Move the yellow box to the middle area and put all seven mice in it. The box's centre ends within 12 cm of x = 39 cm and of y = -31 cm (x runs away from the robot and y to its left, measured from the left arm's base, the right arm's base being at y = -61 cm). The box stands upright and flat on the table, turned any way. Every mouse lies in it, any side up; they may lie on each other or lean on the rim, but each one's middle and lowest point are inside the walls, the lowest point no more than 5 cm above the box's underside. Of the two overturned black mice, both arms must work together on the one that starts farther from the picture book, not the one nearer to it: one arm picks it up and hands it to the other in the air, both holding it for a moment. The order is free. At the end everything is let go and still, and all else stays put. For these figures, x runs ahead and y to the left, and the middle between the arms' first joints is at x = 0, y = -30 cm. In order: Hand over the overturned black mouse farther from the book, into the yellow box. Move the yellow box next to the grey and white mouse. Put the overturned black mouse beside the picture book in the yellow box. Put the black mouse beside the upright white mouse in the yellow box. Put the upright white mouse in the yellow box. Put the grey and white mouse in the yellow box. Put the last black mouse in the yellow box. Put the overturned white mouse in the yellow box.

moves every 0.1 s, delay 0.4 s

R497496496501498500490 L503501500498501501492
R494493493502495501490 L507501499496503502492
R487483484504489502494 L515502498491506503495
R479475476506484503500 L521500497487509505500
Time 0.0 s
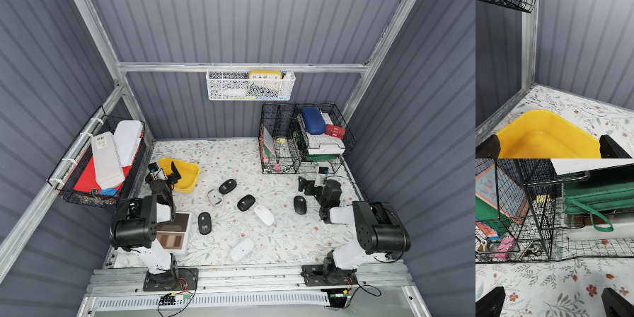C551 R596700386489536593599515506090 L422683388468503595593484532090

R482478480506485502500 L521498498489509505500
R479478478506483502500 L524502499487510506500
R477482475505481503500 L526507500484511507500
R478484475504482502500 L525503500485511506500
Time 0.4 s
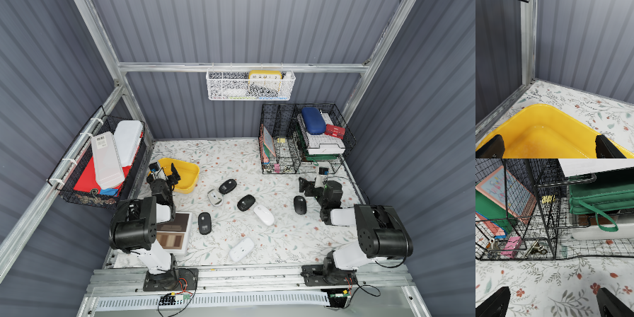C551 R594696383482533593598517513080 L424684387470510595594488531082

R476479473505481502500 L527499499486512506500
R474479472505479503500 L527500499484512507500
R477483473504481502500 L525502498485511506500
R475483472504480503500 L526503497484511507500
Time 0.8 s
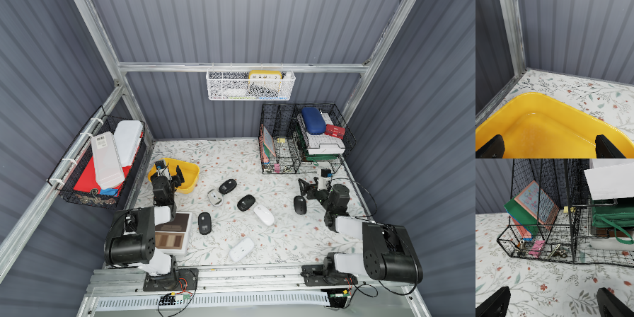C551 R589688376468525591594518528080 L431685386478522595597496523082

R473483469503479503500 L526504496483512507500
R477486472503481503500 L524502496486511506500
R476483471504480503500 L525500496486511506500
R475484469503479503500 L526500494484512506500
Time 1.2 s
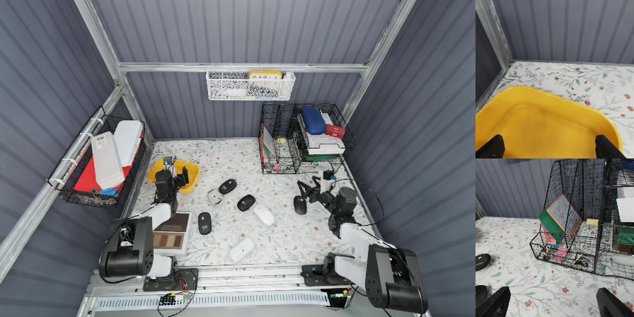C551 R583680369452517586588517545080 L438686386486534593599503514082

R478486472503482503500 L524498496486511506500
R477482471504481503500 L524497495486511506500
R477480470504480503500 L526501493484512506500
R479483473502482503500 L523502493485511506500
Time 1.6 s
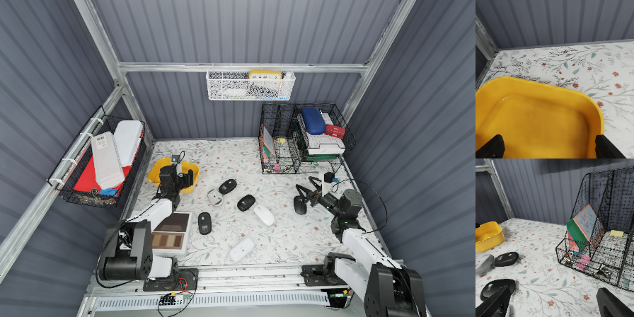C551 R576673362437510577577516561080 L445688385493549587600510502082

R478478471503481504500 L524505494484511506500
R477474470504480504500 L524510492482511506500
R480475474504482504500 L522510492483510506500
R478470472506480504500 L523508492483511506500
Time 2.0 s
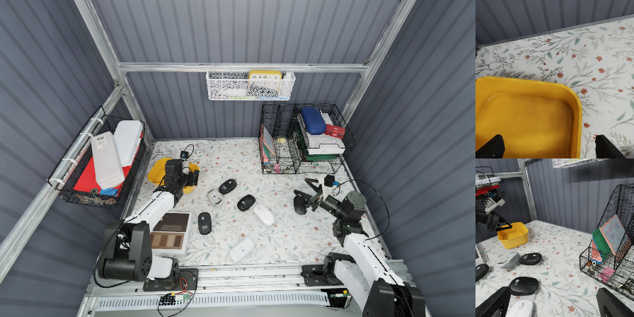C551 R570667353425504566565513575080 L452686385499559581599514491082

R476466470508479504500 L524507491482511507500
R479469473507482503500 L521506492484510506500
R478466472508482503500 L521506491484510506500
R477465471508483503500 L519507489483509506500
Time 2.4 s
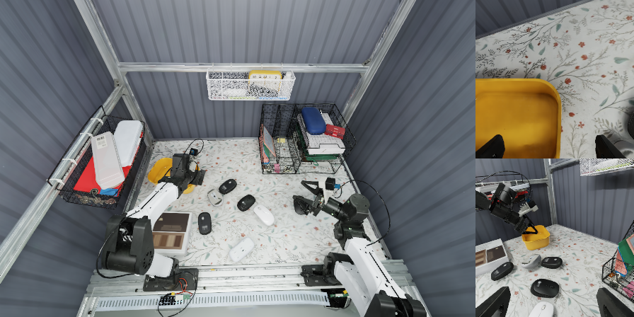C551 R565661346415499553552512584080 L459688384503570571596517479082

R476464470508483503500 L520506490483510506500
R475465471508482503500 L524506489481512507500
R474467475509481504500 L527507487479513508500
R474475484506487503500 L531508486477514509500
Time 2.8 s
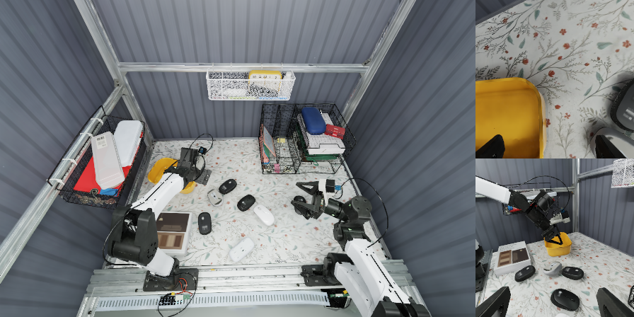C551 R558653337407493535535508593080 L466689384506580559593517467082

R476483493503493502500 L532509483475515509500
R486487498503499501500 L532511480474515509500
R494492505501503501500 L532513478473515510500
R499495506501504501500 L530514476472515510500
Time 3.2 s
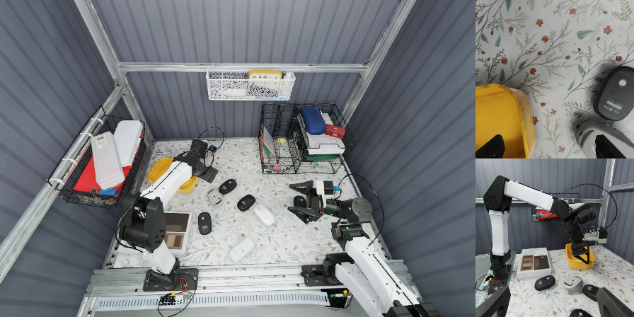C551 R550645329402489515515502599080 L475690385507589545587516454082

R499495505501503501500 L526515474472515510500
R499496504 L513511475478511507500
R499496503 L504513475481508506500
R500496502 L500514477484506505500
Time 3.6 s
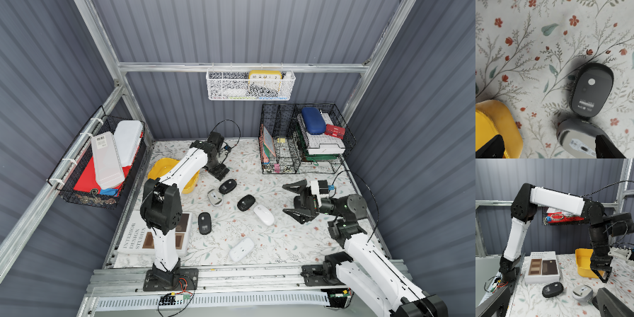C551 R546643328402487512513500599080 L487692385505597525578512439082

R500497502 L503515483486506504500
L505515486488506503500
L504513487491505502500
L503510488493503501500
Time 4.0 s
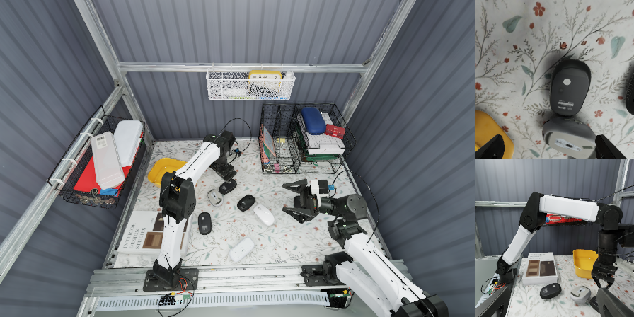C551 R546642328402487514514500599080 L492695382501599511572506431082

L502509489495502501500
L501512489495502501500
L501514489495502501500
L502510491495502501500
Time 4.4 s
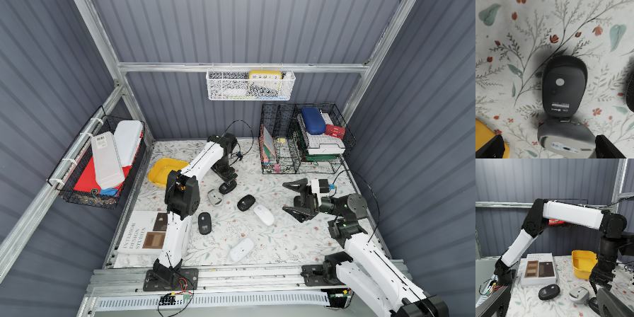C551 R546642329402486514515499599080 L492699381499600504570503429082

L502505492496502500500
L502504492496501500500
L502504492496501500500
L502504491496501500500
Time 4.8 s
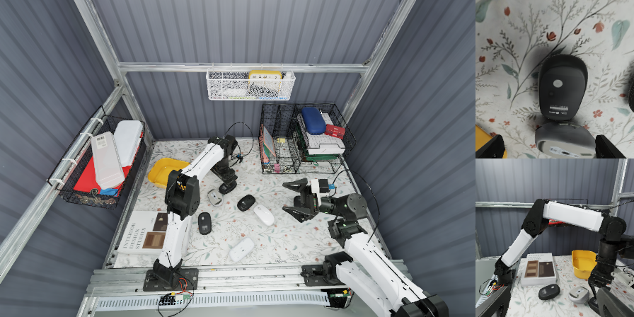C551 R546642329402487514515500599080 L492702381499600503570503428082

L501504491496501501500
L501504491496501501500
L500503492496501501500
L499503494497501501500
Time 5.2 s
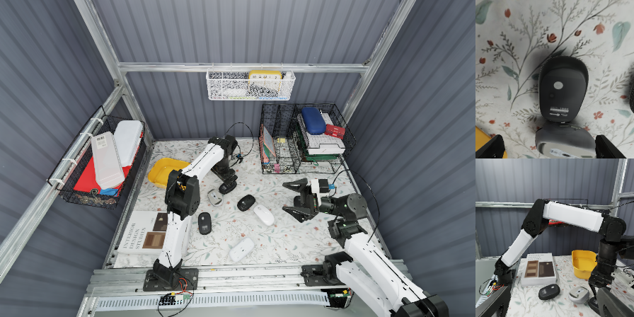C551 R546642329402487514515500599080 L493702381499600503570503428082

L498503496
L499503498
L499502499
hold
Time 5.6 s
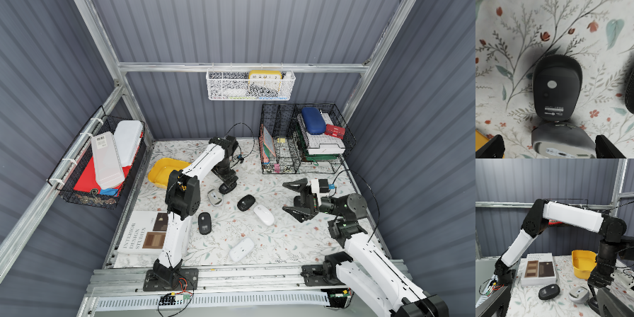C551 R546642329402487514515500599080 L493702379499600501569501428082

hold
hold
hold
L500504501500502500500
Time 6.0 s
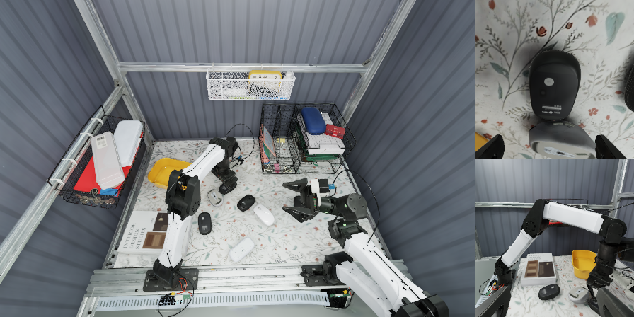C551 R546642329402487514515500599080 L493703378499600500569501427082

L500509501500504500500
L500519501500508500500
L501526502501511499500
L502530505502508499500
L504529508503505498500
L505523510504502498500
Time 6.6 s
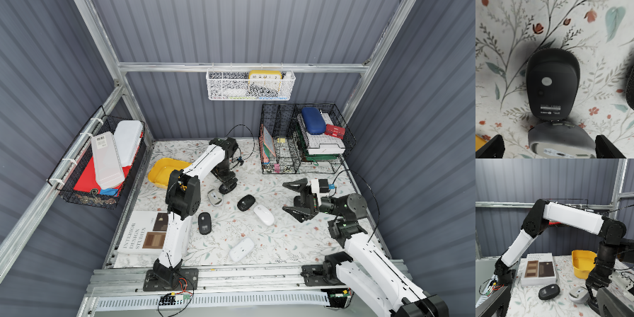C551 R546642329402487514515500599080 L493706377498600498566500425082

L504519510504501498500
L504511509504501498500
L503504508504500498500
L503500507503500498500
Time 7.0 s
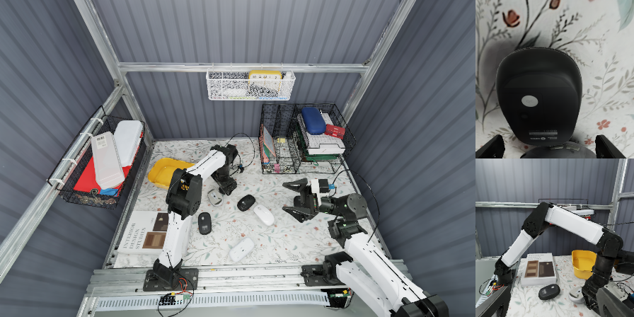C551 R546642329402487514514500599080 L492716376497600496561499421082

L502499506503500498500
L502498505
L501498504
L501497503
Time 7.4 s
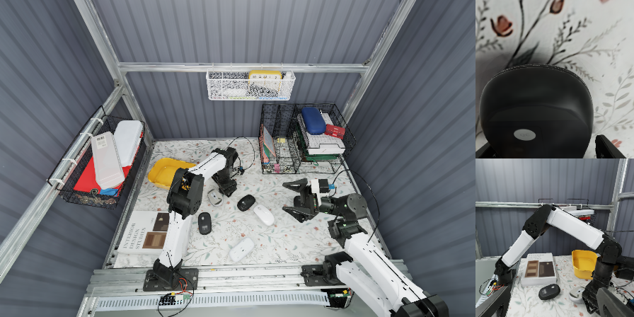C551 R546642329402487514514500599080 L493719377498600498560500420082

L500497503
L500497502501499500460
L500497501501499500460
L500497501500500500460
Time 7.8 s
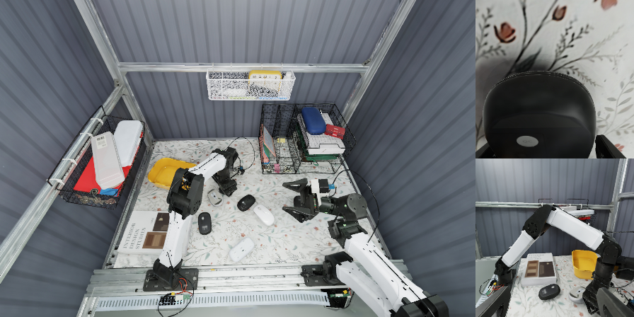C551 R546642329402487514514500599080 L493719378498600499560500420082

L499497501500500500460
L500489501500500500460
L500481501500500500460
L500464501502501497490
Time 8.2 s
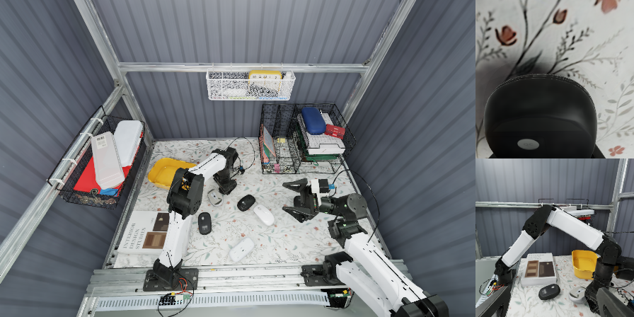C551 R546642329402487514514500599080 L493719378499600499560500420057

L500450500503502493490
L501443495504504486490
L503438494506506479490
L506441491508508475490
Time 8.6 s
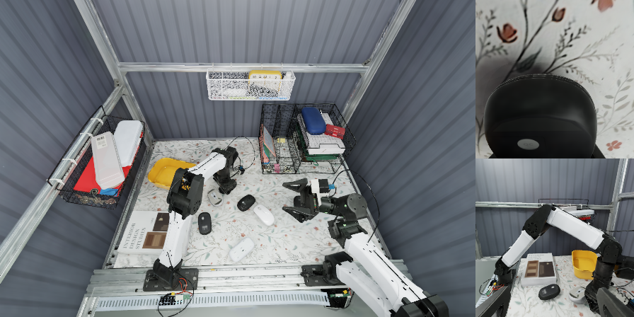C551 R546642329402487514514499599080 L493717378499600499560500420057

L510451486507510474490
L518460482507511473490
L524463482507511472490
L529463480508511471490
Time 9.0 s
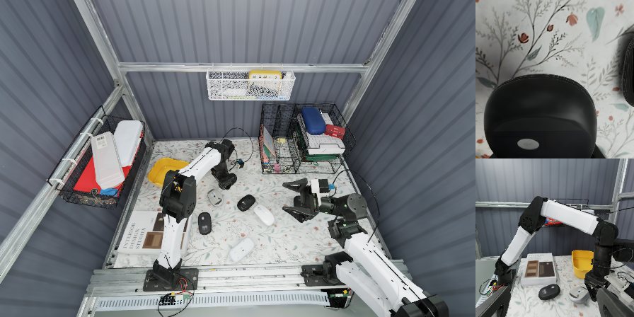C551 R546642329402487514514499599080 L493703377511599502557496418057

L532461480509511470490
L534461479510511469490
L535461478510510468490
L536461478511510468490
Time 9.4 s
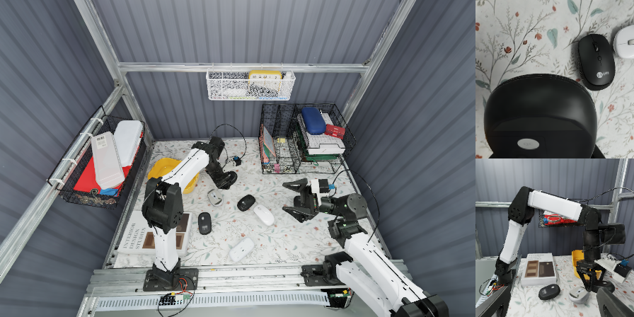C551 R546642329402487514514499599080 L497692369536593504547485413057

L537459478511510468490
L538457479511511468490
L539456477511511467490
L538456476510510467490
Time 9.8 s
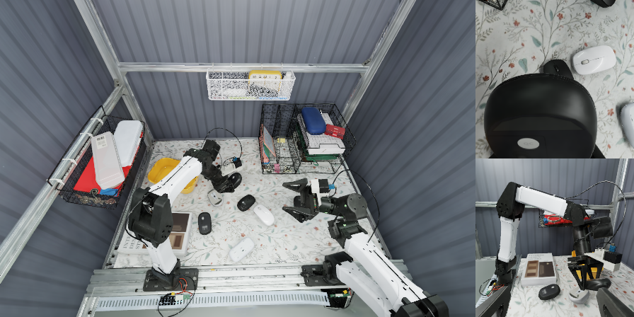C551 R546642329402487514514499599080 L503685361559580506536480409057

L537455475510510467490
L537452476511510467490
L536451476511510466490
L534450476511510466490
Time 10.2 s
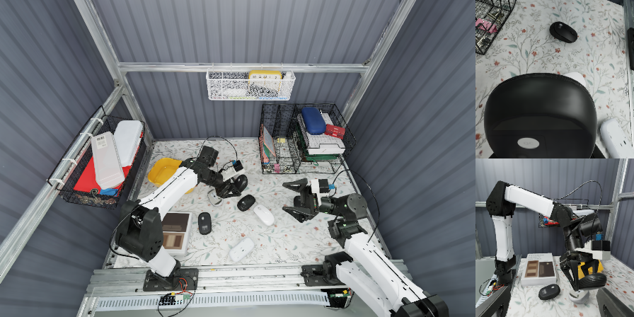C551 R546642329402487514514499599080 L512678353578562505523479405057

L533448476511511466490
L532446476512511466490
L530444474513510466490
L527443473513509466490
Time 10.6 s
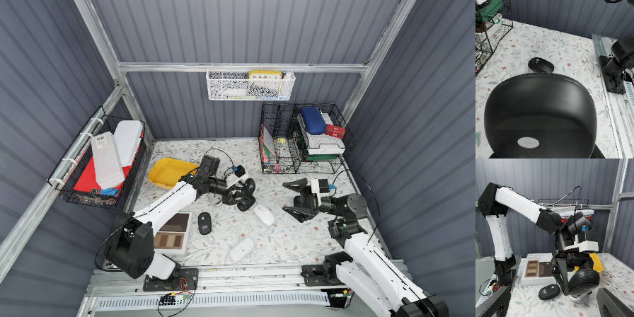C551 R546642329402487514514499599080 L522671344592539502510480403057

L525442473514509467490
L519447480513507471490
L513458486510505477490
L506471492507502484490
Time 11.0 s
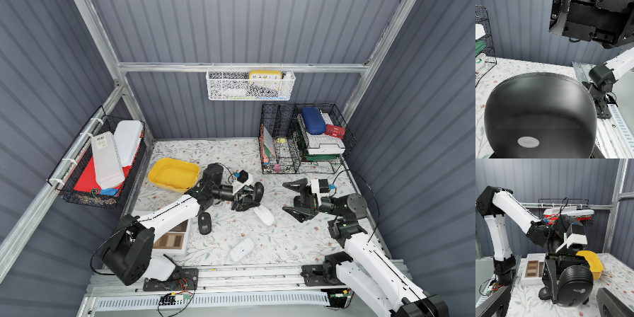C551 R546642329402487514514499599080 L532664336599514495497484401057

L502479496505501489490
L500485498504500493490
L500491499503500495490
L501494499502500496490
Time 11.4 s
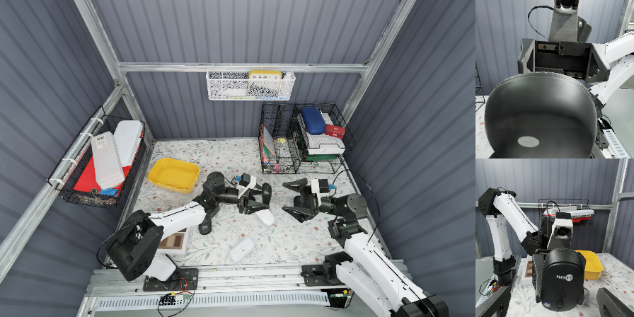C551 R546642329402487514514499599080 L537654331599494489488494401057

L501495499502500497490
L501496499
L501497499
hold
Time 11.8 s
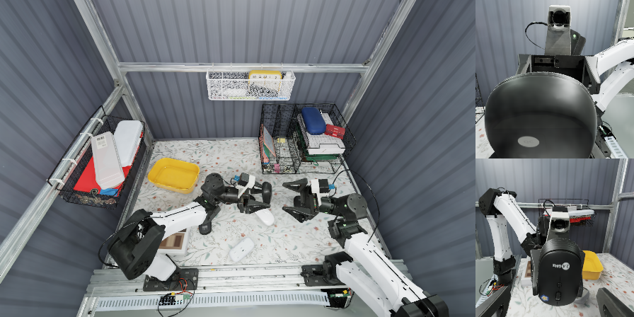C551 R546642329402487514514499599080 L537651331599490488488496401057

hold
hold
hold
R494500501
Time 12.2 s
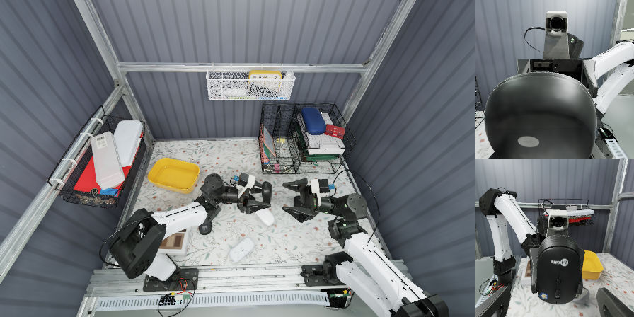C551 R546642329402487514514499599080 L537650331598488488487498401057

R487499503
R476498507
R470498512
R471500514499504499500
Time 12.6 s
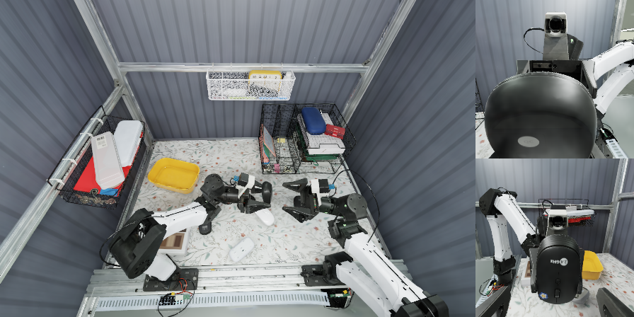C551 R546642329402486514514499599080 L537650330598488487487499401057

R475500514499506499500
R481500512499506499500
R484499510500505500500
R490499508500504500500
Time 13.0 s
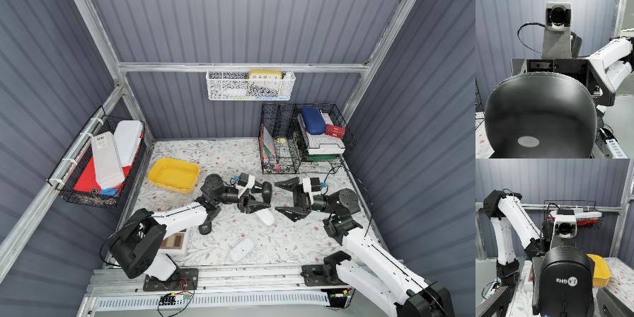C551 R537640329401486509509500600080 L538650330598488487487499401057

R495501506500504500500
R499499504501503500500
R499499502
hold
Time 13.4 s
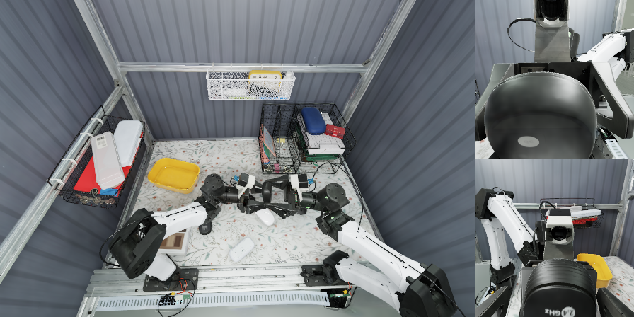C551 R531641331401488512512502599080 L538650330599488487487498401057

hold
hold
hold
R500500500500500500460
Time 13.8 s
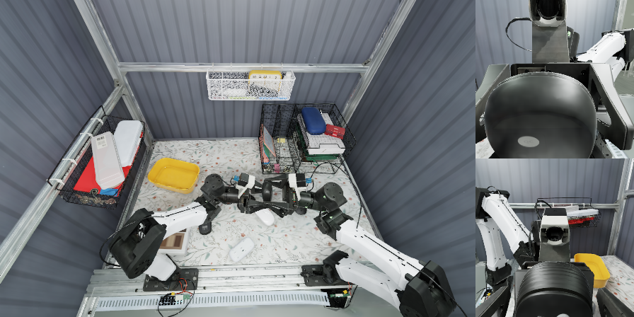C551 R531641332402487514514501599080 L538650331599488487487498401057

R500500500500500500460
R500500500500500500460
R500500500500500500460
R500499500500500500460
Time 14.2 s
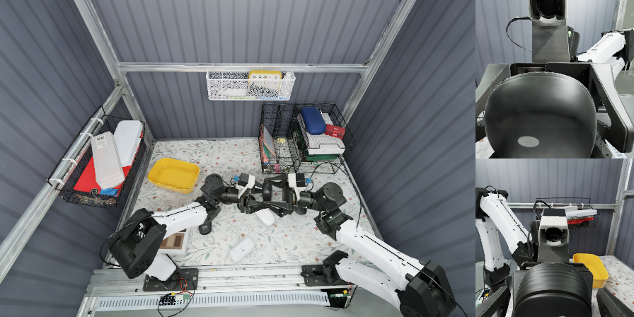C551 R530641333402488514514501599062 L538650331599488487487498401057

R500500500500500500460
hold
hold
L499499500500500500523
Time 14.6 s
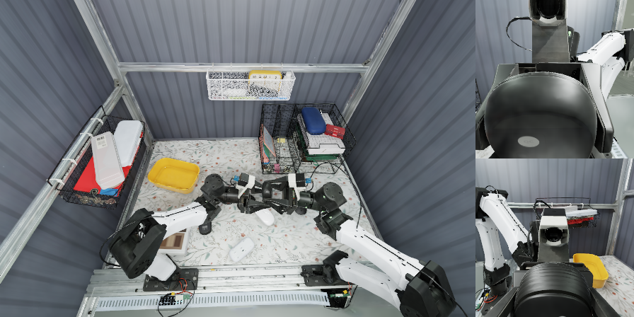C551 R530641332402488514514501599059 L538650331599488487487498401057

L499499500500500500523
L499500500500500500520
hold
R507499499 L492500502
R514500497 L484502503
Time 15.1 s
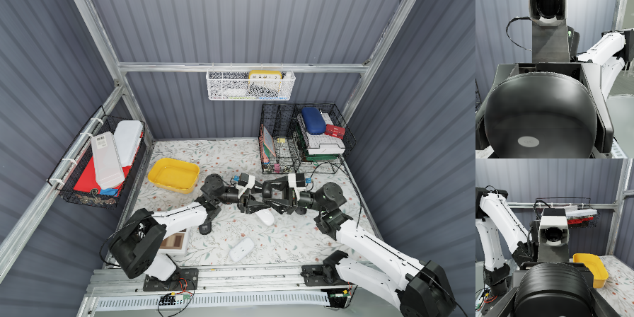C551 R530641333402488514514501599059 L538650331599488487487498401077

R523506498500500497490 L471504506500499500500
R528515500498499493490 L459507508499498501500
R525524500496497491490 L459506505499498501500
R522535504493496484490 L463507507497494506460
R522541506492495479490 L467510511495490510460
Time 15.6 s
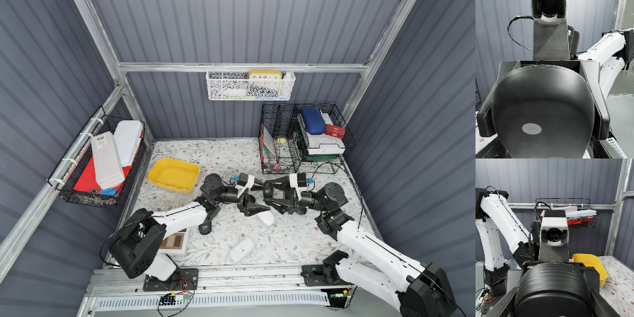C551 R533639333402487516516498599059 L535651332599489488488498401078

R524543509492495476490 L467517517492486515477
R525545508492494475490 L467525522489483517500
R525552505490493474490 L469530526487482519500
R526555501488493474490 L469530528487481519500
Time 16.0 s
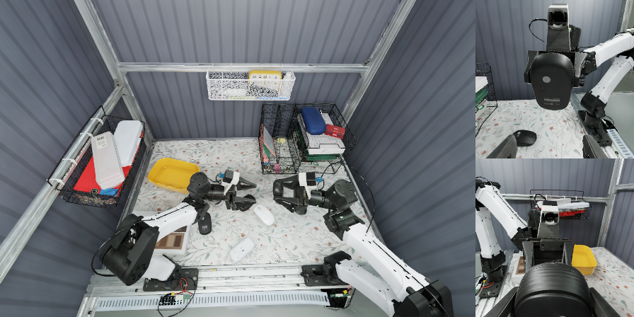C551 R542645337402499519519498598059 L523651336600492496495496400040

R527554497488493474490 L468528527488480520500
R528551495490494475490 L466528526488480520500
R529545496492494475490 L465527525489480520500
R529544499492495475490 L464526524489480520500
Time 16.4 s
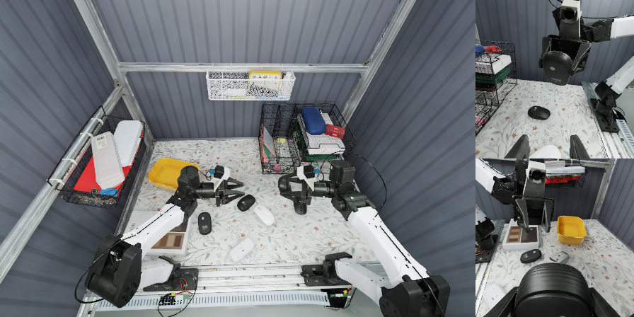C551 R550655346405526519518497598059 L513656344599507514514487402037

R530542502491496475490 L464526524490480520500
R530540504491497475490 L464526524489480520500
R531539505491498475490 L463527526489480520500
R531539506491499475490 L463529527488480520500
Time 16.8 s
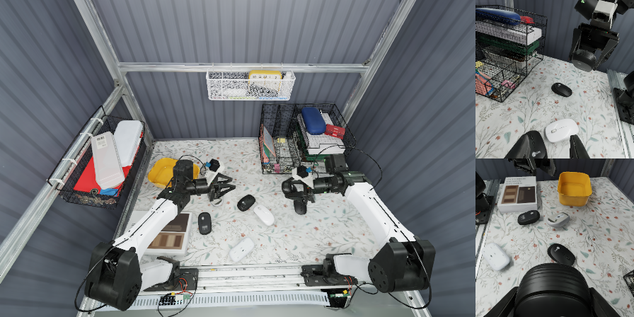C551 R558668350416552513515499599059 L503662353591527531537481409037

R531538506491500476490 L462529527489479520500
R530537507491500477490 L461527526489479520500
R524529504492500482490 L460526526489479519500
R518522501493500487490 L459524526489479519500
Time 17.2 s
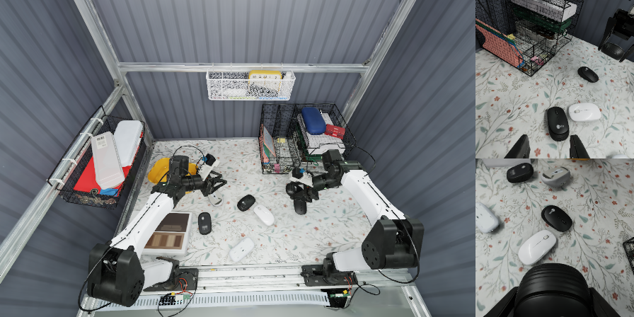C551 R566679354432573509512499599059 L493667361577545544557482420037

R511513496494500493490 L459524526489479519500
R506507493495501497490 L459524525489478519500
R502504492495501500490 L457524526489478519500
R500504492495501502490 L456524526489478518500
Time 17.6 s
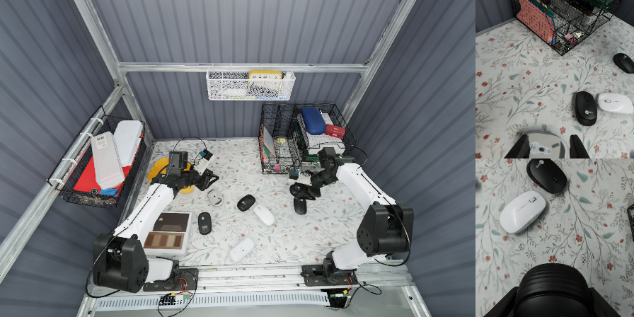C551 R574688359450586507512499599059 L483674370558562552574486434037

R500503492495501502490 L464518518492482514500
R499503492495501503490 L465519516492482514500
R498503492495500502490 L466519515492483513500
R498503492495500502490 L470517516493484512500
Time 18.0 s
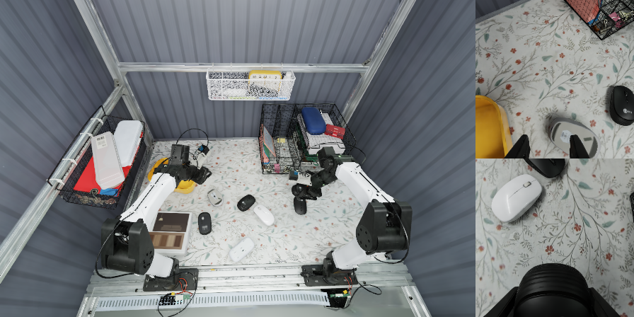C551 R576689360454588508512498599059 L473680379536576554586495450037

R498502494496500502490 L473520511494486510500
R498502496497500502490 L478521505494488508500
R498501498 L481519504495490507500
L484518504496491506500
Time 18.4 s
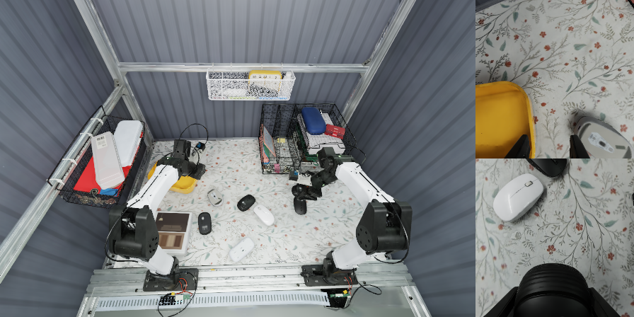C551 R576690359454589506512500599059 L465685385518583553593504462037

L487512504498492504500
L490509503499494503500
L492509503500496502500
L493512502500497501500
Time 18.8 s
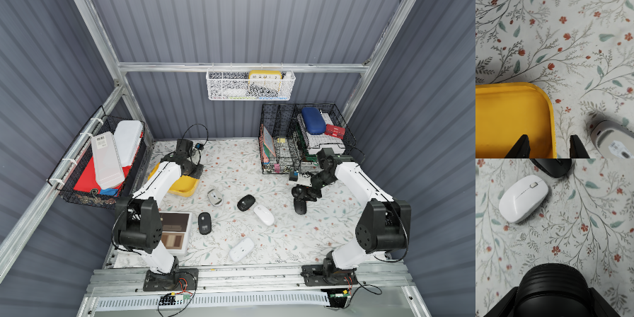C551 R575690358453588504512503599059 L461690386509586550595508469037

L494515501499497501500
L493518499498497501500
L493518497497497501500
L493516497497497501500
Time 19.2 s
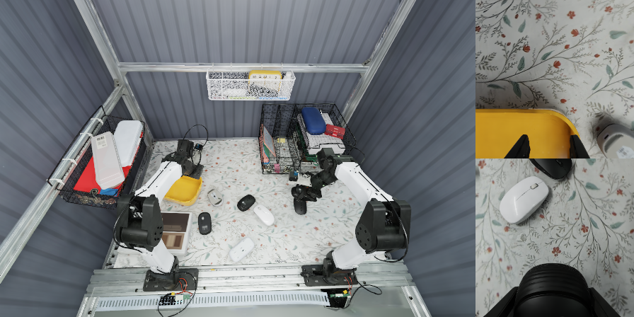C551 R575690358452588503512503599059 L460691387506586550595510472037

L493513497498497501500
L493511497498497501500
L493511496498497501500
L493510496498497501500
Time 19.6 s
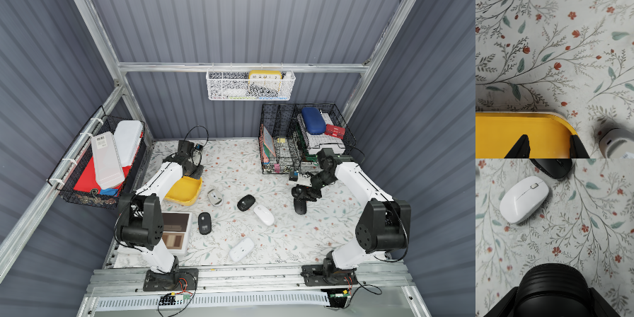C551 R575690357452588503512503599059 L460693387506586551595510472037

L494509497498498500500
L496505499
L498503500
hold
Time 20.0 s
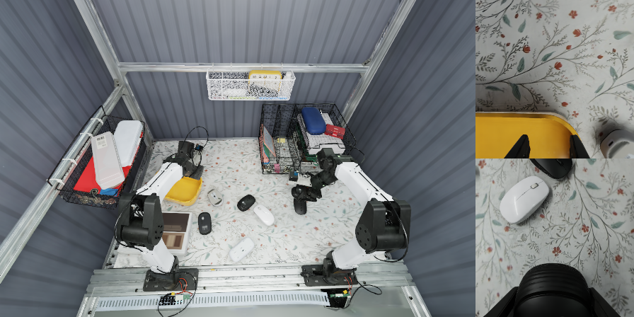C551 R575690357452588503512503599059 L459695387505586550596511472037

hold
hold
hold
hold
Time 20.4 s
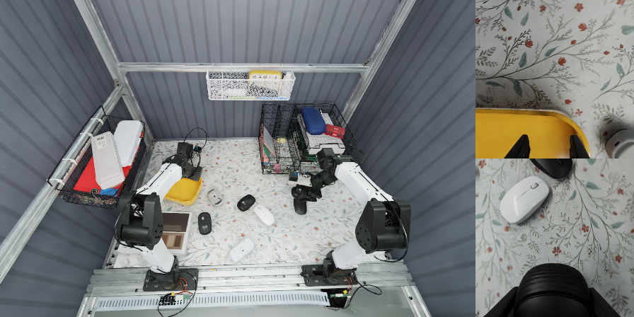C551 R575690357452588503512503599059 L458696387504587550596511474037

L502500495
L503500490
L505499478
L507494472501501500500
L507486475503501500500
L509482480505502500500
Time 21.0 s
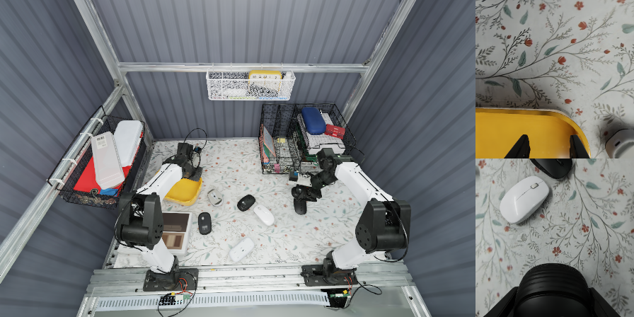C551 R575690357452588503512503599059 L458698386504588548596510474037

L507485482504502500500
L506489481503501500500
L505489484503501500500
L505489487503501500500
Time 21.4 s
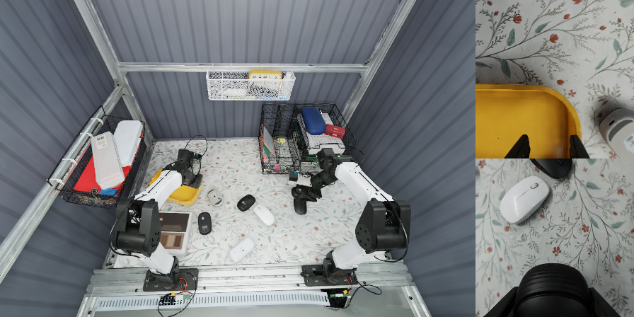C551 R575690357452588503512503599059 L459699378504588547596510473037

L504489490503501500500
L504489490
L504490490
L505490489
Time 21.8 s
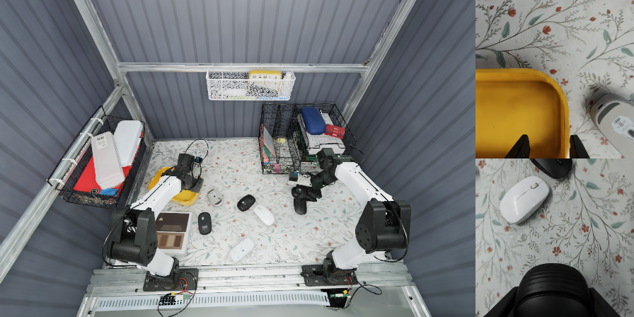C551 R575690357452588503512503599059 L460699372505588547596510472037

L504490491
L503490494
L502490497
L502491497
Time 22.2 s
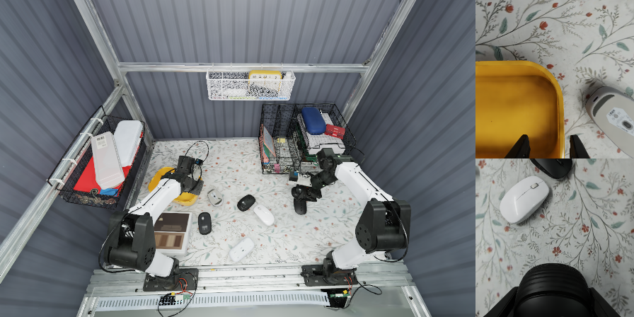C551 R575690357452588503512503599059 L461699370505588547596510472037

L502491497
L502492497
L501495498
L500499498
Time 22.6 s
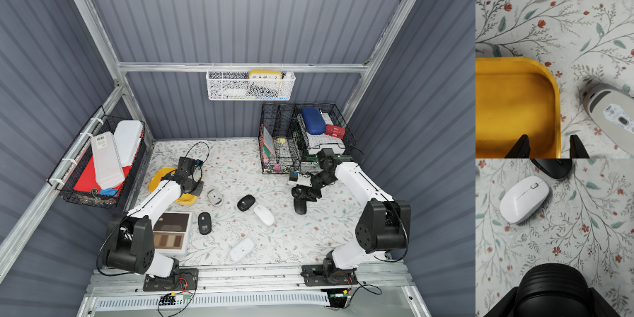C551 R575690357452588503512503599059 L461698369505588548596510472037

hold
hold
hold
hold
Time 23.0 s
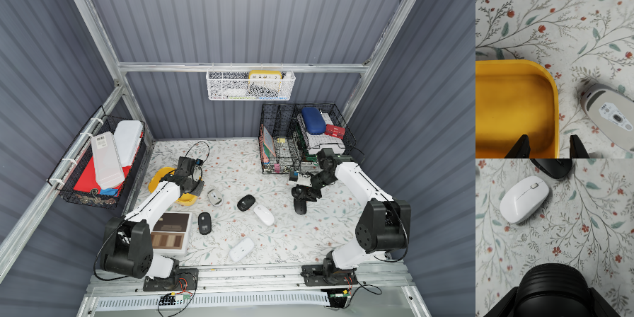C551 R575690357452588503512503599059 L462696368505587549595510472037

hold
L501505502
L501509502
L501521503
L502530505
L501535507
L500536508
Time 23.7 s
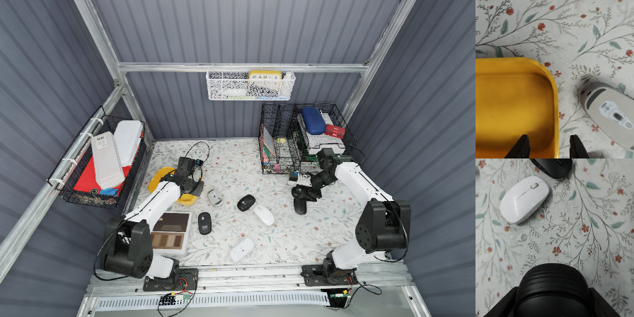C551 R575690357452588503512503599059 L462697368505587549595511472037

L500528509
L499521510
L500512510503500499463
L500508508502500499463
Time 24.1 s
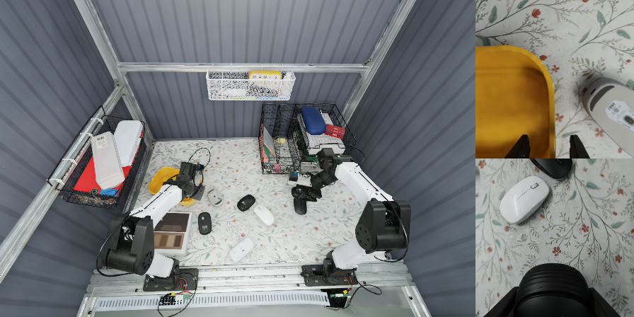C551 R575690357452588503512503599059 L462706367504588547595510472037

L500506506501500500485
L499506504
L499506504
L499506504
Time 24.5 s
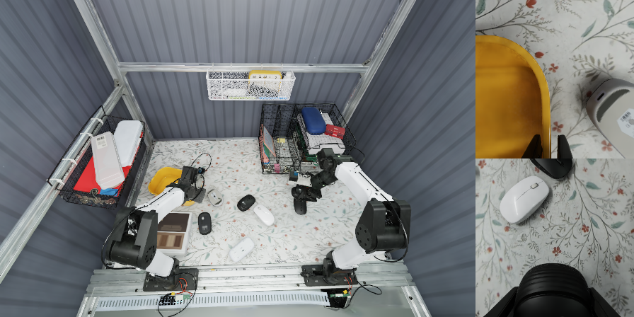C551 R575690357452588503512503599059 L462710368504587549595511472003

L500499504
L501492503
L502473503
L504454503
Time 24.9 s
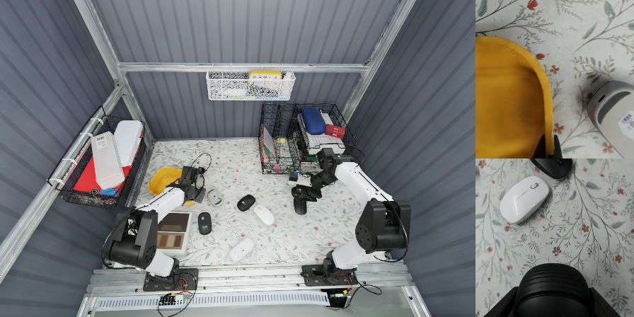C551 R575690357452588503512503599059 L462710368504587549595511472003

L516450509
L527454512502498500499
L534466508
L535481508500496501499
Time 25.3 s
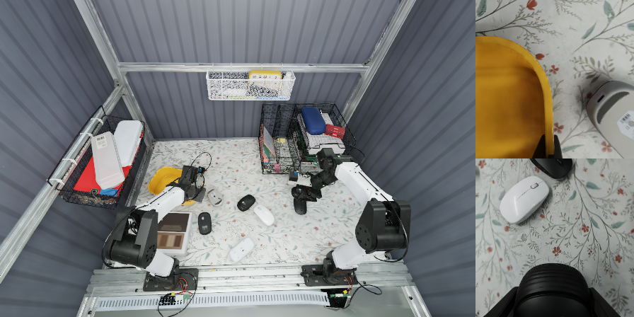C551 R575690357452588503512503599059 L462707369504588547595510472003

L532492510499494502499
L533495512499492502499
L535492515501492502499
L536489518502492501499
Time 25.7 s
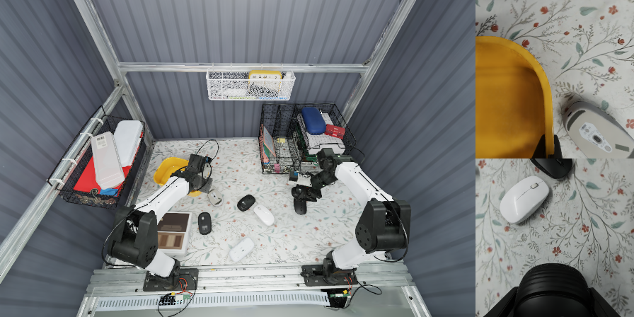C551 R575690357452588503512503599059 L474696374507587550595509470003

L535488518503492501499
L535490518503492501499
L535492516502492502499
L535492516502493502499
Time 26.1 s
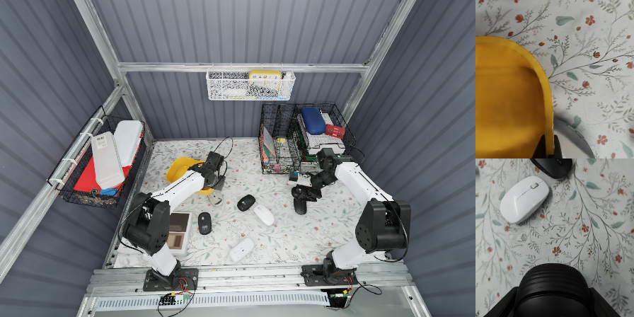C551 R575690357452588503512503599059 L487698377505588547596509473003

L535493515502493503499
L533493515502493503499
L533494514501493503499
L533495514501493503499
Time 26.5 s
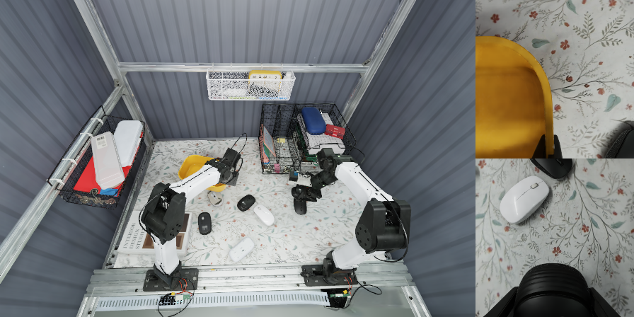C551 R575690357452588503512503599059 L502699383504588548597508477003

L532496513501493504499
L530497511501494504499
L517496506500495504499
L510500503500495505499
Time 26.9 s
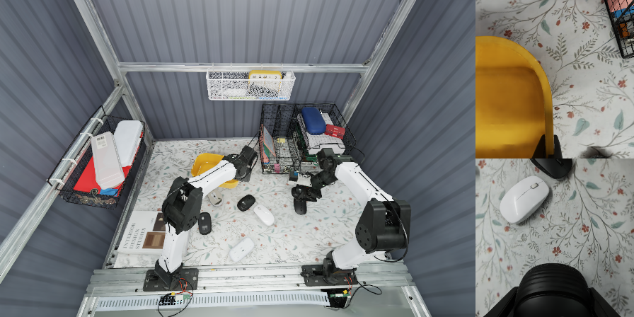C551 R575690357452588503512503599059 L516700389503587549598508480003

L505503503500495505499
L506505505501495505499
L507506503501497505499
L505503501501497504499
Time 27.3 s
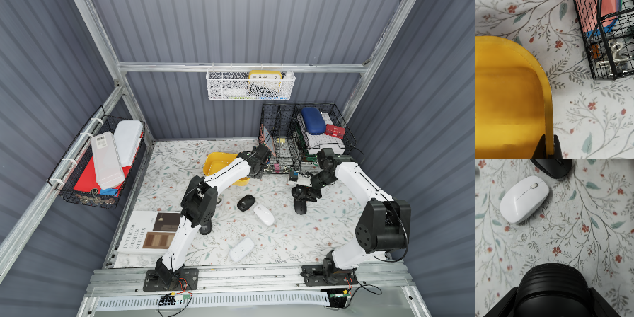C551 R575690357452588503512503599059 L527702393502587549598507483003

L503498501502498504499
L499496501502498504499
L497497502502498504499
L495500501502498504499
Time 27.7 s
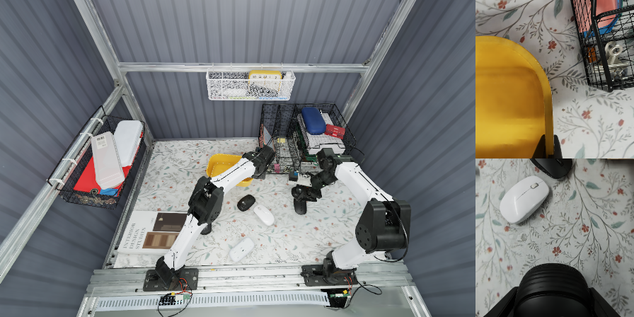C551 R575690357452588503512503599059 L531707394500588548599508485003

L495502501502498504499
L495501501502498503499
L495501500502498504499
L494501500502499504499
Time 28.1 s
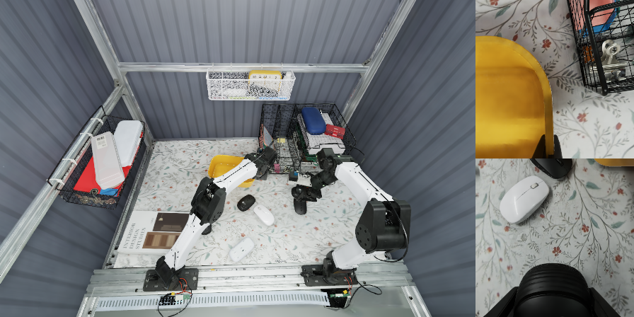C551 R575690357452588503512503599059 L532708394499588547599508485003

L494499500502499504499
L494498500502499504499
L494496500502499504499
L495495500502499504499
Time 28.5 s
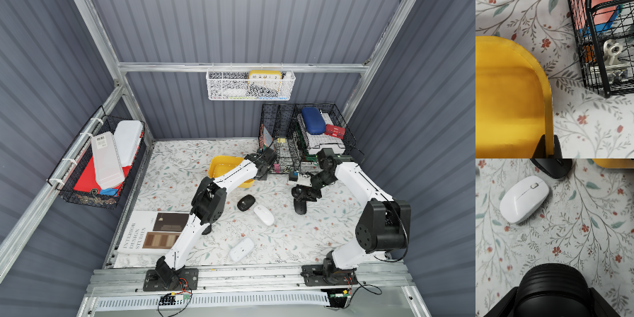C551 R575690357452588503512503599059 L532709395500588548599508486003

L495495500501499503499
L496496499
L498496499
L499496499
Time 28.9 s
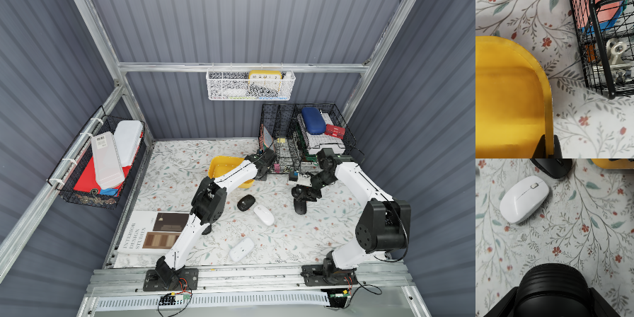C551 R575690357452588503512503599059 L531709395498587549599509487003

L500496500
L502495501
L502495501
L502496501
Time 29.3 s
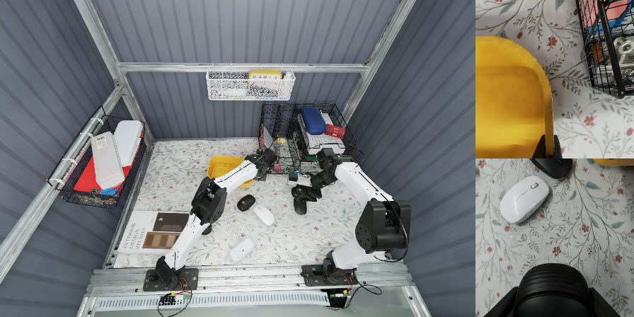C551 R575690357452588503512503599059 L530710395496587549598512487003

hold
hold
hold
L501503500
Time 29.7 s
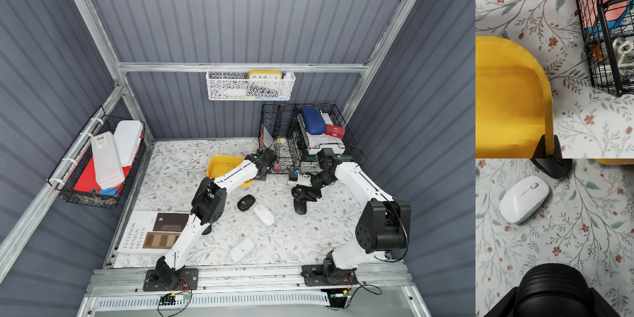C551 R575690357452588503512503599059 L530709395496587549598512487003

L502508499
L502512498
L501516497
L500514497
L500510499
L500510499499500500527
L500510499499500500527
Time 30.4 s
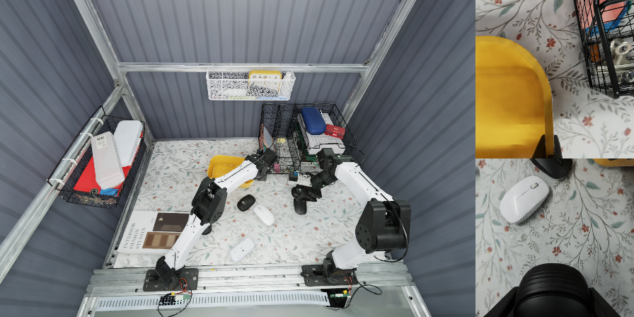C551 R575690357452588503512503599059 L531710394496587549598512487003

L500510498499500500518
L499511497
L499502497
L500491498
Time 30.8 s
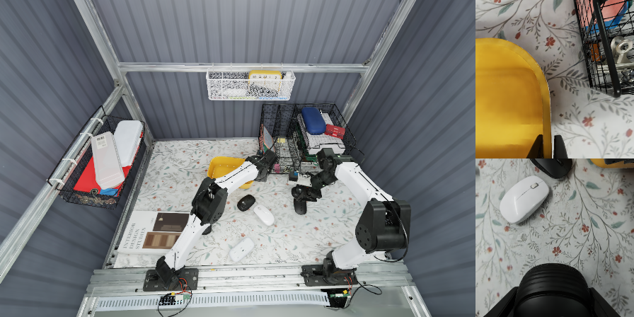C551 R575690357452588503512503599059 L531710395496586551598512487028

L500474498
L500460498498499499500
L500455497
L490463486495497499500
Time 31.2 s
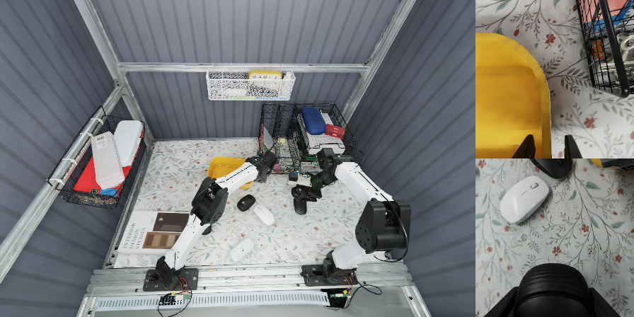C551 R575690357452588503512503599059 L530712394495587550598513487028

L477481472490495501500
L470490464487494502500
R496500502 L468483461490494499540
R492499505 L468478463493494495540
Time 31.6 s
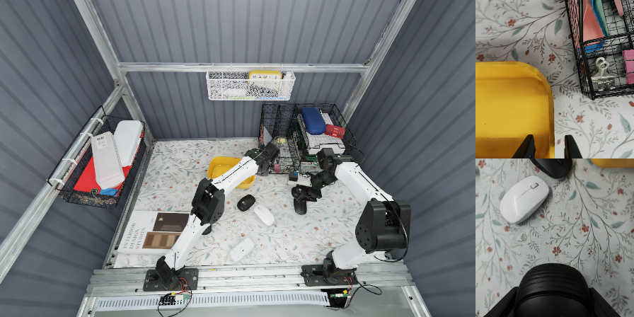C551 R575690357452588503512503599059 L532696396499585553599509489028

R488499507501500501490 L467480463494494494535
R490499507 L479484477497495494515
R480496513 L482489478497495494508
R471495518503500502490 L479493476497494494500
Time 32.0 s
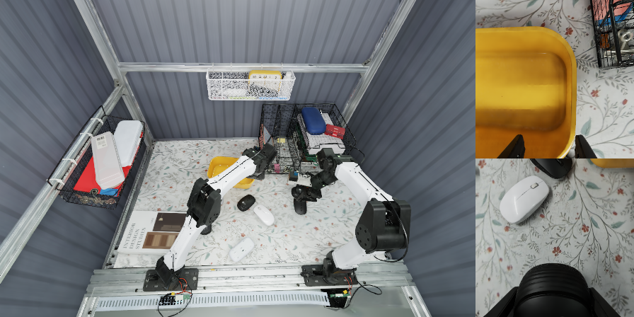C551 R575690357452588503513503599059 L522697384491590542599513492067

R462494523503500502490 L471495468495494495500
R471494520503501502490 L479490477497495494500
R471493522503502502490 L479487479498494493500
R467493524504503502490 L478490477497494493500
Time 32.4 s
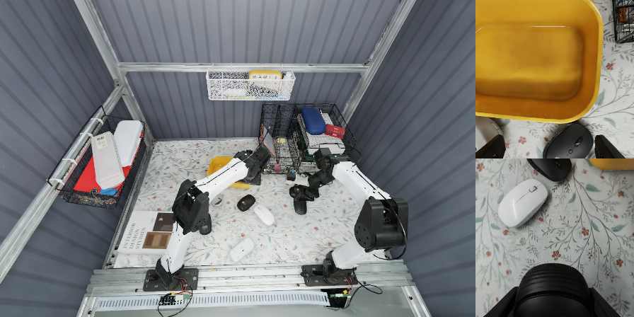C551 R570691359452588502512504599059 L515695375491592538599511496081

R459493527504502502490 L470495468495494495500
R467494522504502502490 L478493477496495495500
R468493523504502502490 L478492476496495495500
R467493525504503502490 L476494474495494495500
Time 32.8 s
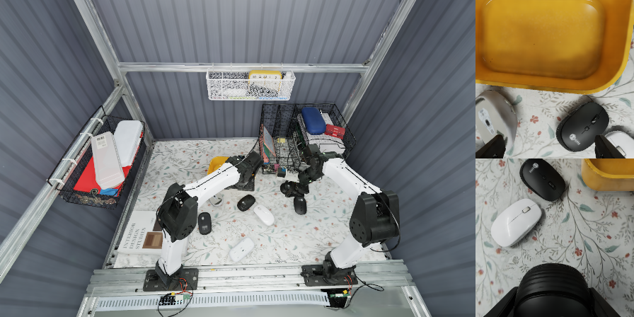C551 R561691364451587503512503599059 L508694366492593535600509500081

R459492529505502503490 L469497465493493496500
R466493523504501503490 L476495473495495496500
R467493522504502502490 L477495473494495496500
R465492524504502502490 L474497470494495496500
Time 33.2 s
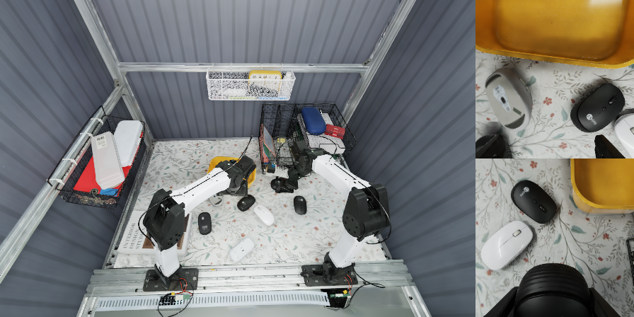C551 R551691370450587504512502599059 L500694358492595532600507504081

R458492528505501503490 L468500463492494497500
R465493522504501503490 L475498470494495497500
R466494521504502503490 L476497471494495497500
R465493523504502502490 L474499469493495497500
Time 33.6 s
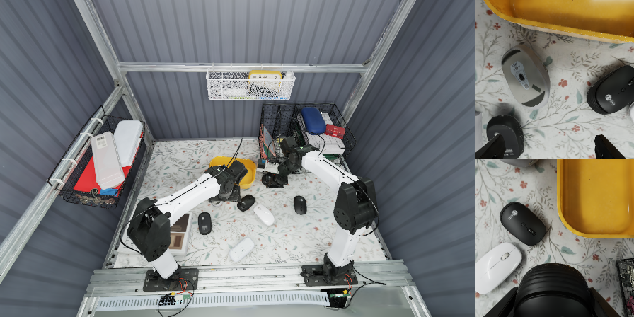C551 R542691376449586506512500599059 L493693351494596529600504508081

R457491527505501503490 L468501462492494498500
R465493521504501502490 L475499470493495498500
R466496518503501502490 L480506474493496498500
R467497518502502502490 L482514478493496498500
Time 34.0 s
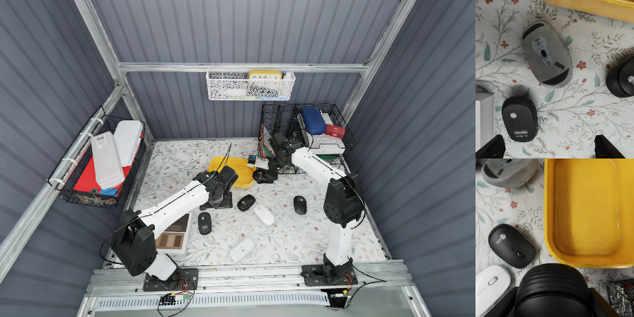C551 R531690381448585507512499599059 L485693342494597525599503512081

R463497520503501502490 L481519478493496498500
R466499516 L485515482494496497500
R475505508499501499490 L493511490497498496500
R483509504496501497490 L498509495498499497500
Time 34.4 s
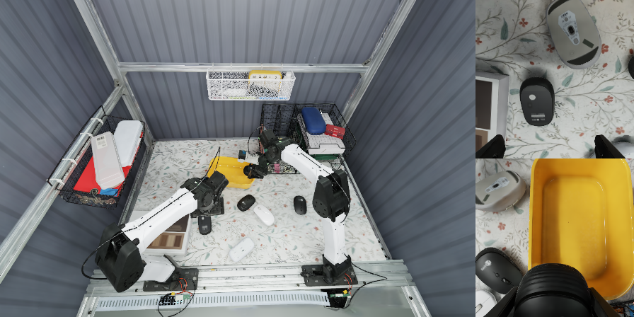C551 R521690388447584510512496599059 L478694334493598520599503516081

R488511501495501496490 L500509497498500497500
R490511500495501496490 L501507498498500497500
R491509497496500497490 L500507498
R493507496497500497490 L500505497
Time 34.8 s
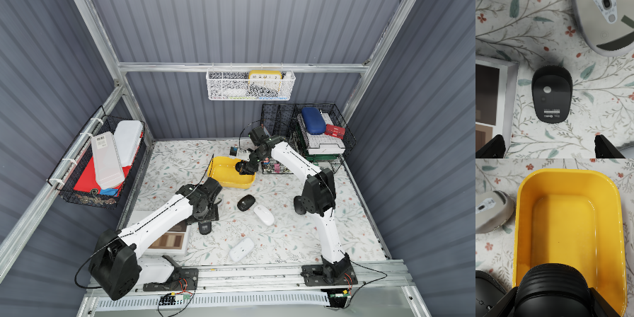C551 R513692392447584510512496599059 L474699331493598517598503519081

R494506496497500497490 L500503497
R494506497497500498490 L499502496497501499500
R493507497497500498490 L499502495497501499500
R494505497 L499502495497501500500
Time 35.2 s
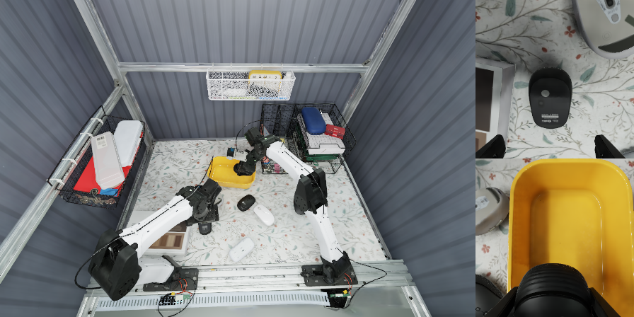C551 R511696392450586506513501599059 L474701331495598518598502520081

R494502497 L498502495497501500500
R493499498 L498502495497501500500
R493498499 L498502495
R493497499 L499501496
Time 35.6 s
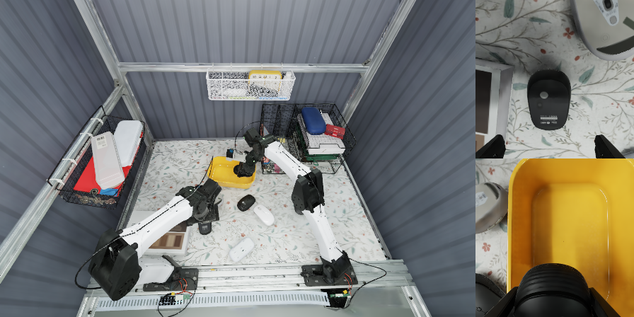C551 R511698392452588503513504599059 L474701332495598518598501520081

R492497499 L499500498
R493498500
R496499500
hold
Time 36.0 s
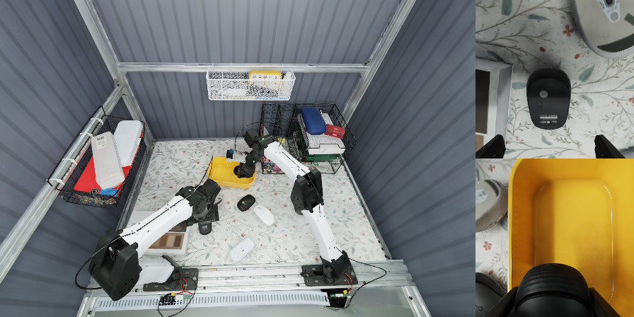C551 R512699392453588502513505599059 L474701331496598517598501519081

R501502501
R501502501
hold
hold
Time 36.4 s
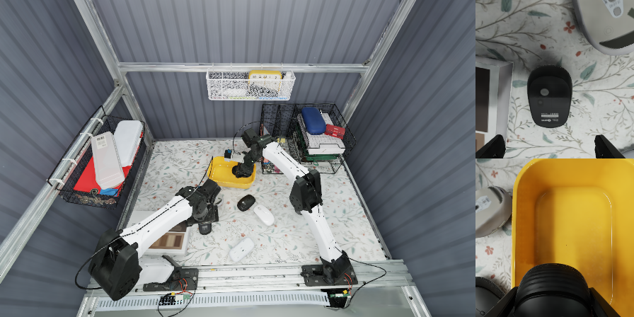C551 R509698391452588503512504599059 L474701331496599516598501519081

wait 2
R500501502500500502490 L500506502
R500501503499500505490 L499512503
R499507505497499508490 L498525505
R497509505494498511490 L497535507
R497516504494499509490 L499537509
R497525500493499504490 L502534511
R496528495493498501490 L505526512503501497500
R495528493494498500490 L506522512503501497500
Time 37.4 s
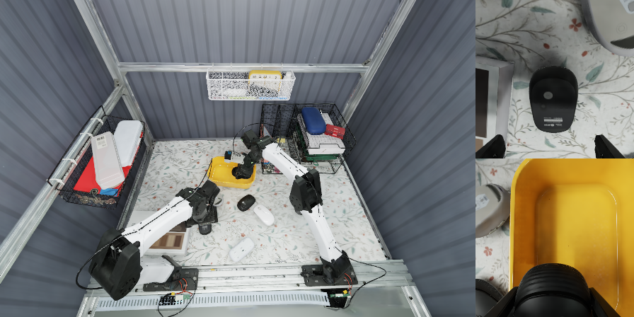C551 R509700391451587501512506599059 L473706330495599515598502520081

R496522494495498500490 L505513509503501498500
R496516495496499501490 L505508507502501498500
R496509495498499501490 L504504504
R495504496 L502503502
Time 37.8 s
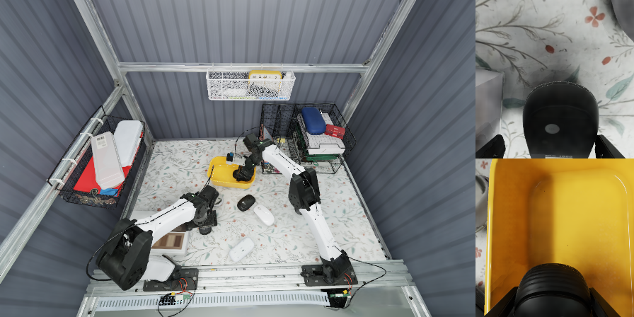C551 R510711392450586494513514598059 L471717332494599513598503520081

R495500496 L501504500
R495498496 L501504500
R496498496 L501504499500500500460
R496498495 L501503499500500500460
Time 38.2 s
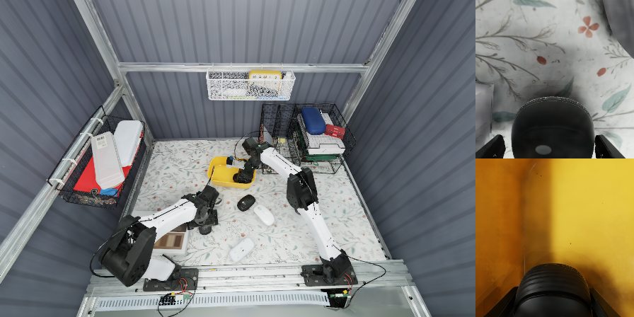C551 R511715392451587492514516598059 L472718334495599516598501519081

R496498495498498502514 L500501499500500500460
R496498496499499502505 L500501499500500500460
R497497497 L500493499500500500460
R499498498 L500485499500500500460
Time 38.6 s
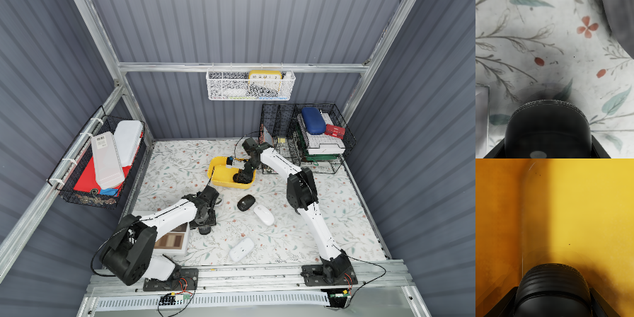C551 R510716392451587493514516598059 L472718334496599516598501519059

R500491501 L500470499500503500490
R501484503502500502500 L500455500502506500490
R501482503 L502454503503506499490
R502470505503501502500 L501460501503510500490
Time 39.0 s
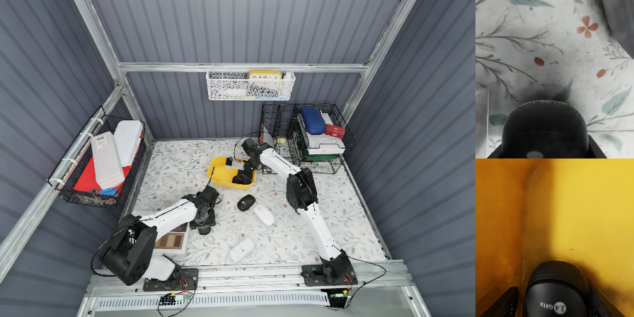C551 R509716391450586491512517598064 L472718333496599515598501519059

R503456507505502502500 L498470498501514502490
R503443509507503503500 L497471497501517502490
R512442501506509500500 L499469502503520501490
R521443492504514497500 L502468507504521500490
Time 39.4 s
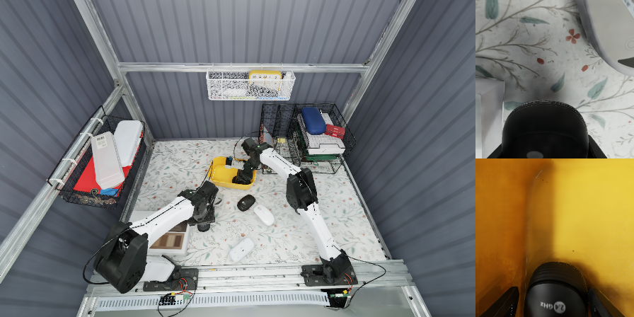C551 R509714390449586491512518598064 L473708335497598518599500515059

R526447488503517495500 L503471508504520500490
R529460487505517495515 L503474511504519500490
R532477484506516495515 L504477512504519500490
R536490480505516494509 L504477515504519499490
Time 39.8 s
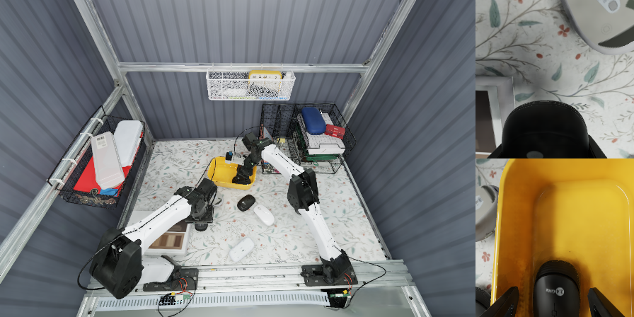C551 R509704390448585494515516598064 L472703333497599516600503500059

R527491491507513496500 L504481513503515499490
R525487495509514497500 L505484516503515500490
R527487493509514496500 L507487517503516500490
R534489485507515495500 L508486521503518500490
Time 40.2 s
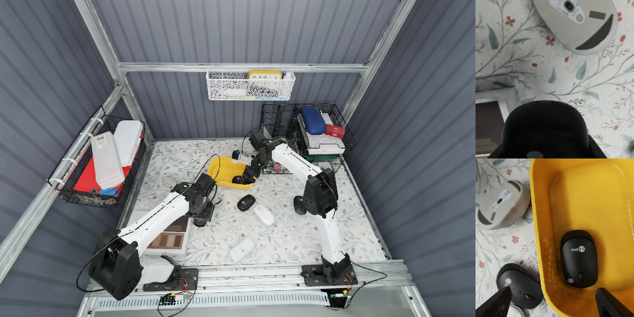C551 R520695379453588499530518594078 L473698336500598519598504479059

R528487492508513496500 L507486519504515499490
R528488492508514496500 L508486522504515499490
R530490490508514496500 L509487524505516498490
R536493483506516495500 L510487529505518498490
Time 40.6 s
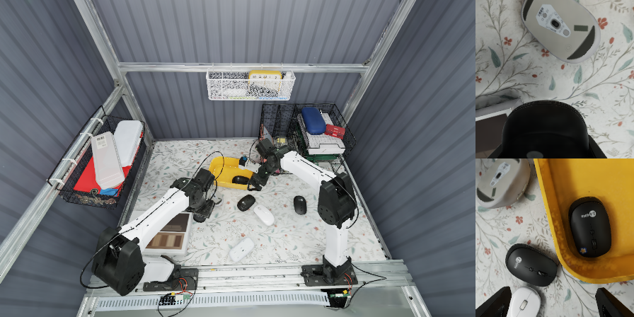C551 R528695371457590504541515590078 L473696340501598519594505466059

R529491490506513496500 L509488525505515498490
R529490491507514496500 L510487526505515498490
R531493489507514495500 L511487526505516498490
R538495481505516494500 L512487530506517498490
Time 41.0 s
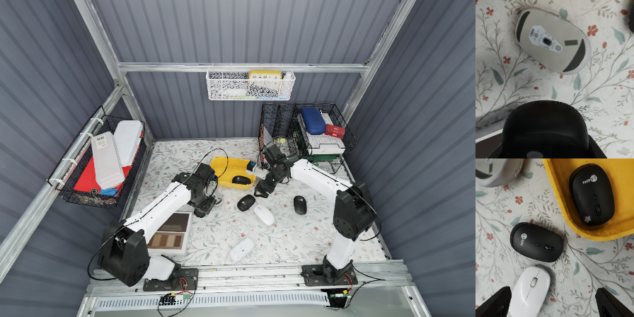C551 R537695363462592510551512585078 L474695345503598519588506452059

R531493488506514495500 L510488525505515498490
R531493488506514495500 L510488526505516498490
R534496484505515493500 L511487528505517498490
R539498478504516493500 L512487531506519498490
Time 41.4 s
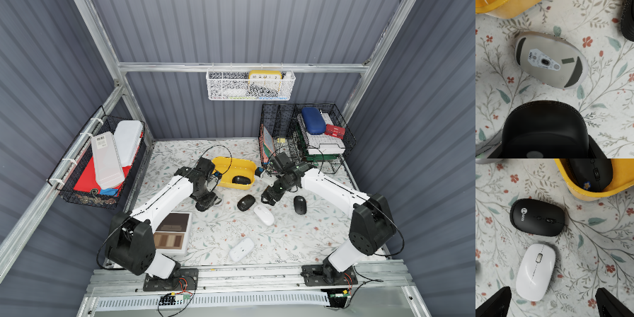C551 R545694355466593515560509580078 L476695351506598519580507440059

R536496481504515493500 L513487535506522498490
R532496485503513494500 L514487539506526498490
R523498494502510494500 L515486543506528498490
R517500500502507495500 L515487542505530498490
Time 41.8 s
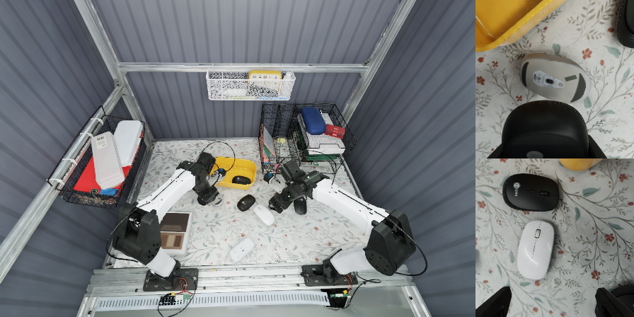C551 R553693348471594520569505573078 L478695358508598519570508429059

R512500503502505496500 L515487539505531498490
R510500504503504496500 L515488537504531499490
R509499504503503497500 L516489537504531499490
R509499504503503497500 L517489539503531499490
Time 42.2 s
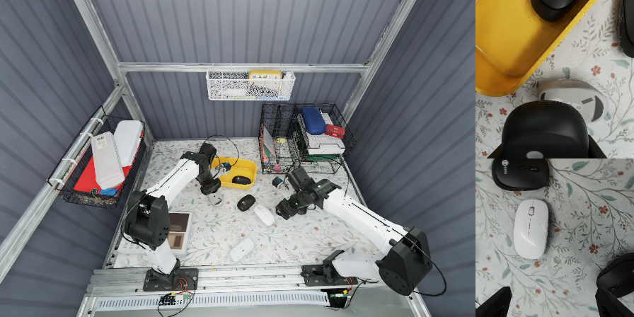C551 R558692343475594523574503567078 L480694369512597520554511417059

R508498504503503498500 L512491526502523498490
R506498503502502498500 L510493522502523499490
R504499502 L509495517501523499490
L510494517501520498490
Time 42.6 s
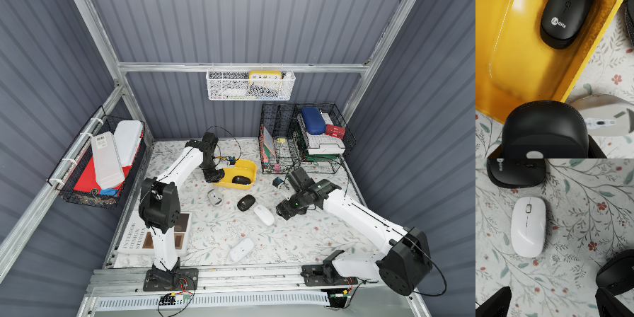C551 R559693343477594523575502566078 L484693385517597520525515404059

L508502512499517498490
L506506504496515499490
L505507503496513499490
L505505503497510498490
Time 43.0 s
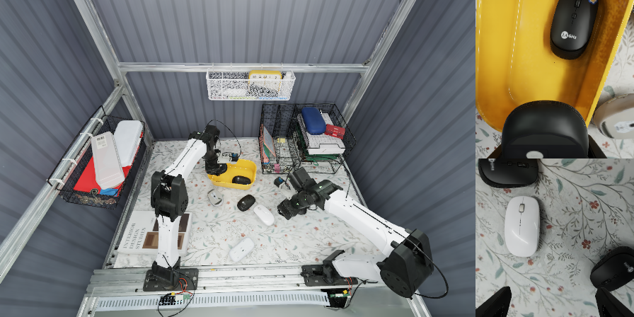C551 R561692344479594526576499565078 L487693394520596518505518402059

L504503499497506498490
L503501498498503498490
L503501499498502497490
L504503499498501497490
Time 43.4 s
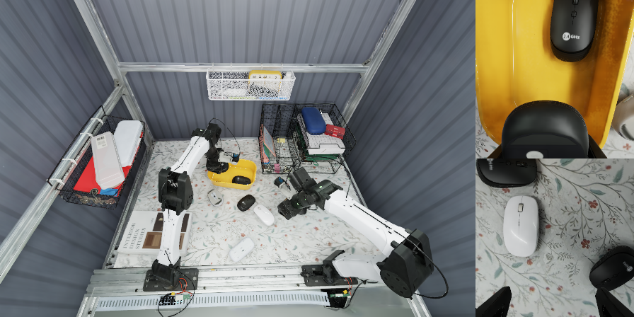C551 R561692344479594526576499565078 L487697396520597513492515401059

L504505499497501497490
L504505499497501498490
L504503499498501497490
L503500499499501497490
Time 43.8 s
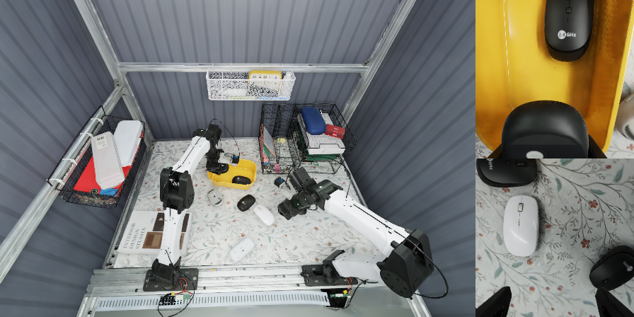C551 R561692344479594526576499565078 L487698396520597511490513401059

L503497499499500497490
L503497499499500497490
L503496499499500497490
L504496499499500497490
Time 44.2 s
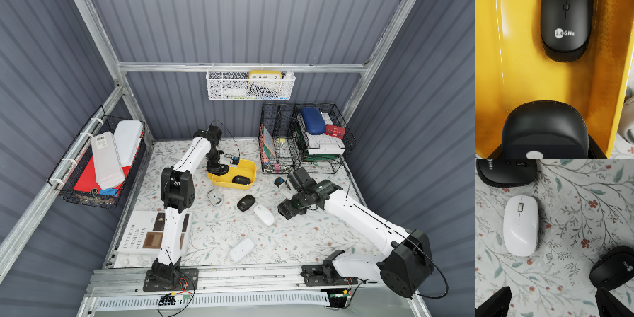C551 R561692344479594526576499565078 L487700395520598509489511401059

L503496500
L502496500
L501497501
L501500500
hold
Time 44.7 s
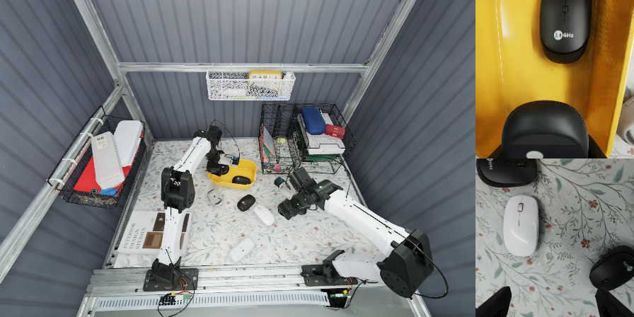C551 R561692344479594526576499565078 L488700395521597508489511401059

hold
hold
hold
hold
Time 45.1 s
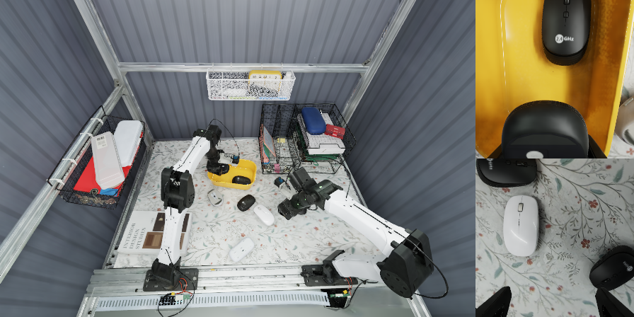C551 R561692344479594526576499565078 L488699395522597508490511401059

hold
L500503500499501500490
L500506499496502499490
L500513498492503498490
L499519496487504497490
L497523493487504498490
L496524490488503499490
L497523486489503500490
L500522489492502500490
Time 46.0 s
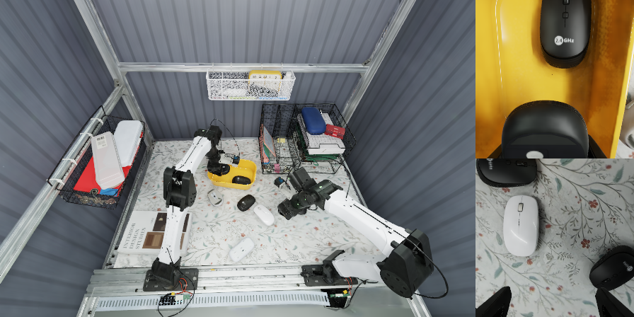C551 R561692344479594526576499565078 L489703396524597503488506401059

L500520492494501500490
L500519494495501501490
L500515495496501501490
L500511496497501500490
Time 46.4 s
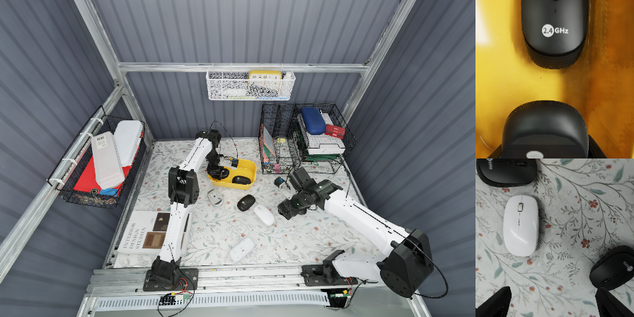C551 R561692344479594526576499565078 L488711394524597492486495401059

L500506497498501500514
L499503497499501500507
L500503497499501500505
L499503496
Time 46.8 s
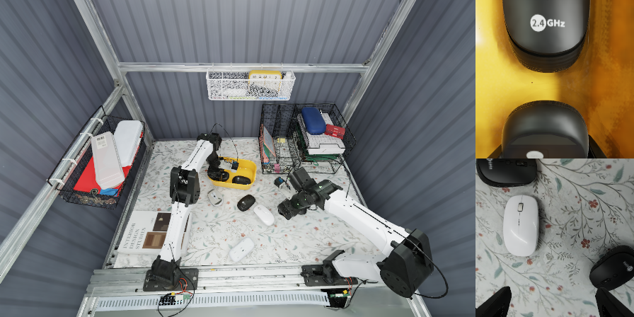C551 R561692344479594526576499565078 L488716394524597489486492401059

L499495498501501500500
L499487499503500499500
L499465502509500497500
L499444505515499496500
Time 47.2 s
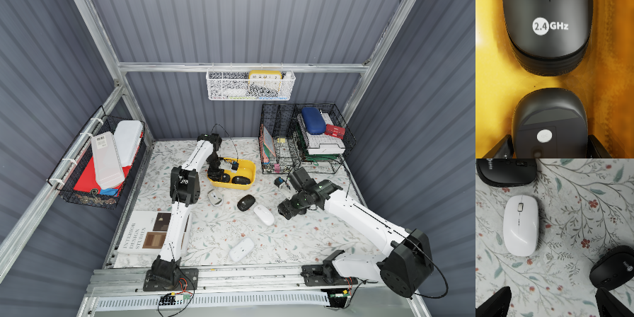C551 R561692344479594526576499565078 L488716394524596488485492401065

L500430504514492497500
L501426504512484499500
L507441492506477501512
L511456480501472503512
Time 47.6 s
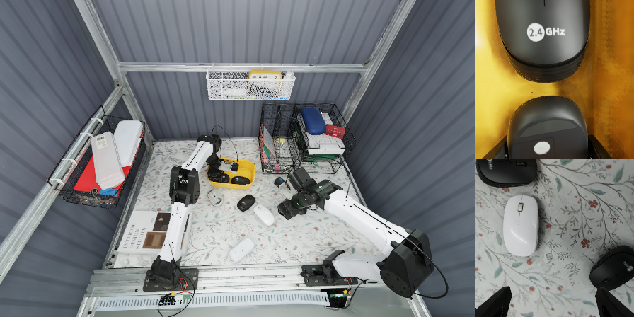C551 R561692344479594526576499565078 L488714392525596489485493401065

L517471468499472504507
L524478466501473504500
L521482475504477503500
L520484480506476503500
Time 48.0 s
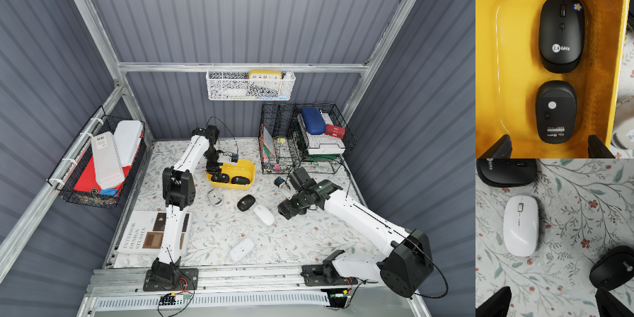C551 R561692344479594526576499565078 L489699392527596500498501400072

L519485481506474503500
L516486484506476502500
L519485481506476502500
L520485479506475502500
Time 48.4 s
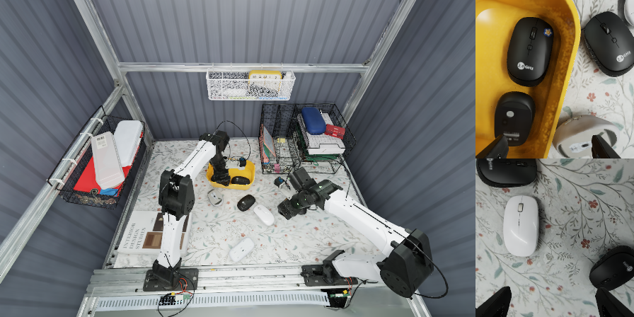C551 R561692344479594526576499565078 L497696378522598499520495402076

L517485482506477502500
L519486480506477502500
L518488480506477501500
L517490480506478501500
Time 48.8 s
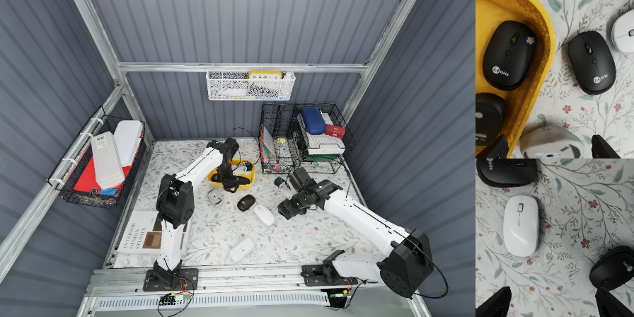C551 R561692344479594526576499565078 L504697368517598501538495408076

L512488487506482500500
L509492496507483500500
L506497501507485500500
L505500501507486500500
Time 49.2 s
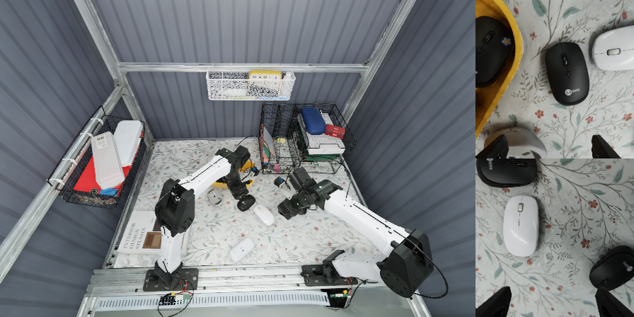C551 R561692344479594526576499565078 L511698359513599503553496415076

L506499501507489500500
L506496503507491499500
L504494506507493499500
L503496508507495499500
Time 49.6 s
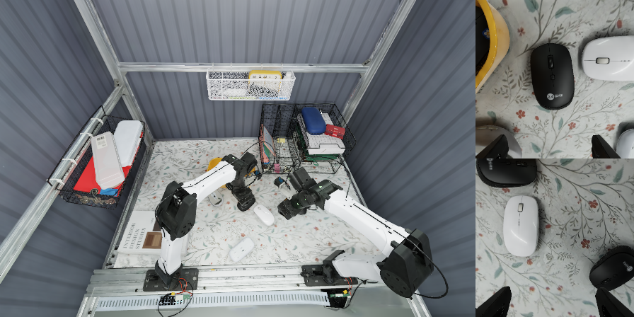C551 R561692344479594526576499565078 L513700355511599504562497422076

L502498508506496499500
L502500507506497499500
L501501507506497499500
L501499506505497500500
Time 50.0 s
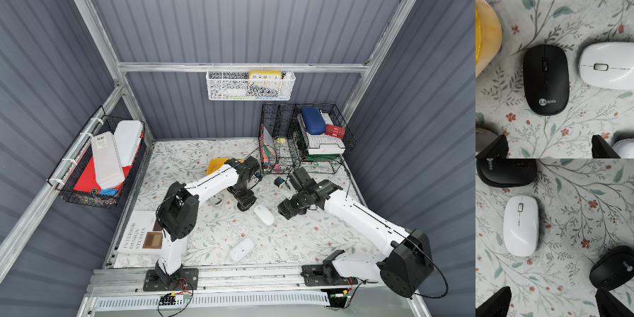C551 R561692344479594526576499565078 L515702354511599505566497425076

L501496507505497500500
L501494507506497500500
L501494507506498500500
L501494507505498500500
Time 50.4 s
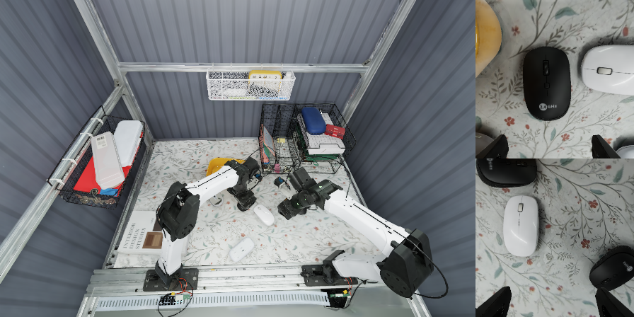C551 R561692344479594526576499565078 L515704354511599506567497425076

L501494506505498500500
L501494505504498500500
L501494504504498500500
L500494502
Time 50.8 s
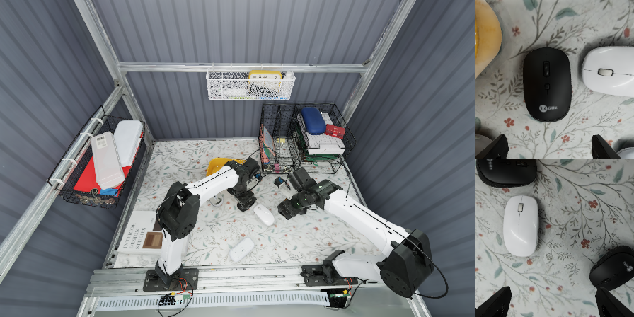C551 R561692344479594526576499565078 L515704355511599507567498426076

L500495502
L500495501
L500496500
L500497499
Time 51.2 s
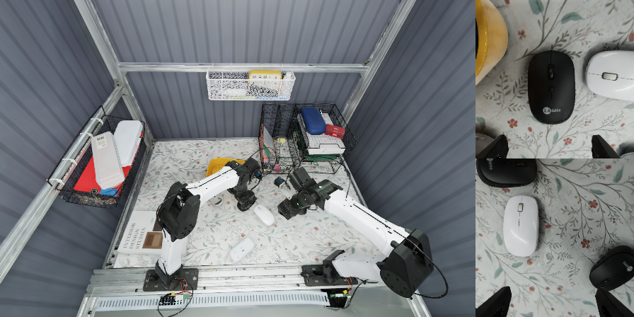C551 R561692344479594526576499565078 L516704356510599509568500427076

hold
hold
hold
hold
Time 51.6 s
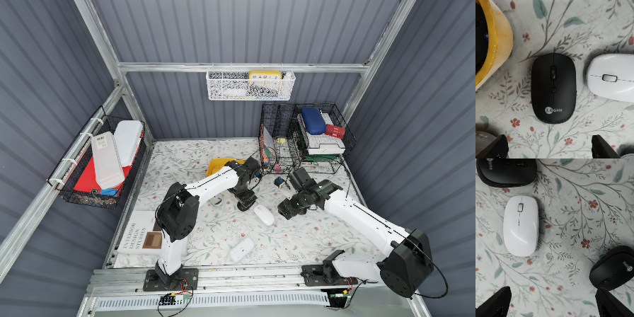C551 R561692344479594526576499565078 L516703356511599511569501427076

L501507499
L502513500
L503524501
L505532503499501499500
L507537505
L508539506
L507538506
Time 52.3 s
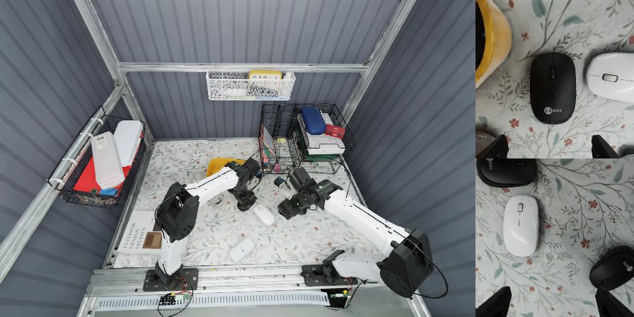C551 R561692344479594526576499565078 L516705356511599511569501427076

L505535505
L504526503
L503519502
L502516501498501501460
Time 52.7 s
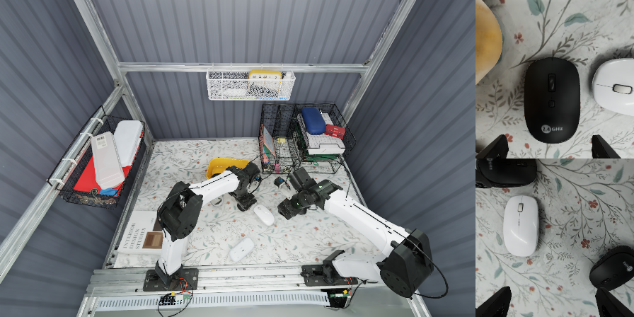C551 R561692344479594526576499565078 L516711357511599512569501427076

L501516500498501502460
L500516499497501502460
L500516499497501502460
L500508499498501502460
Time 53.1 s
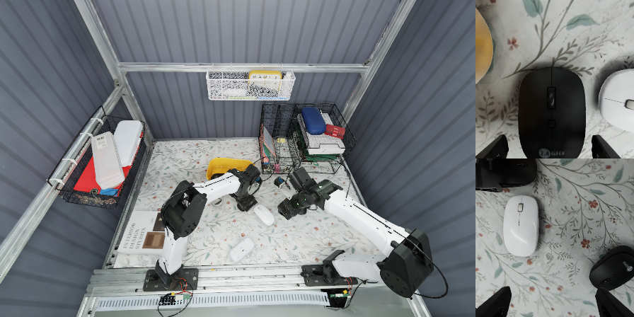C551 R561692344479594526576499565078 L518715358513598513569501427058

L499501500498501502460
L498486499499502503490
L497471498499504503490
L497462497500506502490
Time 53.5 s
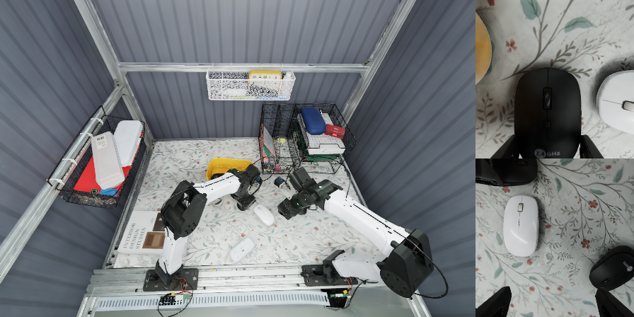C551 R561692344479594526576499565078 L518715358513598513569501427055

L494452501504512501490
L490446503506517501490
L489449503507516501490
R496502500 L484448515509518499490
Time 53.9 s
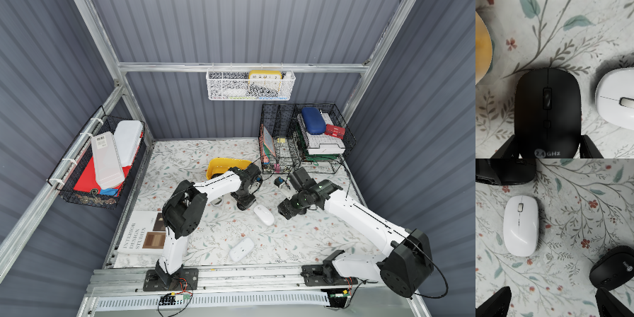C551 R561692344479594526576499565078 L518712358511599511567501426055

R492504499500501500500 L479451525510520499490
R491504499 L479460525509517499490
R484508498 L478466530509517499490
R477512497501503501500 L478471531509519499490
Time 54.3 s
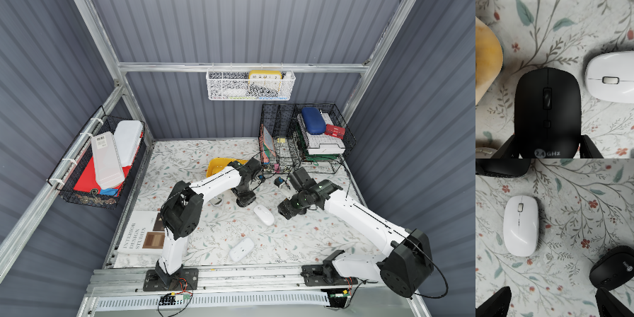C551 R561692344479594526576499565078 L517703358511599511555504416055

R473515496501503501500 L478473535509520499490
R472518496501505501500 L478476540509520499490
R474520496501506501500 L478482540508520500490
R475521496501506500500 L480488537507521500490
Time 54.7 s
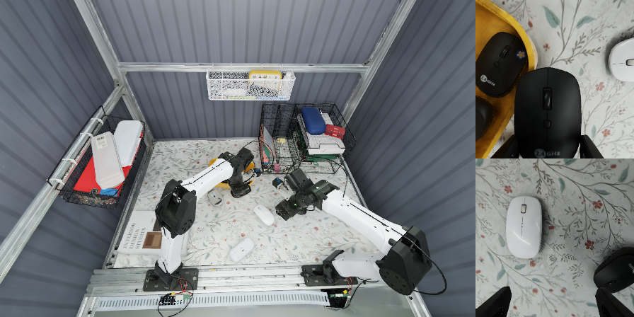C551 R557694343479595525576499565078 L509698367511598515542510410055

R481517497501506500500 L480489535506522500490
R486513498501505500500 L480486537506522499490
R491510499501505501500 L481484538507522499490
R495508499501503501500 L481486537507521499490
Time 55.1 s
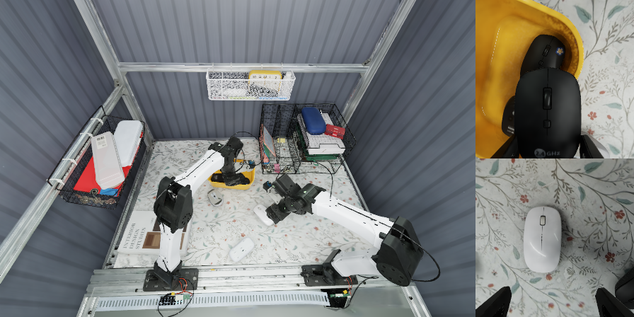C551 R548699341479594525577500564078 L501694381513597521527517405055

R498507498 L482488534506521499490
R500507498 L483490531505519499490
R500507497 L488490523504516498490
R500507497 L491496515501514499490
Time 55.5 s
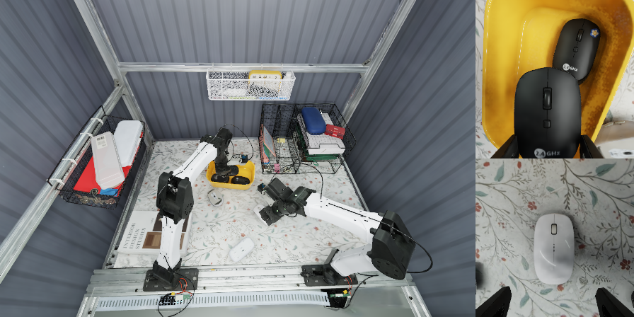C551 R544700341480594527579500561078 L494693392515596524512522403055

R501507497 L496499510499512499490
R501506497 L497502509499511499490
R501503498 L498503506498509498490
R500501499 L497499503498507498490
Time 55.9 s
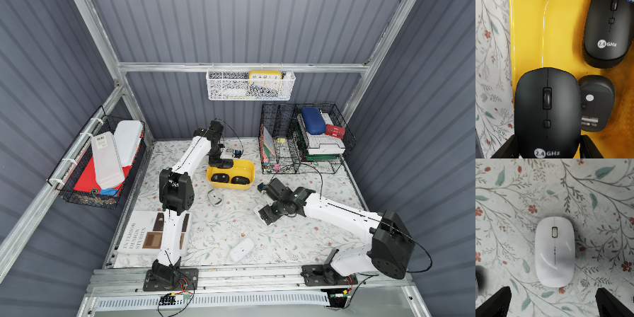C551 R543701341479594527580500561078 L487694404518595526496527404055

L497496502499504497490
L498496500499503497490
L500497498499502497490
L501500499498502498490
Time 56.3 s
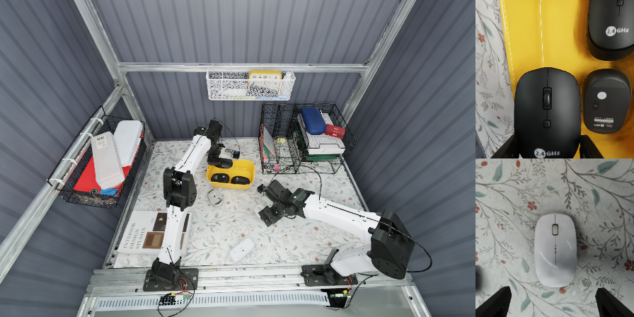C551 R544702340480594527580500560078 L487698407518596522487525404055

L501502500498501498490
L501500500498501498490
L500496499499501497490
L501490499500501497490
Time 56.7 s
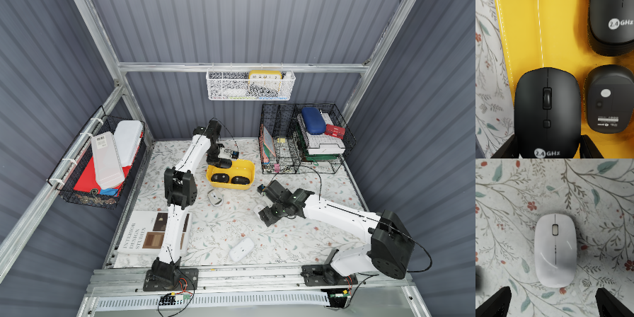C551 R544702340480594527580500560078 L486699407518596521486524404055

L501488500501501497490
L501488500501501497490
L501489500501501497490
L500491499501501497490
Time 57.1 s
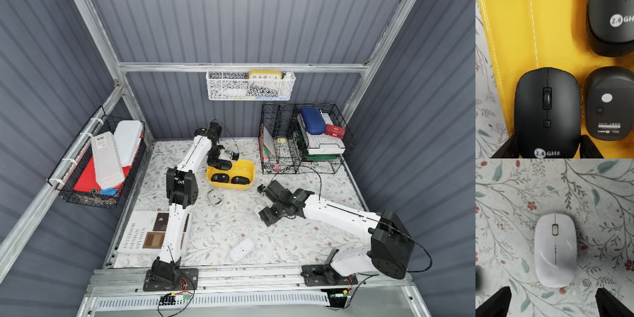C551 R544702340480594527580500560078 L486702407518597519486522403055

L499494499
L499495499
L500495499
L501495499
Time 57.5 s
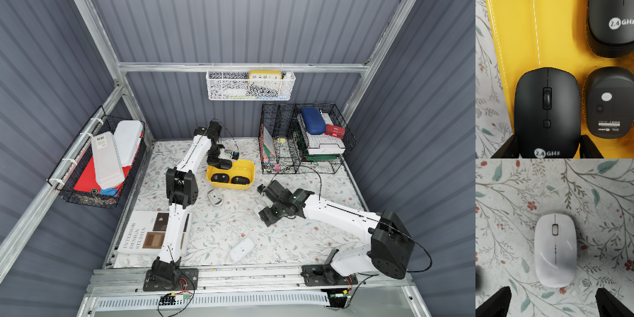C551 R544702340480594527580500560078 L487701407519596519485522404055

L501495499
L500495499
L500494499
L501493501
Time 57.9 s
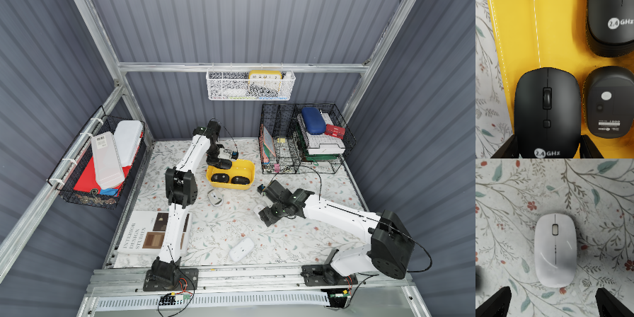C551 R544702340480594527580500560078 L487701408521596519485522404055

L501492502
L501494502
L500496502
hold
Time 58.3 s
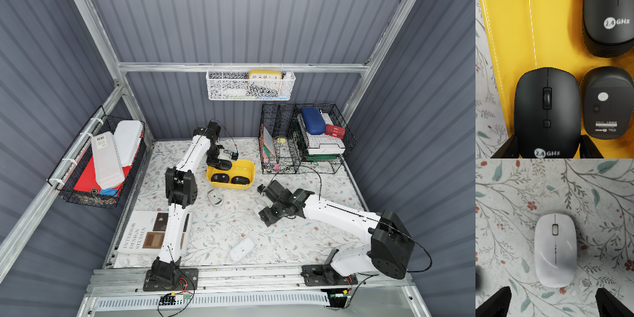C551 R544702340480594527580500560078 L486701407520596518485521403055

hold
hold
L498501500500498500490
L497502499500496500490
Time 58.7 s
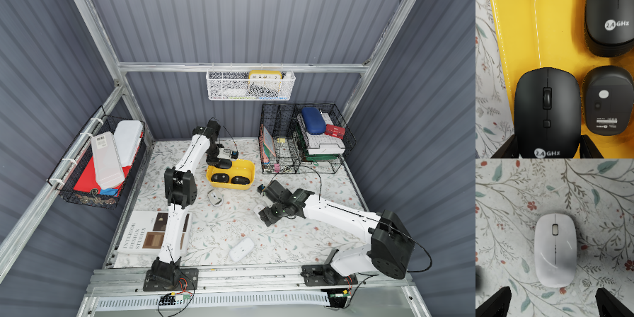C551 R544702340480594527580500560078 L486699407521596520485523404055

L496514499496495501490
L495525500493495502490
L496532502493495502490
L496542503492496503490
L495552501491496503490
L496554502492497503490
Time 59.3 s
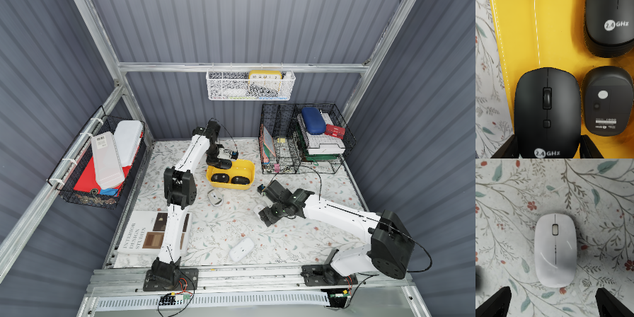C551 R544702340480594527580500560078 L486699407521596520487523404055

L496550502494497503490
L496546503495497502490
L495540502495497502490
L495533501495497502490
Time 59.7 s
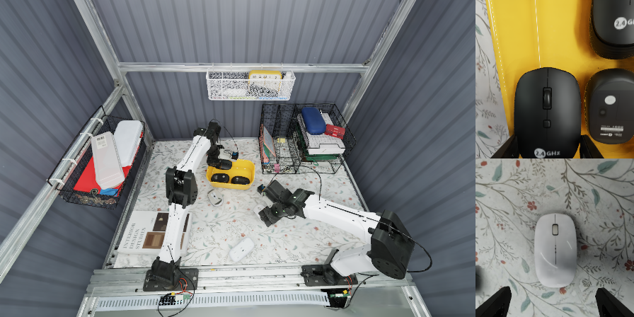C551 R544702340480594527580500560078 L487705408520596518488521403055

L495530500495497502490
L495530499495497502490
L495530499495497502490
L495529499494497502490
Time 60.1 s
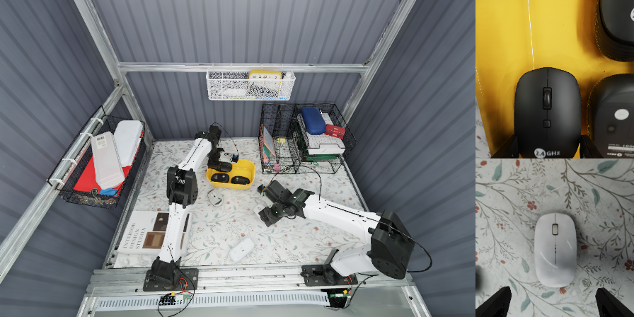C551 R544702340480594527580500560078 L487709409520596518488521403055

L495525498495498502514
L497517498496499502511
L497513498497499502510
L497510498498499502500
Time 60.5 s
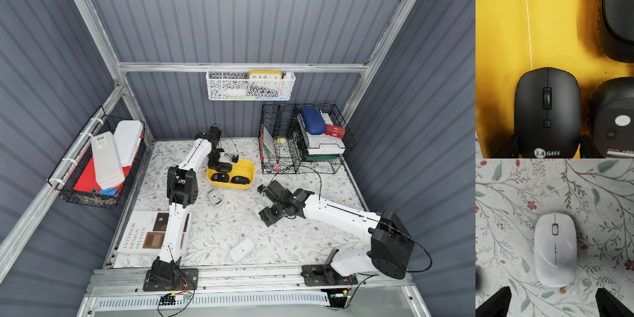C551 R544702340480594527580500560078 L486712409520597517489520403055

L497497496
L497487494501500501500
R499504502 L497472492503500500500
R498509504 L497457490505499499500
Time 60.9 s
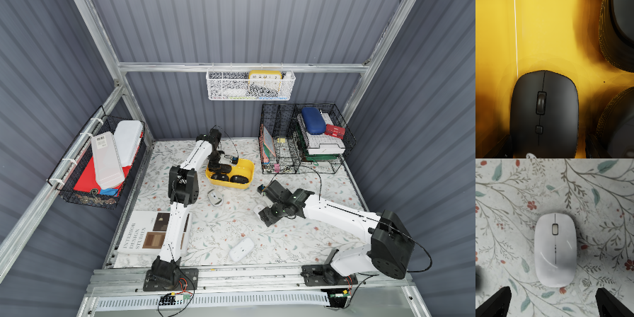C551 R544702340480594527580500560078 L486716410520597516490518402065

R497511505 L497447489506499499500
R494522510500499500500 L498442491506492497500
R491532514 L500440493506484496500
R491536515 L500447493505478495500
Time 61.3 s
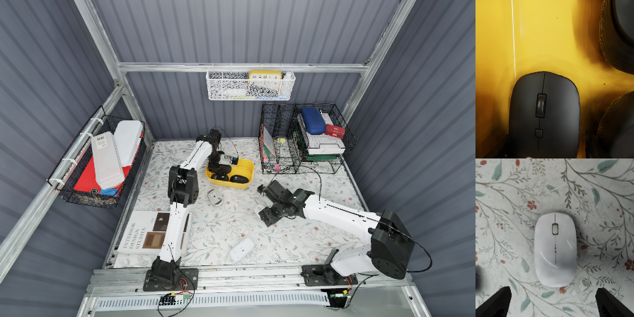C551 R544703340480594527580499560078 L486716409519597516490518402065

R489533515 L501453491504475495500
R489524517502499503500 L501457490504473495500
R489520517503499503500 L502457491506473494500
R493513513502500503500 L505457489507473494523
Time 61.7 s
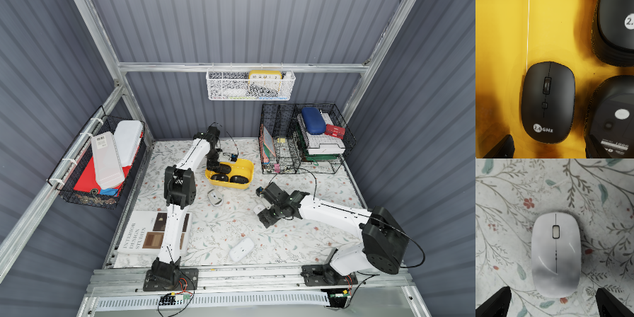C551 R543711341482595525579499561078 L484706407518596520503520402065

R495508509 L507457488508473493523
R497504507 L508459487508472493513
R498504506 L507462486508472493500
R499505505 L507464484508472494500
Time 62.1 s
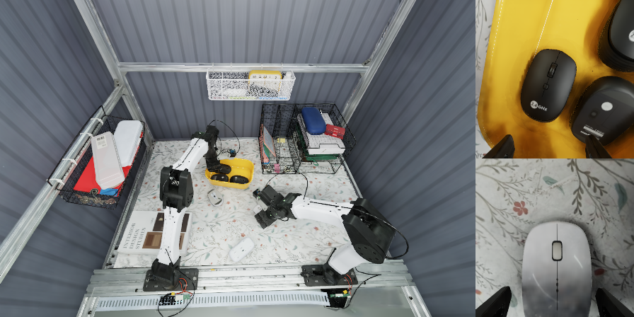C551 R541718343481595526579499562078 L482703403513597522530517406075

R499504504 L506466482509472494500
R499503502500499500460 L506468481509472494500
R499501501500499500460 L506469481509472494500
R499500501500500500460 L506469483510471493500
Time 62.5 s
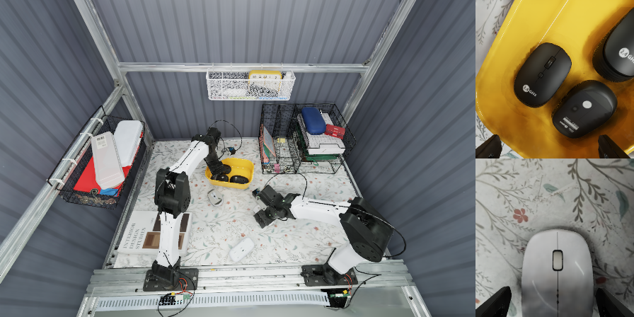C551 R540718344480594527579499562078 L483700398510596525552516416088

R500500501500500500460 L505471483509471493500
R500493501500500500460 L504472482509471493500
R500486501500500500460 L504472482509471494500
R500471500501499500490 L504473483509473494500
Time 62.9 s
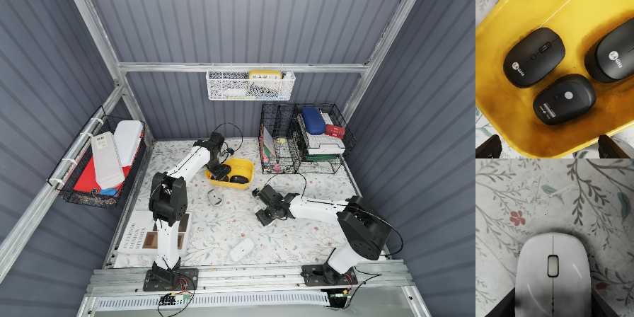C551 R540719345480594527578499562057 L484698389504596528575516436088

R500457500502497500490 L504473484509475494500
R500449500503496501490 L502474487509478495500
R499446504505491500490 L501475487508479495500
R500449505505487499490 L501475486508479495500
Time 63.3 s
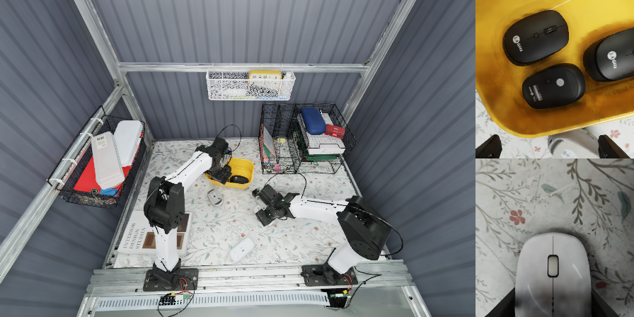C551 R541718345481595525578499562057 L485698382498596529590515459088

R502457505504486497490 L501476485507481496500
R497464514505484497490 L501477483507481496500
R491470523506483498490 L500477482506481496500
R488476528506483498490 L499478481506482496500
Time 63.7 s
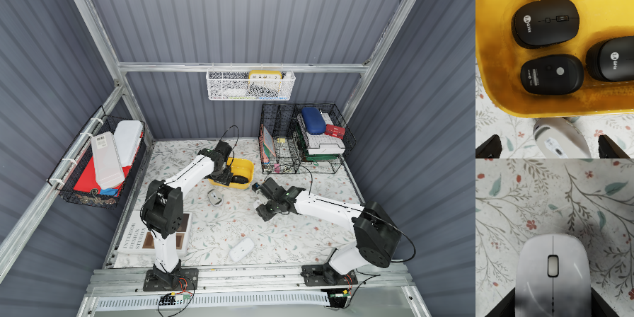C551 R539704347477593529574497567057 L486697378494595530597513479088

R485486532505483498490 L499478480506482497500
R483491533504483498490 L499479478506482497500
R480491536505483498490 L499480477506481497500
R485491525504487499490 L498480483505486497500
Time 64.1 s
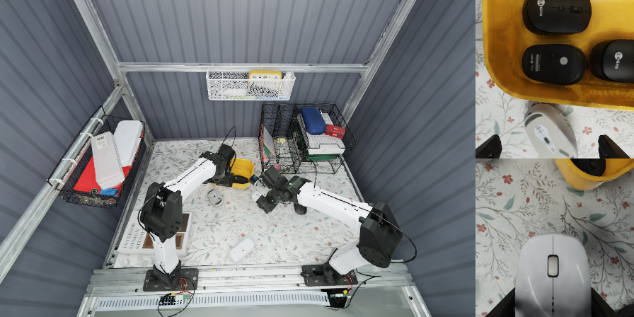C551 R537695353475592531565493575057 L486696374491595530599511495088

R484490525505487500490 L497481485505486498500
R483489528505486500490 L496482485505485498500
R479489538505485500490 L497483482505483498500
R484491528504489500490 L497482484505488498500
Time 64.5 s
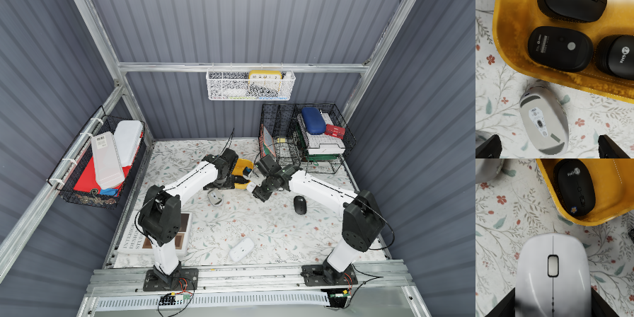C551 R532694366473591531552487584057 L487696368487595529599509515088

R485492526504488500490 L496482486506487498500
R484491526503487499490 L496483487506486498500
R479489536505485500490 L496484487505484497500
R485491526503489500490 L497483489505488498500
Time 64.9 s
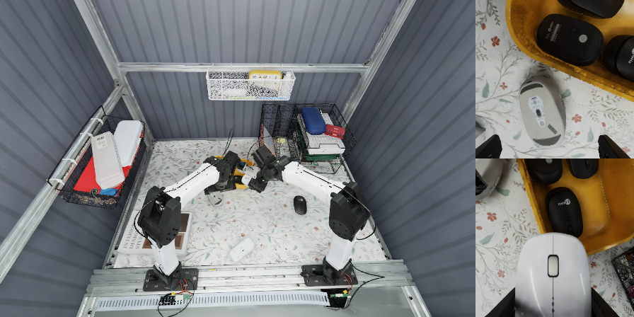C551 R527693375470590532543483589057 L488696365485595527596507527088

R487495522502489499490 L495488491505489498500
R485495523502488499490 L494493492505490499500
R482495530503488500490 L494496493505491499500
R487496523502490500490 L497492496505493499500
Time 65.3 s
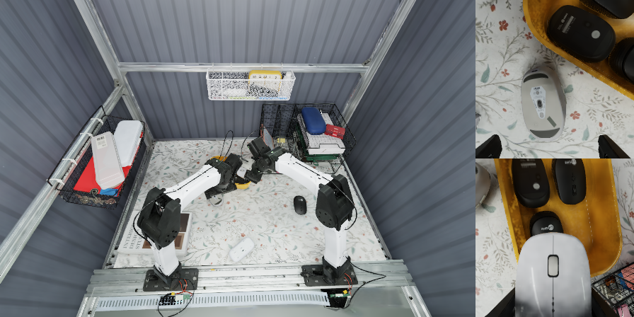C551 R521692386467589532533479592057 L488697362483595526591505541088

R492503515499491498490 L498492500506496499500
R494507509498492498490 L498493502506498499500
R493509508497492498490 L497495502505500500500
R495510504497493498490 L497494502505501500500
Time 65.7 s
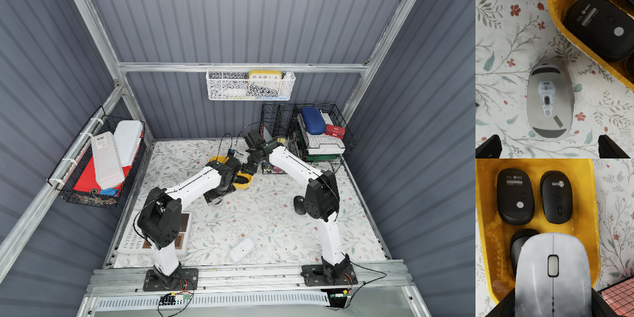C551 R516692396464587533523474594057 L486700360481595523586505550088

R496508503497494498490 L497493503505501500500
R498502499497496499490 L498492502504501500500
R499501498497497500490 L498490502504501501500
R500502497497499500490 L498489501504502501500
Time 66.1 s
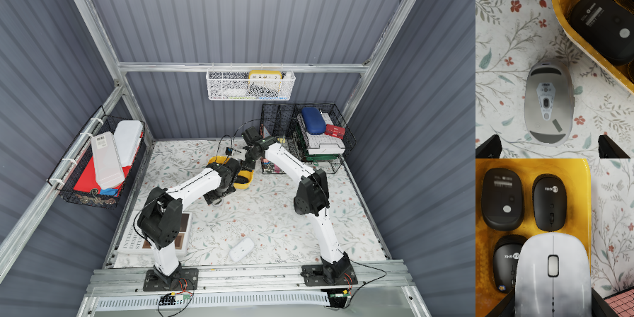C551 R514695402464588530515474595057 L486702360481595524585503553088

R500505498497499500490 L497489501504502501500
R499507499 L497489500503502501500
R498507499497499499490 L497489500503502501500
R498503498 L497489500503501501500
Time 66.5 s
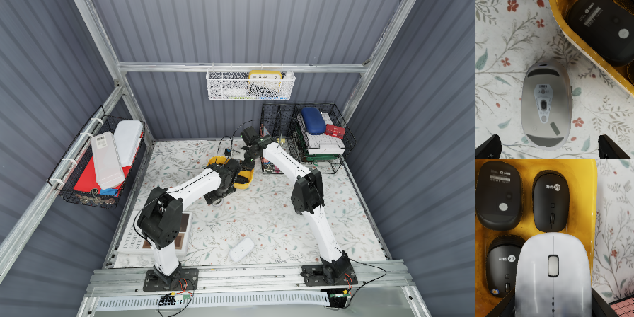C551 R514697403464589527512475596057 L487702360482595525585502553088

R498499498 L498489499503501501500
R499498496 L498491499
R499496497 L498495499
R498496498
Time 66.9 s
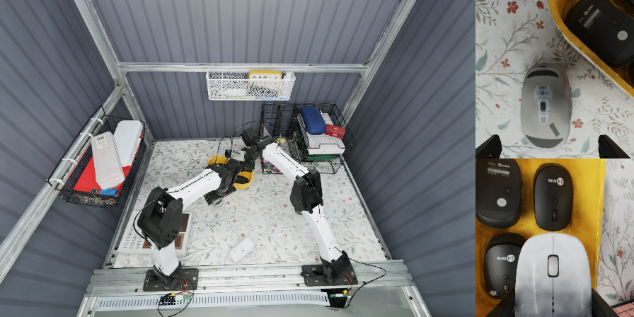C551 R514700404465590526511477597057 L486702361481595526585502553088

R498497498 L500501499
R498499498
R499502497
R499502498
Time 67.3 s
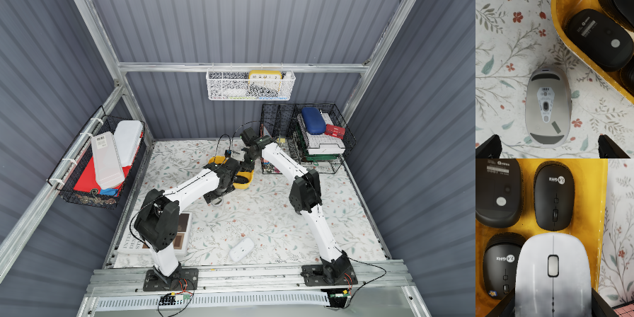C551 R514700403466590525511477597057 L486699361481594528585501553088

hold
hold
R498501501500501503490
R497501502501502505490
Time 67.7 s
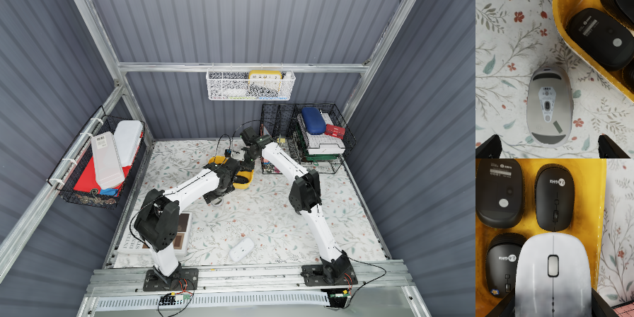C551 R514699403465591525511478597057 L485699361481594528585501553088

R495510505499502506490
R494511509498503506490
R494510514500503506490 L500507501
R496520514499503503490 L499514501500501500500
R500527510499503501490 L497526502
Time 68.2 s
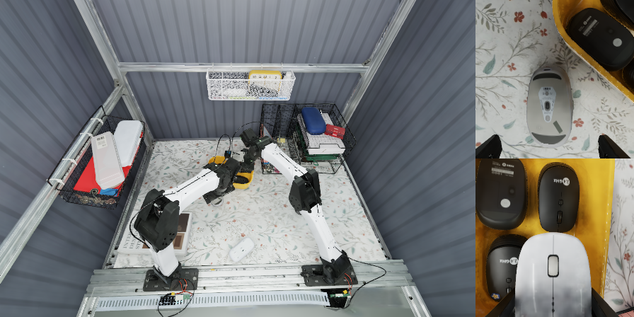C551 R513703402465591522511480597057 L485699361481594528585501553088

R500527510500503501490 L497536503499502500500
R500520510501502502490 L498537508
R500518510501502502490 L498536513
R501516507 L500530513
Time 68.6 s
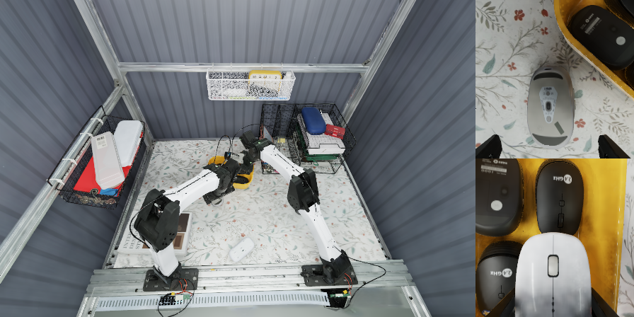C551 R512710404463591520512484598057 L485702360480594527585503552088

R502513504 L501525512501501497500
R502507502 L503517508501501497500
R502505502 L503512505
R503505502 L503509503
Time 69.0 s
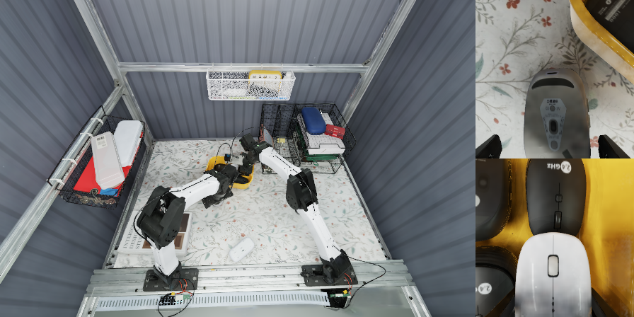C551 R512714406462590521513483598057 L483712361479594526585504552088

R503505502 L503508501
R504505501500502500514 L502508499
R505505501500502499505 L501507499
R506504500 L500505499499500500460
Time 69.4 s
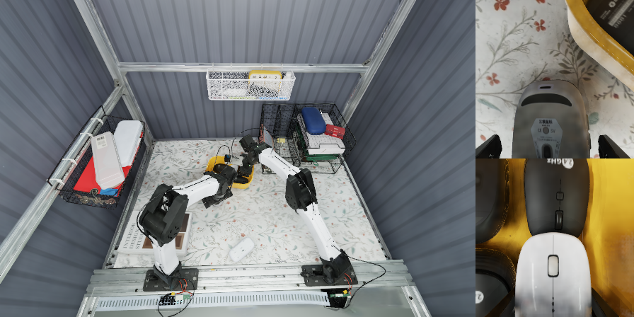C551 R511715406461590521513483598057 L483715363480594529586502551088

R506504499498502498500 L500503500500500500460
R506495497499502499500 L500501500500500500460
R505487496500502499500 L500501500500500500460
R505473494502502500500 L500495500500500500460
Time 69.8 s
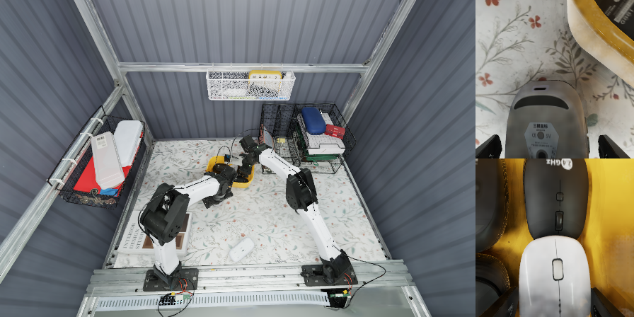C551 R510716407459589522513482597062 L483716363482594528586502551070

R504458492503502502500 L500490500500500500460
R502447491505502503500 L500486500
R501435490504509504500 L500464500501503500490
R501430490503516505500 L500444500501506500490
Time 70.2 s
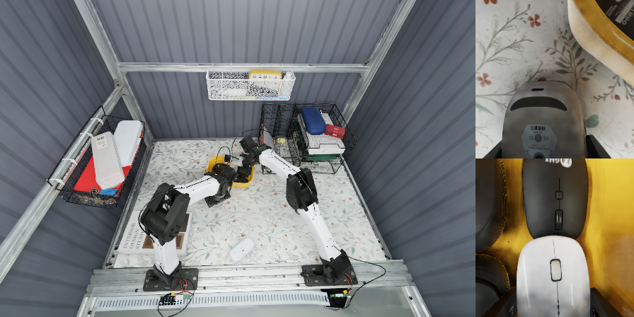C551 R511716407460589523514482597062 L483717363482594528586502551064

R509439485501521504519 L503431506502512499490
R517452479500522503519 L504428510503517498490
R515465478500518503511 L502443507502517499490
R517472479501517503500 L505458512500519500490
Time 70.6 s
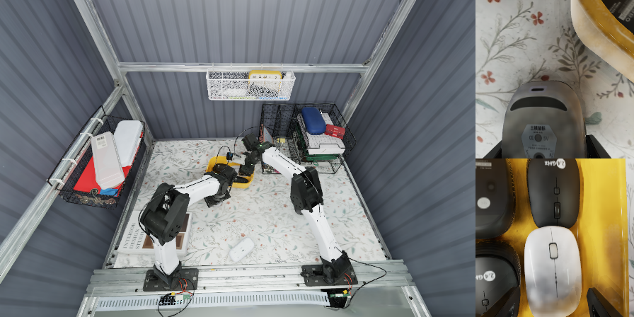C551 R515705404462589526523482596062 L483713362481595525587505549064

R518474482503518505500 L510466520500520500490
R518475483504517505500 L513469526501519500490
R518472487506517505500 L516477534501518500490
R516471491507516506500 L517485535500518501490
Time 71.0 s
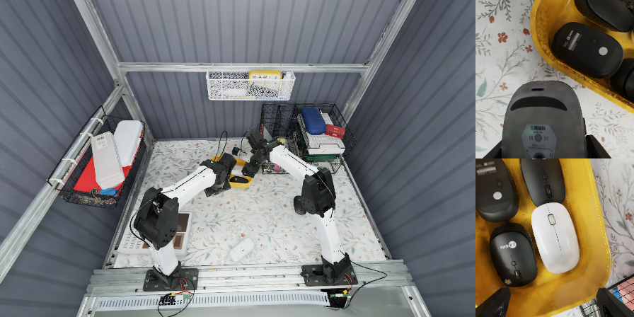C551 R523699397469591528542487590080 L484698366486595529593502536064

R518474489506516506500 L519487538500519500490
R512476495506513505500 L515488528500515500490
R514476495506513505500 L515486528501514500490
R516477494506514505500 L516486531501514500490
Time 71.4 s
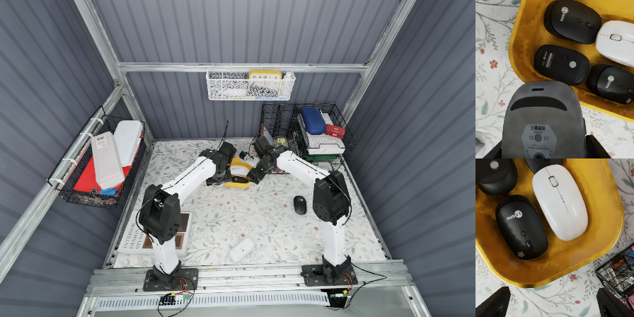C551 R531699388474592530557490582080 L489691377492595532598502519064

R522479488505516504500 L520485539501515499490
R515477494506513504500 L514488529501512499490
R517477493506514504500 L511498520500512500490
R522480489505516504500 L509506514499513500490
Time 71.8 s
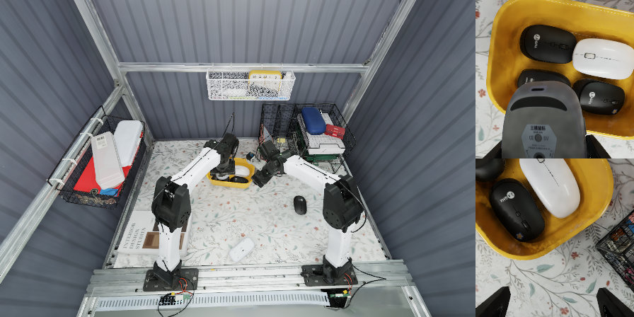C551 R538698382477592531568492573080 L493690387496595532600502505064

R524483487504516504500 L511507517500512499490
R526481486504518504500 L508508514501508499490
R527481485504519504500 L505507508502505498490
R525483486504517503500 L505502505503503498490
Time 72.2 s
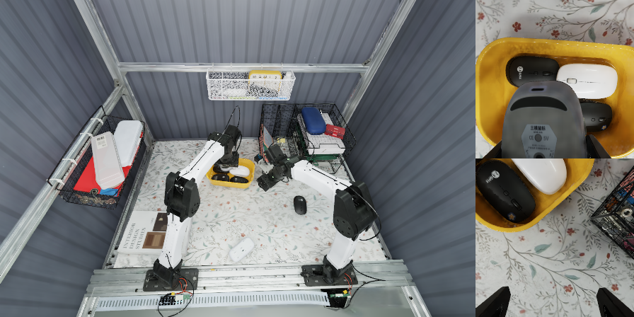C551 R546697377482593533578493562080 L497691396500595531600502493064

R527484484503518503500 L505498505504502498490
R530486482502519502500 L505490506505501497490
R528488482502517502500 L505487507505500497490
R530488480501518501500 L504487505505500497490
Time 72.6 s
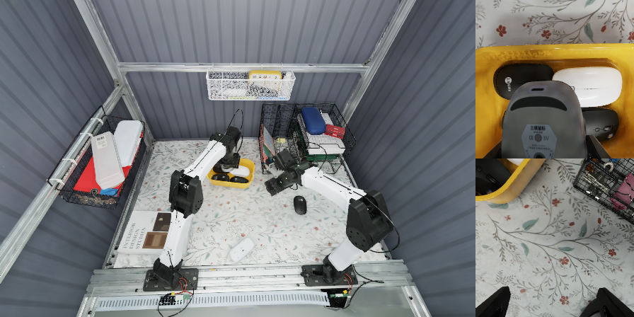C551 R556696370487593535588495547080 L498698398501596528599503486064

R531488479501519502500 L503486505504500497490
R528489481501517501500 L503487504504500497490
R530491479501517501500 L503486504504500498490
R530493480501516501500 L502486504504500498490
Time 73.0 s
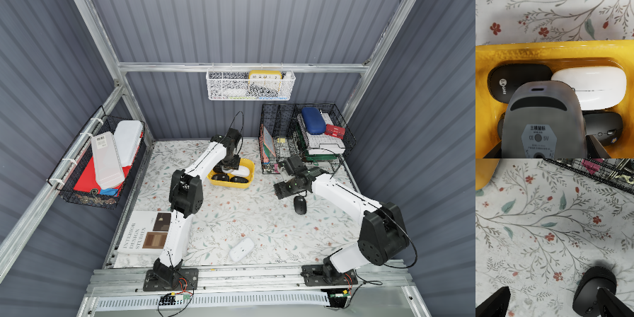C551 R565696363492593535595497530080 L498699399501596529599503486064

R531494479500515501500 L502487503503500498490
R523493485501511500500 L502487502503500498490
R516498492502509500500 L501488502503500499490
R512503496502508500500 L501490502
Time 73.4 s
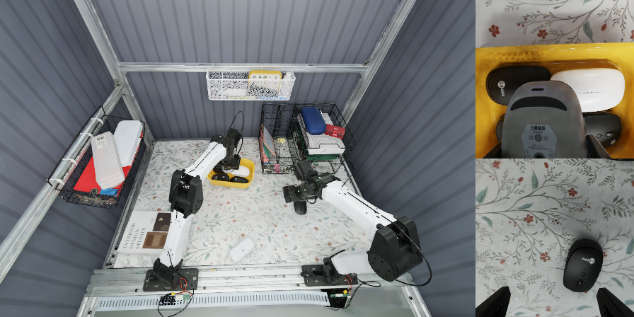C551 R574695357496594534599499514080 L498699399502596529599502486064

R511506499502508500500 L501494502
R509502503503507500500
R504496507505504500500 L499502500
R502496510506502500500 L499502499
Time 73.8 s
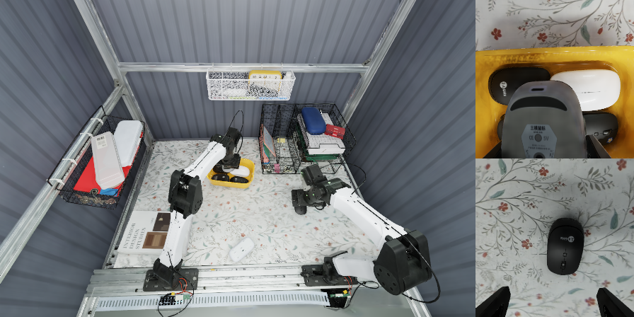C551 R582698351501595531600499500080 L499696399504595531599501486064

R500497511506501500500 L499503499
R500500511506500500500 L499503499
R499500511505500500500 L499503499
R499502512505499499500 L499503499
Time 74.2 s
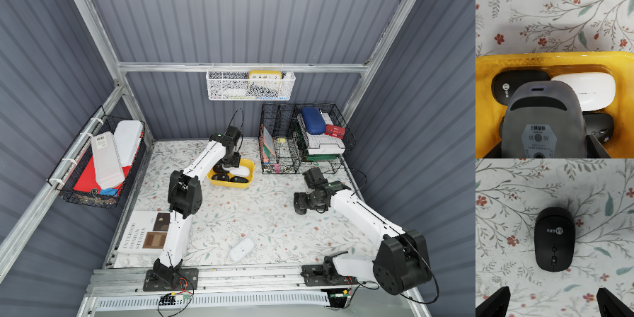C551 R585701350503596529600499494080 L499695400504595532599501486064

R499499511505499499500 L499502500
R499496510505499499500 L498503500
R499493509505499499500 L499502499
R499493509505499499500 L499502499
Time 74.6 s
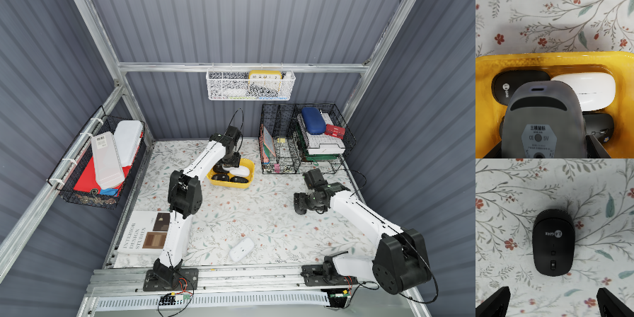C551 R585703351503596529600500493080 L499695400504595532599501486064

R499493508504499499500 L500502499
R499493508504499499500 L499502499
R499493507504499500500 L500502499
R499494506503499500500 L500502499
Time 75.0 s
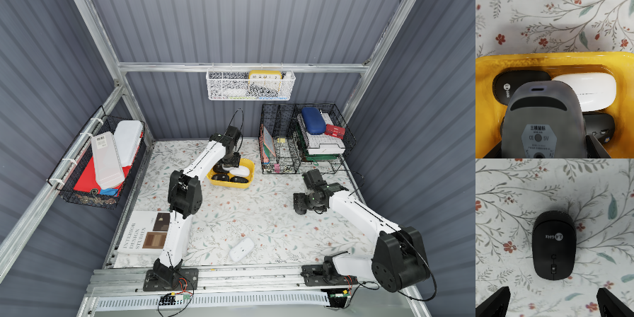C551 R585704351503595530600500493080 L499695400503594533599501486064

R499494505 L500502499
R499495504 L500502499
R499495504 L499502499
R499496503 L499502499
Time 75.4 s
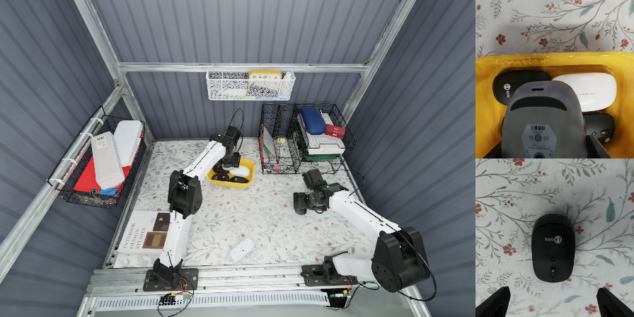C551 R585703352503595532600499492080 L499695400503594533599501486064

R499497502 L499502499
L500502499
hold
hold
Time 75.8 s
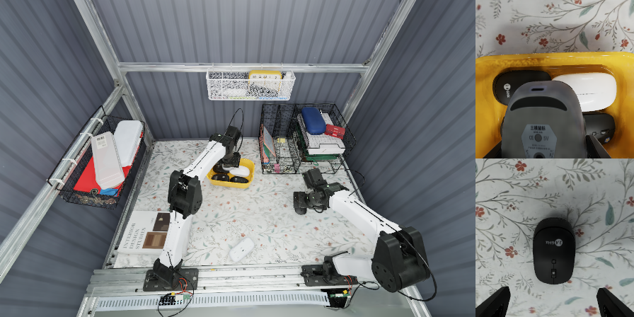C551 R585702353503594533600499493080 L499695400503594533599501486064

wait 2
L502505501500499500490
L505509501500497500490
L505516501
L505522503
R500506501 L505527502
R500512503 L506526504
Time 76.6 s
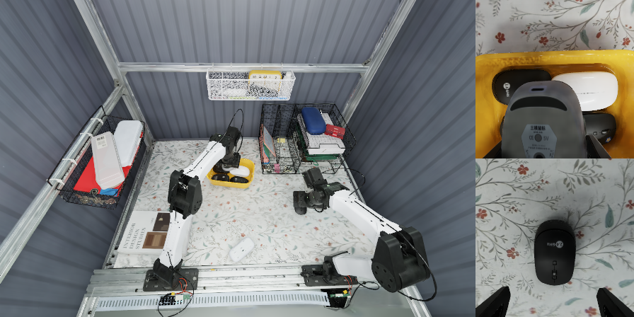C551 R585702353503594533600499493080 L498696400503595532599502486064

R501525506 L507521505
R502538508 L508516506503499498490
R503544507 L507510506503499498490
R502541509 L507506505
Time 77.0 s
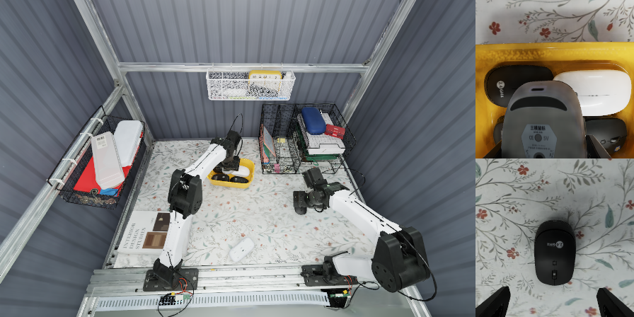C551 R585702354503594534600500493080 L498704399501595530599503488064

R501531510 L507503504
R500526509 L506502503
R500519505 L505502502
R500514501 L505503501
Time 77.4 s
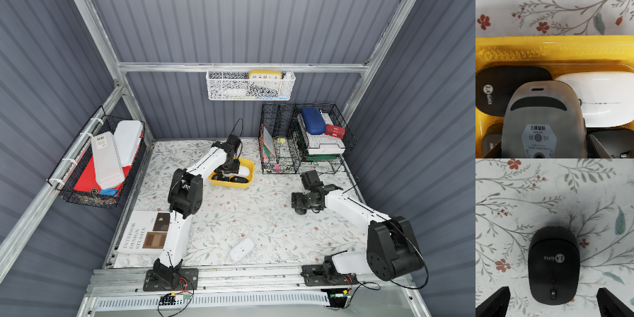C551 R585712356504595532600499493080 L498707399502595531599502488064

R501511497499501501460 L504503501500500499514
R501511495498501500460 L503504500500500500510
R502512493497501500460 L501504500499500500509
R502512493497501500460 L500504499
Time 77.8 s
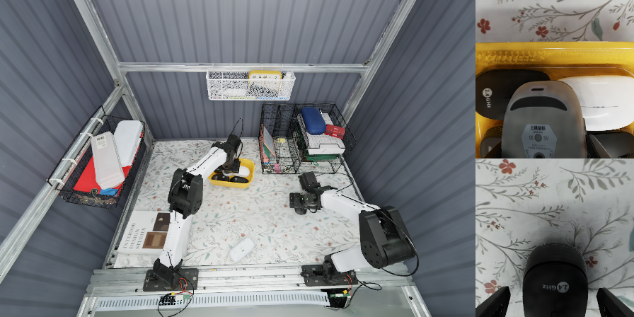C551 R585716360503594535600499493080 L499707400502595532599501489064

R502504493497501500460 L500497499
R502497493497501500460 L500490499
R502477492497501500490 L499470498499502501500
R502457490 L498454497499504501500
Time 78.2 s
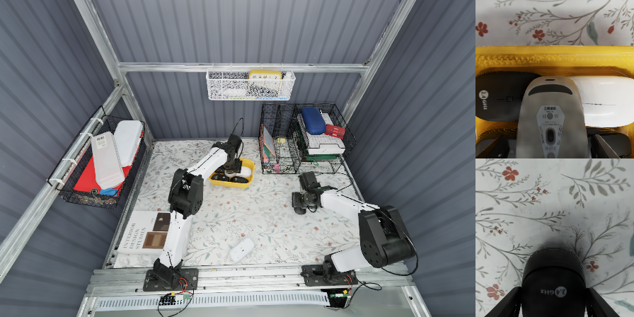C551 R585716360503593536600500493058 L500707400503594533599501489074

R496445495500501502490 L499458482497507502500
R489443500502502503490 L498471466495511503500
R485453497500502503490 L498485451492514504500
R476470500498502502490 L500485446494515503500
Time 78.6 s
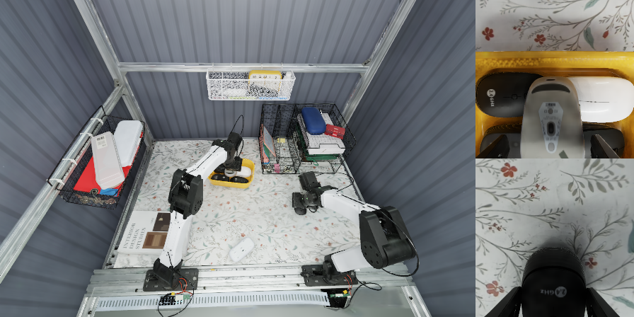C551 R585713359503594534600499493058 L500699401504594535599500489074

R469479506499502502490 L504481449497514500500
R465486514500503502490 L505482451499514499500
R477492511499504501490 L506486468501510498500
R477493515501505501490 L506489470501510498505
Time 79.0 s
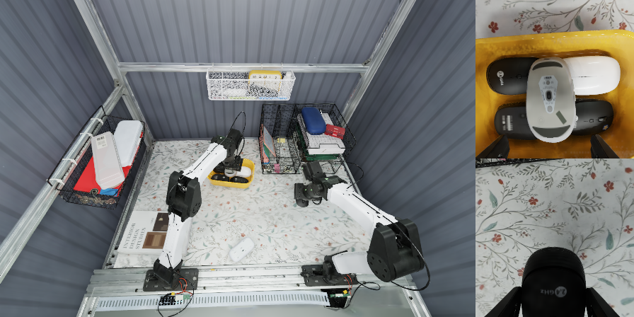C551 R582697362501592539600502493058 L500695393503596529598503482074

R474492518502505501490 L506491468501510498505
R465492523503504501490 L506492458500512499500
R473493518502503501490 L506488468500510498500
R474492518503504501490 L507486469501510497500
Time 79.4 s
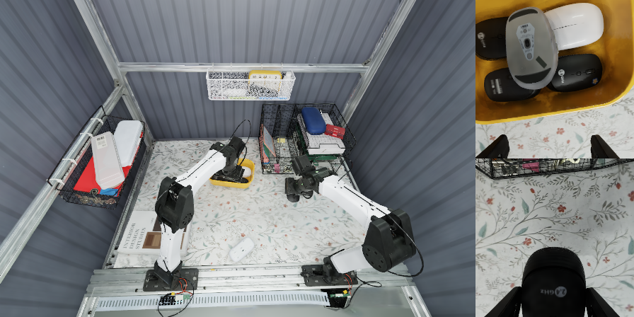C551 R571694366498592538600505493058 L501693378504597526595504470075

R472491521503504501490 L505490466500510497500
R464491525504504501490 L503494456499512499500
R473493518503503501490 L504492466499510498500
R475494517503504500490 L505491468500510498500
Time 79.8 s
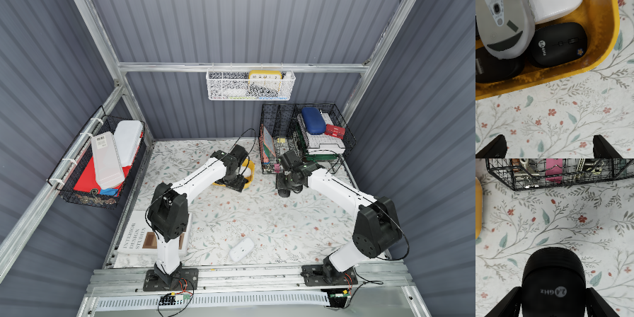C551 R562693371498592539600506492058 L503693367506597524592504462078

R473493519503504500490 L504492465500510498500
R464491525504503501490 L503495456499511499500
R473494517503503501490 L504493465499509499500
R475495516502503500490 L503492467499509499500
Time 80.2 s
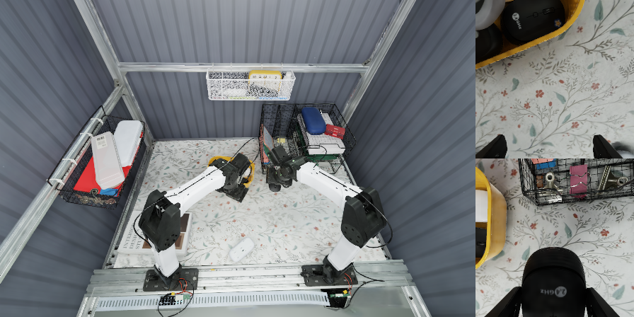C551 R552692377496591541599508492058 L505693356508597522589504454078

R473494518502504500490 L502495464498509499500
R465493524503503500490 L501497454497510500500
R473496515502503500490 L501495464498508500500
R475498513501503500490 L500495465498507499500
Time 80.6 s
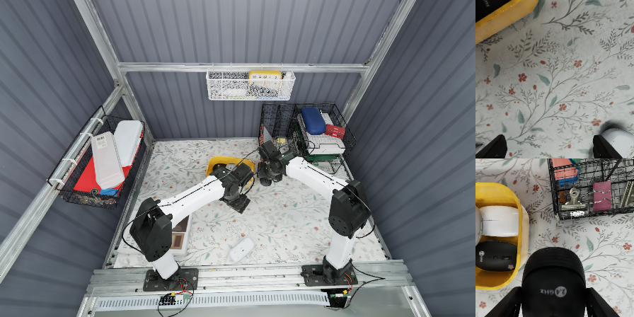C551 R542691384495590543599510491058 L507692345509597521584504446078

R474497515501503499490 L499497463497506500500
R466496522502503500490 L499499454496508501500
R474498514 L499496464497506500500
R481508507499503498490 L498497465497505500500
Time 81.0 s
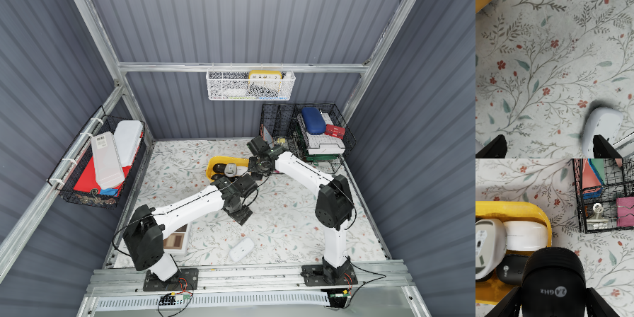C551 R532690391494589545599512491058 L509692333511598519578504437078

R486514504497503496490 L497499462497505500500
R484517509497503496490 L497500457497506501500
R487515505498502496490 L497499465497505501500
R494514499497502496490 L496504475497503501500
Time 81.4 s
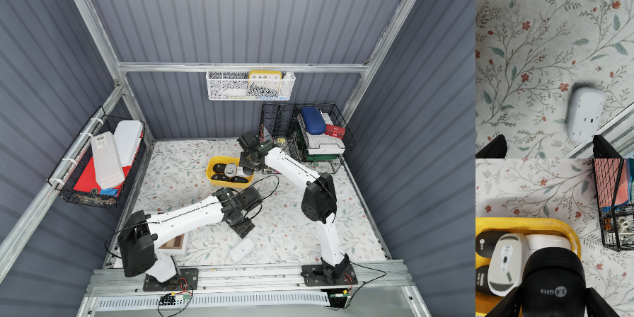C551 R523690397492588547599514491058 L511693322511598516572503431078

R500510495498502496490 L496509481497502501500
R500507497499502497490 L496512482497503501500
R499507498499502497490 L500509483498503499500
R499509498499502497490 L502506487498503498500
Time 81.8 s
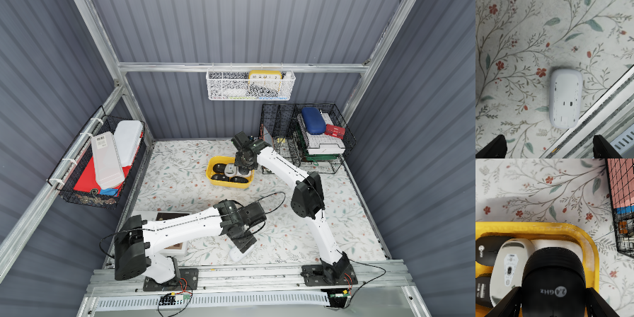C551 R518695400495589544599511489058 L512694311512598514566502425078

R499508498499502497490 L501503490
R499505498 L501503494
R499502498 L500505496
R499500498 L499506497
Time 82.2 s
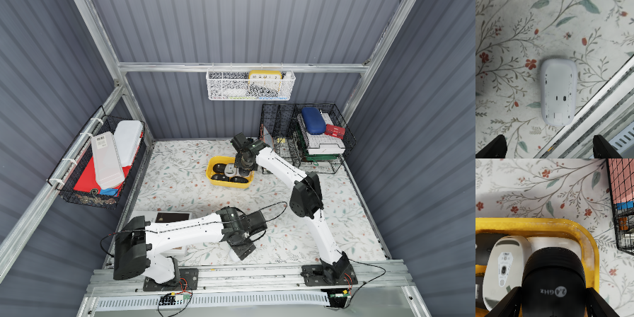C551 R518697400496590543599510489058 L512698306510599512564503423078

R498500499 L499507497
R498500499 L500507498
R498501499 L500504498
R500502498 L499503497
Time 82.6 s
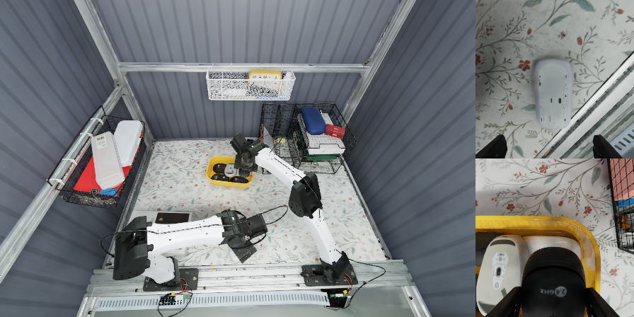C551 R519698400496590543599509489058 L512700306511599512563502423078

R501502499 L498502497
L497502497
L497502497
L496502497
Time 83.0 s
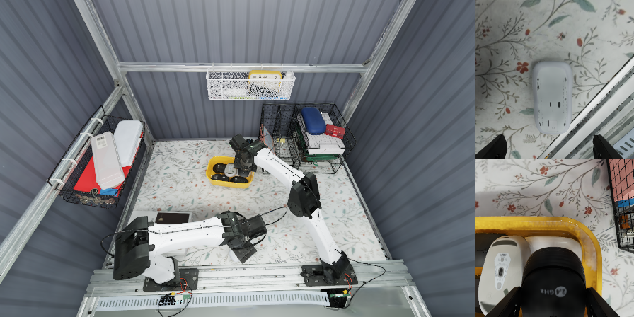C551 R518698399498590543599508488058 L513701306512598512564502423078

L496502497
L497501498
L498500499
hold
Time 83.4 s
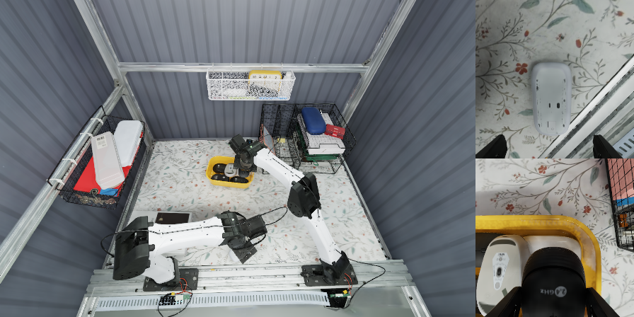C551 R518698399499590543599508487058 L513701305513599512563501423078

hold
hold
hold
hold
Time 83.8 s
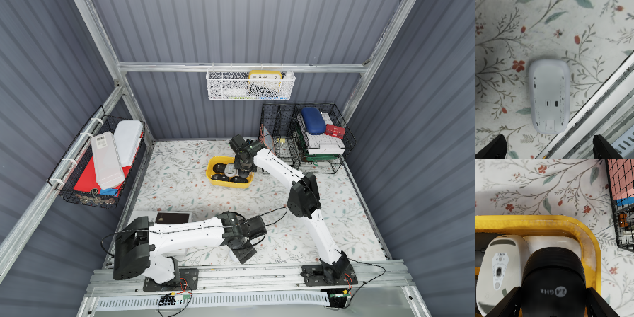C551 R518698399499590543599508487058 L513702305512599510563500423078

hold
hold
R500501499501500499490 L501505501
R499502499502500497490 L501511502
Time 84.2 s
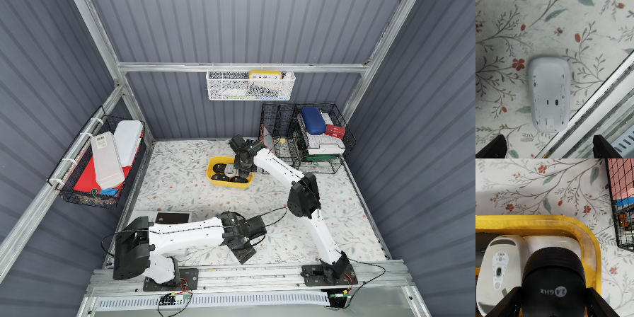C551 R518698399499590543599508487058 L512702305512599510563500423078

R499509498502500495490 L502524503501502500500
R497515497501500494490 L505534505
R497524497499500494490 L508537507
R498530497497500495490 L510535508
R499526499497501496490 L512527508501501497500
R500521500498501497490 L512521507501501496500
R499510501 L510514506501500497500
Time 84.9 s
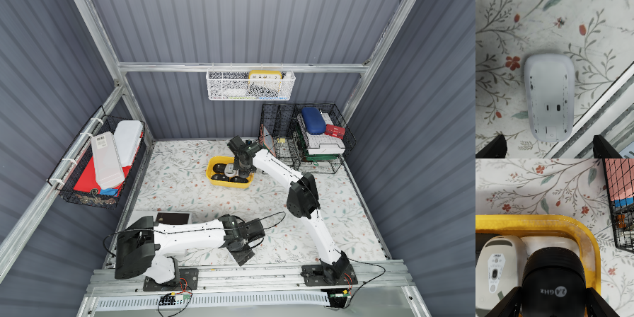C551 R518701399503590544599503487058 L511711304509599509562502421078

R499507500 L507508504
R499507500500501499514 L505505503
R499508500500500499508 L503504502
R499508500500500499507 L502504502
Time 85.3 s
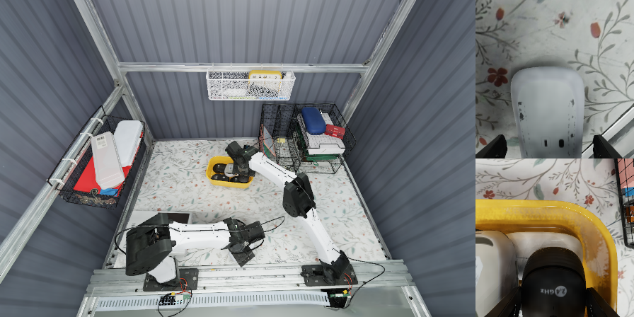C551 R518708399506591541599499487058 L513718306510599510561502421078

R499506499 L501504502
R498498499501500501500 L501504501500500500460
R498491499 L500503501500500500460
R498476498503500503500 L500502500500500500460
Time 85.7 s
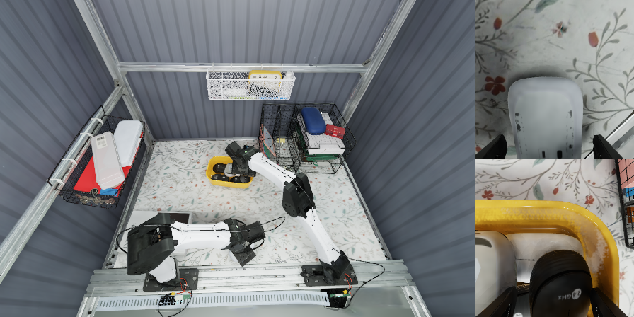C551 R518708399507591541599498487066 L514718306512599511561501421078

R498461498504500505500 L500501500500500500460
R498453498505500506500 L500501500500500500460
R507445491505500505500 L500496501500500500460
R517438484505500505500 L500491500
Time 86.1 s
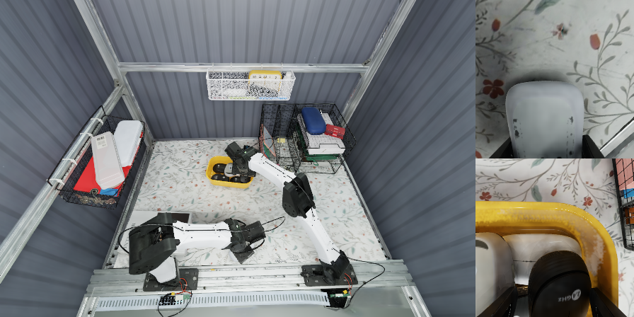C551 R519708399507591542599498487066 L514719306512599510562501421056

R523439479504499504500 L500487500
R529452477504499504500 L499474500
R533467478503499504500 L500460501501498499490
R537479476502499503500 L502449501501497498490
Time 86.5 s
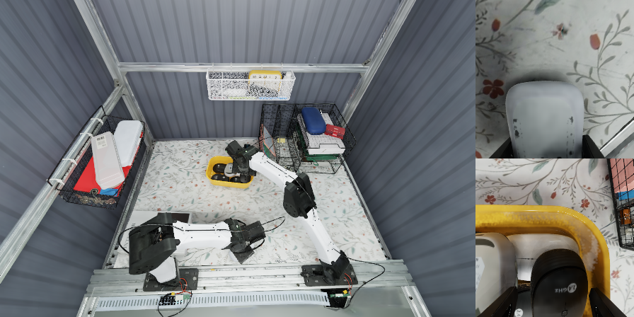C551 R520703397507590543599499486066 L514719306512599510562501421056

R536480481503499504500 L499443507502494496490
R533478484504499505500 L492444511503490497490
R529477485505498505500 L485448514502487499490
R521478489505498505500 L482458525503486499490
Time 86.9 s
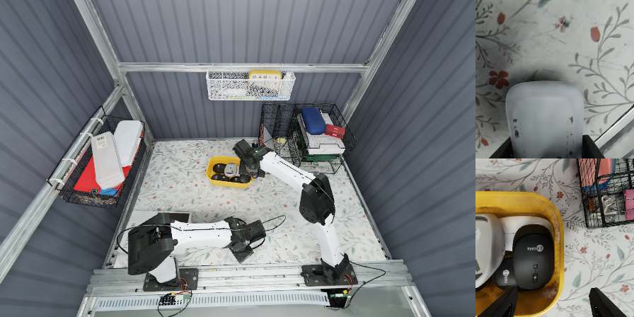C551 R530695388507590542599499486066 L514713306510599510562501421056

R515481492504498505500 L481466534503486499490
R511482495504498505500 L480473540503487499490
R507485496503498504500 L482477542504489499490
R504484498503498504500 L486480543504492498490
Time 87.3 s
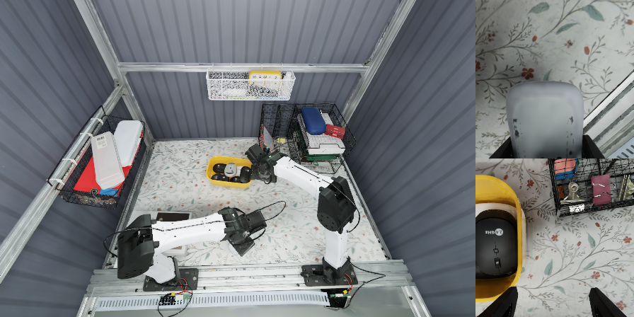C551 R541694382507590543599499485066 L512700311512599511568500427056

R501483500503498504500 L488484543504493498490
R502484500502498503500 L493487530503496499490
R502484499502498503500 L495488530503497499490
R502484498502498503500 L495487534504496498490
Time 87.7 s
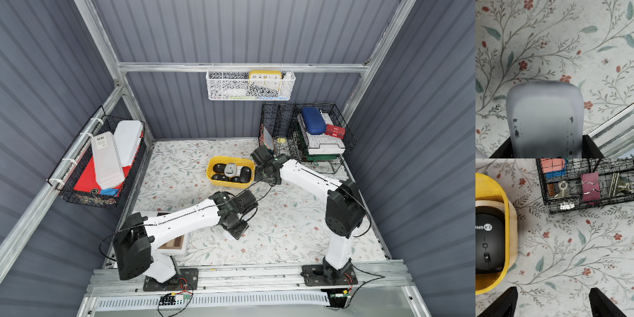C551 R543694381506589544599500485066 L506695324511598514579500439056

R502486498502499503500 L493486542504494498490
R502491499 L495487533504495498490
R501499499 L497487533504496497490
R501504499 L496487535504496497490
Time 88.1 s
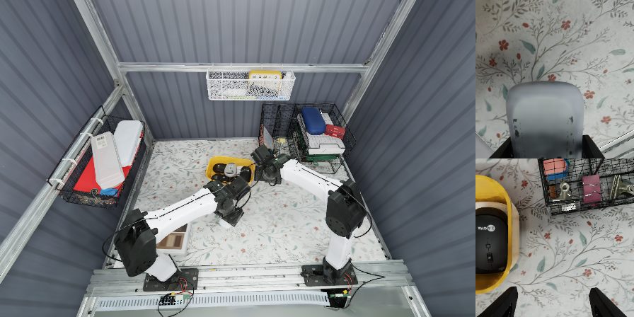C551 R543692381504589545599502487066 L502695334509598516583501445056

R501504499 L494486543504494497490
R500503500 L496487535504495497490
R500502500 L497487534504496497490
R500502500 L496486535504495497490
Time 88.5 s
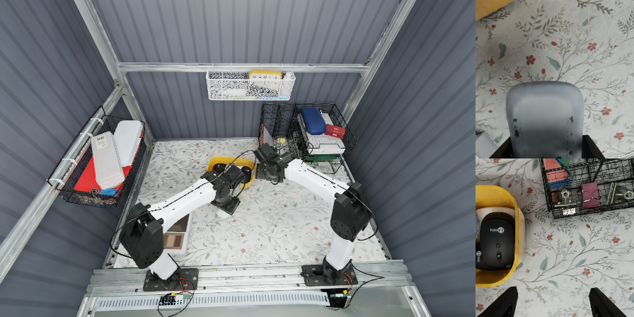C551 R544689381502588547599504487066 L498694345508598518587502451056

L494486543504494497490
L495487533504495498490
L494487533503495498490
L494487534503495498490
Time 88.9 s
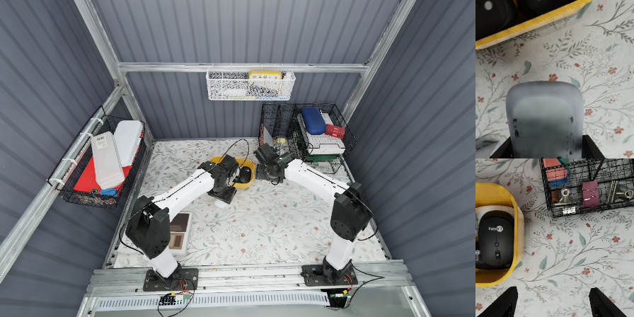C551 R544689380502588547599504487066 L495694356508598520590501457056

L493486543504493498490
L493488532503494498490
L492488531503494499490
L493488532502494499490
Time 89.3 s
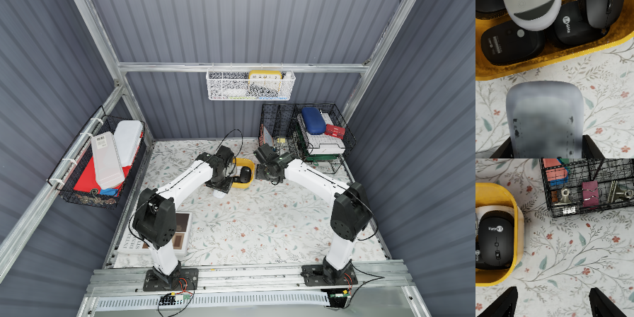C551 R544689380502588547599504487066 L492693367507597522593501464056

L492487541503493498490
L493489530502494498490
L490490529502494499490
L491490531501494499490
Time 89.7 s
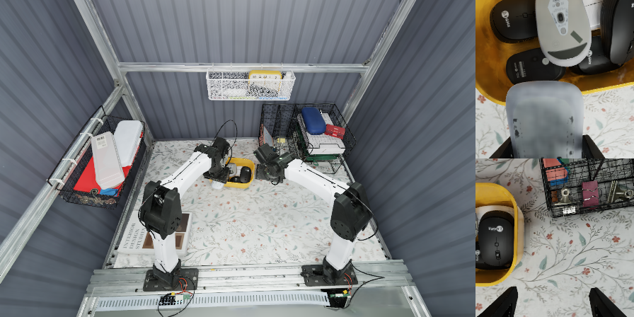C551 R544689380502588547599504487066 L489692378507597524596500471056

L492489538502493499490
L493491529502494499490
L492498519499494500490
L495502513498495500490
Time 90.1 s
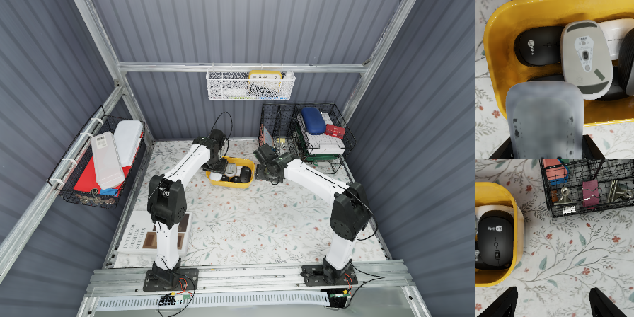C551 R544689380502589546599504487066 L485692390506596526598500478056

L497504514498495500490
L497505512498495500490
L496502509498495499490
L498497506500496499490
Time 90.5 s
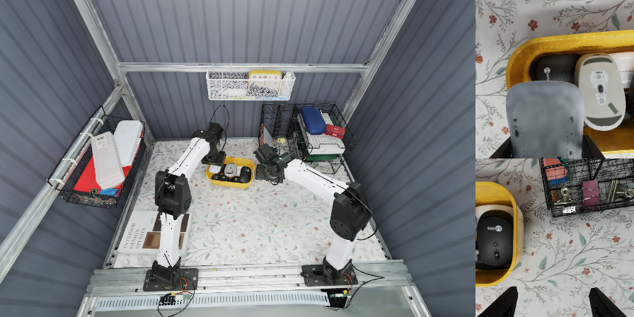C551 R544689380502589546599504487066 L483693399504596526598500482056

L499496503500496499490
L501497502
L502500502500498500490
L502502502499498500490
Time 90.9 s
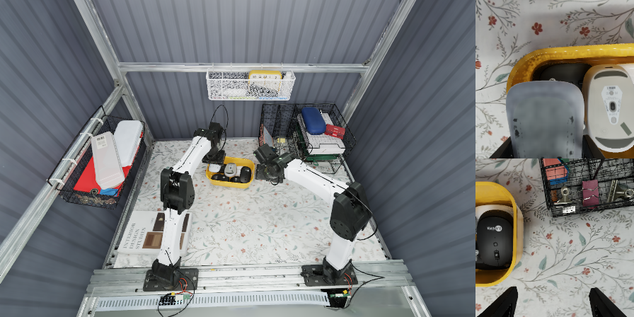C551 R544689380502589546599504487066 L481697402503597523599501485056

L502503502
L502500502
L502495502
L502493502
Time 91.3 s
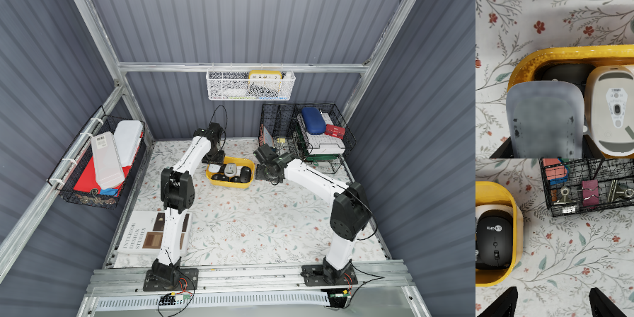C551 R544689380502589546599504487066 L481698402502597522599501486056

L502493502
L502493502
L502493502
L502493502
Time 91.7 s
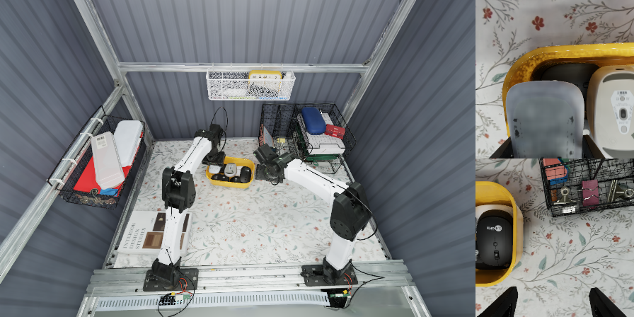C551 R544689380502589546599504487066 L481700402502598521599501486056

L502494501
L501497500
hold
hold
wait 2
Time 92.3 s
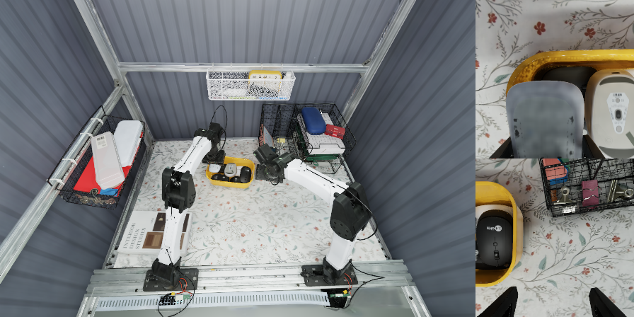C551 R544689380502589546599504487066 L481698403503597522599500488056

hold
L501501500498500501490
L502502499496499501490
L503509497494499502490
L502519492492499502490
L501528490493500502490
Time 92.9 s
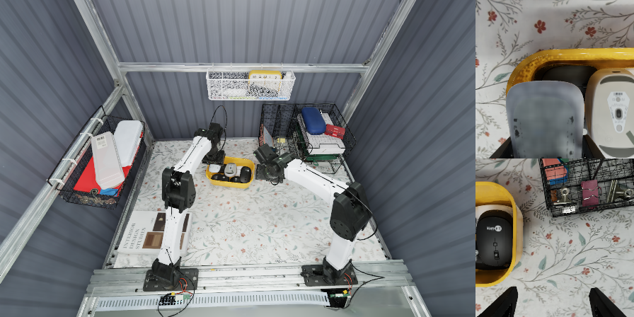C551 R544689380503589546599504487066 L481698403502598522599500488056

L502531492495500501490
L503531494497500501490
L504523498
L505511502
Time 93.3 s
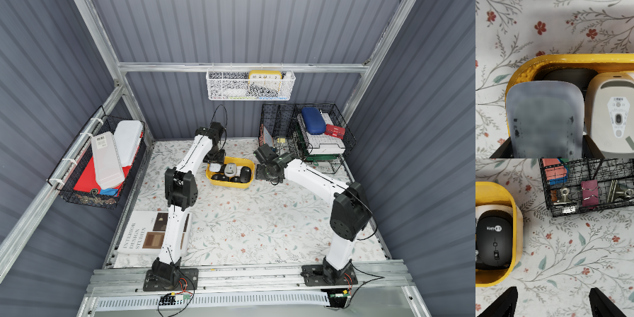C551 R544689380503589546599504487066 L481701403501598518599501490056

L505504502
L504499501
L503499499
L502499497
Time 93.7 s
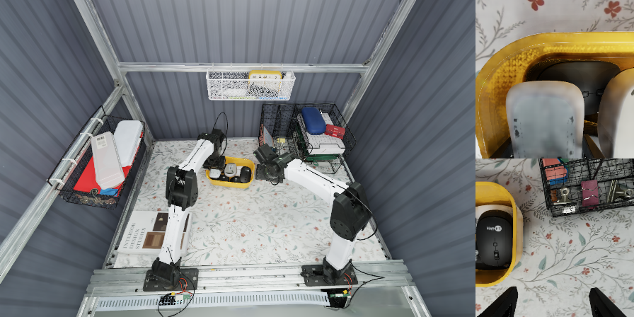C551 R544689380503589546599504487066 L481710401500599513599501490056

L502499497
L502499497500501500514
L502499497500501500509
L502499497500501500508
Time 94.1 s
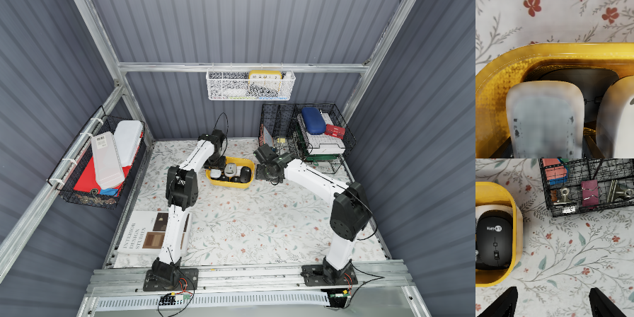C551 R544689380503589546599504487066 L482710402501599515600501490056

L499497498
L498486502
L498477503
L498456502
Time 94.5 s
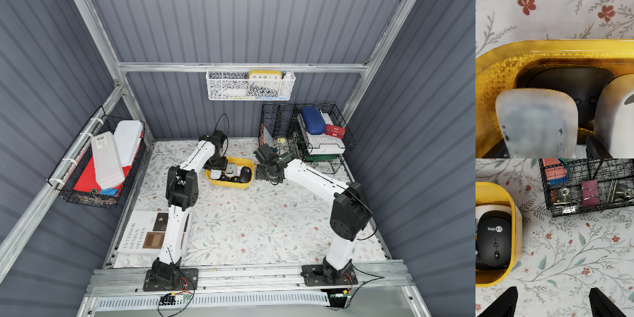C551 R544689380503589546599504487066 L483712401501599514599501489065

L497440501
L489445488
L480469471496500502500
L473493456490500504500
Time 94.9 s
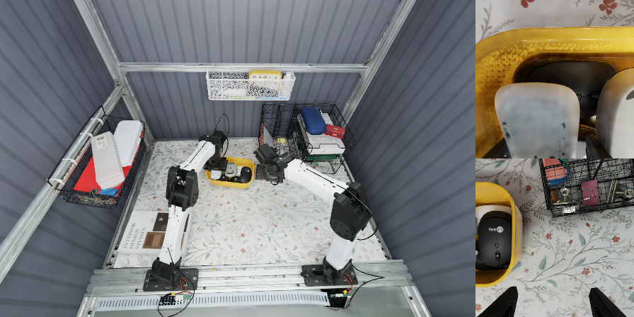C551 R544689380503589546599504487066 L483707401501599515599501489065

L472496458493500503505
L470492466499500501505
L469492469
L477494483504501499500
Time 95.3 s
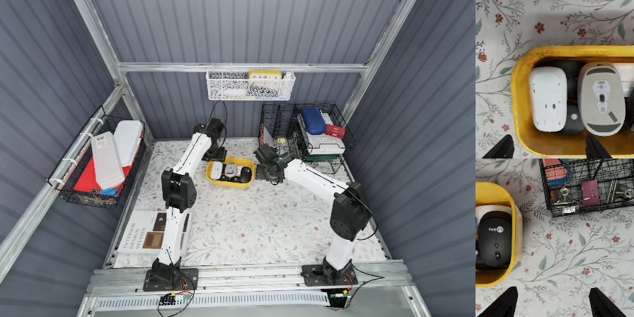C551 R544689380503589546599504487066 L481692395501599516599500489065

L481497488504501499500
L484500490503502499500
L484502486
L485499487
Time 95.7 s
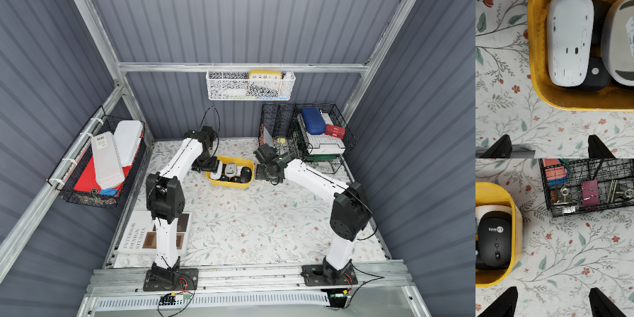C551 R544689380503589546599504487066 L473690383500599512600501490069

L488497491503502499500
L490498493
L491499495
L492500496
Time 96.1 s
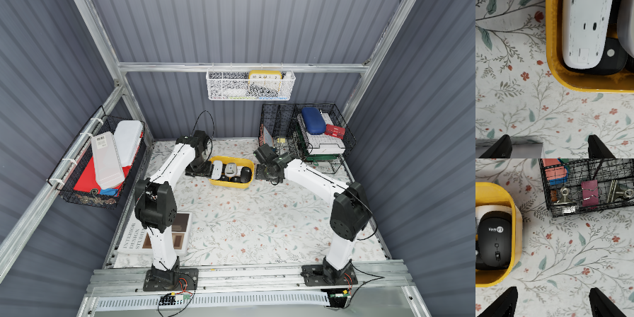C551 R544689380503589546599504487066 L467690376500599514600501490069

L493500497
L493500496
L493500495
L494500497
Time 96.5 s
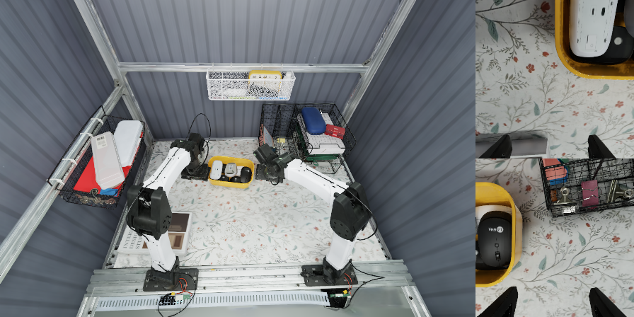C551 R544689380503589546599504487066 L465689373500599515599502490069

L496500499
L497500502
L498501502
L498501502
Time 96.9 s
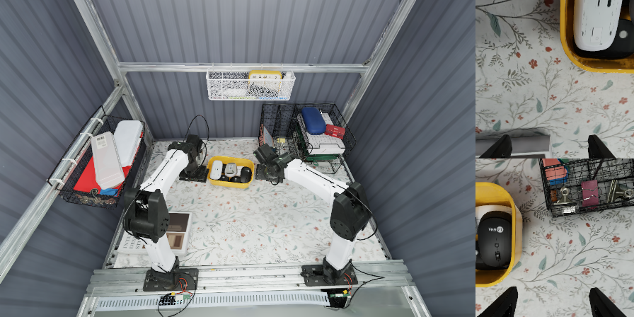C551 R544689380503589546599504487066 L463689371500599516599502490069

L498501501
L498501501
hold
hold
hold
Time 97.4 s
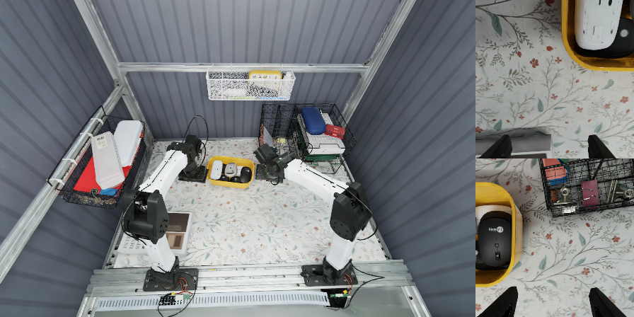C551 R544689380503589546599504487066 L462689371500599516599501489069

hold
hold
hold
hold
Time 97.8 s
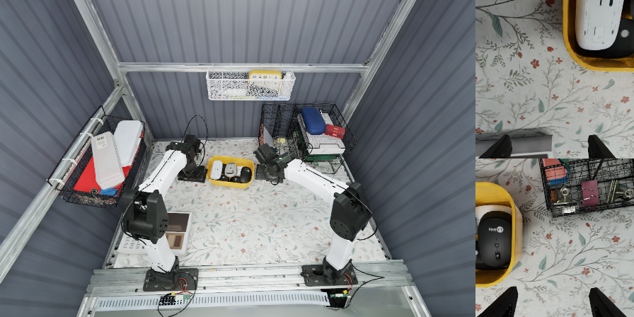C551 R544689380503589546599504487066 L462689371501599516599501489069

hold
hold
hold
hold
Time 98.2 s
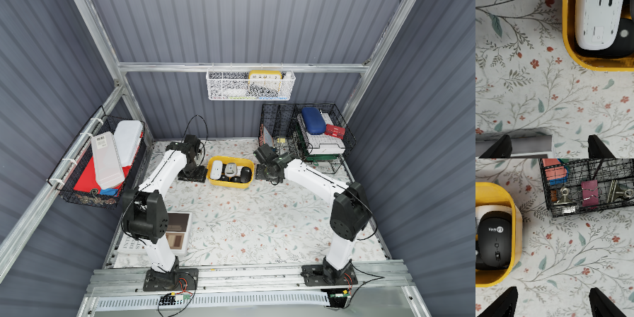C551 R544689380503589546599504487066 L462689371501599516599501488069

hold
hold
hold
hold
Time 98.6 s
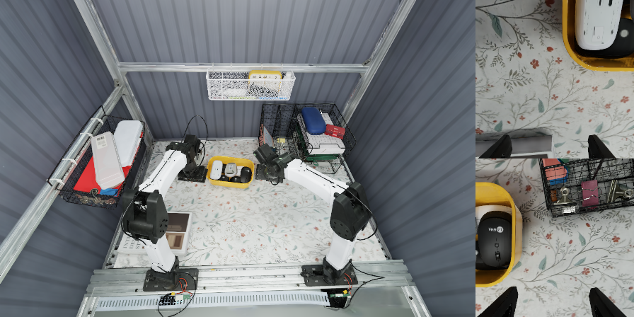C551 R544689380503589546599504487066 L462689371501599516599501488069

done
